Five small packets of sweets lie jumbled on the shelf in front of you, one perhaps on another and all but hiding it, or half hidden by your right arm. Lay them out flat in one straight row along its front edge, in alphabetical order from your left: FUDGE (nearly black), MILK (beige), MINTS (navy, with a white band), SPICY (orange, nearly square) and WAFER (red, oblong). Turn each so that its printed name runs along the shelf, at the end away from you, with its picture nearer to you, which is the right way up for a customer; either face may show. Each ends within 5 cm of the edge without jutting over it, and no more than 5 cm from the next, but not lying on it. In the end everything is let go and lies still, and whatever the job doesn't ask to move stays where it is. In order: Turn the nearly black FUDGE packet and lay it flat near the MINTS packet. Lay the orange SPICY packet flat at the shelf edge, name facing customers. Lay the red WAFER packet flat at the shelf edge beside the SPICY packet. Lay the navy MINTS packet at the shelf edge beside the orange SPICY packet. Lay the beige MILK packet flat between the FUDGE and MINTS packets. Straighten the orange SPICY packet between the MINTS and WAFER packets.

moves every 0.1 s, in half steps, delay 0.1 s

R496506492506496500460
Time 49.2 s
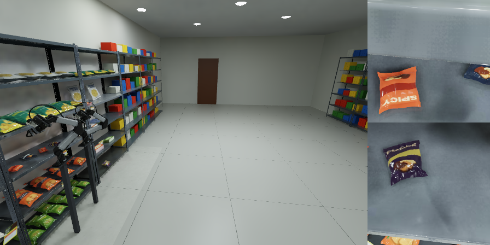C517 R171670773414551496497503600093 L151647641414551500499498600094

R489512482512492502460
R477526465524486503471
R466538451534478503492
R456540443540470507495
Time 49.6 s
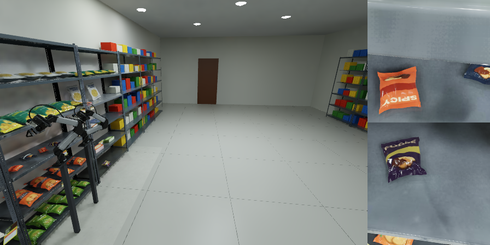C517 R169675770415552500495492600047 L151647641414551500499498600094

R450536440540464509500
R444532442540462511500
R440532446540462513500
R434530450540460513500
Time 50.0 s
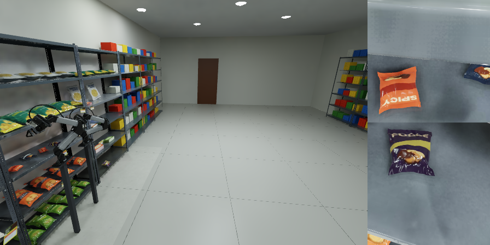C517 R162684763415553500481470594047 L151647641414551500499498600094

R430526446540452513500
R428522438540440513500
R426522440542438511500
R424526457542442509500
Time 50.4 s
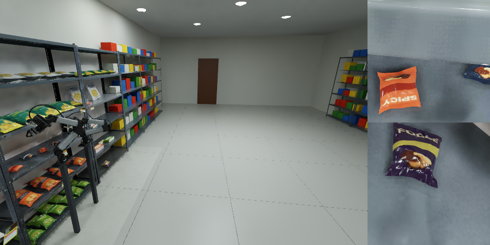C517 R152693759416554496463449578047 L151647641414551500499498600094

R425524463540442511500
R427522470538440513500
R429520474537438515500
R431518480537438517500
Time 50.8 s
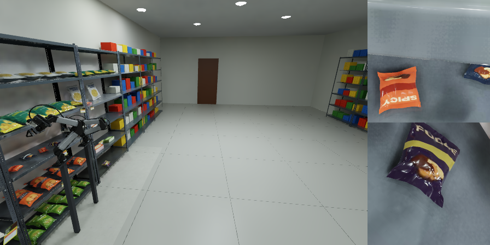C517 R143702759420559490447438557047 L151647641414551500499498600094

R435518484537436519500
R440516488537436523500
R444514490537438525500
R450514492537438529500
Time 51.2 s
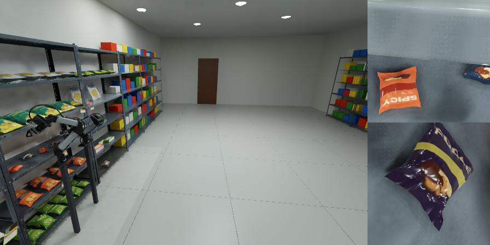C517 R136708761423561482437431535047 L151647641414551500499498600094

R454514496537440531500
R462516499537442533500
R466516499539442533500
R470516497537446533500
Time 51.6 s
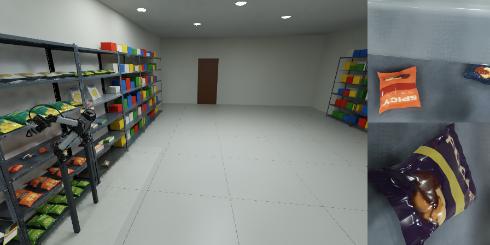C517 R131717764425561473436423504047 L151647641414551500499498600094

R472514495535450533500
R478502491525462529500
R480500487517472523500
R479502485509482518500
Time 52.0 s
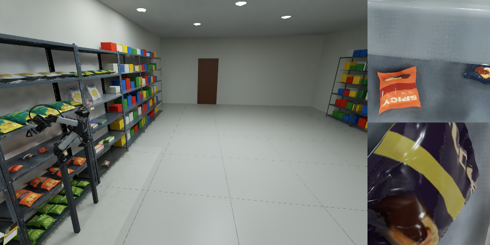C517 R128720764424557468444418485046 L151647641414551500499498600094

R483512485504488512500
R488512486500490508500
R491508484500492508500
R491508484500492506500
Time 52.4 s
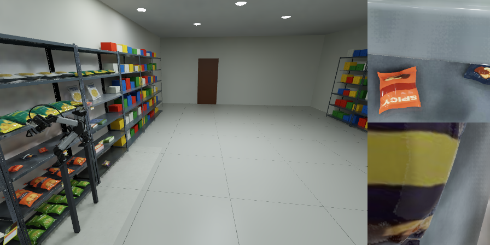C517 R125722764424556468446417483046 L151647641414551500499498600094

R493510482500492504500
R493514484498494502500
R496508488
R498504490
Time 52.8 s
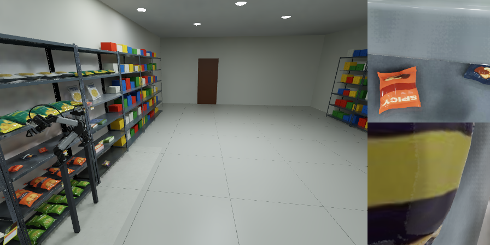C517 R124724763423555467448416482046 L151647641414551500499498600094

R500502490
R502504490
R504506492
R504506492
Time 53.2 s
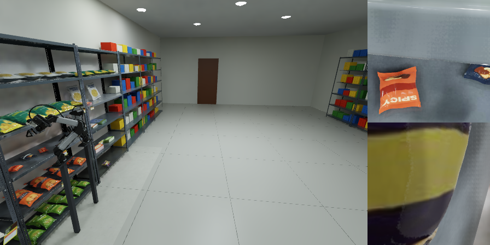C517 R124724763423554467449416481046 L151647641414551500499498600094

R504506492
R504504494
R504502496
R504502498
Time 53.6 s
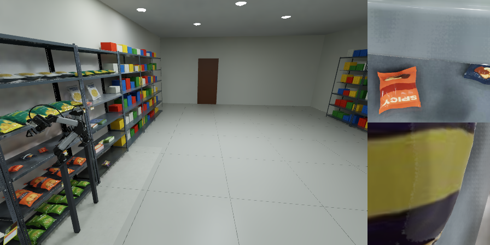C517 R124724762423554466449416481046 L151647641414551500499498600094

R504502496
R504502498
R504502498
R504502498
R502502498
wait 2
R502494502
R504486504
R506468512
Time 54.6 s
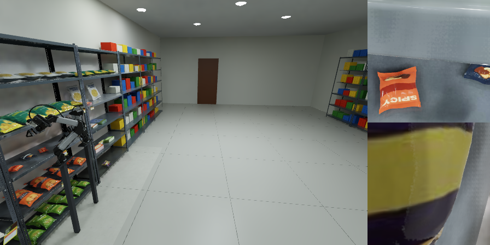C517 R124724762424554465448416482046 L151647641414551500499498600094

R505454520500502500500
R499454538492510496514
R496464550486514490514
R496480548475518479508
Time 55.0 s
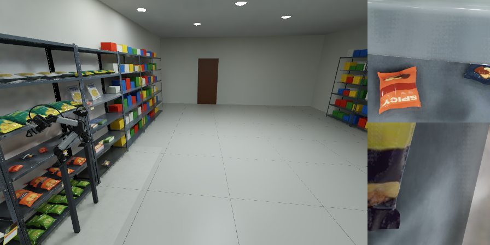C517 R124716766422553467449415487059 L151647641414551500499498600094

R495486538467518473500
R497484522461518471500
R500480514459518469500
R506480502459520465500
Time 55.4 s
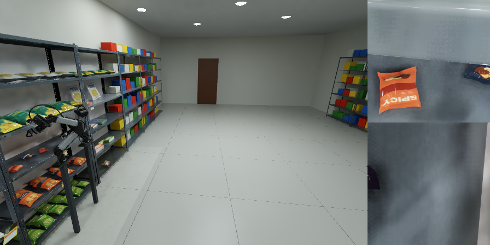C517 R123714771426557465438422505059 L151647641414551500499498600094

R510476496459520465500
R516474485459520463500
R521474479459520463500
R529476469461520461500
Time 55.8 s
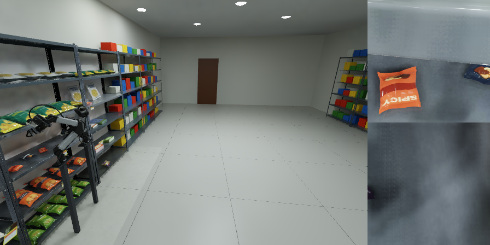C517 R125711770432562461427436526059 L151647641414551500499498600094

R535476461461518459500
R540480453463516457500
R544484452465514457500
R548488452464512455500
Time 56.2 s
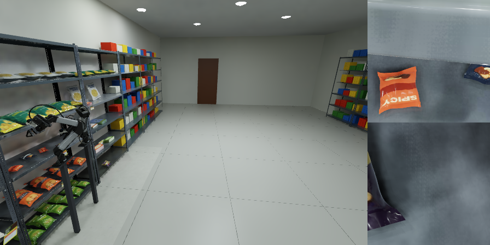C517 R131710763443567453419461543059 L151647641414551500499498600094

R549490456466510455500
R543486461464508455500
R541482463464506455500
R529484471473502467500
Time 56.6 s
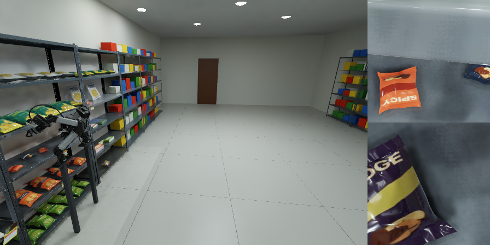C517 R137709758455570444415486551059 L151647641414551500499498600094

R521492469479502475500
R511498470483500483500
R505500472485500484500
R501500480490500488500
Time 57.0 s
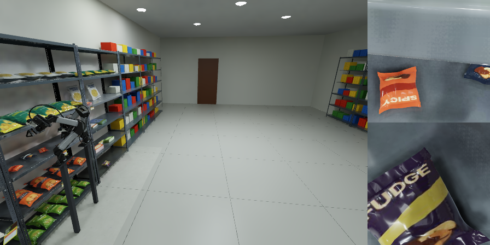C517 R139710754462570439414498551059 L151647641414551500499498600094

R495498484494500494500
R492498486
R490502486
R490506486
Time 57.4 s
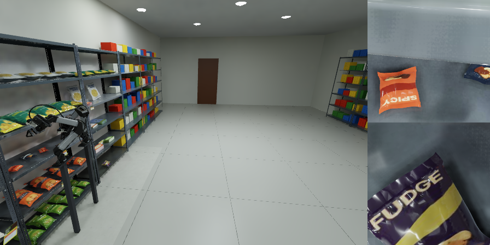C517 R138711752464569438414501551059 L151647641414551500499498600094

R494506490
R498504494
hold
hold
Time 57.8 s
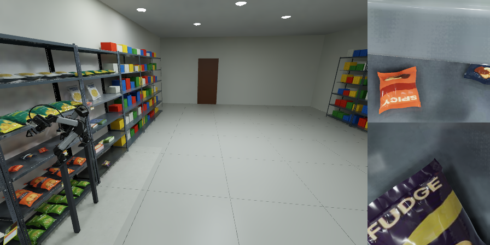C517 R138711751463569438414501552059 L151647641414551500499498600094

hold
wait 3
R496512486
R489524474
R487536472
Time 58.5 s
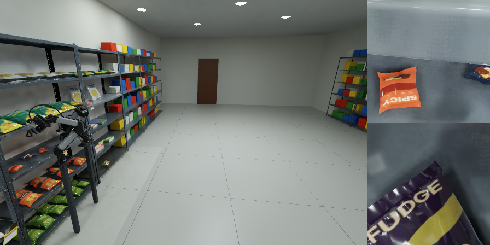C517 R138713748465569437413502550059 L151647641414551500499498600094

R481540481
R478536497502506504500
R476532505504506506500
R478528511504506506500
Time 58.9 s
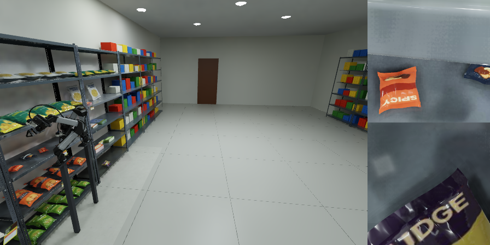C517 R137719745466568435413504550059 L151647641414551500499498600094

R488532508504504504500
R494526508504512500500
R498522508506520496500
R496522510508536494500
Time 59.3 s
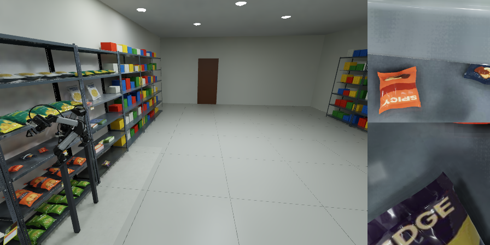C517 R134720744461565434415501552059 L151647641414551500499498600094

R494520514510548492500
R491520518510558492500
R487520522508564490500
R485520525508568488500
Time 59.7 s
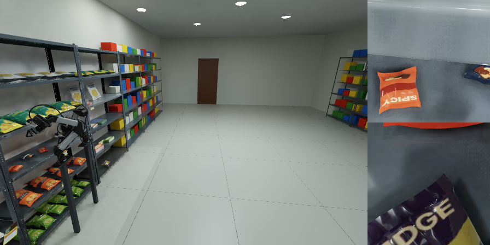C517 R133720743449564443425500567059 L151647641414551500499498600094

R483520527506570488500
R485520531506572488500
R485520535506574490500
R487520538508576490500
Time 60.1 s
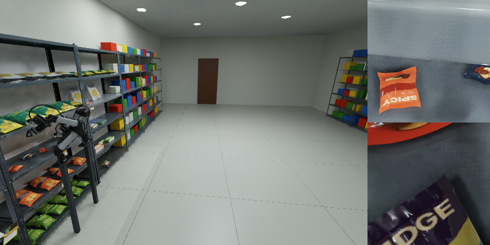C517 R130720741436565458447503585059 L151647641414551500499498600094

R487520540508578490500
R487522542508578490500
R489522544508578490500
R490522546508578492500
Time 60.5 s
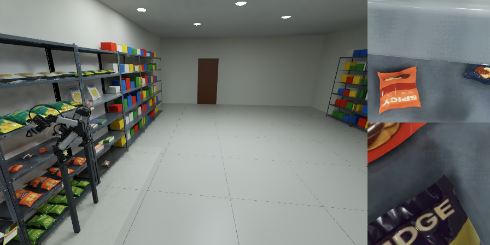C517 R127720741429566474469504595059 L151647641414551500499498600094

R492520548508578490500
R496520548508578490500
R498520548508576490500
R500520548510576490500
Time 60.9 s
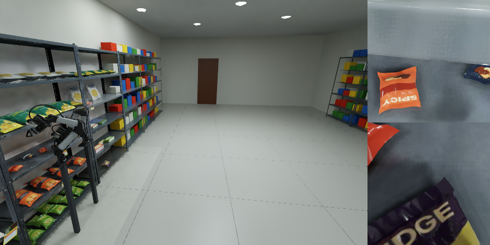C517 R124720741425567495499506600059 L151647641414551500499498600094

R502520548510574492500
R506520548510572492500
R508520546510570492500
R511520544512562490500
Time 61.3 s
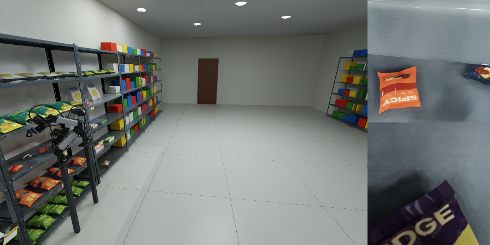C517 R120721742429567520533507594060 L151647641414551500499498600094

R515518542512552490500
R521518541512536490500
R523518537512524492500
R523510535512514492500
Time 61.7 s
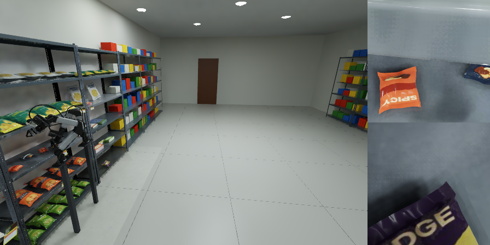C517 R119721743432568529546509588060 L151647641414551500499498600094

R523500533514510490500
R523482531514508490500
R521462529514506490500
R539448525514506492500
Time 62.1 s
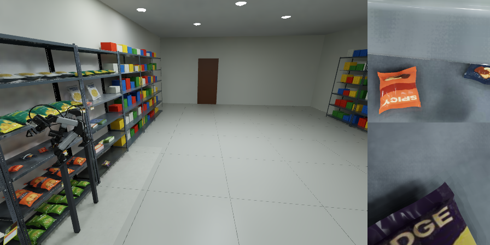C517 R122720746437571532549503587060 L151647641414551500499498600094

R549438514510504498500
R534444509508504504500
R514458512506506506500
R499474520508508506500
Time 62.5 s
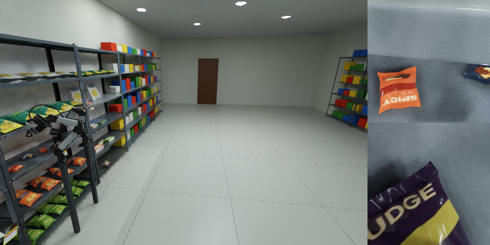C517 R129715745439573532547501588060 L151647641414551500499498600094

R491476516508508508500
R486474512506508512500
R484474511506506512500
R482474509506506512500
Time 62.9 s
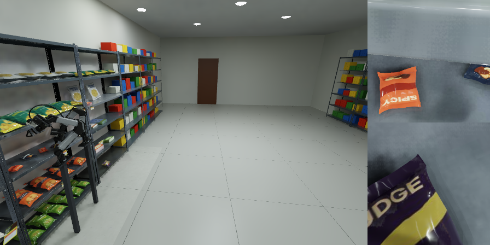C517 R129715746440573534549500587060 L151647641414551500499498600094

R486478506504504510500
R490484504502504508500
R496492504
R498496502
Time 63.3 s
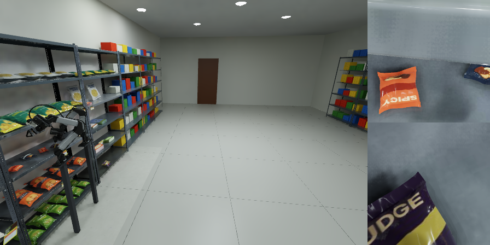C517 R128712747438569536550500586060 L151647641414551500499498600094

hold
hold
hold
hold
R502498500502492498486
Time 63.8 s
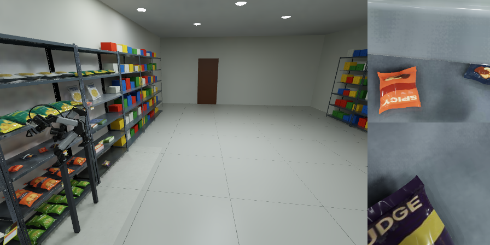C517 R128712747437569537551500586057 L151647641414551500499498600094

R504496500506486498486
R510494500514474498492
R516496501522464493500
R522500505530456491500
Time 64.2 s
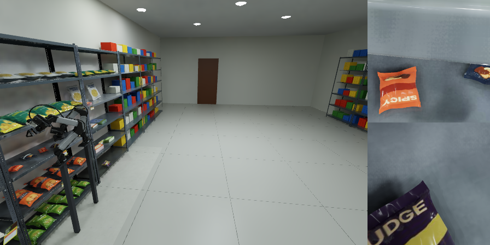C517 R128709747434567534544498590046 L151647641414551500499498600094

R520500503536450491500
R518500499538448493500
R516502499540448493500
R514502498540448493500
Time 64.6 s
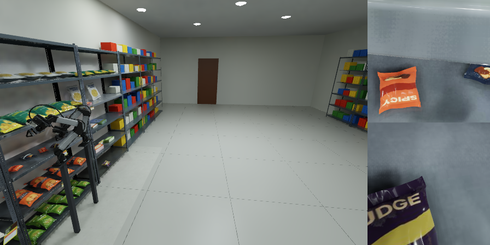C517 R131708748429564528523484596046 L151647641414551500499498600094

R514504498540448495500
R512506496540448495500
R512506494540448495500
R508506492538448495500
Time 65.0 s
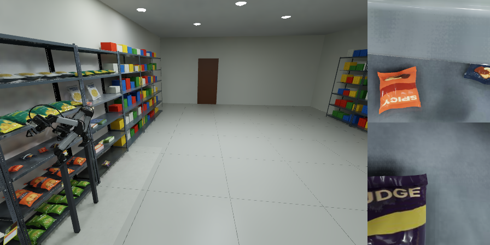C517 R133707749424561523502467594046 L151647641414551500499498600094

R508508490538448495500
R508512488538446493500
R508514486536446493500
R507514484534446491500
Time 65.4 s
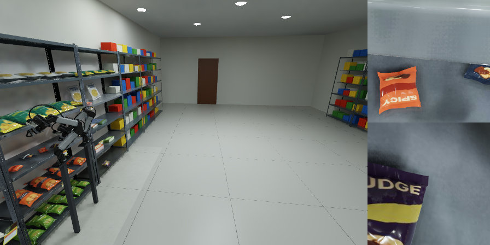C517 R134706748420558516478448583046 L151647641414551500499498600094

R507512484534444491500
R508514486534444493500
R510516486534444493500
R511518484534444493500
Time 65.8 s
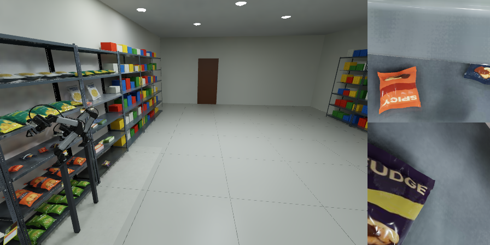C517 R135706749419558508463437569046 L151647641414551500499498600094

R509516482534444493500
R509516480530448493500
R509518480526454493500
R509520480522458495500
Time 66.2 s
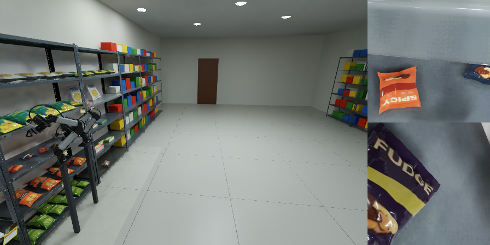C517 R137706748419558500448428547046 L151647641414551500499498600094

R509522482520460495500
R509522482520462495500
R507520480518462497500
R507518480518462497500
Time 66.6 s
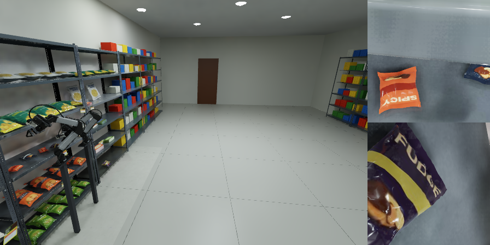C517 R138708748420560495442425532046 L151647641414551500499498600094

R507520482518462497500
R505518480518462497500
R505522478516462497500
R505522476516462499500
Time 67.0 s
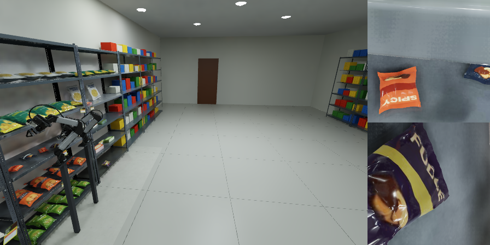C517 R138708748421561492439423519046 L151647641414551500499498600094

R505522476516462499500
R503524474518460501500
R499526476520456503500
R491534476516462505500
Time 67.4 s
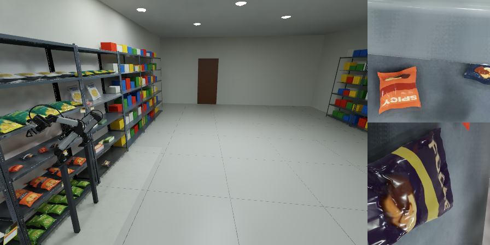C517 R138711747422561487438421502046 L151647641414551500499498600094

R485540474510468506500
R483542473504476504500
R483532475498482506500
R481520477494486508500
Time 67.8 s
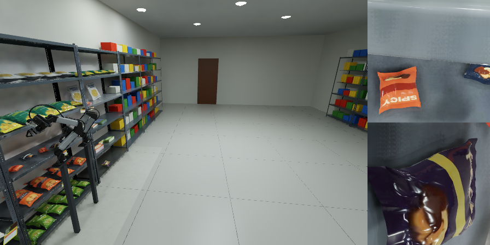C517 R137719747426565486435424491046 L151647641414551500499498600094

R487508480492488510500
R491504482492490508500
R499508484494490504500
R506518488496490498500
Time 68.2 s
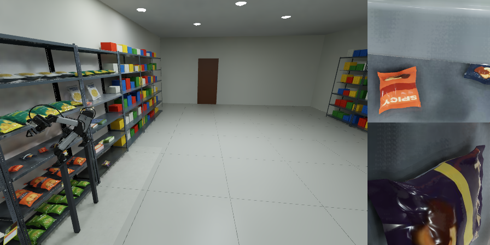C517 R135721746424563485438422491046 L151647641414551500499498600094

R512524490498490494500
R514526492498490492500
R516526489498490492500
R514522490498490494500
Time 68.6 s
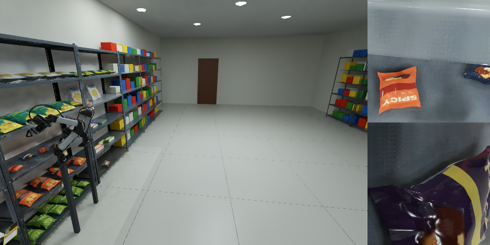C517 R135722747425565486436424491046 L151647641414551500499498600094

R514518490496490496500
R512514488496490496500
R512512488496490496500
R512512488496490496500
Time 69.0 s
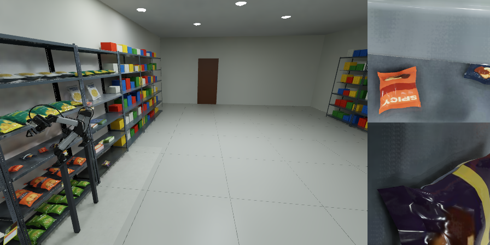C517 R135723747425565486436424490046 L151647641414551500499498600094

R512512488496490496500
R510512490498492498500
R506508494
R502502496
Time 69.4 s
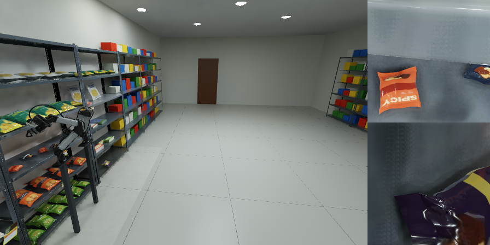C517 R136724746426565483435424489046 L151647641414551500499498600094

hold
hold
hold
hold
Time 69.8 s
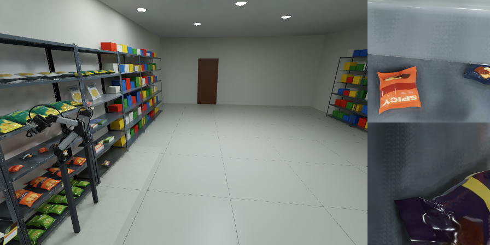C517 R136724745426565482436424489046 L151647641414551500499498600094

R488490498498500506500
R472476497496498512500
R456472495495500518500
R444466492495500524500
R439468486495500524500
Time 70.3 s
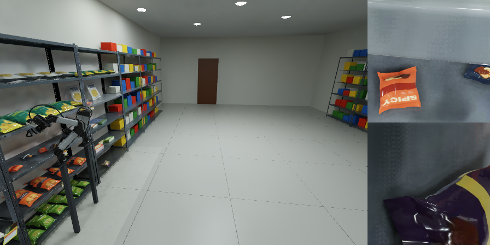C517 R134724745424563481438422489046 L151647641414551500499498600094

R439468486493500524500
R448476490495502520500
R458484493497502516500
R472488497498502510500
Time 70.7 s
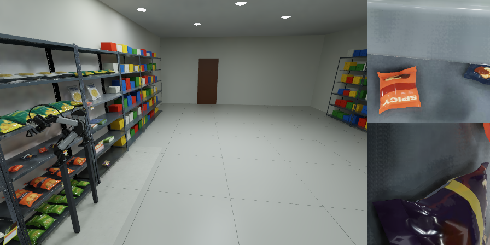C517 R128724744421558480443418490046 L151647641414551500499498600094

R484494501
R488494500500502504495
R488494500500502502495
R490494502500502502494
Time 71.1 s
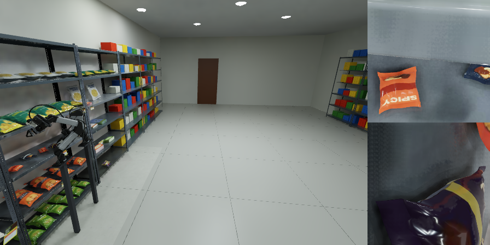C517 R127724744420557480444418490041 L151647641414551500499498600094

R490492502500502502494
R490492500500502502494
R490492500500502502494
R490492500498502504494
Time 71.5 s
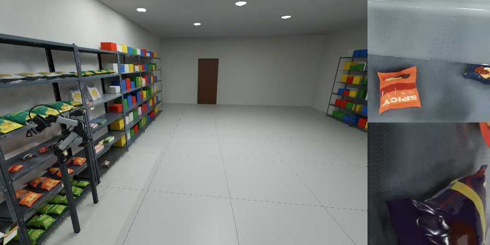C517 R127724744420557480444418490033 L151647641414551500499498600094

R492494500500502502494
R496496502500502502494
R496496500500500502494
R498498502500500500494
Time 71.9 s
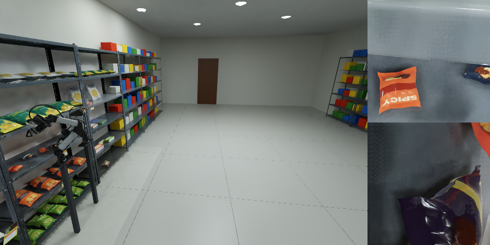C517 R126724744420557480444418490026 L151647641414551500499498600094

R498498502500500500494
R498498500500500500494
R500500498500500500495
R502502500500500500494
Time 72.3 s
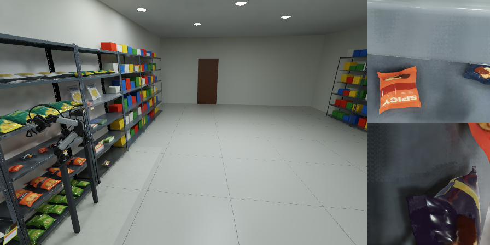C517 R126723744419556481445417491020 L151647641414551500499498600094

R502504500500500500494
R502504500500500500494
R504504500500500500494
R504504500500500498494
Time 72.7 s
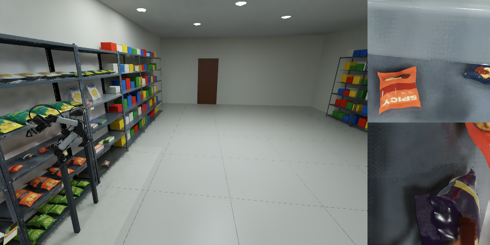C517 R126723744419555481445417491015 L151647641414551500499498600094

R504504502500500498495
R504506502500500498495
R504506502500500498495
R504504500500500498495
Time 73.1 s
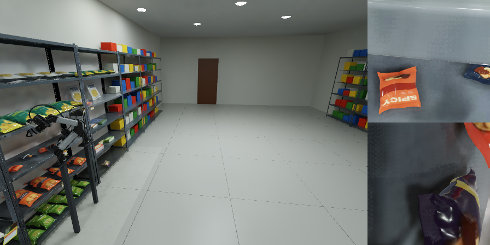C517 R125723744419555481445417491012 L151647641414551500499498600094

R508494502500500498507
R510484502
R520470505
R526460505
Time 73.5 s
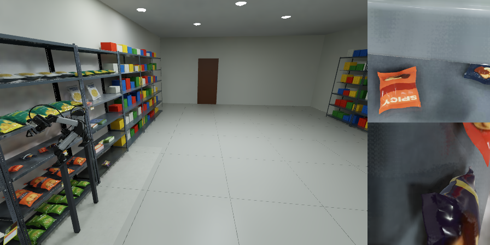C517 R126720744419555480446416491010 L151647641414551500499498600094

R530466507502500496507
R536482509504500490500
R532508507506500486500
R500500500500500500507
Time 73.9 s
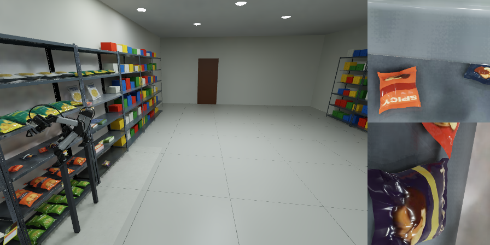C517 R130713745417552479448415492007 L151647641414551500499498600094

R500500500500500500500
R496492500
R498484500498500506507
R496484498498500506500
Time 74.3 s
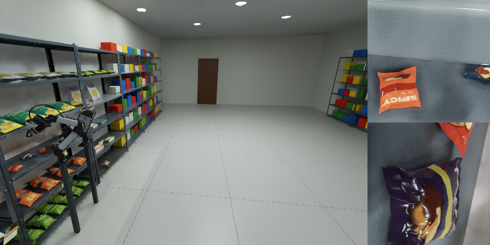C517 R130714745418553479447415491003 L151647641414551500499498600094

R498490500
R498492500500500502507
R498492500
R498492498
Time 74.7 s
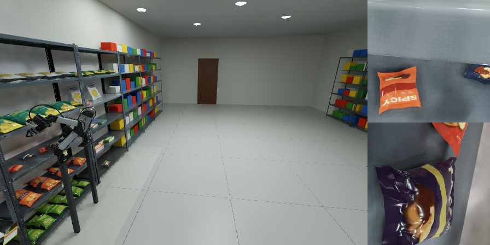C517 R130713745418553479448415491000 L151647641414551500499498600094

R496494500500500502507
R496494500
R496496500
R496496498
R496496498494504500540
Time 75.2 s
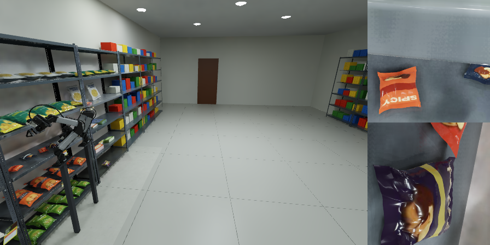C517 R130713745418553479448415491008 L151647641414551500499498600094

R496496498488508498540
R496496500478518495540
R494496500468526493540
R494494500460532491540
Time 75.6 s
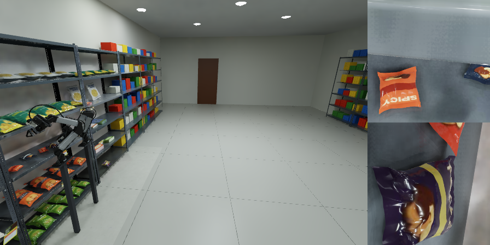C517 R130713745418553480446416500066 L151647641414551500499498600094

R492492498456536489526
R494494500454538488511
R494494500454538488500
R496498502454538488500
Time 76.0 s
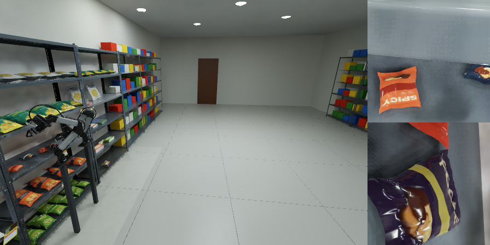C517 R129712745417553483444421525092 L151647641414551500499498600094

R498498502454538488500
R496498500454540490500
R496494500454540490500
R496494500454540490500
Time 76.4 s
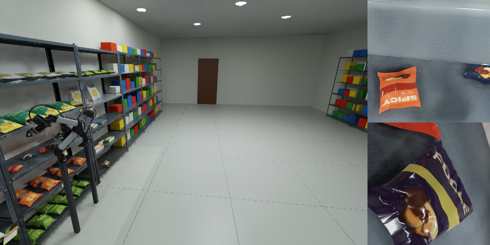C517 R129712745418555485446432549092 L151647641414551500499498600094

R496496502454540488500
R496496500454540488500
R494494498454540488500
R494496498454540490500
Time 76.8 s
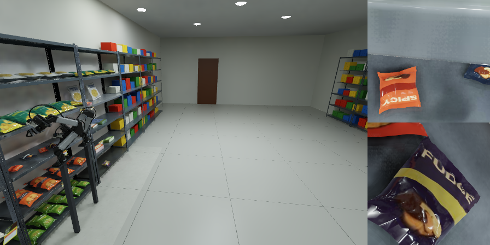C517 R129711745418557489455450574092 L151647641414551500499498600094

R494496500454538488500
R494498500454538488500
R492496498454540488500
R490496496454540488500
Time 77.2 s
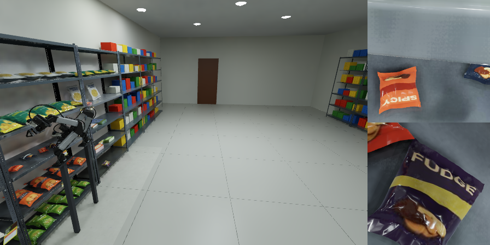C517 R128711744420559491467469589092 L151647641414551500499498600094

R490498496454540488500
R488498498454540488500
R488498496456540487500
R482508497462534489500
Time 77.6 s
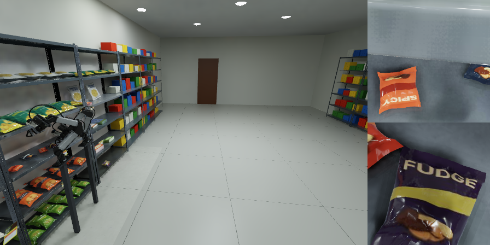C517 R126710744421561493480486597092 L151647641414551500499498600094

R478514497470526493500
R478518499478520495500
R476506497482514501500
R474496493484510505500
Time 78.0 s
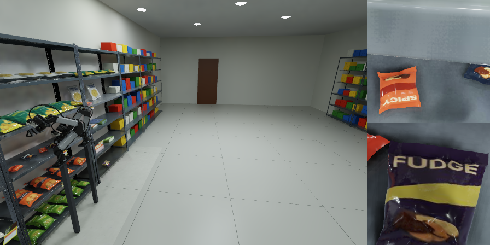C517 R125715744425566495490497599092 L151647641414551500499498600094

R472494493488506506500
R472498493490504506500
R474500493492504506500
R474498493492504506500
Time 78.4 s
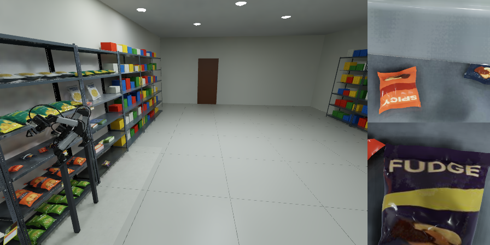C517 R123717744425566495492499600092 L151647641414551500499498600094

R478492493492502508500
R480488495494502508500
R484486497494502506500
R488490496496502504500
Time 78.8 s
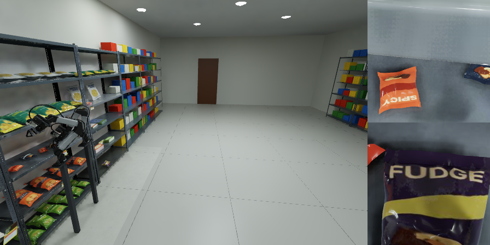C517 R122717744424565494492500600092 L151647641414551500499498600094

R488492496496502504500
R488490496496502504500
R490492498
R492494498
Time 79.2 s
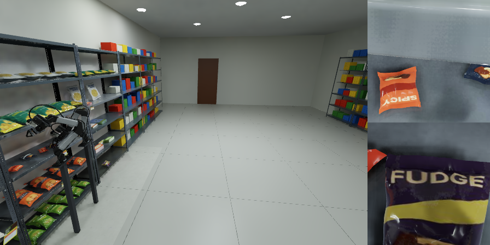C517 R121716743423563494493501600092 L151647641414551500499498600094

R496498500
hold
hold
hold
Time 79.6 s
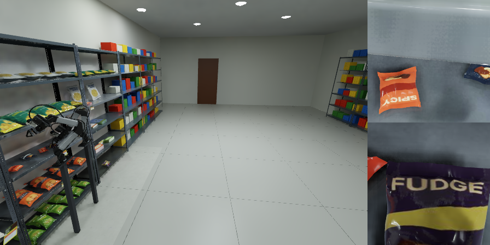C517 R120715743423563494493501600092 L151647641414551500499498600094

R492514498
R480528495
R472540495
R466536495
R466524495496498506500
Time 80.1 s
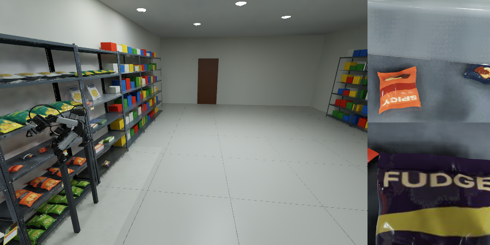C517 R117724743425566495494501600092 L151647641414551500499498600094

R468516495498498506500
R476514495
R482514495500498502500
R492512498
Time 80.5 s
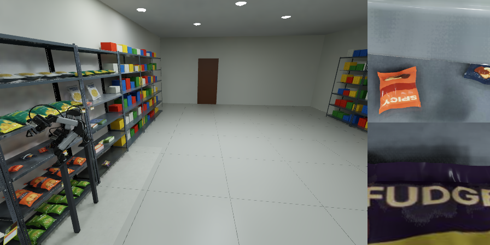C517 R114727743425565495495503600092 L151647641414551500499498600094

R496506500
R500502500502498500495
R502504500504496500495
R504504502504498498494
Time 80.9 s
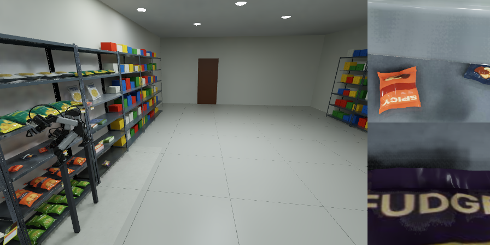C517 R113727743424565494495503600090 L151647641414551500499498600094

R504504500504498498494
R504504502504498498495
R504504502502498498495
R504496502502498498507
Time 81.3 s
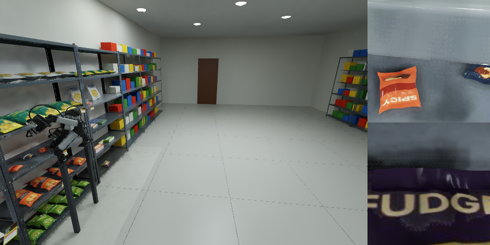C517 R113727743424565494494502600089 L151647641414551500499498600094

R506486502
R516470499
R526454499
R534444497
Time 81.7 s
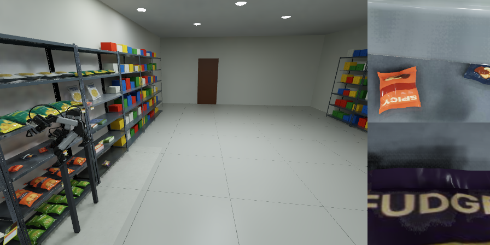C517 R114724743425565494494502600089 L151647641414551500499498600094

R542450499
R538478501
R532502507504504492500
R524518509504506492500
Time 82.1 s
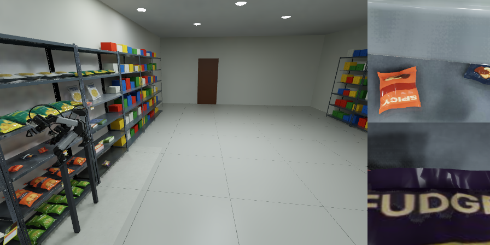C517 R117716742423563492492502600089 L151647641414551500499498600094

R520514507502504494500
R516510505
R514508506
R510504504
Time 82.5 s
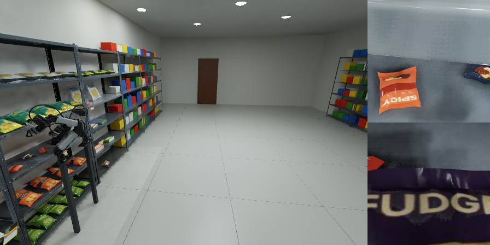C517 R119718743425566494493501600089 L151647641414551500499498600094

R504498502
R500494500
R500496500
hold
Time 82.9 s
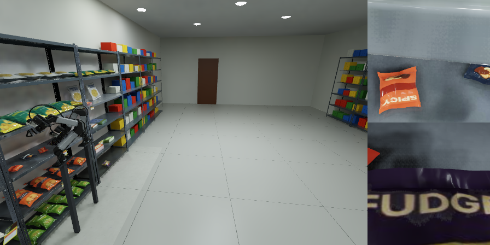C517 R120717743425566494494502600089 L151647641414551500499498600094

hold
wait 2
R493490476500502500500
R486480452498502498500
R484472431500504496500
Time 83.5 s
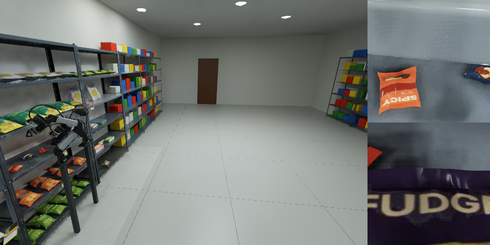C517 R120716738425566493492502600089 L151647641414551500499498600094

R477466423500508496500
R485474424502510494500
R495490456504512492500
R501498460508514492500
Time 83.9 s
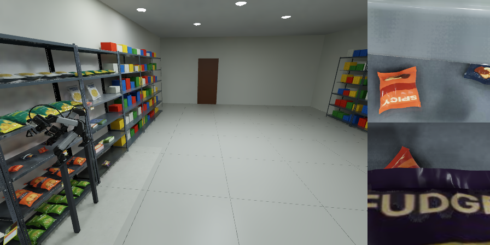C517 R117710724425566492492503600089 L151647641414551500499498600094

R504500454510514492500
R506496430512512494500
R500496450510512496500
R503500456510514498500
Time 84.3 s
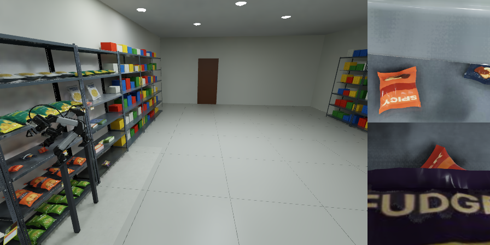C517 R118709712426567495494501600089 L151647641414551500499498600094

R507508456512514498500
R510510438514514498500
R506506450512510498500
R504506454510512500500
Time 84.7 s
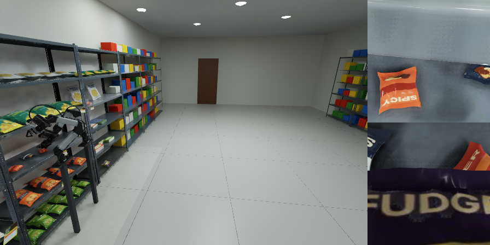C517 R120710702427568498495498600089 L151647641414551500499498600094

R504508454510514500500
R506512438510512500500
R508512452508508500500
R507514456508508502500
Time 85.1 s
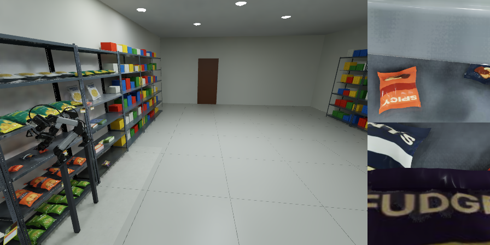C517 R122710690427568500497498600089 L151647641414551500499498600094

R502514454508510502500
R502516432506510504500
R504514448506506504500
R504516452506506504500
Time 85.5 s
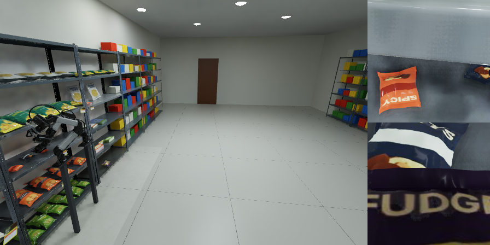C517 R123711679426567500499499600089 L151647641414551500499498600094

R500518454506508506500
R498518434504506508500
R502518450506504506500
R504522452506504506500
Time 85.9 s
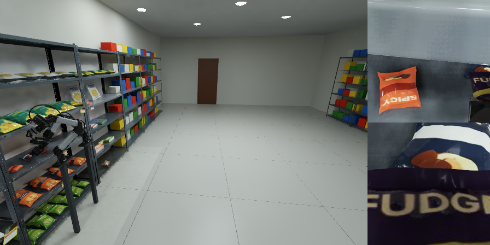C517 R124713667424565499499501600089 L151647641414551500499498600094

R500524450506506508500
R500526434504506512500
R502526454506504508500
R495536466508504508500
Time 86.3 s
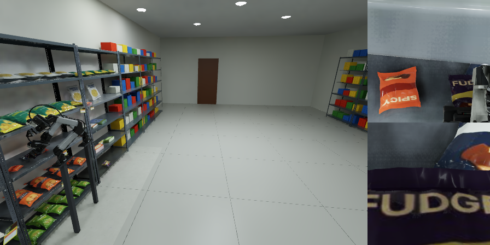C517 R125715656422562497499504600089 L151647641414551500499498600094

R483540479508504506500
R475544475506506506500
R477540485508504506500
R478536493506504506500
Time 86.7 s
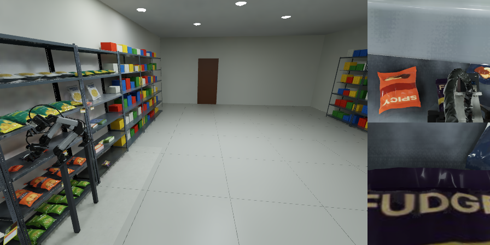C517 R124721651421561498499503600089 L151647641414551500499498600094

R478532499506504504500
R476530499506504504500
R476530499506504504500
R478530501508502504500
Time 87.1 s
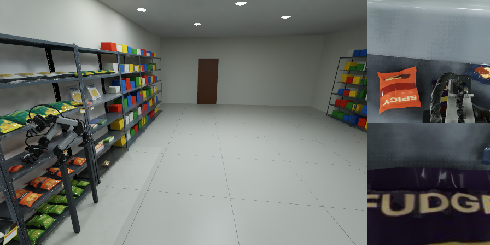C517 R123723649421561497499504600089 L151647641414551500499498600094

R480528505508502504500
R480528507508502504500
R478530509508502504500
R478528511508504504500
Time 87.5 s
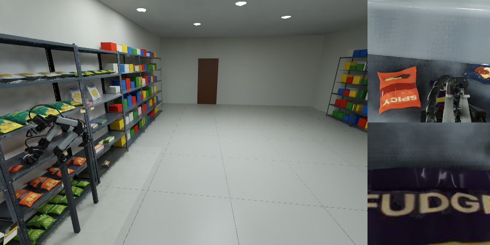C517 R123725648421561497499505600089 L151647641414551500499498600094

R480526513510504502514
R482522513510504502505
R482518513510502502500
R482518515510502502500
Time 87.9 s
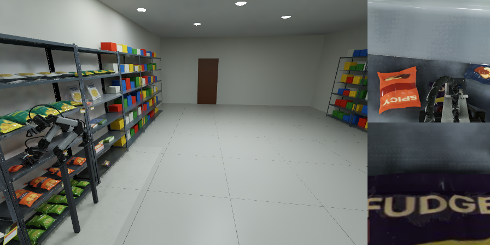C517 R122726648420560497499505600092 L151647641414551500499498600094

R484518515510502502500
R486518514510502502500
R492514510508502502500
R498506506
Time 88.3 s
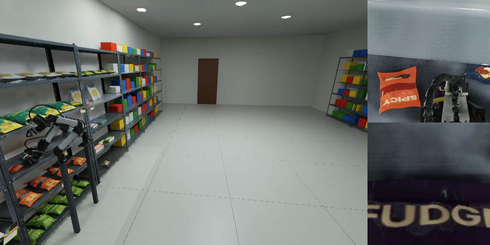C517 R120728650420559500501502600092 L151647641414551500499498600094

R502504504
R502502502
R502502502
R502502502
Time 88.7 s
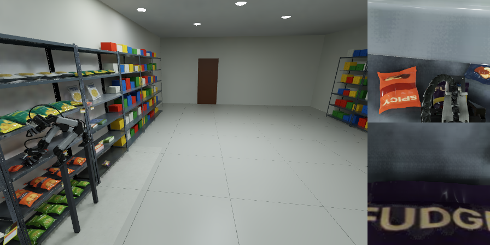C517 R120728650420559500501501600092 L151647641414551500499498600094

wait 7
R504498502
R504494502
R506474504
R506456506
R510436512502498500500
R515416520502496500500
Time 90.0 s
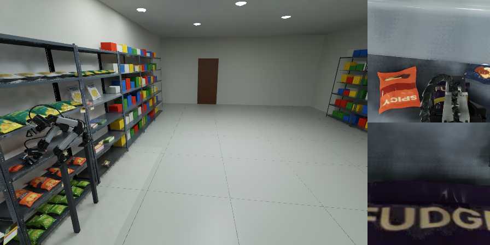C517 R121727652420560503501497600092 L151647641414551500499498600094

R505400526508486504500
R495390530514478508500
R485394531518468511500
R479402531522464513500
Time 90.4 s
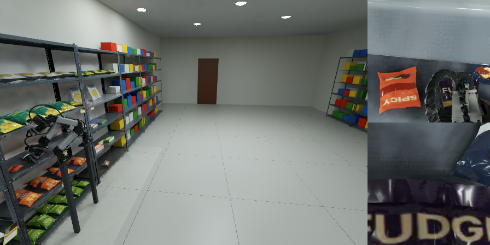C517 R122718657420560502492487599092 L151647641414551500499498600094

R475416533522460513500
R477424527522456513500
R485434523520452513500 L496510496506496502460
R491438516516448513500 L490520490510492504460
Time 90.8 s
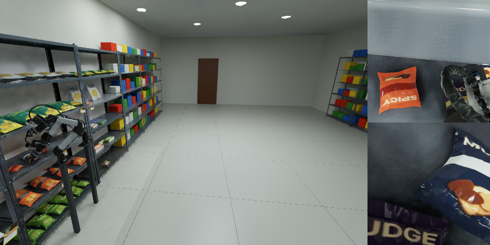C517 R119713666418558498475468591093 L151647641414551500499498600075

R496444512512446514500 L479542483522482507472
R496444510510446514500 L473556475532474511492
R498444508507444516500 L467562469539468515495
R500444508505442516500 L465560463539464519500
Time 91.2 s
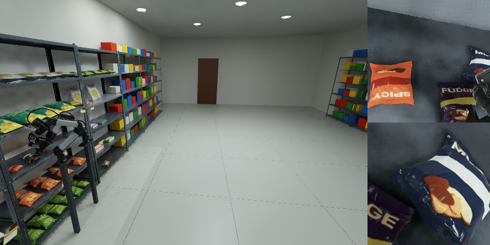C517 R120712675419557486453452574093 L148660638414551499487480597047

R504444510503442518500 L463556463539462519500
R508442508503442522500 L463554463539462521500
R510440510501440524500 L463554465539462519500
R512440512499440526500 L463554463541460519500
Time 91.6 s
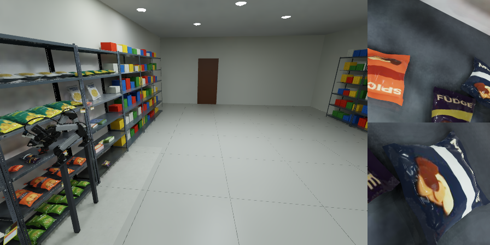C517 R122711683422556473439442555093 L143673634412548495472458586047

R515438516499440528500 L463554465541458519500
R516436513497440530500 L465552465539458519500
R521436515497440532500 L465550465539456519500
R525436517497438532500 L465546463539456519500
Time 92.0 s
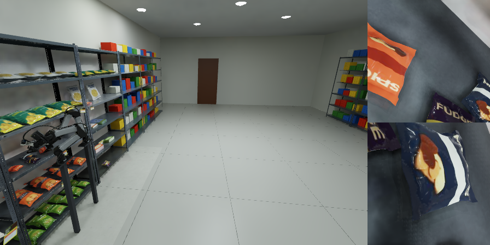C517 R125710691425554461434435536093 L139684631412547490461441571047

R527440519499438534500 L465546463539456517500
R529442521501438534500 L467546465541456517500
R531450521503436534495 L471528467533460517500
R535456525505436532495 L475512469527464517500
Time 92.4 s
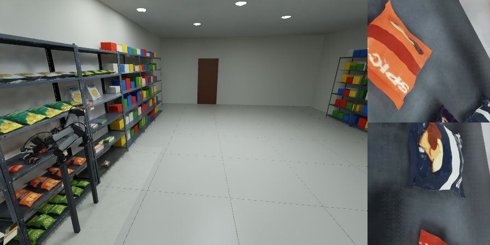C517 R128709702432551448434426513090 L135696627414549484450426546047

R537464525505436532494 L477498471521468519500
R541472523507434532494 L481500475519470517500
R545480521509432532494 L483508479521472515500
R549484516511432532494 L483510481520472513500
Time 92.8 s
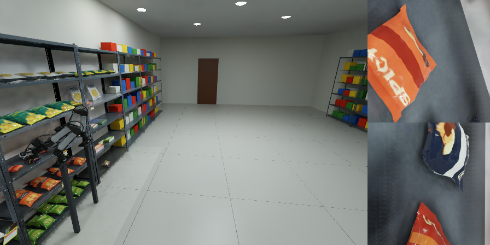C517 R130710711439551439439421493083 L133698625414547480449420532047

R555488514511432534494 L485510480520472513500
R559494514511432534494 L487508482520472513500
R563498514509434536494 L487506480519472515500
R564498510507434536494 L487506482519472515500
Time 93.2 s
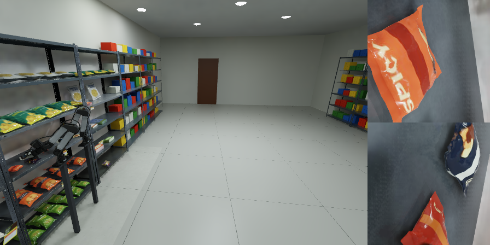C517 R135712719450552431455416470073 L132703623416548476448416514047

R560490500503442534494 L487506482521472515500
R552484492499450530494 L489504482521472515500
R542478487495462524494 L487512484525468515500
R532478485493472516494 L488522488531464515500
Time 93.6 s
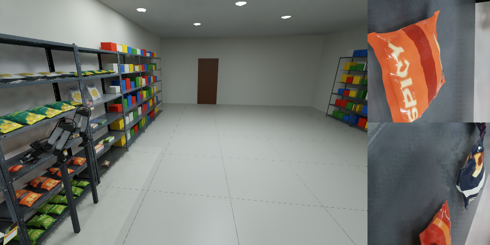C517 R140713721458551425470414459065 L130708622417549472450414497047

R525480483490480512500 L484528491529466515500
R522480485490484508500 L482524487523470517500
R520480487490486506500 L475516483511478518500
R518480487490488506500 L475508483503486516500
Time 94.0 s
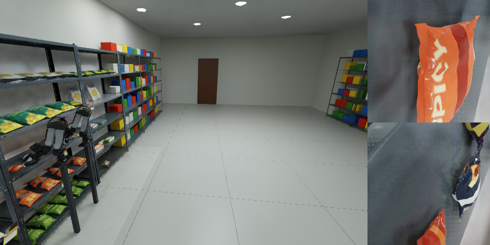C517 R141713720459550423473413458063 L129716622421554470450416481047

R516484489490490504500 L475498483496490514500
R512490492492494502500 L479488485494494514500
R504492494496496502500 L484490489494494510500
R498492496 L488494490496496506500
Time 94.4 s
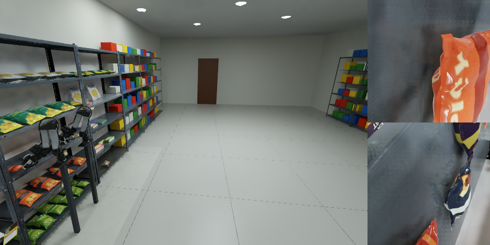C517 R143712719462547420476412460063 L127719621420552469452415480046

R496494498 L492500490496496502500
R496496500 L494504490
R496496500 L496510492498496498500
R496498500 L498510492
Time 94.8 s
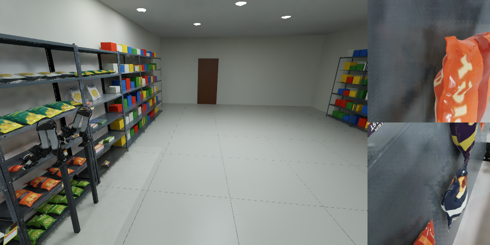C517 R143711719462546420477411460063 L127721621421553469452415479046

R496498500 L498506492
L500504492
L502504494
L502506494
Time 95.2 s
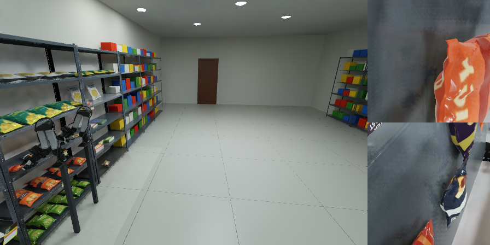C517 R143711719462546420477411460063 L126721621420552469452414480046

L502506494
L502506494
L504506496
L504504496
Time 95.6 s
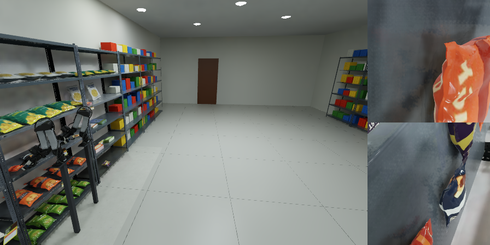C517 R143711719462545419477411461063 L126721620420551468453414480046

L504504498
L504504500
L504504500
L504504500
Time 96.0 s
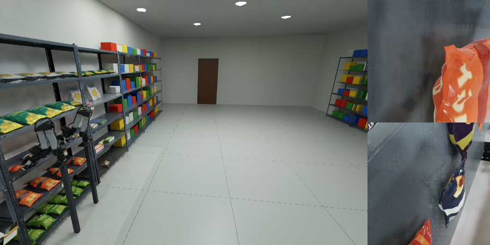C517 R143711719462546420477411460062 L126721620421551467453414480046

L504504500
L504504500
L504504500
L504504500
L504504502
L498500500
L492496498
L480494493
L470490489498500504500
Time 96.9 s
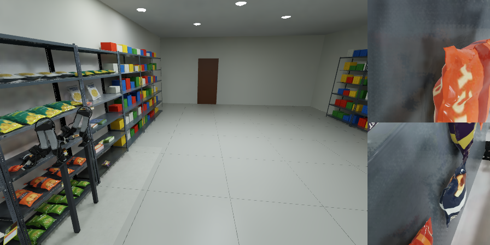C517 R143711719462546420477411460062 L125721619422553467451415479046

L464490487498500506500
L462490487498500508500
L460488487498502508500
L460488487498502510500
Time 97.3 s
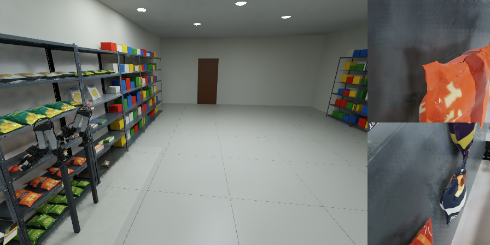C517 R143711719462546420477411460062 L121721617422552467452415479046

L462490489496502510500
L462490491496502510500
L468492493496502510500
L472492493498502508500
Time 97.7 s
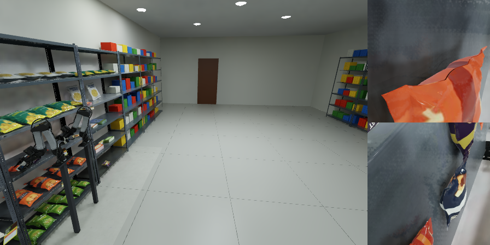C517 R143711719462546420477411460062 L116721616421551466454414480046

L480494495498502506500
L486494498
L490494500498502504495
L492494500498502504495
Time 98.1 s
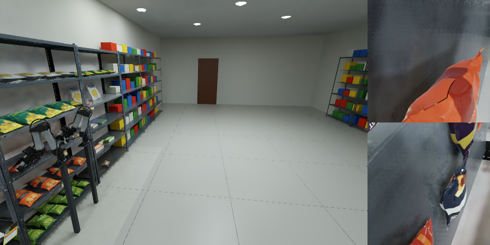C517 R143711719462546420477411460062 L115721615421550466454414480044

L492494500498502506494
L490490500498502506494
L490490498498502506494
L490490500498502506494
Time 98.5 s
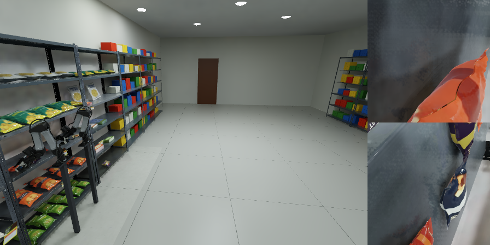C517 R143711719462546420477411460062 L115721615420550466454413480036

L492492500498502504494
L494492502500502504494
L496492500500502504494
L496494500500502502494
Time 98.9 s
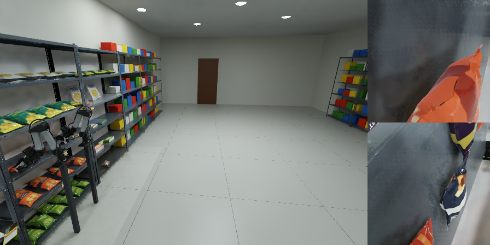C517 R143711719462546420477411460062 L114721615420549466455413480031

L496494500498502502494
L496494502500502502494
L498496500500502502495
L498496500500500502507
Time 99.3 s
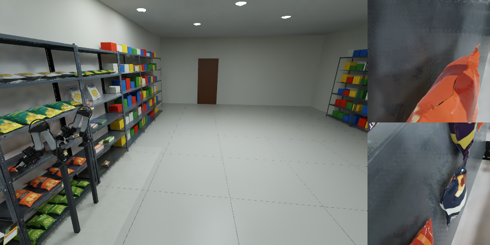C517 R143711719462546420477411460062 L114721615420549466455413481030

L500488502
L502480500
L512464502
L524454507
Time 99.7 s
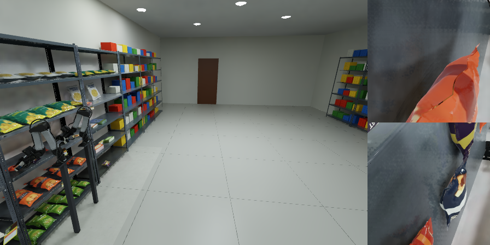C517 R143711719462546420477411460062 L114717615418547466457412481030

L534460511
L543480515502500492500
L536508511504498486500
L530524509505498484500
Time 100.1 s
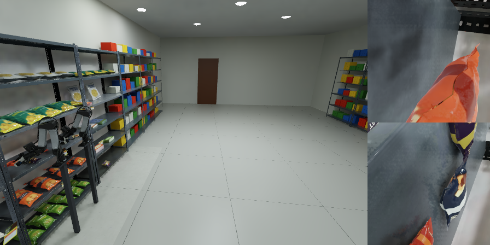C517 R143711719462546420477411460062 L116707616416543466461410483030

L522528505506498486500
L518522503504498490500
L514514502502498494500
L512510502
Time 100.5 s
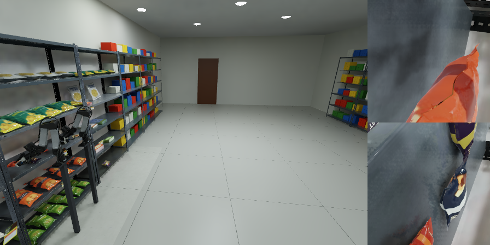C517 R143711719462546420477411460062 L118710617418547466457412481030

L510508502
L506504502
hold
hold
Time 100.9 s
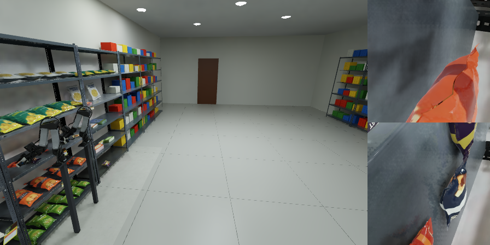C517 R143711719462546420477411460062 L119711617419548467455413481030

hold
hold
L498496508500506500500
L499492518500514500500
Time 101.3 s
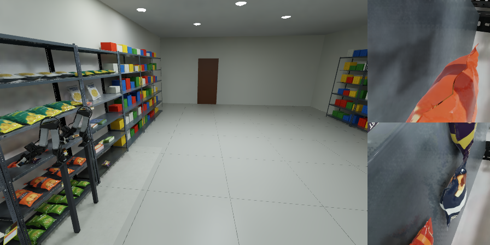C517 R143711719462546420477411460062 L119711617419548466455412481030

L497486542498530500500
L498482562498544498500
L499482578498554496500
L499484588496558496500
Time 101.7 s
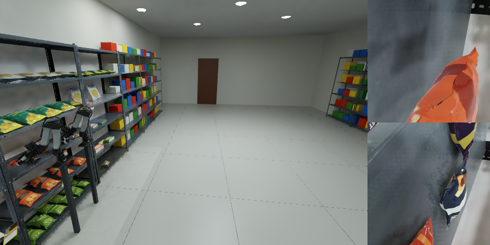C517 R143711719462546420477411460062 L118706624414546480455411490030

L499490594496562494500
L501492594496562494500
L501492590498564496500
L499486586498564498500
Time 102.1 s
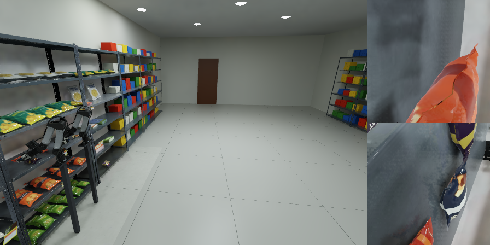C517 R143711719462546420477411460062 L119706636413549500451413502030

L497484584498564500500
L499484584498564502500
L503486584498566502500
L507488584500566502500
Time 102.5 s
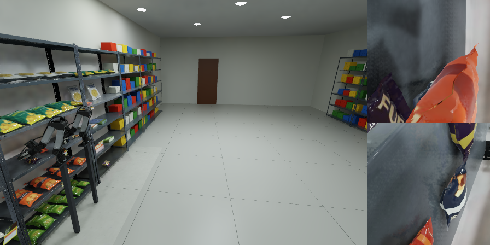C517 R143711719462546420477411460062 L118704648417550526454413518029

L509494584502566502500
L511498586504566502500
L515500586506564502500
L515496584506564504500
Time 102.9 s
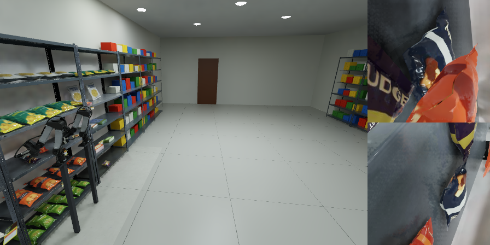C517 R143711719462546420477411460062 L119705659427551546458414529029

L517494583506564504500
L517496583508564504500
L521498583510564504500
L525502585512564502500
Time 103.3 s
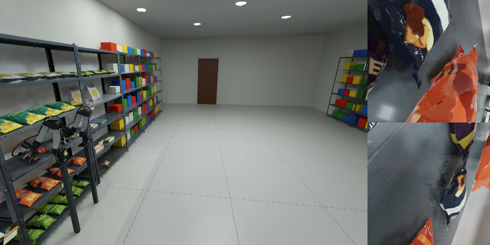C517 R143711719462546420477411460062 L121706671444550566468413539029

L531500585512562502500
L531498581514558504500
L526496561514544502500
L524496549514538502500
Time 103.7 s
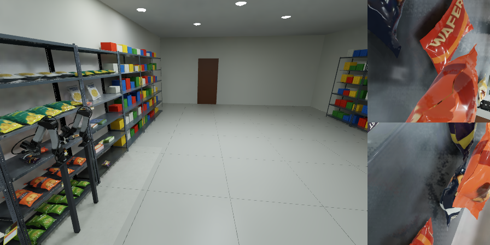C517 R143711719462546420477411460062 L124708684465548580480412544029

L521496543514534500500
L519494543514532500500
L519494539514528500500
L519492531514522500500
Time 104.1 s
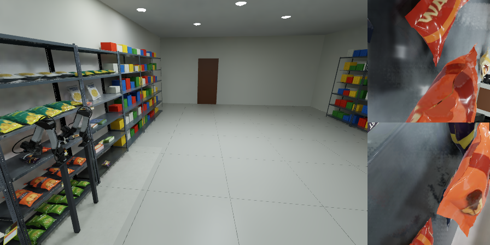C517 R143711719462546420477411460062 L126709689474547584486412545029

L513492524512518498500
L511492522512516498500
L509492524512516498500
L513492526514518498500
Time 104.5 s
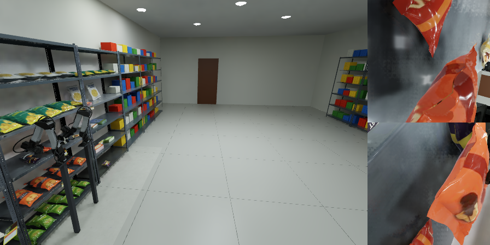C517 R143711719462546420477411460062 L128709691479546586489411545029

L513492526514518496500
L511490520514514496500
L508490514512510496500
L508490510512508496500
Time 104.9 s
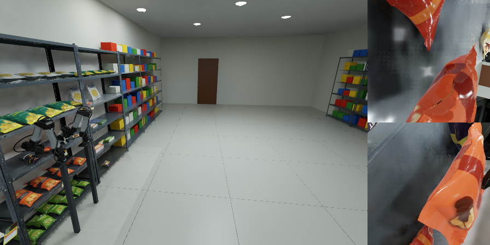C517 R143711719462546420477411460062 L129709693483545587491411545029

L506490508512506496500
L504490508512506496500
L504490508512506496500
L504490508510506498500
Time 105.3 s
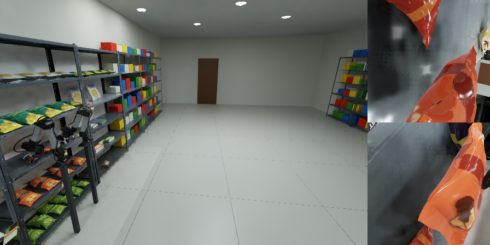C517 R143711719462546420477411460062 L129709694484544589491410543029

L504492504506504498500
L502494502
hold
hold
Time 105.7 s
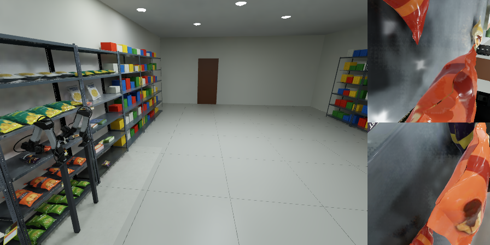C517 R143711719462546420477411460062 L129708695487541590491409540029

hold
hold
hold
R484494489496502504500
R467488477494504508500
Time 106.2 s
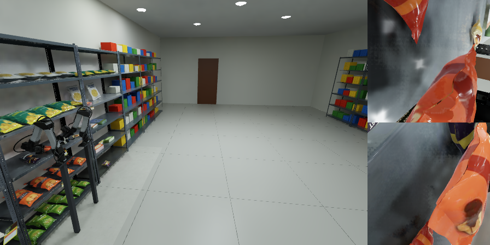C517 R142711719462546420476411461062 L129708695487541590491409540029

R453488462492506510500
R446484452492504512500
R453480462492506512500
R459482467494506510500
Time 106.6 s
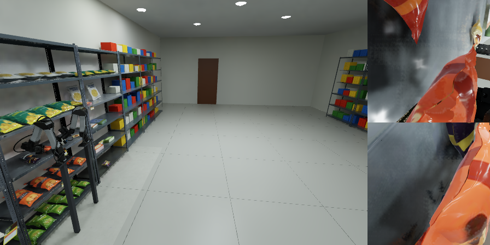C517 R137713713462545419476411462062 L129708695487541590491409540029

R469486469496504508500
R475494473
R479496477
R483496481
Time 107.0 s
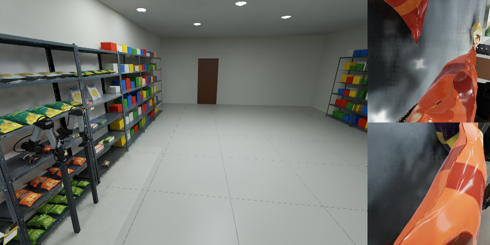C517 R133712708461543419477410463062 L129708695487541590491409540029

R485496478
R487496482
R487496482500502502500
R487496482
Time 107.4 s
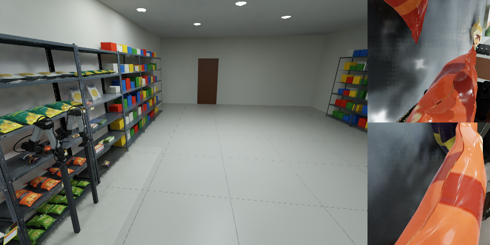C517 R132712705461543419478410463062 L129708695487541590491409540029

R489496482
R496502488
R498502494500500500500
R498500498500500500495
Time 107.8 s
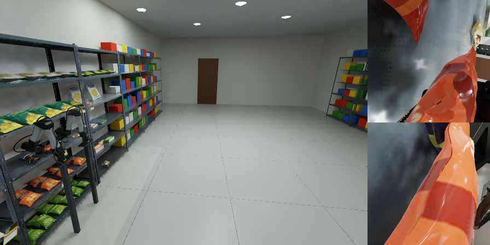C517 R131712704461543419477410463062 L129708695487541590491409541029

R498498498500500502495
R498498498500500502494
R500500498500500502494
R500500498500500502494
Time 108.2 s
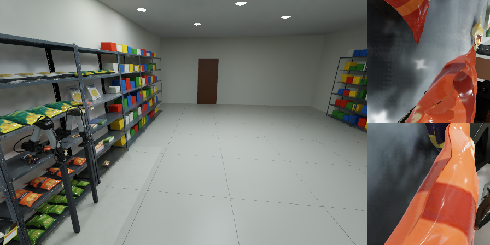C517 R131712704461543419477410463054 L129708695487542590491409541029

R500498498498500502494
R500496498498500502494
R500494498498500502494
R500492498498500502494
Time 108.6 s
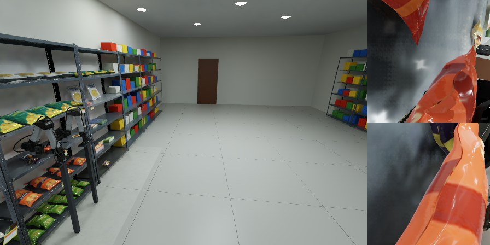C517 R131713704461544419477410463047 L129708695486542590491409541029

R500494498498500502494
R500494498498498502494
R500494498498500502494
R500496498498500502494
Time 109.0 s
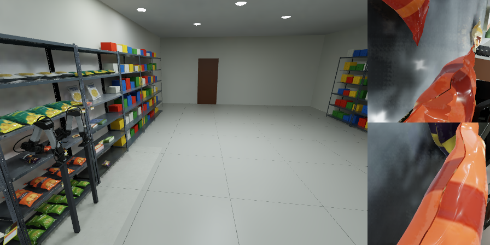C517 R131712704460543419478410463040 L129708694486541590491409540029

R500496498498500500494
R500498500500500500494
R502500500500500500494
R502500500500500500494
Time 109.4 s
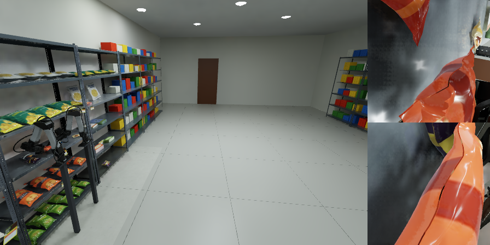C517 R131712703460542419478409464036 L129708694486542590491409541029

R502502500500500498494
R502502500500500498494
R502502500500500498494
R502502500500500498495
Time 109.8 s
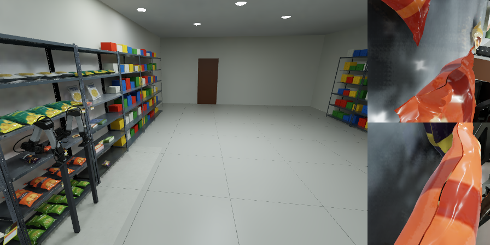C517 R131712703460542419479409464033 L129708694486542590490409541029

R502504502502500498507
R502504500
hold
hold
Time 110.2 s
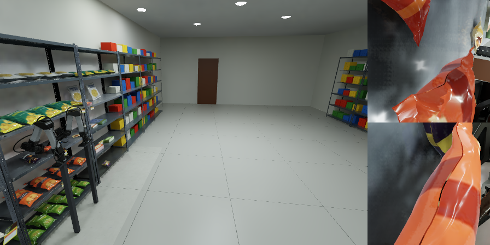C517 R131712703460542419478409464032 L129708694486542590491409541029

hold
hold
hold
L502500502502500500525
L502500502502500500525
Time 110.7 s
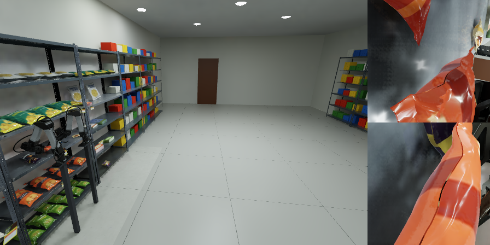C517 R131712703461543419477410463031 L130708695487542590492409541046

R498500508 L500498490502498500515
R495494516 L497496478
R495490530 L501496458
R499490540498504502500 L502494438
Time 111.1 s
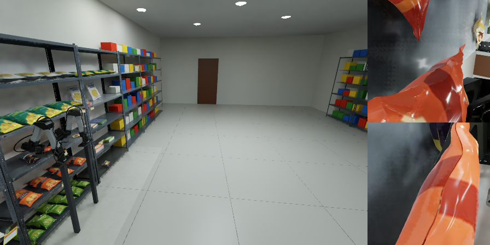C517 R131712705460543419476410463031 L130709692486541590493409541053

R506492546500516498500 L500492436498498498500
R517500543504524492500 L504490444496502500500
R518502545504538486500 L507490470488510508500
R512504548503548484500 L504494488480512515500
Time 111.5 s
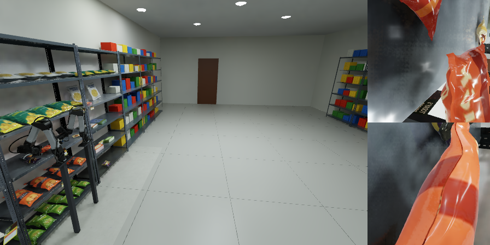C517 R133709710453544423472410466031 L129707685485542589498409542053

R510512552503554480500 L496496500471512523540
R508516556501558478500 L486494504465512529540
R506518560499562476500 L474486507461510537521
R506518560497564476500 L466486503461508539500
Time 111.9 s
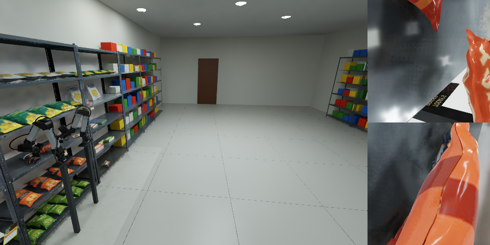C517 R135708715440548435458413474031 L131707687488551585512416553093

R504518558497564478500 L458484499461504541500
R504518558497564478500 L456482499461502543500
R504520558497566478500 L452478498462500547500
R504518558497566480500 L448476498462496547500
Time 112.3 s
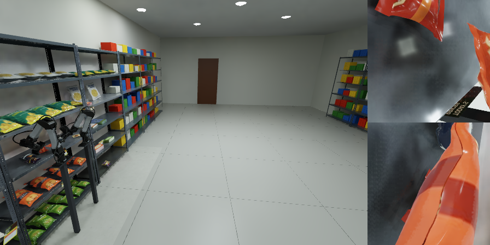C517 R138709720431553451445417489031 L129706691482562577532430564093

R502514558499568484500 L450482496462492547500
R498504556500568488500 L454488494462490547500
R494496556504570494500 L460492489462488547500
R492494558506570500500 L457490485462486547500
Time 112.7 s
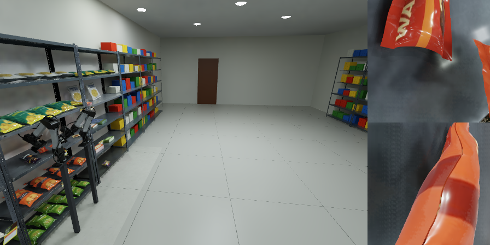C517 R140711725425561474436423507031 L126706693469569565548453574093

R494498564510570504500 L455484485464486551500
R494502570514570508500 L453480484466486553500
R495498574518568511500 L451478484466488555500
R493494576521566515500 L449474484468488555500
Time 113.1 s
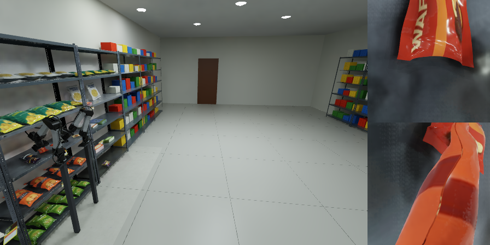C517 R141713731422562497438423518031 L125707694457571555556473578093

R493490578521564519500 L451474484474488549500
R493492582523562519500 L455472481479486543500
R493494582525558519500 L459470481487486532500
R493494578525552519500 L463468483493486524500
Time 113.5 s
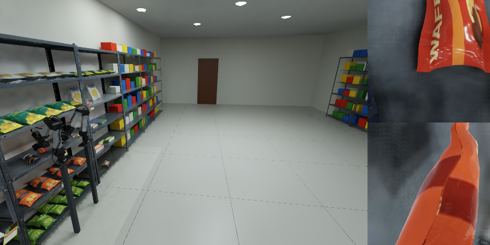C517 R140714740423558525447419526031 L123708694446570547560492580093

R492490562519538517500 L467468485499488518500
R488496550515528516500 L474470489500488514500
R485500539510518514500 L476472491502488514500
R483504531510514512500 L478472491502488512500
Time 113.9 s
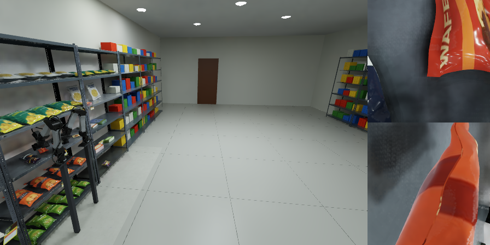C517 R140715746425554539454416528031 L122707693443569545559496581093

R483506525510510510500 L480474493502490510500
R485506525510508510500 L488484494502492506500
R487508524510506508500 L492492496
R487508526512504506500 L496496498
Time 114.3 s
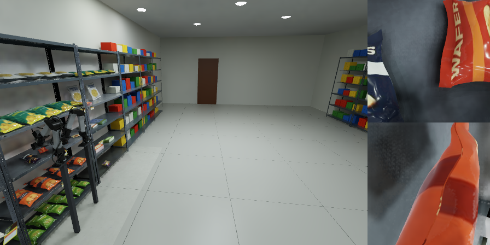C517 R138717747425552541458415531031 L119705693438566543556498583093

R489510526512504504500
R491506524514502504500
R495502520512502504500
R497500520512502504500
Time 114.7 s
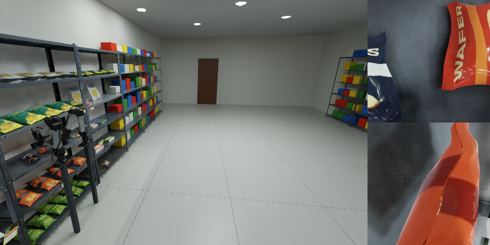C517 R136718747425552541458415531031 L119704693438566543555498583093

R499498522514504502500
R501500524514504502500
R501500524514504502500
R501498522512504502500
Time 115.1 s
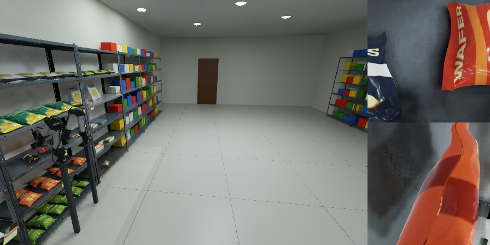C517 R136719748425551542459414530031 L119704693438566543555498583093

R500498514508502502500
R500498506
hold
hold
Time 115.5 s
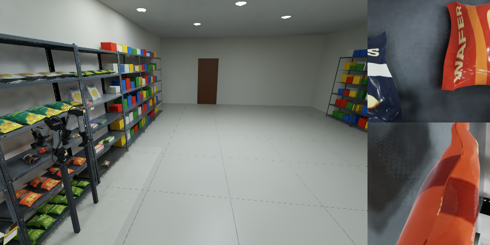C517 R136718750425548545460412527031 L119704693438566543555498583093

hold
hold
R500506500
R500512502500498500500
R498522502500496500500
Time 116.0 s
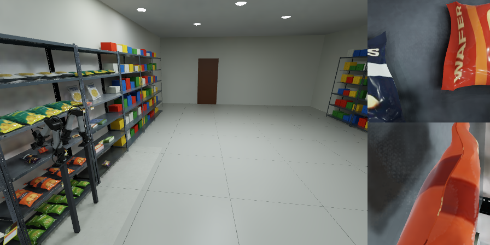C517 R136719751425548545459412526031 L119704693438566543555498583093

R496526502500494500500
R492524498498494500500
R490518494494494502500
R490510490492496502514
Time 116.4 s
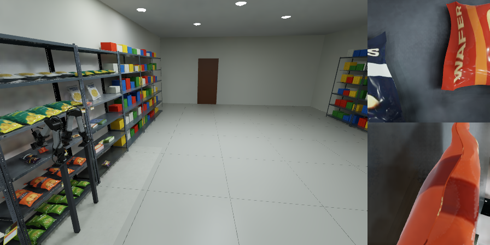C517 R137723752424548545458412523031 L119704693438566543555498583093

R492506490492496502514
R494504488494498500508
R498504492
R498506494
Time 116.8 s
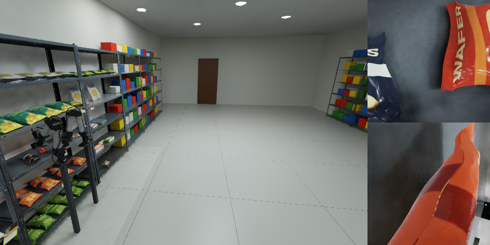C517 R136723752423547543460412524044 L119704693438566543555498583093

R498504494
R506504490
R513504484
R527500475
R539498469
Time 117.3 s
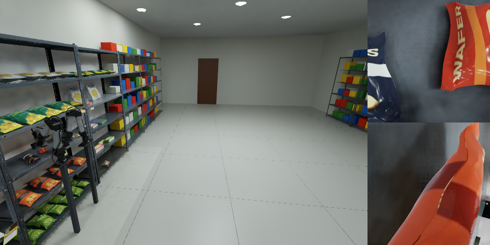C517 R137723750423548543459412524044 L119704693438566543555498583093

R545486474
R546474490
R545474527504514494500 L498504508
R544474555504520490500 L499506518
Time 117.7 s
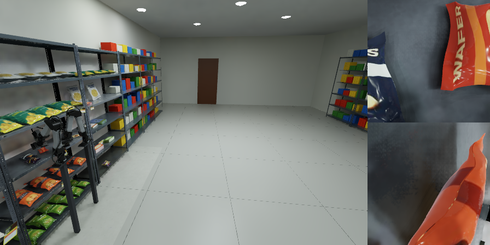C517 R143722745423549541458413526044 L119704693438566543556498583093

R539480579503528484500 L499512532
R535488593503532478500 L495518540
R531498587503528476500 L489518534
R527498587501528472500 L485516535
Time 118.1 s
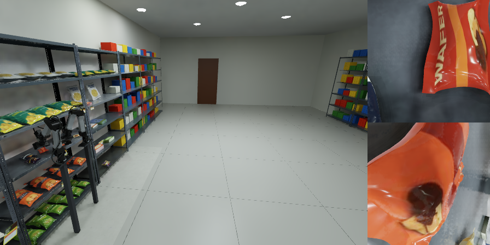C517 R146718759435554553458416534044 L121707699441567545558497581093

R521494585499526468500 L481512539500494504500
R514494568499520472500 L479506535500494504500
R514492566497516472500 L477508533500494506500
R512492568495514470500 L477510531500494506500
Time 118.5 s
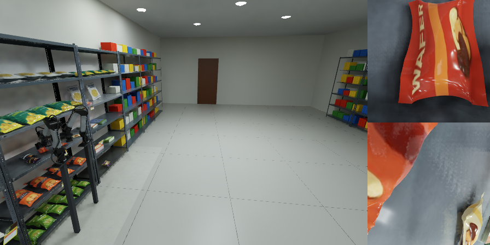C517 R147716771449561561457421543044 L121710705441567545559497581093

R510492560493512474500 L479510527500494504500
R508490558489508478500 L479512525500494504500
R506492558487504480500 L475512525502494506500
R504492548487504484500 L477510521500494506500
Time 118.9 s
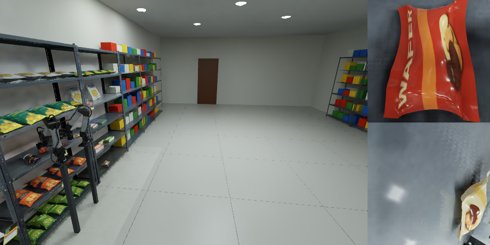C517 R148714782461566564456426551044 L120712708441567545559497581093

R502494550486500490500 L477514517500494504500
R500496552484496495500 L472514515500494504500
R499496544486496498500 L474512511500494504500
R497498544488490504500 L478514509
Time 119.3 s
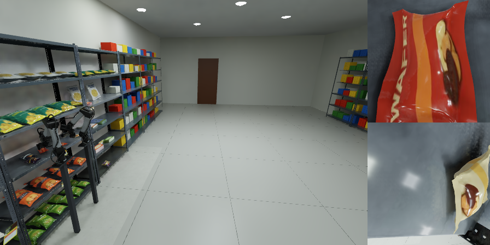C517 R150712794468570564460429559044 L118714711441567545558497581093

R496504548488486508500 L480510509
R495504540490488508500 L480508509
R489500540494480514500 L482508509
R481498545499474520500 L484508507
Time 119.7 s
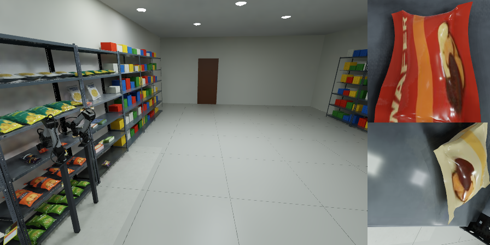C517 R153713802467572561461431561044 L117715711440567544558497582093

R494498562503472524500 L484508507
R488492562509466526500 L484508507
R478480561513456524500 L486506504
R474472563517450521500 L488504504
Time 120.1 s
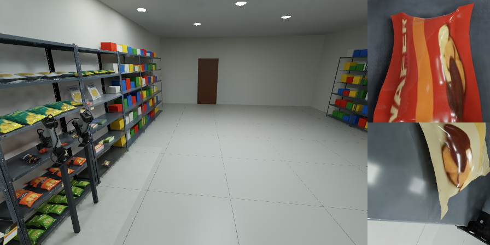C517 R159716815462570561465428560044 L116716712440567545558497582093

R472462561515452518500 L488504502
R472464549512454514500 L490504502
R467460539510458512500 L488504502
R465450537512464512500 L492504502
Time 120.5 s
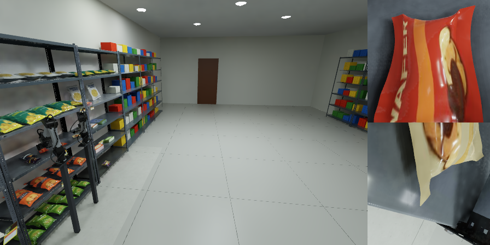C517 R162716824454569556460427556044 L116716712440566544557498582093

R469450533512472512500 L494502502
R475460525510476510500
R481468519508480510500
R483472517506482508500
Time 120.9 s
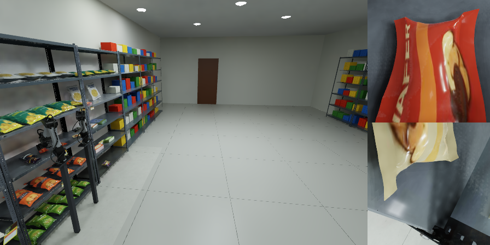C517 R162713829449567554457426551044 L115716712439566543556498583093

R483470517506484508500
R483470519506486510500
R485472519504488508500
R484476513504488508500
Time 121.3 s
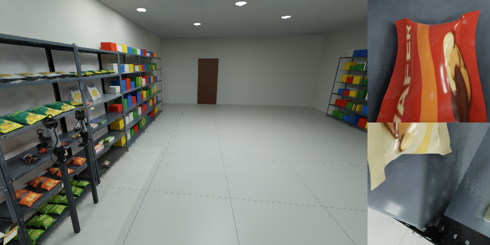C517 R162712832448566554456425550044 L115716712439566543556498583093

R482476509504488508500
R482478503504488508500
R482480501504490508500
R482480501502490508500
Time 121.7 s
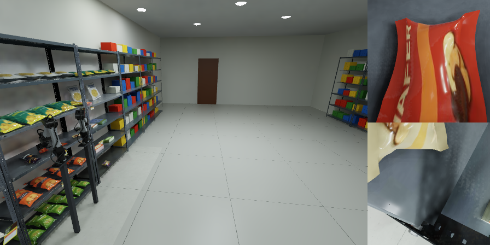C517 R162711832446566553455425548044 L115716712439566543556498583093

R482480503502492508500
R486482502502494508500
R490488500502496504500
R496496498
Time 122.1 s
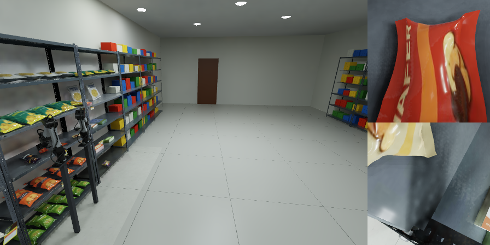C517 R160709833443564552456423546044 L115716712439566543556498583093

R498496500
R498496500
hold
hold
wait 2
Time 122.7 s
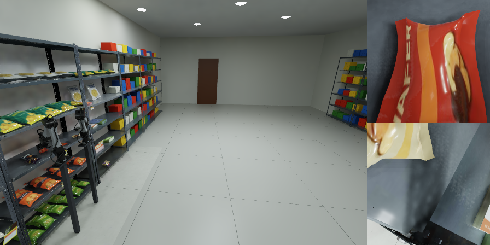C517 R160709833443563552456423546044 L115716712439566543556498583093

hold
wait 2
L492508504502500502500
L484516511
L477528517
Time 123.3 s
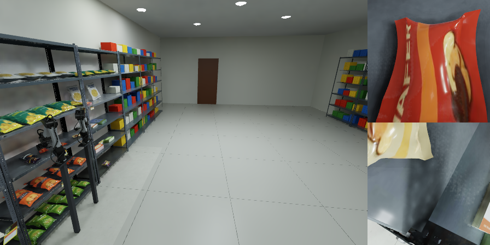C517 R160709833443563552456423546044 L114718713439567543556498583093

L473530519
L473524519504500506500
L477518517504500506500
L479512517504500506500
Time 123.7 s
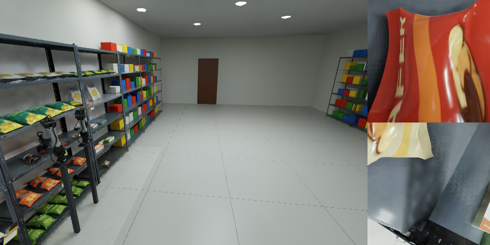C517 R160709833443563552456423546044 L111725715440568542556498583093

L480510515504500506500
L486504510
L494504504
L500504500500500500495
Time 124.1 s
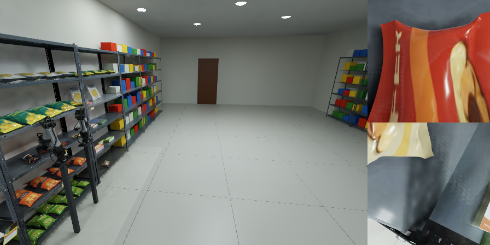C517 R160709833443563553456423546044 L109726717438565544556498583092

L502504500498500500495
L502504498498500500494
L502504498498500498494
L502504498500500498494
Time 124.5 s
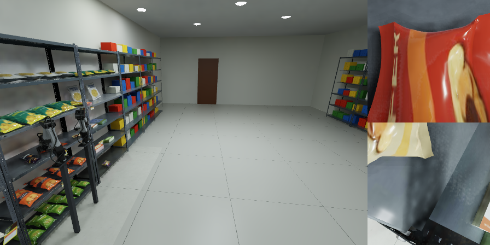C517 R160709833443563553456423546044 L109726717438565544556498583084

L502504496500500498494
L502502496500500498494
L502504496498500498494
L502504498498500500494
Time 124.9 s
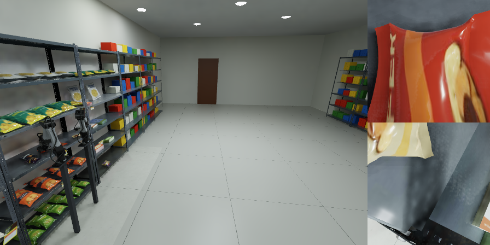C517 R160709833443563553456423546044 L109726717438565544556498583078

L502502498498500500494
L502502498500500498495
L502504496500500498495
L504494498500500500507
L508486498
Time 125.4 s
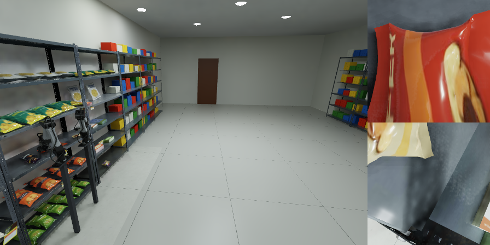C517 R160709833443563553456423546044 L109726717438565544556498583078

L518468497
L528450495
L538436495
L538430497
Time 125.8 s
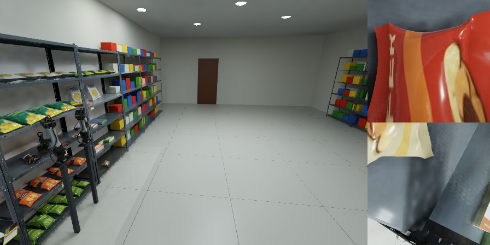C517 R160709833443563553456423546044 L113721716439566544557498582078

L528450497
L516474495
L510488496
L506490496
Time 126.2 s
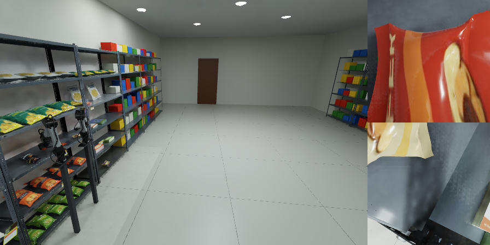C517 R160709833443563553456423546044 L115718716439567543557498582078

L504486500
L502484500
L502484502
L498484502
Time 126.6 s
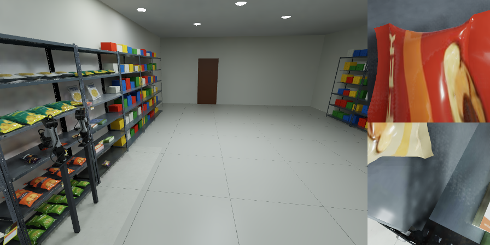C517 R160709833443563553456423546044 L116718715439567543557498582078

L498488504
L498494502
L498496502
L498496502
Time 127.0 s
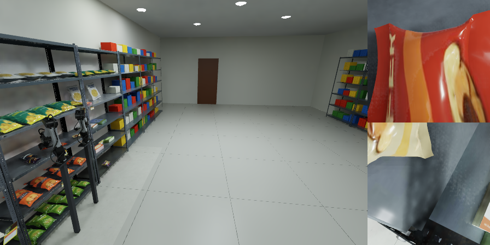C517 R160709833443563553456423546044 L116716716439566543556498583078

L496496502
L496496502
L498496502
hold
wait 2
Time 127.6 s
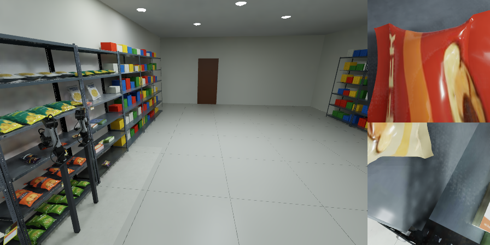C517 R160709833443563553456423546044 L116716716438566544556498583078

hold
L507492526496510500500
L514484550492518502500
L518474573490526502500
L521470581488532504500
L523476577486532502500
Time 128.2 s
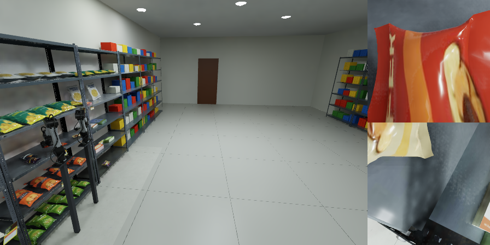C517 R160709833443563553456423546044 L119710728442564551567501574078

L520496547486524498500
L526506547484524497500
L532514553482526497500
L538510571480532499500
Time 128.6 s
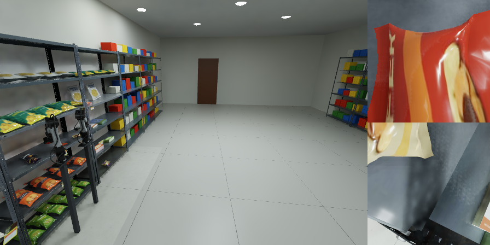C517 R160709833443563553456423546044 L123706738447564555575506566078

L532514555482526499500
L534520551482526499500
L536526553480526501500
L542528567478528501500
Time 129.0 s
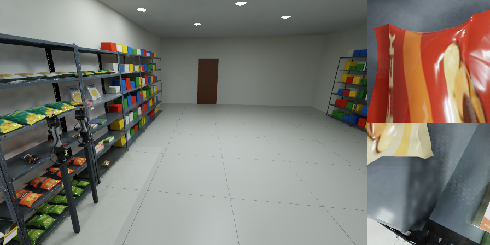C517 R160709833443563553456423546044 L129705748453566559583511554078

L536524557480524501500
L536526555480524503500
L534530555480526503500
L536534565478528505500
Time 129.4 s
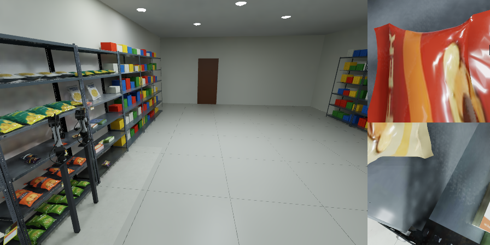C517 R160709833443563553456423546044 L134705757458567561588515544078

L530534547480524503500
L530538549482528503500
L526540553480532503500
L522540555482532501500
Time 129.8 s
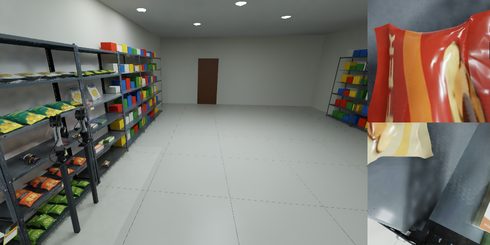C517 R160709833443563553456423546044 L139706766463569563593521531078

L522546565484542499500
L524550567484550497500
L516548548486540496500
L509562530488534494500
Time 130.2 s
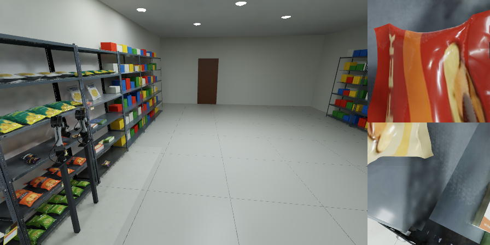C517 R160709833443563553456423546044 L141709777473570566596524513078

L505570516490528492500
L497570518492524492500
L492568510492518494500
L488558502494510494500
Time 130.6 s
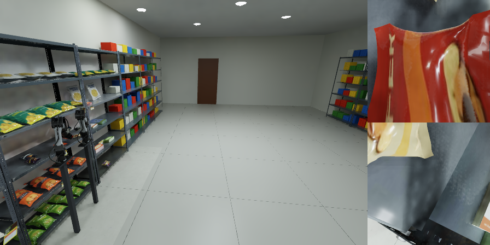C517 R160709833443563553456423546044 L142716780481573566597523502078

L486548500496506496500
L486542502498506496500
L486540502500504496500
L486536502
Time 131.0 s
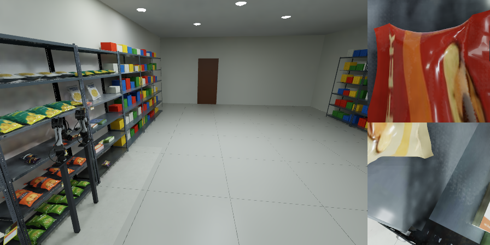C517 R160709833443563553456423546044 L141720780482573566597523500078

L486536502
L488542500498504496500
L490542498498504496500
L492538498498504496516
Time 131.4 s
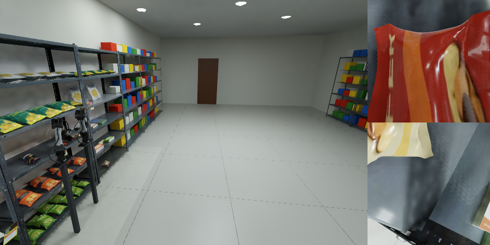C517 R160709833443563553456423546044 L140722780482573566597524500081

L492530498498504494516
L494530496498504494510
L494532494496502494500
L494532494496502494500
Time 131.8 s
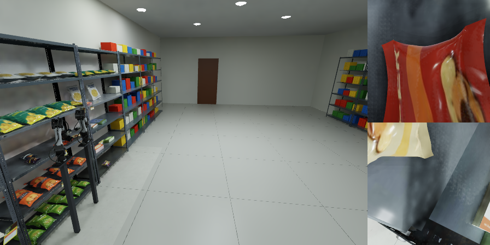C517 R160709833443563553456423546044 L140723781483572567597523500093

L496528494496502494500
L500518496
L502516494
L504514494
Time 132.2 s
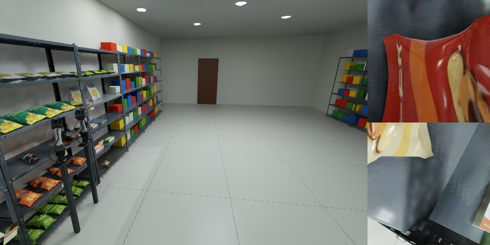C517 R160709833443563553456423546044 L139724781485572567598522499093

L504514494
L504514494
L504514494
L504514492
L504514492
L504514492
L504514492
L504512492
L504512492
L504512492
R502500500 L508508494
L510502494
L518484491
L524468489
L525448479494496502500
L529428469492494506500
L520416449492490514500
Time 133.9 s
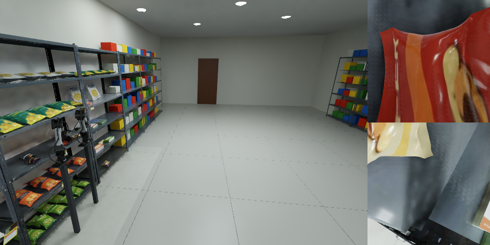C517 R160709833443563553457423546044 L141724778484576563598522499093

L506404438495488524500
L490396446501488528500
L476390451505488534495
L468388451509488538495
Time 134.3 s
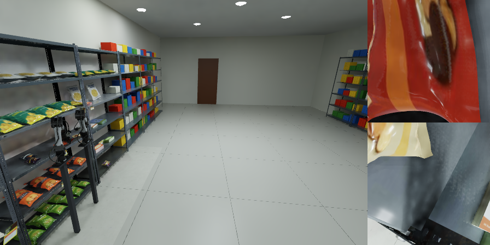C517 R160709833443563553457423546044 L143721763474582551595530501090

L464392441509488538494
L467400469513490532494
L455402473515492534494
L447410464515492534494
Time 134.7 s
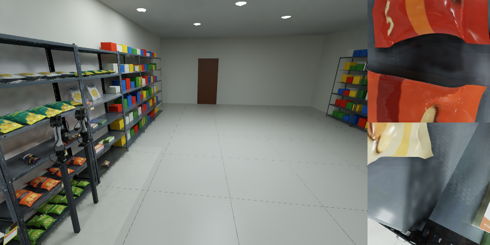C517 R160709833443563552456423546044 L142719753464582545592540501082

L442414444513490536494
L447410468517492533494
R498502494504496504500 L445410476519494535494
R498504488508492508500 L443418472519496535494
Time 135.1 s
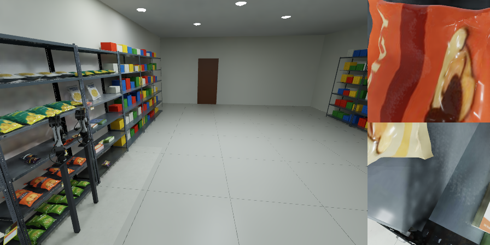C517 R160708833442562552457422545044 L138719741455581539588548500073

R495506484510490510500 L438426454517494537494
R498508486508492508500 L443420474519496533494
R493512476510490508500 L443418478519496537494
R491514466514486512500 L441418474519498541494
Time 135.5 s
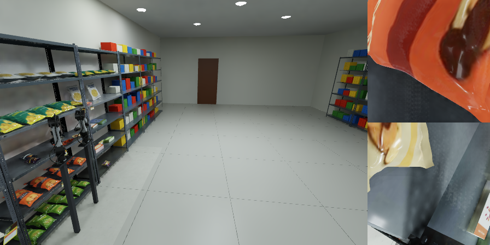C517 R159709831438559552457419541044 L133720732449579535584554499065

R488524454516484513500 L438426454518496545494
R489514468512486510500 L445422474519496539494
R477506473512488510500 L447418478519496541494
R469502473512486508500 L447414474517496543494
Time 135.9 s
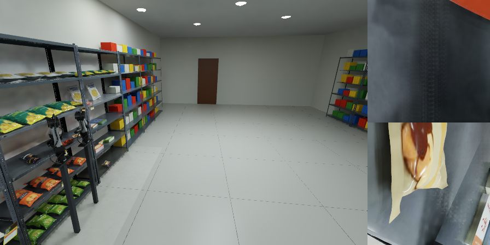C517 R157712824431552550459415532044 L129723720440574530577563497056

R463518457508484506500 L446422452516492546494
R477520467502492504500 L449420470517492539494
R481516481502496506500 L451420472515494540494
R482512493504500506500 L453418468513494542500
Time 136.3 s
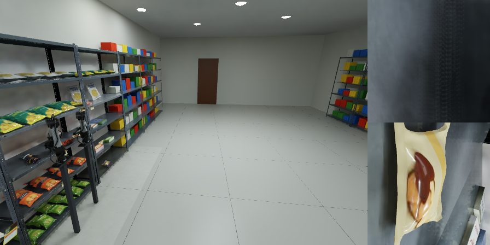C517 R153715819426550545458414527044 L126724711434571525572569496048

R480516491 L454424446511492544500
R486510494504502504500 L457424465513492538500
R490510506504506504500 L455422466511492538500
R492518510502508502500 L455420464511492538500
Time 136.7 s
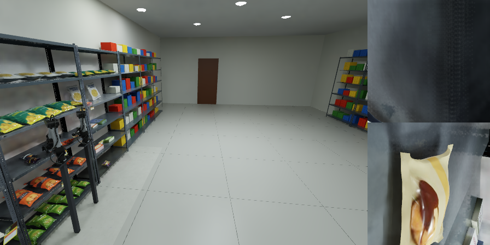C517 R149718818425550543457413526044 L124725698427566518566575494047

R490528508498506500500 L458428441507490538500
R494514508502506502500 L461430459509492534500
R496510510502506502500 L459432463511492534500
R496510508500506500500 L457432465511492534500
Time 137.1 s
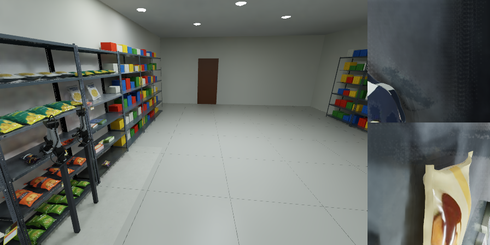C517 R148722818425552542456414527044 L123726687423563511563577492047

R498520502496504498500 L459438457509490534500
R500514502496506498500 L461436479511494530500
R500508504498506500500 L460450495513498528500
R500502504 L458462507515498524500
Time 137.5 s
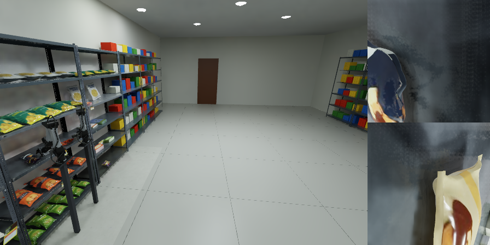C517 R147724817426553540455415529044 L121726681421561507560579492047

R502502504 L460472507517498521500
R502502504 L466476507515498520500
R504504502 L474482507512500514500
R504504502 L482488509510502508500
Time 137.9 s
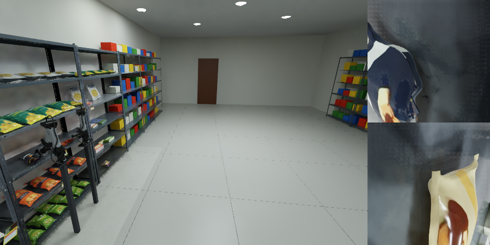C517 R147724818426553542456415529044 L116726681416555506554584496046

R504504500 L488494506508502504500
R502502498 L490500506508502500500
R502502498 L492506504506502498500
R502504496 L496506504506502496500
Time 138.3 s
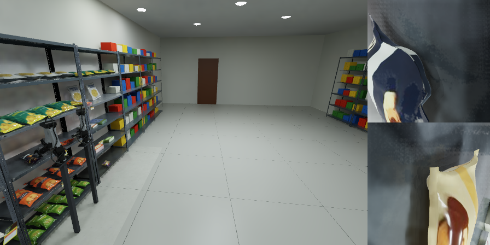C517 R147724818426553543456415530044 L115726681415553506552585497046

R502504496 L500506504504502496500
R502504496 L502504504504502496500
R502502496 L502504504504502496500
L504504504504502494500
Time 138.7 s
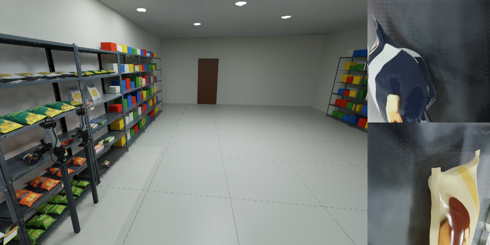C517 R148724818426553543456415530044 L114726681415552506552585497046

L504504504504502494500
L504504504504502494500
L504504504504502494500
L506504502504502496500
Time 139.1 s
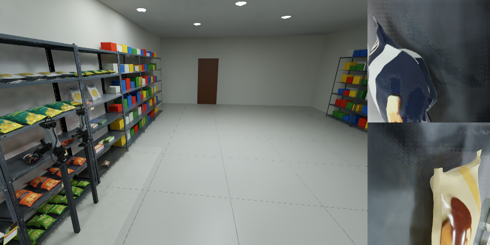C517 R148724818427553542456415530044 L114726681415552506552585497046

L506504502504502496500
L506504502504502496500
L506504502504502496500
L506504502504502496500
L506504502504502496500
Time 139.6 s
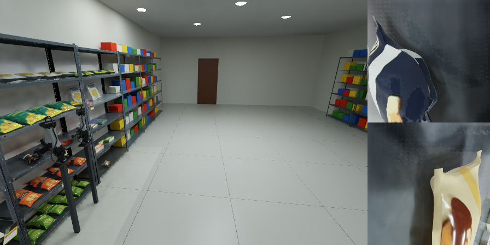C517 R148724818427553542456415530044 L114726681415552506552585497046

L506504502504502496500
L498500504504504496500
L492496504504504496500
R496500504500500498500 L480494507504504498500
R490498508498502498500 L470492507
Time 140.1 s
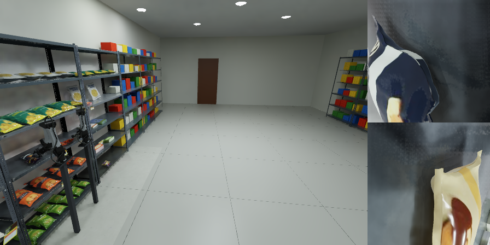C517 R147724818427553542456415530044 L112726681416553507553585497046

R481496517 L464494507502504502500
R473494525500504500500 L460494507
R471492531 L460492509502504506500
R471498529 L460492507504504506500
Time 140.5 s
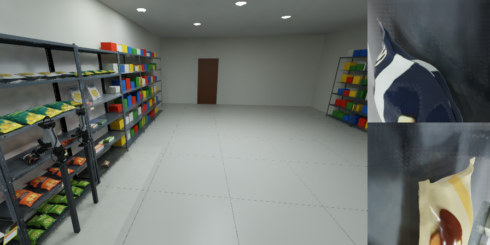C517 R143723820426553542456415529044 L106726682415553507553585497045

R475504527 L464494507504504506500
R475506525500502500500 L466494507504502506500
R479504523 L470494507
R479502521 L474496505
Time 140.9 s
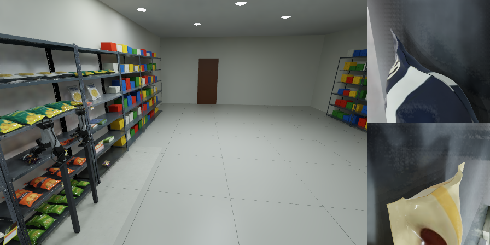C517 R140724822427554541455416530044 L102726682414551508551586498045

R483496519 L484498503
R489496516 L492498502
R492494514502502502495 L496498502502502502495
R494496512502502502495 L496498502502502500495
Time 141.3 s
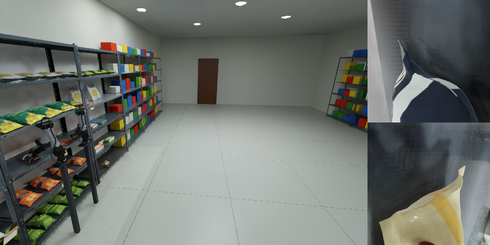C517 R139724822427554541455416530041 L100726682414551508551586498042

R494496512502502502494 L496496502502502502494
R494496512502502502494 L496494502502502502494
R494496512502502502494 L496494502500500502494
R496496508502502502494 L496490502500500504494
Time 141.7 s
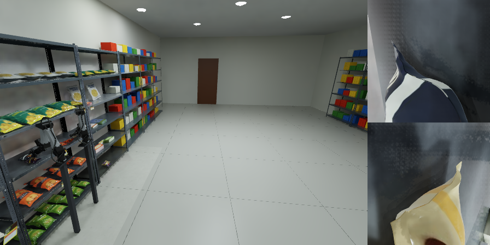C517 R138724823427554542455416530033 L101727682415552508552585497034

R498496506502500502494 L494490502502500504494
R500496504500500500494 L494488502502500504494
R500498502500500500494 L494488502502500504494
R500498500500500500494 L494486502502500506494
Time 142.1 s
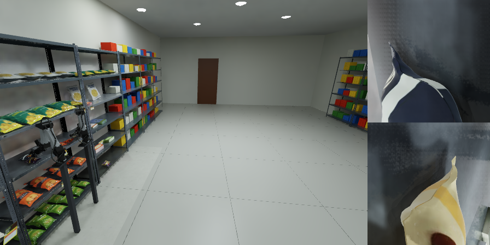C517 R138723824427553542456415530025 L101728682415552508552585497029

R502500498500500500494 L494486502502498506494
R502500500500500500494 L494486502502498506494
R502500500500500500494 L494488502502498506494
R500500498500500500494 L494488502502498504495
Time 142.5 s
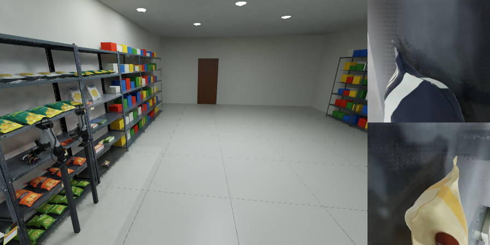C517 R138723824427553542456415530020 L101727682415552509552585497026

R500500498500500500494 L494488502502498504507
R500500498500500500494 L494488502
R502500500500500500495 L496490502
R502500500500500500507 L496490502
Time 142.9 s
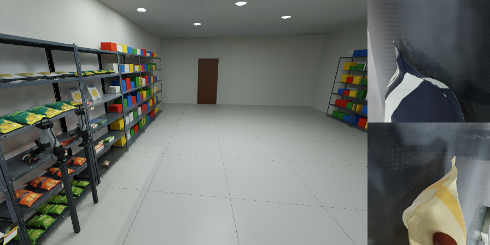C517 R138723824427553542456415530019 L101727682415552508552585497026

R502492498 L500476502
R502482496 L506462502
R512468490 L522442501
R522460485 L538430497
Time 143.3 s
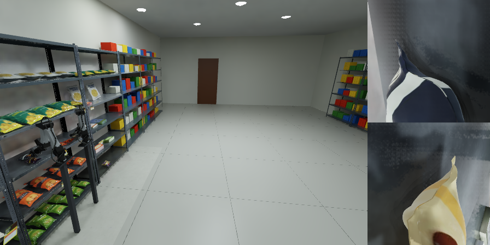C517 R138718824426551544457414528019 L101721682414550509550587499026

R523474481 L536454497
R523494479492498494500 L528486497
R519512475490496490500 L518514495496500494500
R519514477490496492500 L516520495496500494500
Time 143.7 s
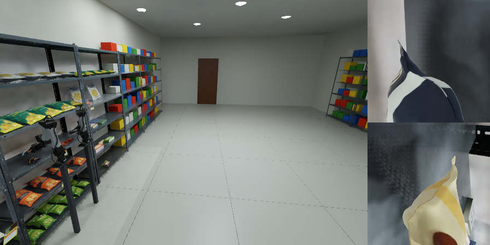C517 R141714823426551544458414528019 L104716682413549509549587499025

R515506479494496494500 L512514498
R511506484496496496500 L508510498
R506508486496494496500 L506508500
R504512488496496496500 L504504500
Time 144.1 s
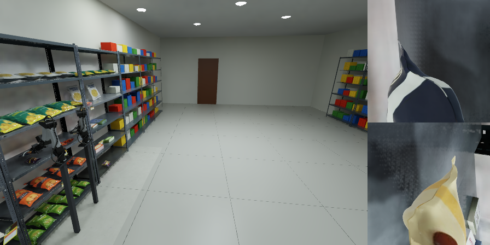C517 R142713822427552544457415530019 L105717682414550508550587499025

R504510490498496496500 L502504500
R502506492
R502506492
R502504494
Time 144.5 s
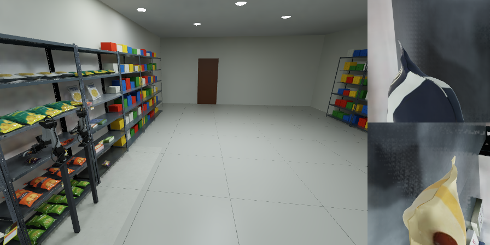C517 R142714821427553543456415530019 L105717682414550508550586499025

R500502496
hold
hold
hold
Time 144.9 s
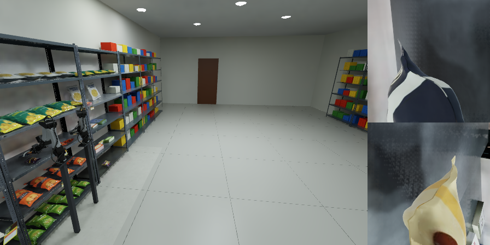C517 R142715821427553542455416530019 L105717682414551508551586498025

hold
L515496520
L529494539502500500500
L546494558
L552490562506494500500
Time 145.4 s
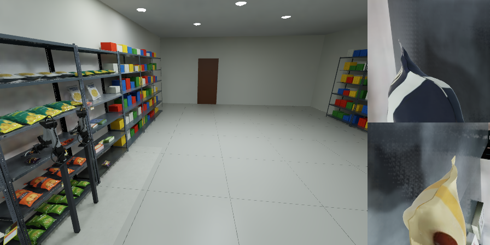C517 R142715821427553542455416529019 L109718688415551511551586496025

L556488554506490500500
L556486550506488500500
L554486546504488498500
L552486548504486498500
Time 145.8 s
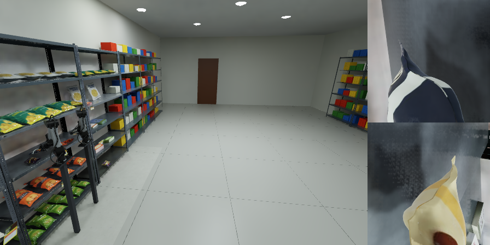C517 R142715821427553542455416529019 L119718700415552512551586496025

L550482550502486502500
L548478554504484506500
L548480550502484506500
L548486548500484508500
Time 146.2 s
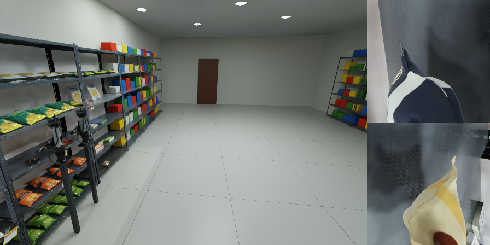C517 R142715821427553542455416529019 L129716713414549513550587498025

L550494544496484508500
L549498538494484510500
L531496519494484508500
L510508510496486508500
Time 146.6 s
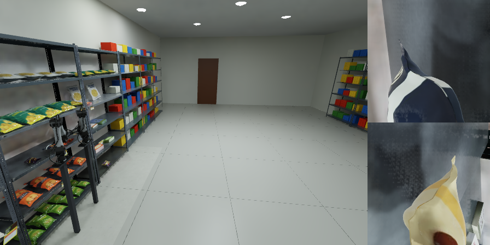C517 R142715821427553542455416529019 L137716722412547512547588498025

L496518506496488508500
L494522506496490508500
L488516506500492508500
L484504509504494508500
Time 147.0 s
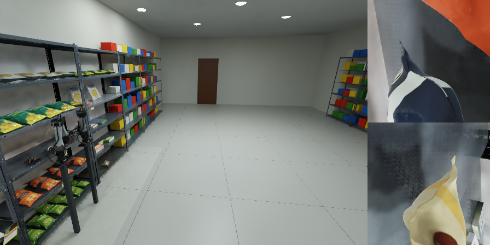C517 R142715821427553542455416529019 L137722722412546507546589495025

L482500509506494506500
L482502507504494506500
L482502505502496506500
L482502503502496504500
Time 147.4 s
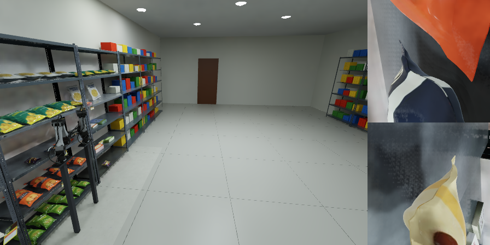C517 R142715821427553542455416529019 L136724723411545508545589497025

L482502501500496504500
L484504499
L486504498
L488500498500496502517
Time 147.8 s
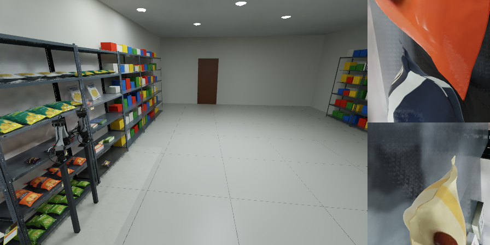C517 R142715821427553542455416529019 L135726724411544508544590498025

L488496498500496502517
L490496498500496502510
L490496496
L490498494
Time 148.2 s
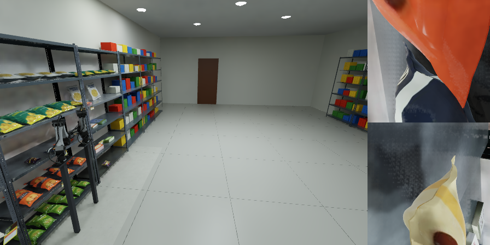C517 R142715821427553542455416529018 L135726724410544508544590499041

L492498494
L496500496
hold
hold
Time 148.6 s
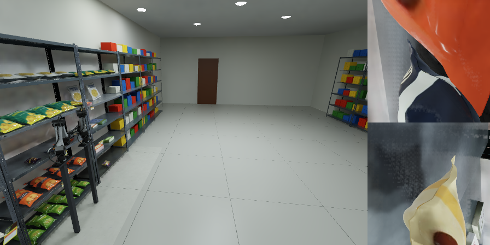C517 R142715821427553542455416529018 L134725724410543507543590500041

L500502496
hold
hold
L512500500
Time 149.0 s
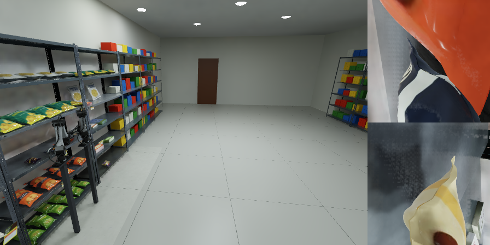C517 R142715821427553542455416529018 L134726723410543506543590499041

L522498499
L542494499
L558486500
R489498482498496500500 L564466496506498502500
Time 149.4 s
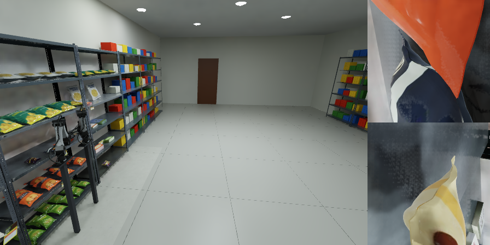C517 R142715821427553542455415529018 L138726723410544505543590497041

R481496463498494502500 L558448486506496506500
R472496439498490502500 L531442465508488508500
R469500421496488500500 L508446448510484510500
R471504417494490498500 L496454434508480510500
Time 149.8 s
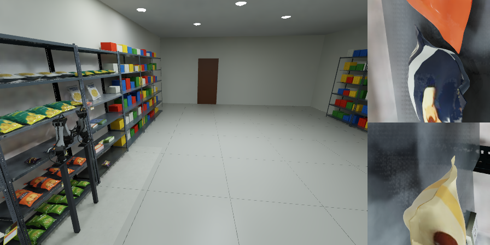C517 R137713813422551537456414525018 L144719722409541505541591501041

R484506441494496496500 L496468444506484508500
R490510442492496496500 L482472441508482502500
R492514436492496494500 L470476433510480498500
R485514416492490496500 L459476421512478496500
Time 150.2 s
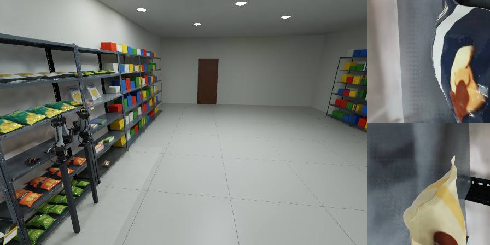C517 R132711802419550530455414523018 L140714713408538497538592506041

R492514436494494496500 L472482441510484496500
R496512440494496496500 L478490445512488492500
R494510438494494496500 L478494443512490490500
R489506420494490498500 L472492427514486488500
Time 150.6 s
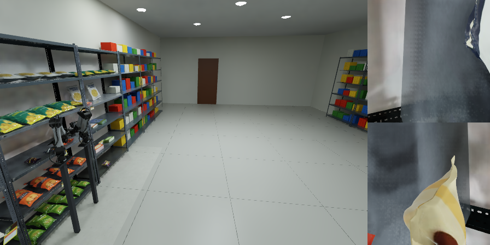C517 R128711787416550520454414521018 L133711701410540486538591516041

R494506442494494496500 L480494447512492490500
R498508444494496496500 L486494448514494490500
R496506440494494496500 L490498442514496488500
R489500422494490496500 L486496428518492487500
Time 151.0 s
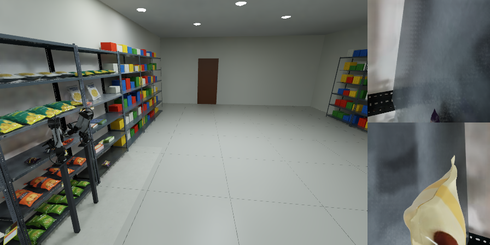C517 R126711775415551511451415519018 L128709690413544481540588525041

R492500442496494498500 L490496448516494489500
R488492446496496498500 L496500450516496491500
R484486443496496500500 L500504446518498491500
R479484425496492500500 L502500428520494491500
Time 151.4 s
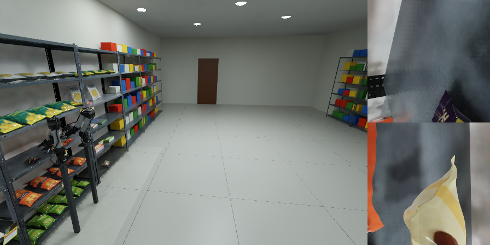C517 R125711765415552503449416518018 L126708681415548478540586532041

R484488445 L500496450518498493500
R486490446500500498500 L502496454520500495500
R486488442500500498500 L508504450520498493500
R483484425500496498500 L512504432522494495500
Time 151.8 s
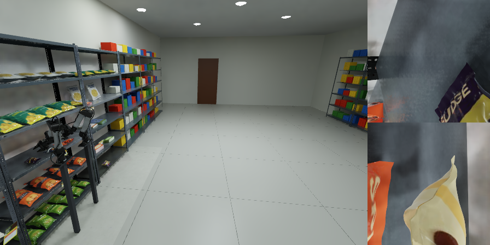C517 R123710753415553496447416515018 L125706669418551475538582543041

R486486444 L508502454520498497500
R488488446502504500500 L511504458520500497500
R492492442504504498500 L511506456520498497500
R492492426506502498500 L512504440522494497500
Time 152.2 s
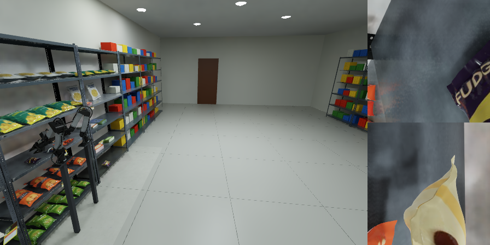C517 R121709739416554491445417512018 L125704656420554472533577554041

R490490446504504500500 L511504460518498497500
R494490448506508502500 L511504462518498497500
R498492444508510502500 L513504460518496497500
R501492424510508502500 L514500443520490499500
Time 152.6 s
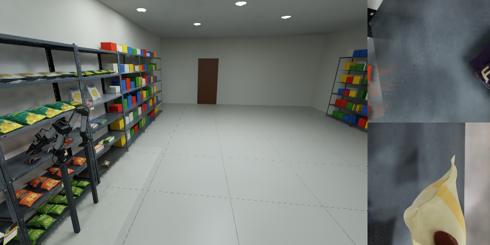C517 R121708729417554490445417510018 L126703647423556469529574561041

R500492444510508504500 L511500464516496501500
R504494452510512506500 L511500468516498501500
R510498450512512506500 L511498464516496501500
R514498431514510508500 L514492447518492503500
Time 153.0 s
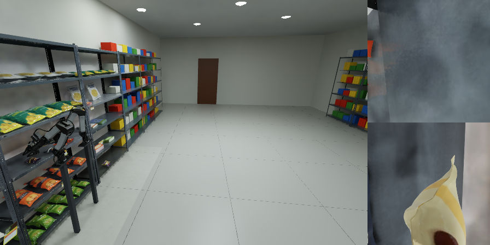C517 R121708717416554492446416507018 L128703636426558465522570568041

R510496448510510508500 L509490466514496506500
R515498455510512510500 L501486484512502508500
R523502455512512512500 L496482494510504508500
R530504437512510512500 L498480488510502510500
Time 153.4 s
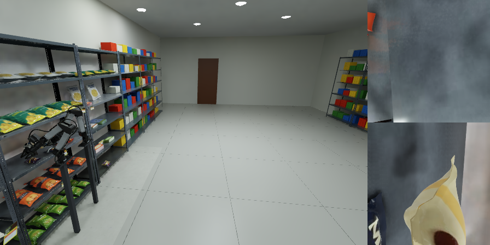C517 R124709705415552493448415504018 L131703628430560462517566573041

R524502451510510512500 L494476492508502510500
R527504459508510514500 L490476504506506510500
R531508463508510514500 L486478512504510510500
R535512457508508514500 L486480514504510510500
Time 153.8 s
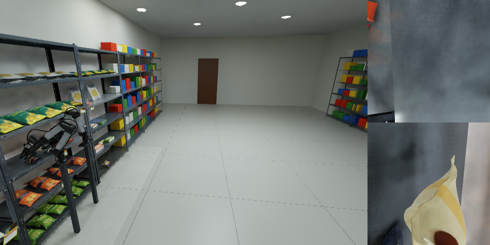C517 R129711693413549494451413502018 L131703626431561462515564575041

R531508461508506514500 L488482512504508510500
R517510477506508514500 L488482512504508510500
R508514490506508512500 L488480510504508510500
R502518496506506512500 L490482508502506508500
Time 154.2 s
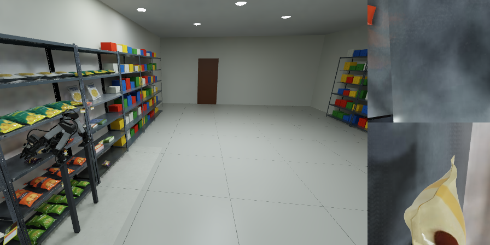C517 R132714688412547494453412501018 L131702627429560463515564576041

R500514494506504510500 L492488506500504506500
R502508490502504512500 L494492504
R498504492502504510500 L496496502
R496504494502504510500 L496496502
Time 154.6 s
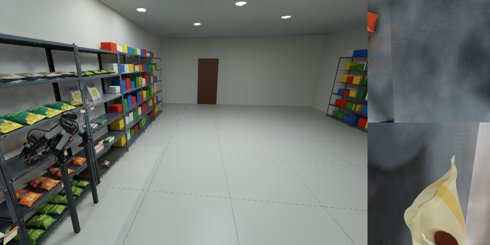C517 R132718687411546495454411501018 L130701627428559465515563576041

R492504498502504510500 L496496502
R490504500504504508500 L498496500
R492502504506504508500
R494498504508504508500
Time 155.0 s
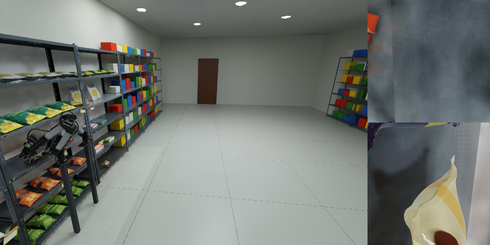C517 R132719686411545494455411502018 L130700627427559465515564576041

R496496504508502508500
R496496506508504508500
R496496506508504506500
R496498508508504506500
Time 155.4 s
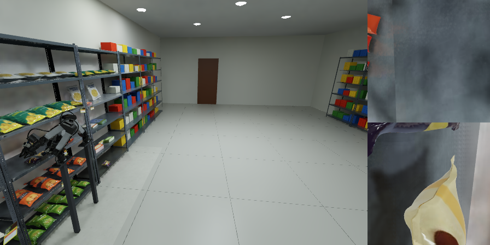C517 R132719686410544494456410503018 L130700627427558465515564576041

R498498506508502506500
R500498506506502504500
R500498504
hold
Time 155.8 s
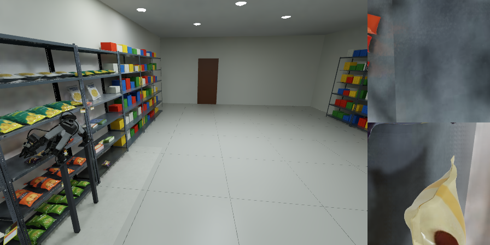C517 R131719687409542497458409501018 L130700627427558465515564575041

hold
hold
hold
R502508500
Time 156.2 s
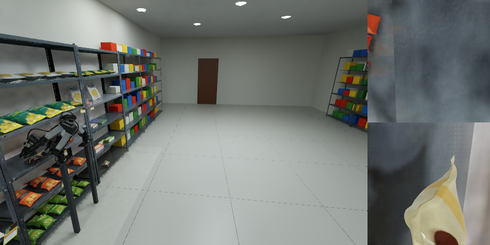C517 R131719687409542497458409501018 L130700627427558465515564575041

R504514498500498500500
R504520498
R504522498500496500500
R506520498
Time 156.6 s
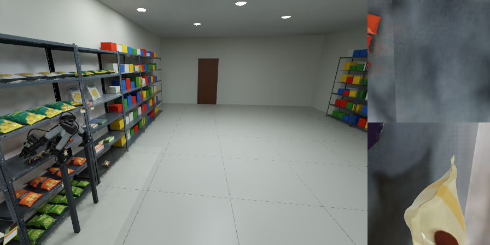C517 R131721687409542497458409499018 L130700627427558465515564575041

R506516500
R508518502498496500500
R510522504
R510522504
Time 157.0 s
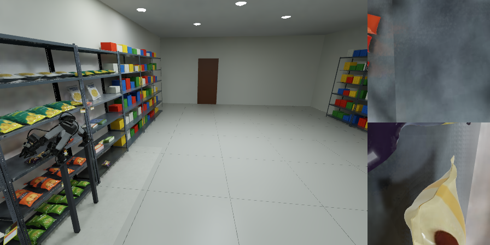C517 R131723687409542497458409499018 L130700627427558465515564575041

R510516502498496498519
R510510502498496498519
R510508502498496498511
R510508502
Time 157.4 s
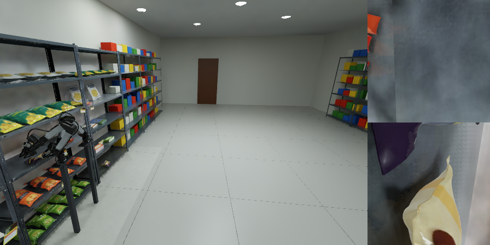C517 R131724687409541496459409500036 L130700627427558465515564575041

R510508502
R508506500
R504504498
R502502498
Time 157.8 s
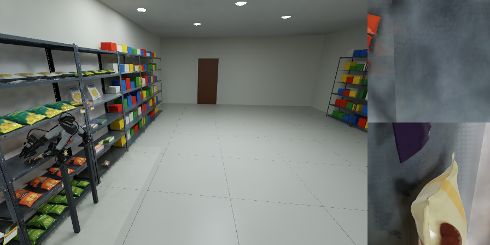C517 R132725687409542496458409499036 L130700627427558465515564575041

hold
hold
hold
R510500498
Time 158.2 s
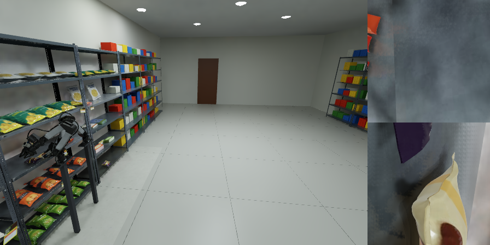C517 R133725687409542495458409499036 L130700627427558465515564575041

R520500497
R538492499
R552484502
R552460512
R543436521
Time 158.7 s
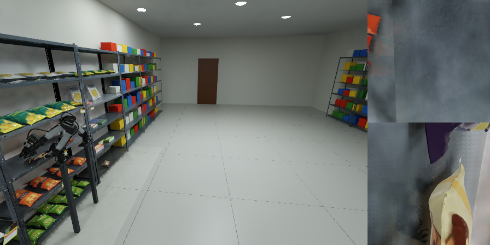C517 R140724685410544492457410497036 L130700627427558465515564575041

R517416539494512502530
R500410556492516502530
R484428571484526501517
R475446581476532499500
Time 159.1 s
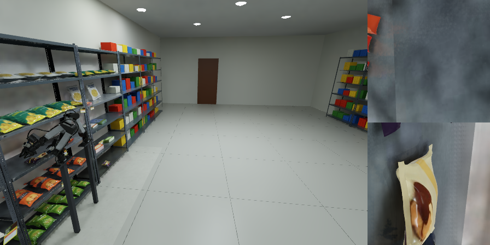C517 R143712688411544491455411504065 L130700627427558465515564575041

R467466585470540497500
R469474587466542493500
R473478581460542493500
R477482579458542491500
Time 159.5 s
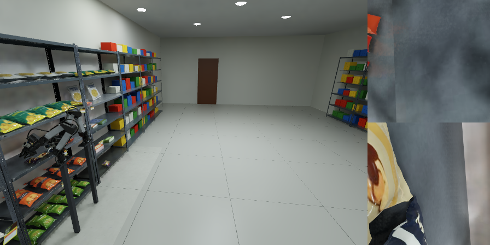C517 R137706701411546502456415530065 L130700627427558465515564575041

R479486579458542491500
R481490579458542491500
R485494579458542491500
R489496578458542491500
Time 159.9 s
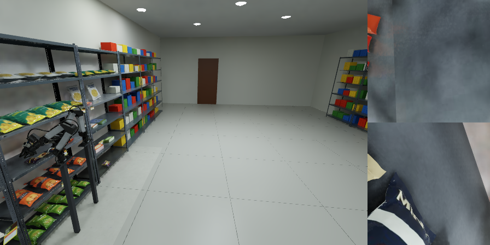C517 R134705711414551508460424552065 L130700627427558465515564575041

R493496574458542491500
R496496572458542491500
R498498570458544491500
R502500570458544491500
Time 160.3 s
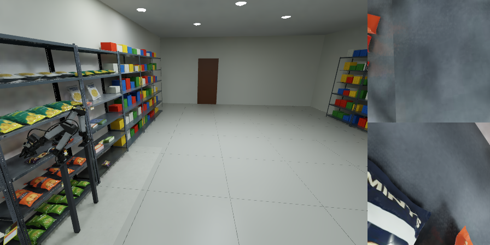C517 R132704723419557515472441576065 L130700627427558465515564575041

R504502570460544491500
R508502568460544491500
R508500564460546491500
R510500560460546491500
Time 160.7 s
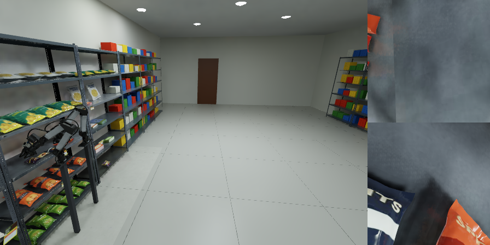C517 R132704732425564519488459590065 L130700627427558465515564575041

R512502558462546491500
R514504556462546491500
R516504553462546491500
R516504551462546491500
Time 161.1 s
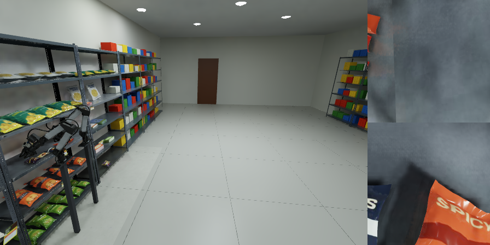C517 R133704739431570521505475597065 L130700627427558465515564575041

R518504547462546489500
R518504545462546489500
R511512538468538491500
R503516530474530495500
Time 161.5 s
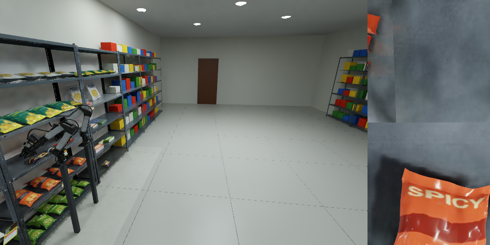C517 R134705746440577522527494596065 L130700627427558465515564575041

R499518522480524497500
R497514516486516498500
R492510508492512500500
R490510508496508500500
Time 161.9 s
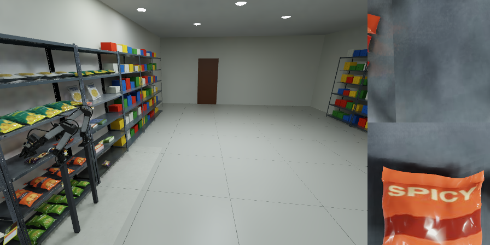C517 R134708748443579520533499595065 L130700627427558465515564575041

R488514510498506500500
R488514512498506500500
R488514512
R490510508
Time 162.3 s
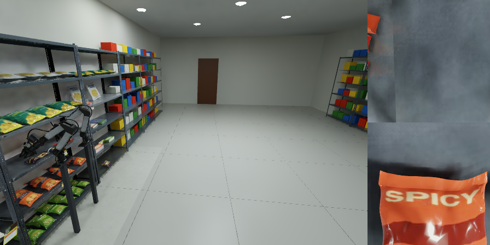C517 R133710749443580520535501594065 L130700627427558465515564575041

R492506508
R494502506
R496500508
R498500510
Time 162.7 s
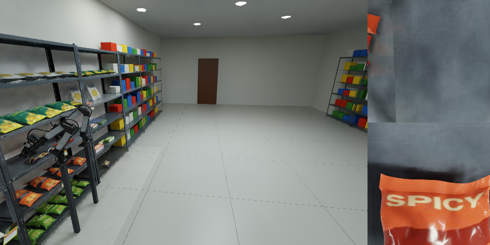C517 R132711749443580520534502594065 L130700627427558465515564575041

R498500510
R498500508
R498500506
hold
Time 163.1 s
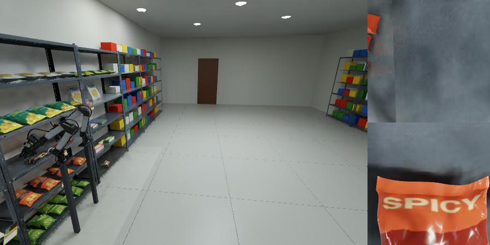C517 R132711749443580520535501594065 L130700627427558465515564575041

hold
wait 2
R486516506
R474536511
R472550509
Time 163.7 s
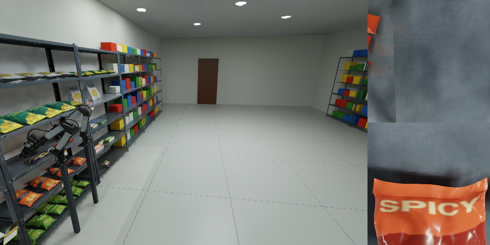C517 R130713751444580522536500593065 L130700627427558465515564575041

R478552501
R482540493496498506500
R484532489494498508500
R490518488494490506500
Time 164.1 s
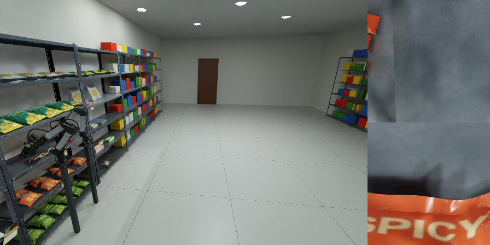C517 R128720752444579523537499593065 L130700627427558465515564575041

R500516490496484500500
R508516488496470496500
R513514484496460494500
R515514481496458494500
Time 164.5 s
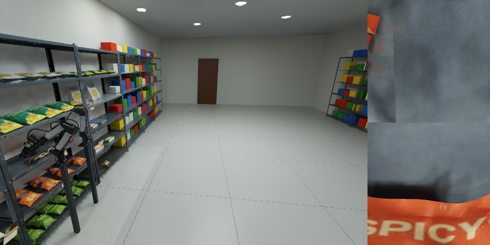C517 R126720752439577518529500596065 L130700627427558465515564575041

R517514479496460492500
R517514481498470492500
R517514483496480490500
R517506483496486490500
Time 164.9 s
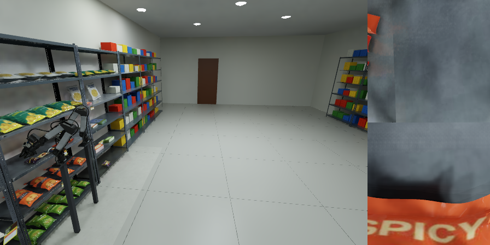C517 R126720751437577511516499599066 L130700627427558465515564575041

R518498485494490490500
R518478487494492492500
R516460487494494492500
R520446487496494494500
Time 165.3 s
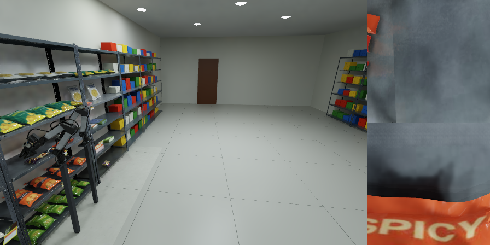C517 R128719751439579509513499599066 L130700627427558465515564575041

R522436487496496498500
R520454489
R518476489
R510492490498498494500
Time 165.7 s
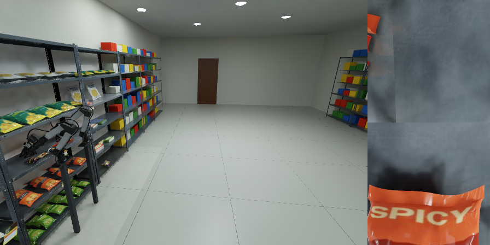C517 R130712751439579508512499599066 L130700627427558465515564575041

R504492490
R498488488
R496486486494498502500
R494488486494500502500
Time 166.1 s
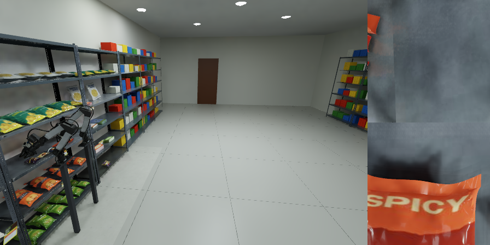C517 R131712751441580509512498599066 L130700627427558465515564575041

R498492490
R498494494
hold
hold
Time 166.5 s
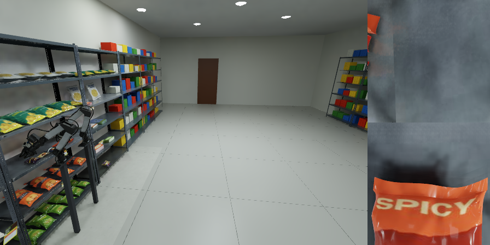C517 R131711750441580507512500599066 L130700627427558465515564575041

hold
hold
R501496516498504504500
R503492532498510506500
R512490560496520508500
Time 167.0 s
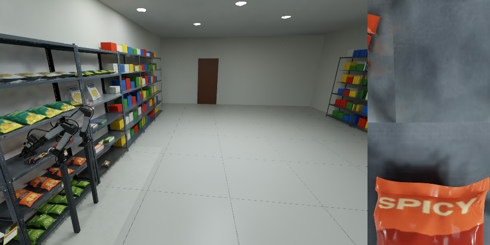C517 R130709750439579506513502599066 L130700627427558465515564575041

R523496581496528506500
R529508577498526502500
R535512575498526502500
R539512575498528502500
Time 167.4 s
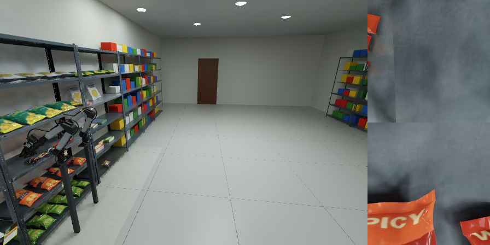C517 R132705762435574514528507596066 L130700627427558465515564575041

R538514569500526502500
R542510569500526502500
R544510571500528504500
R542514563500526502500
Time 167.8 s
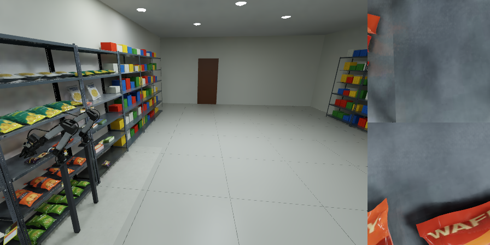C517 R136703774433571524544511589066 L130700627427558465515564575041

R544512561500528502500
R546510564500530502500
R542512555500524500500
R544512555500526500500
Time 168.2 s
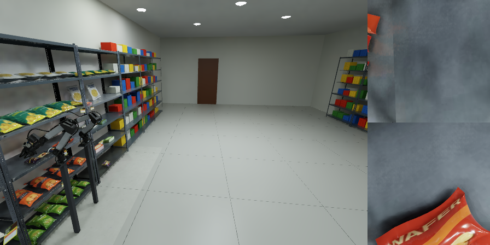C517 R142700785434566536558515580066 L130700627427558465515564575041

R542510551500526502500
R538516545500522500500
R535516541500520498500
R529516533498516498500
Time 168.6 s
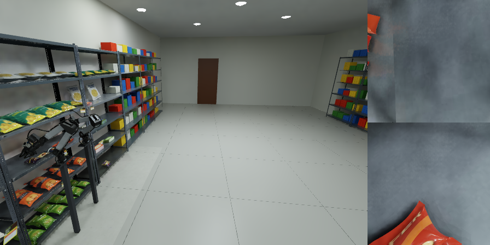C517 R147698793437563545569518570066 L130700627427558465515564575041

R527514531498516498500
R525512525500512498500
R521514519500510498500
R514514514500506498500
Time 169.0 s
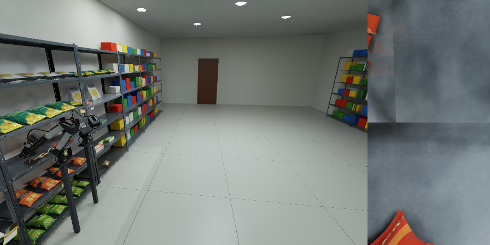C517 R150697797439562550574520564066 L130700627427558465515564575041

R514516512500506496500
R514516512500506496500
R517514515502508498500
R517512517502508498500
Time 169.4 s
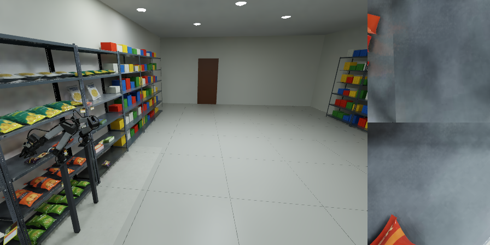C517 R151697799441561552576521562066 L130700627427558465515564575041

R514514514500506498500
R510516508
R506518502
R504518500
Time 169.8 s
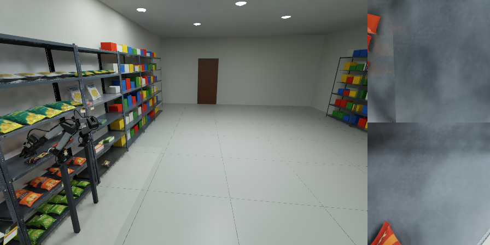C517 R152696800442561554577522560066 L130700627427558465515564575041

R504516500
R506516502
R504514502
R502510502
hold
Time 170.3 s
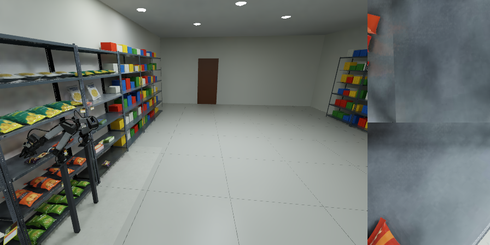C517 R153698800443562553578520560066 L130700627427558465515564575041

hold
hold
hold
hold
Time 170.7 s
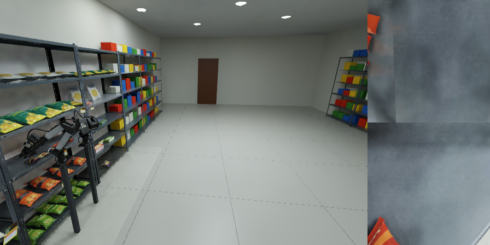C517 R153698800442562553577520560066 L130700627427558465515564575041

hold
hold
hold
hold
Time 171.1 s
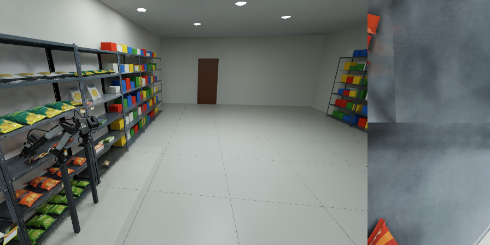C517 R153698800442562553577520560066 L130700627427558465515564575041

hold
hold
hold
hold
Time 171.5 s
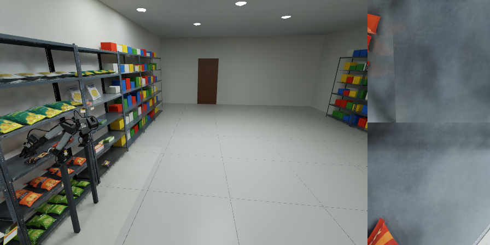C517 R153698800442562554577520560066 L130700627427558465515564575041

hold
hold
hold
hold
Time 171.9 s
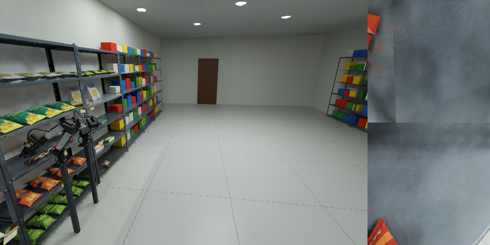C517 R153698800442562554577520560066 L130700627427558465515564575041

hold
hold
hold
hold
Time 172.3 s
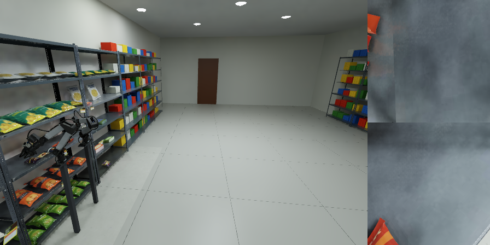C517 R153698800442562554577520560066 L130700627427558465515564575041

done
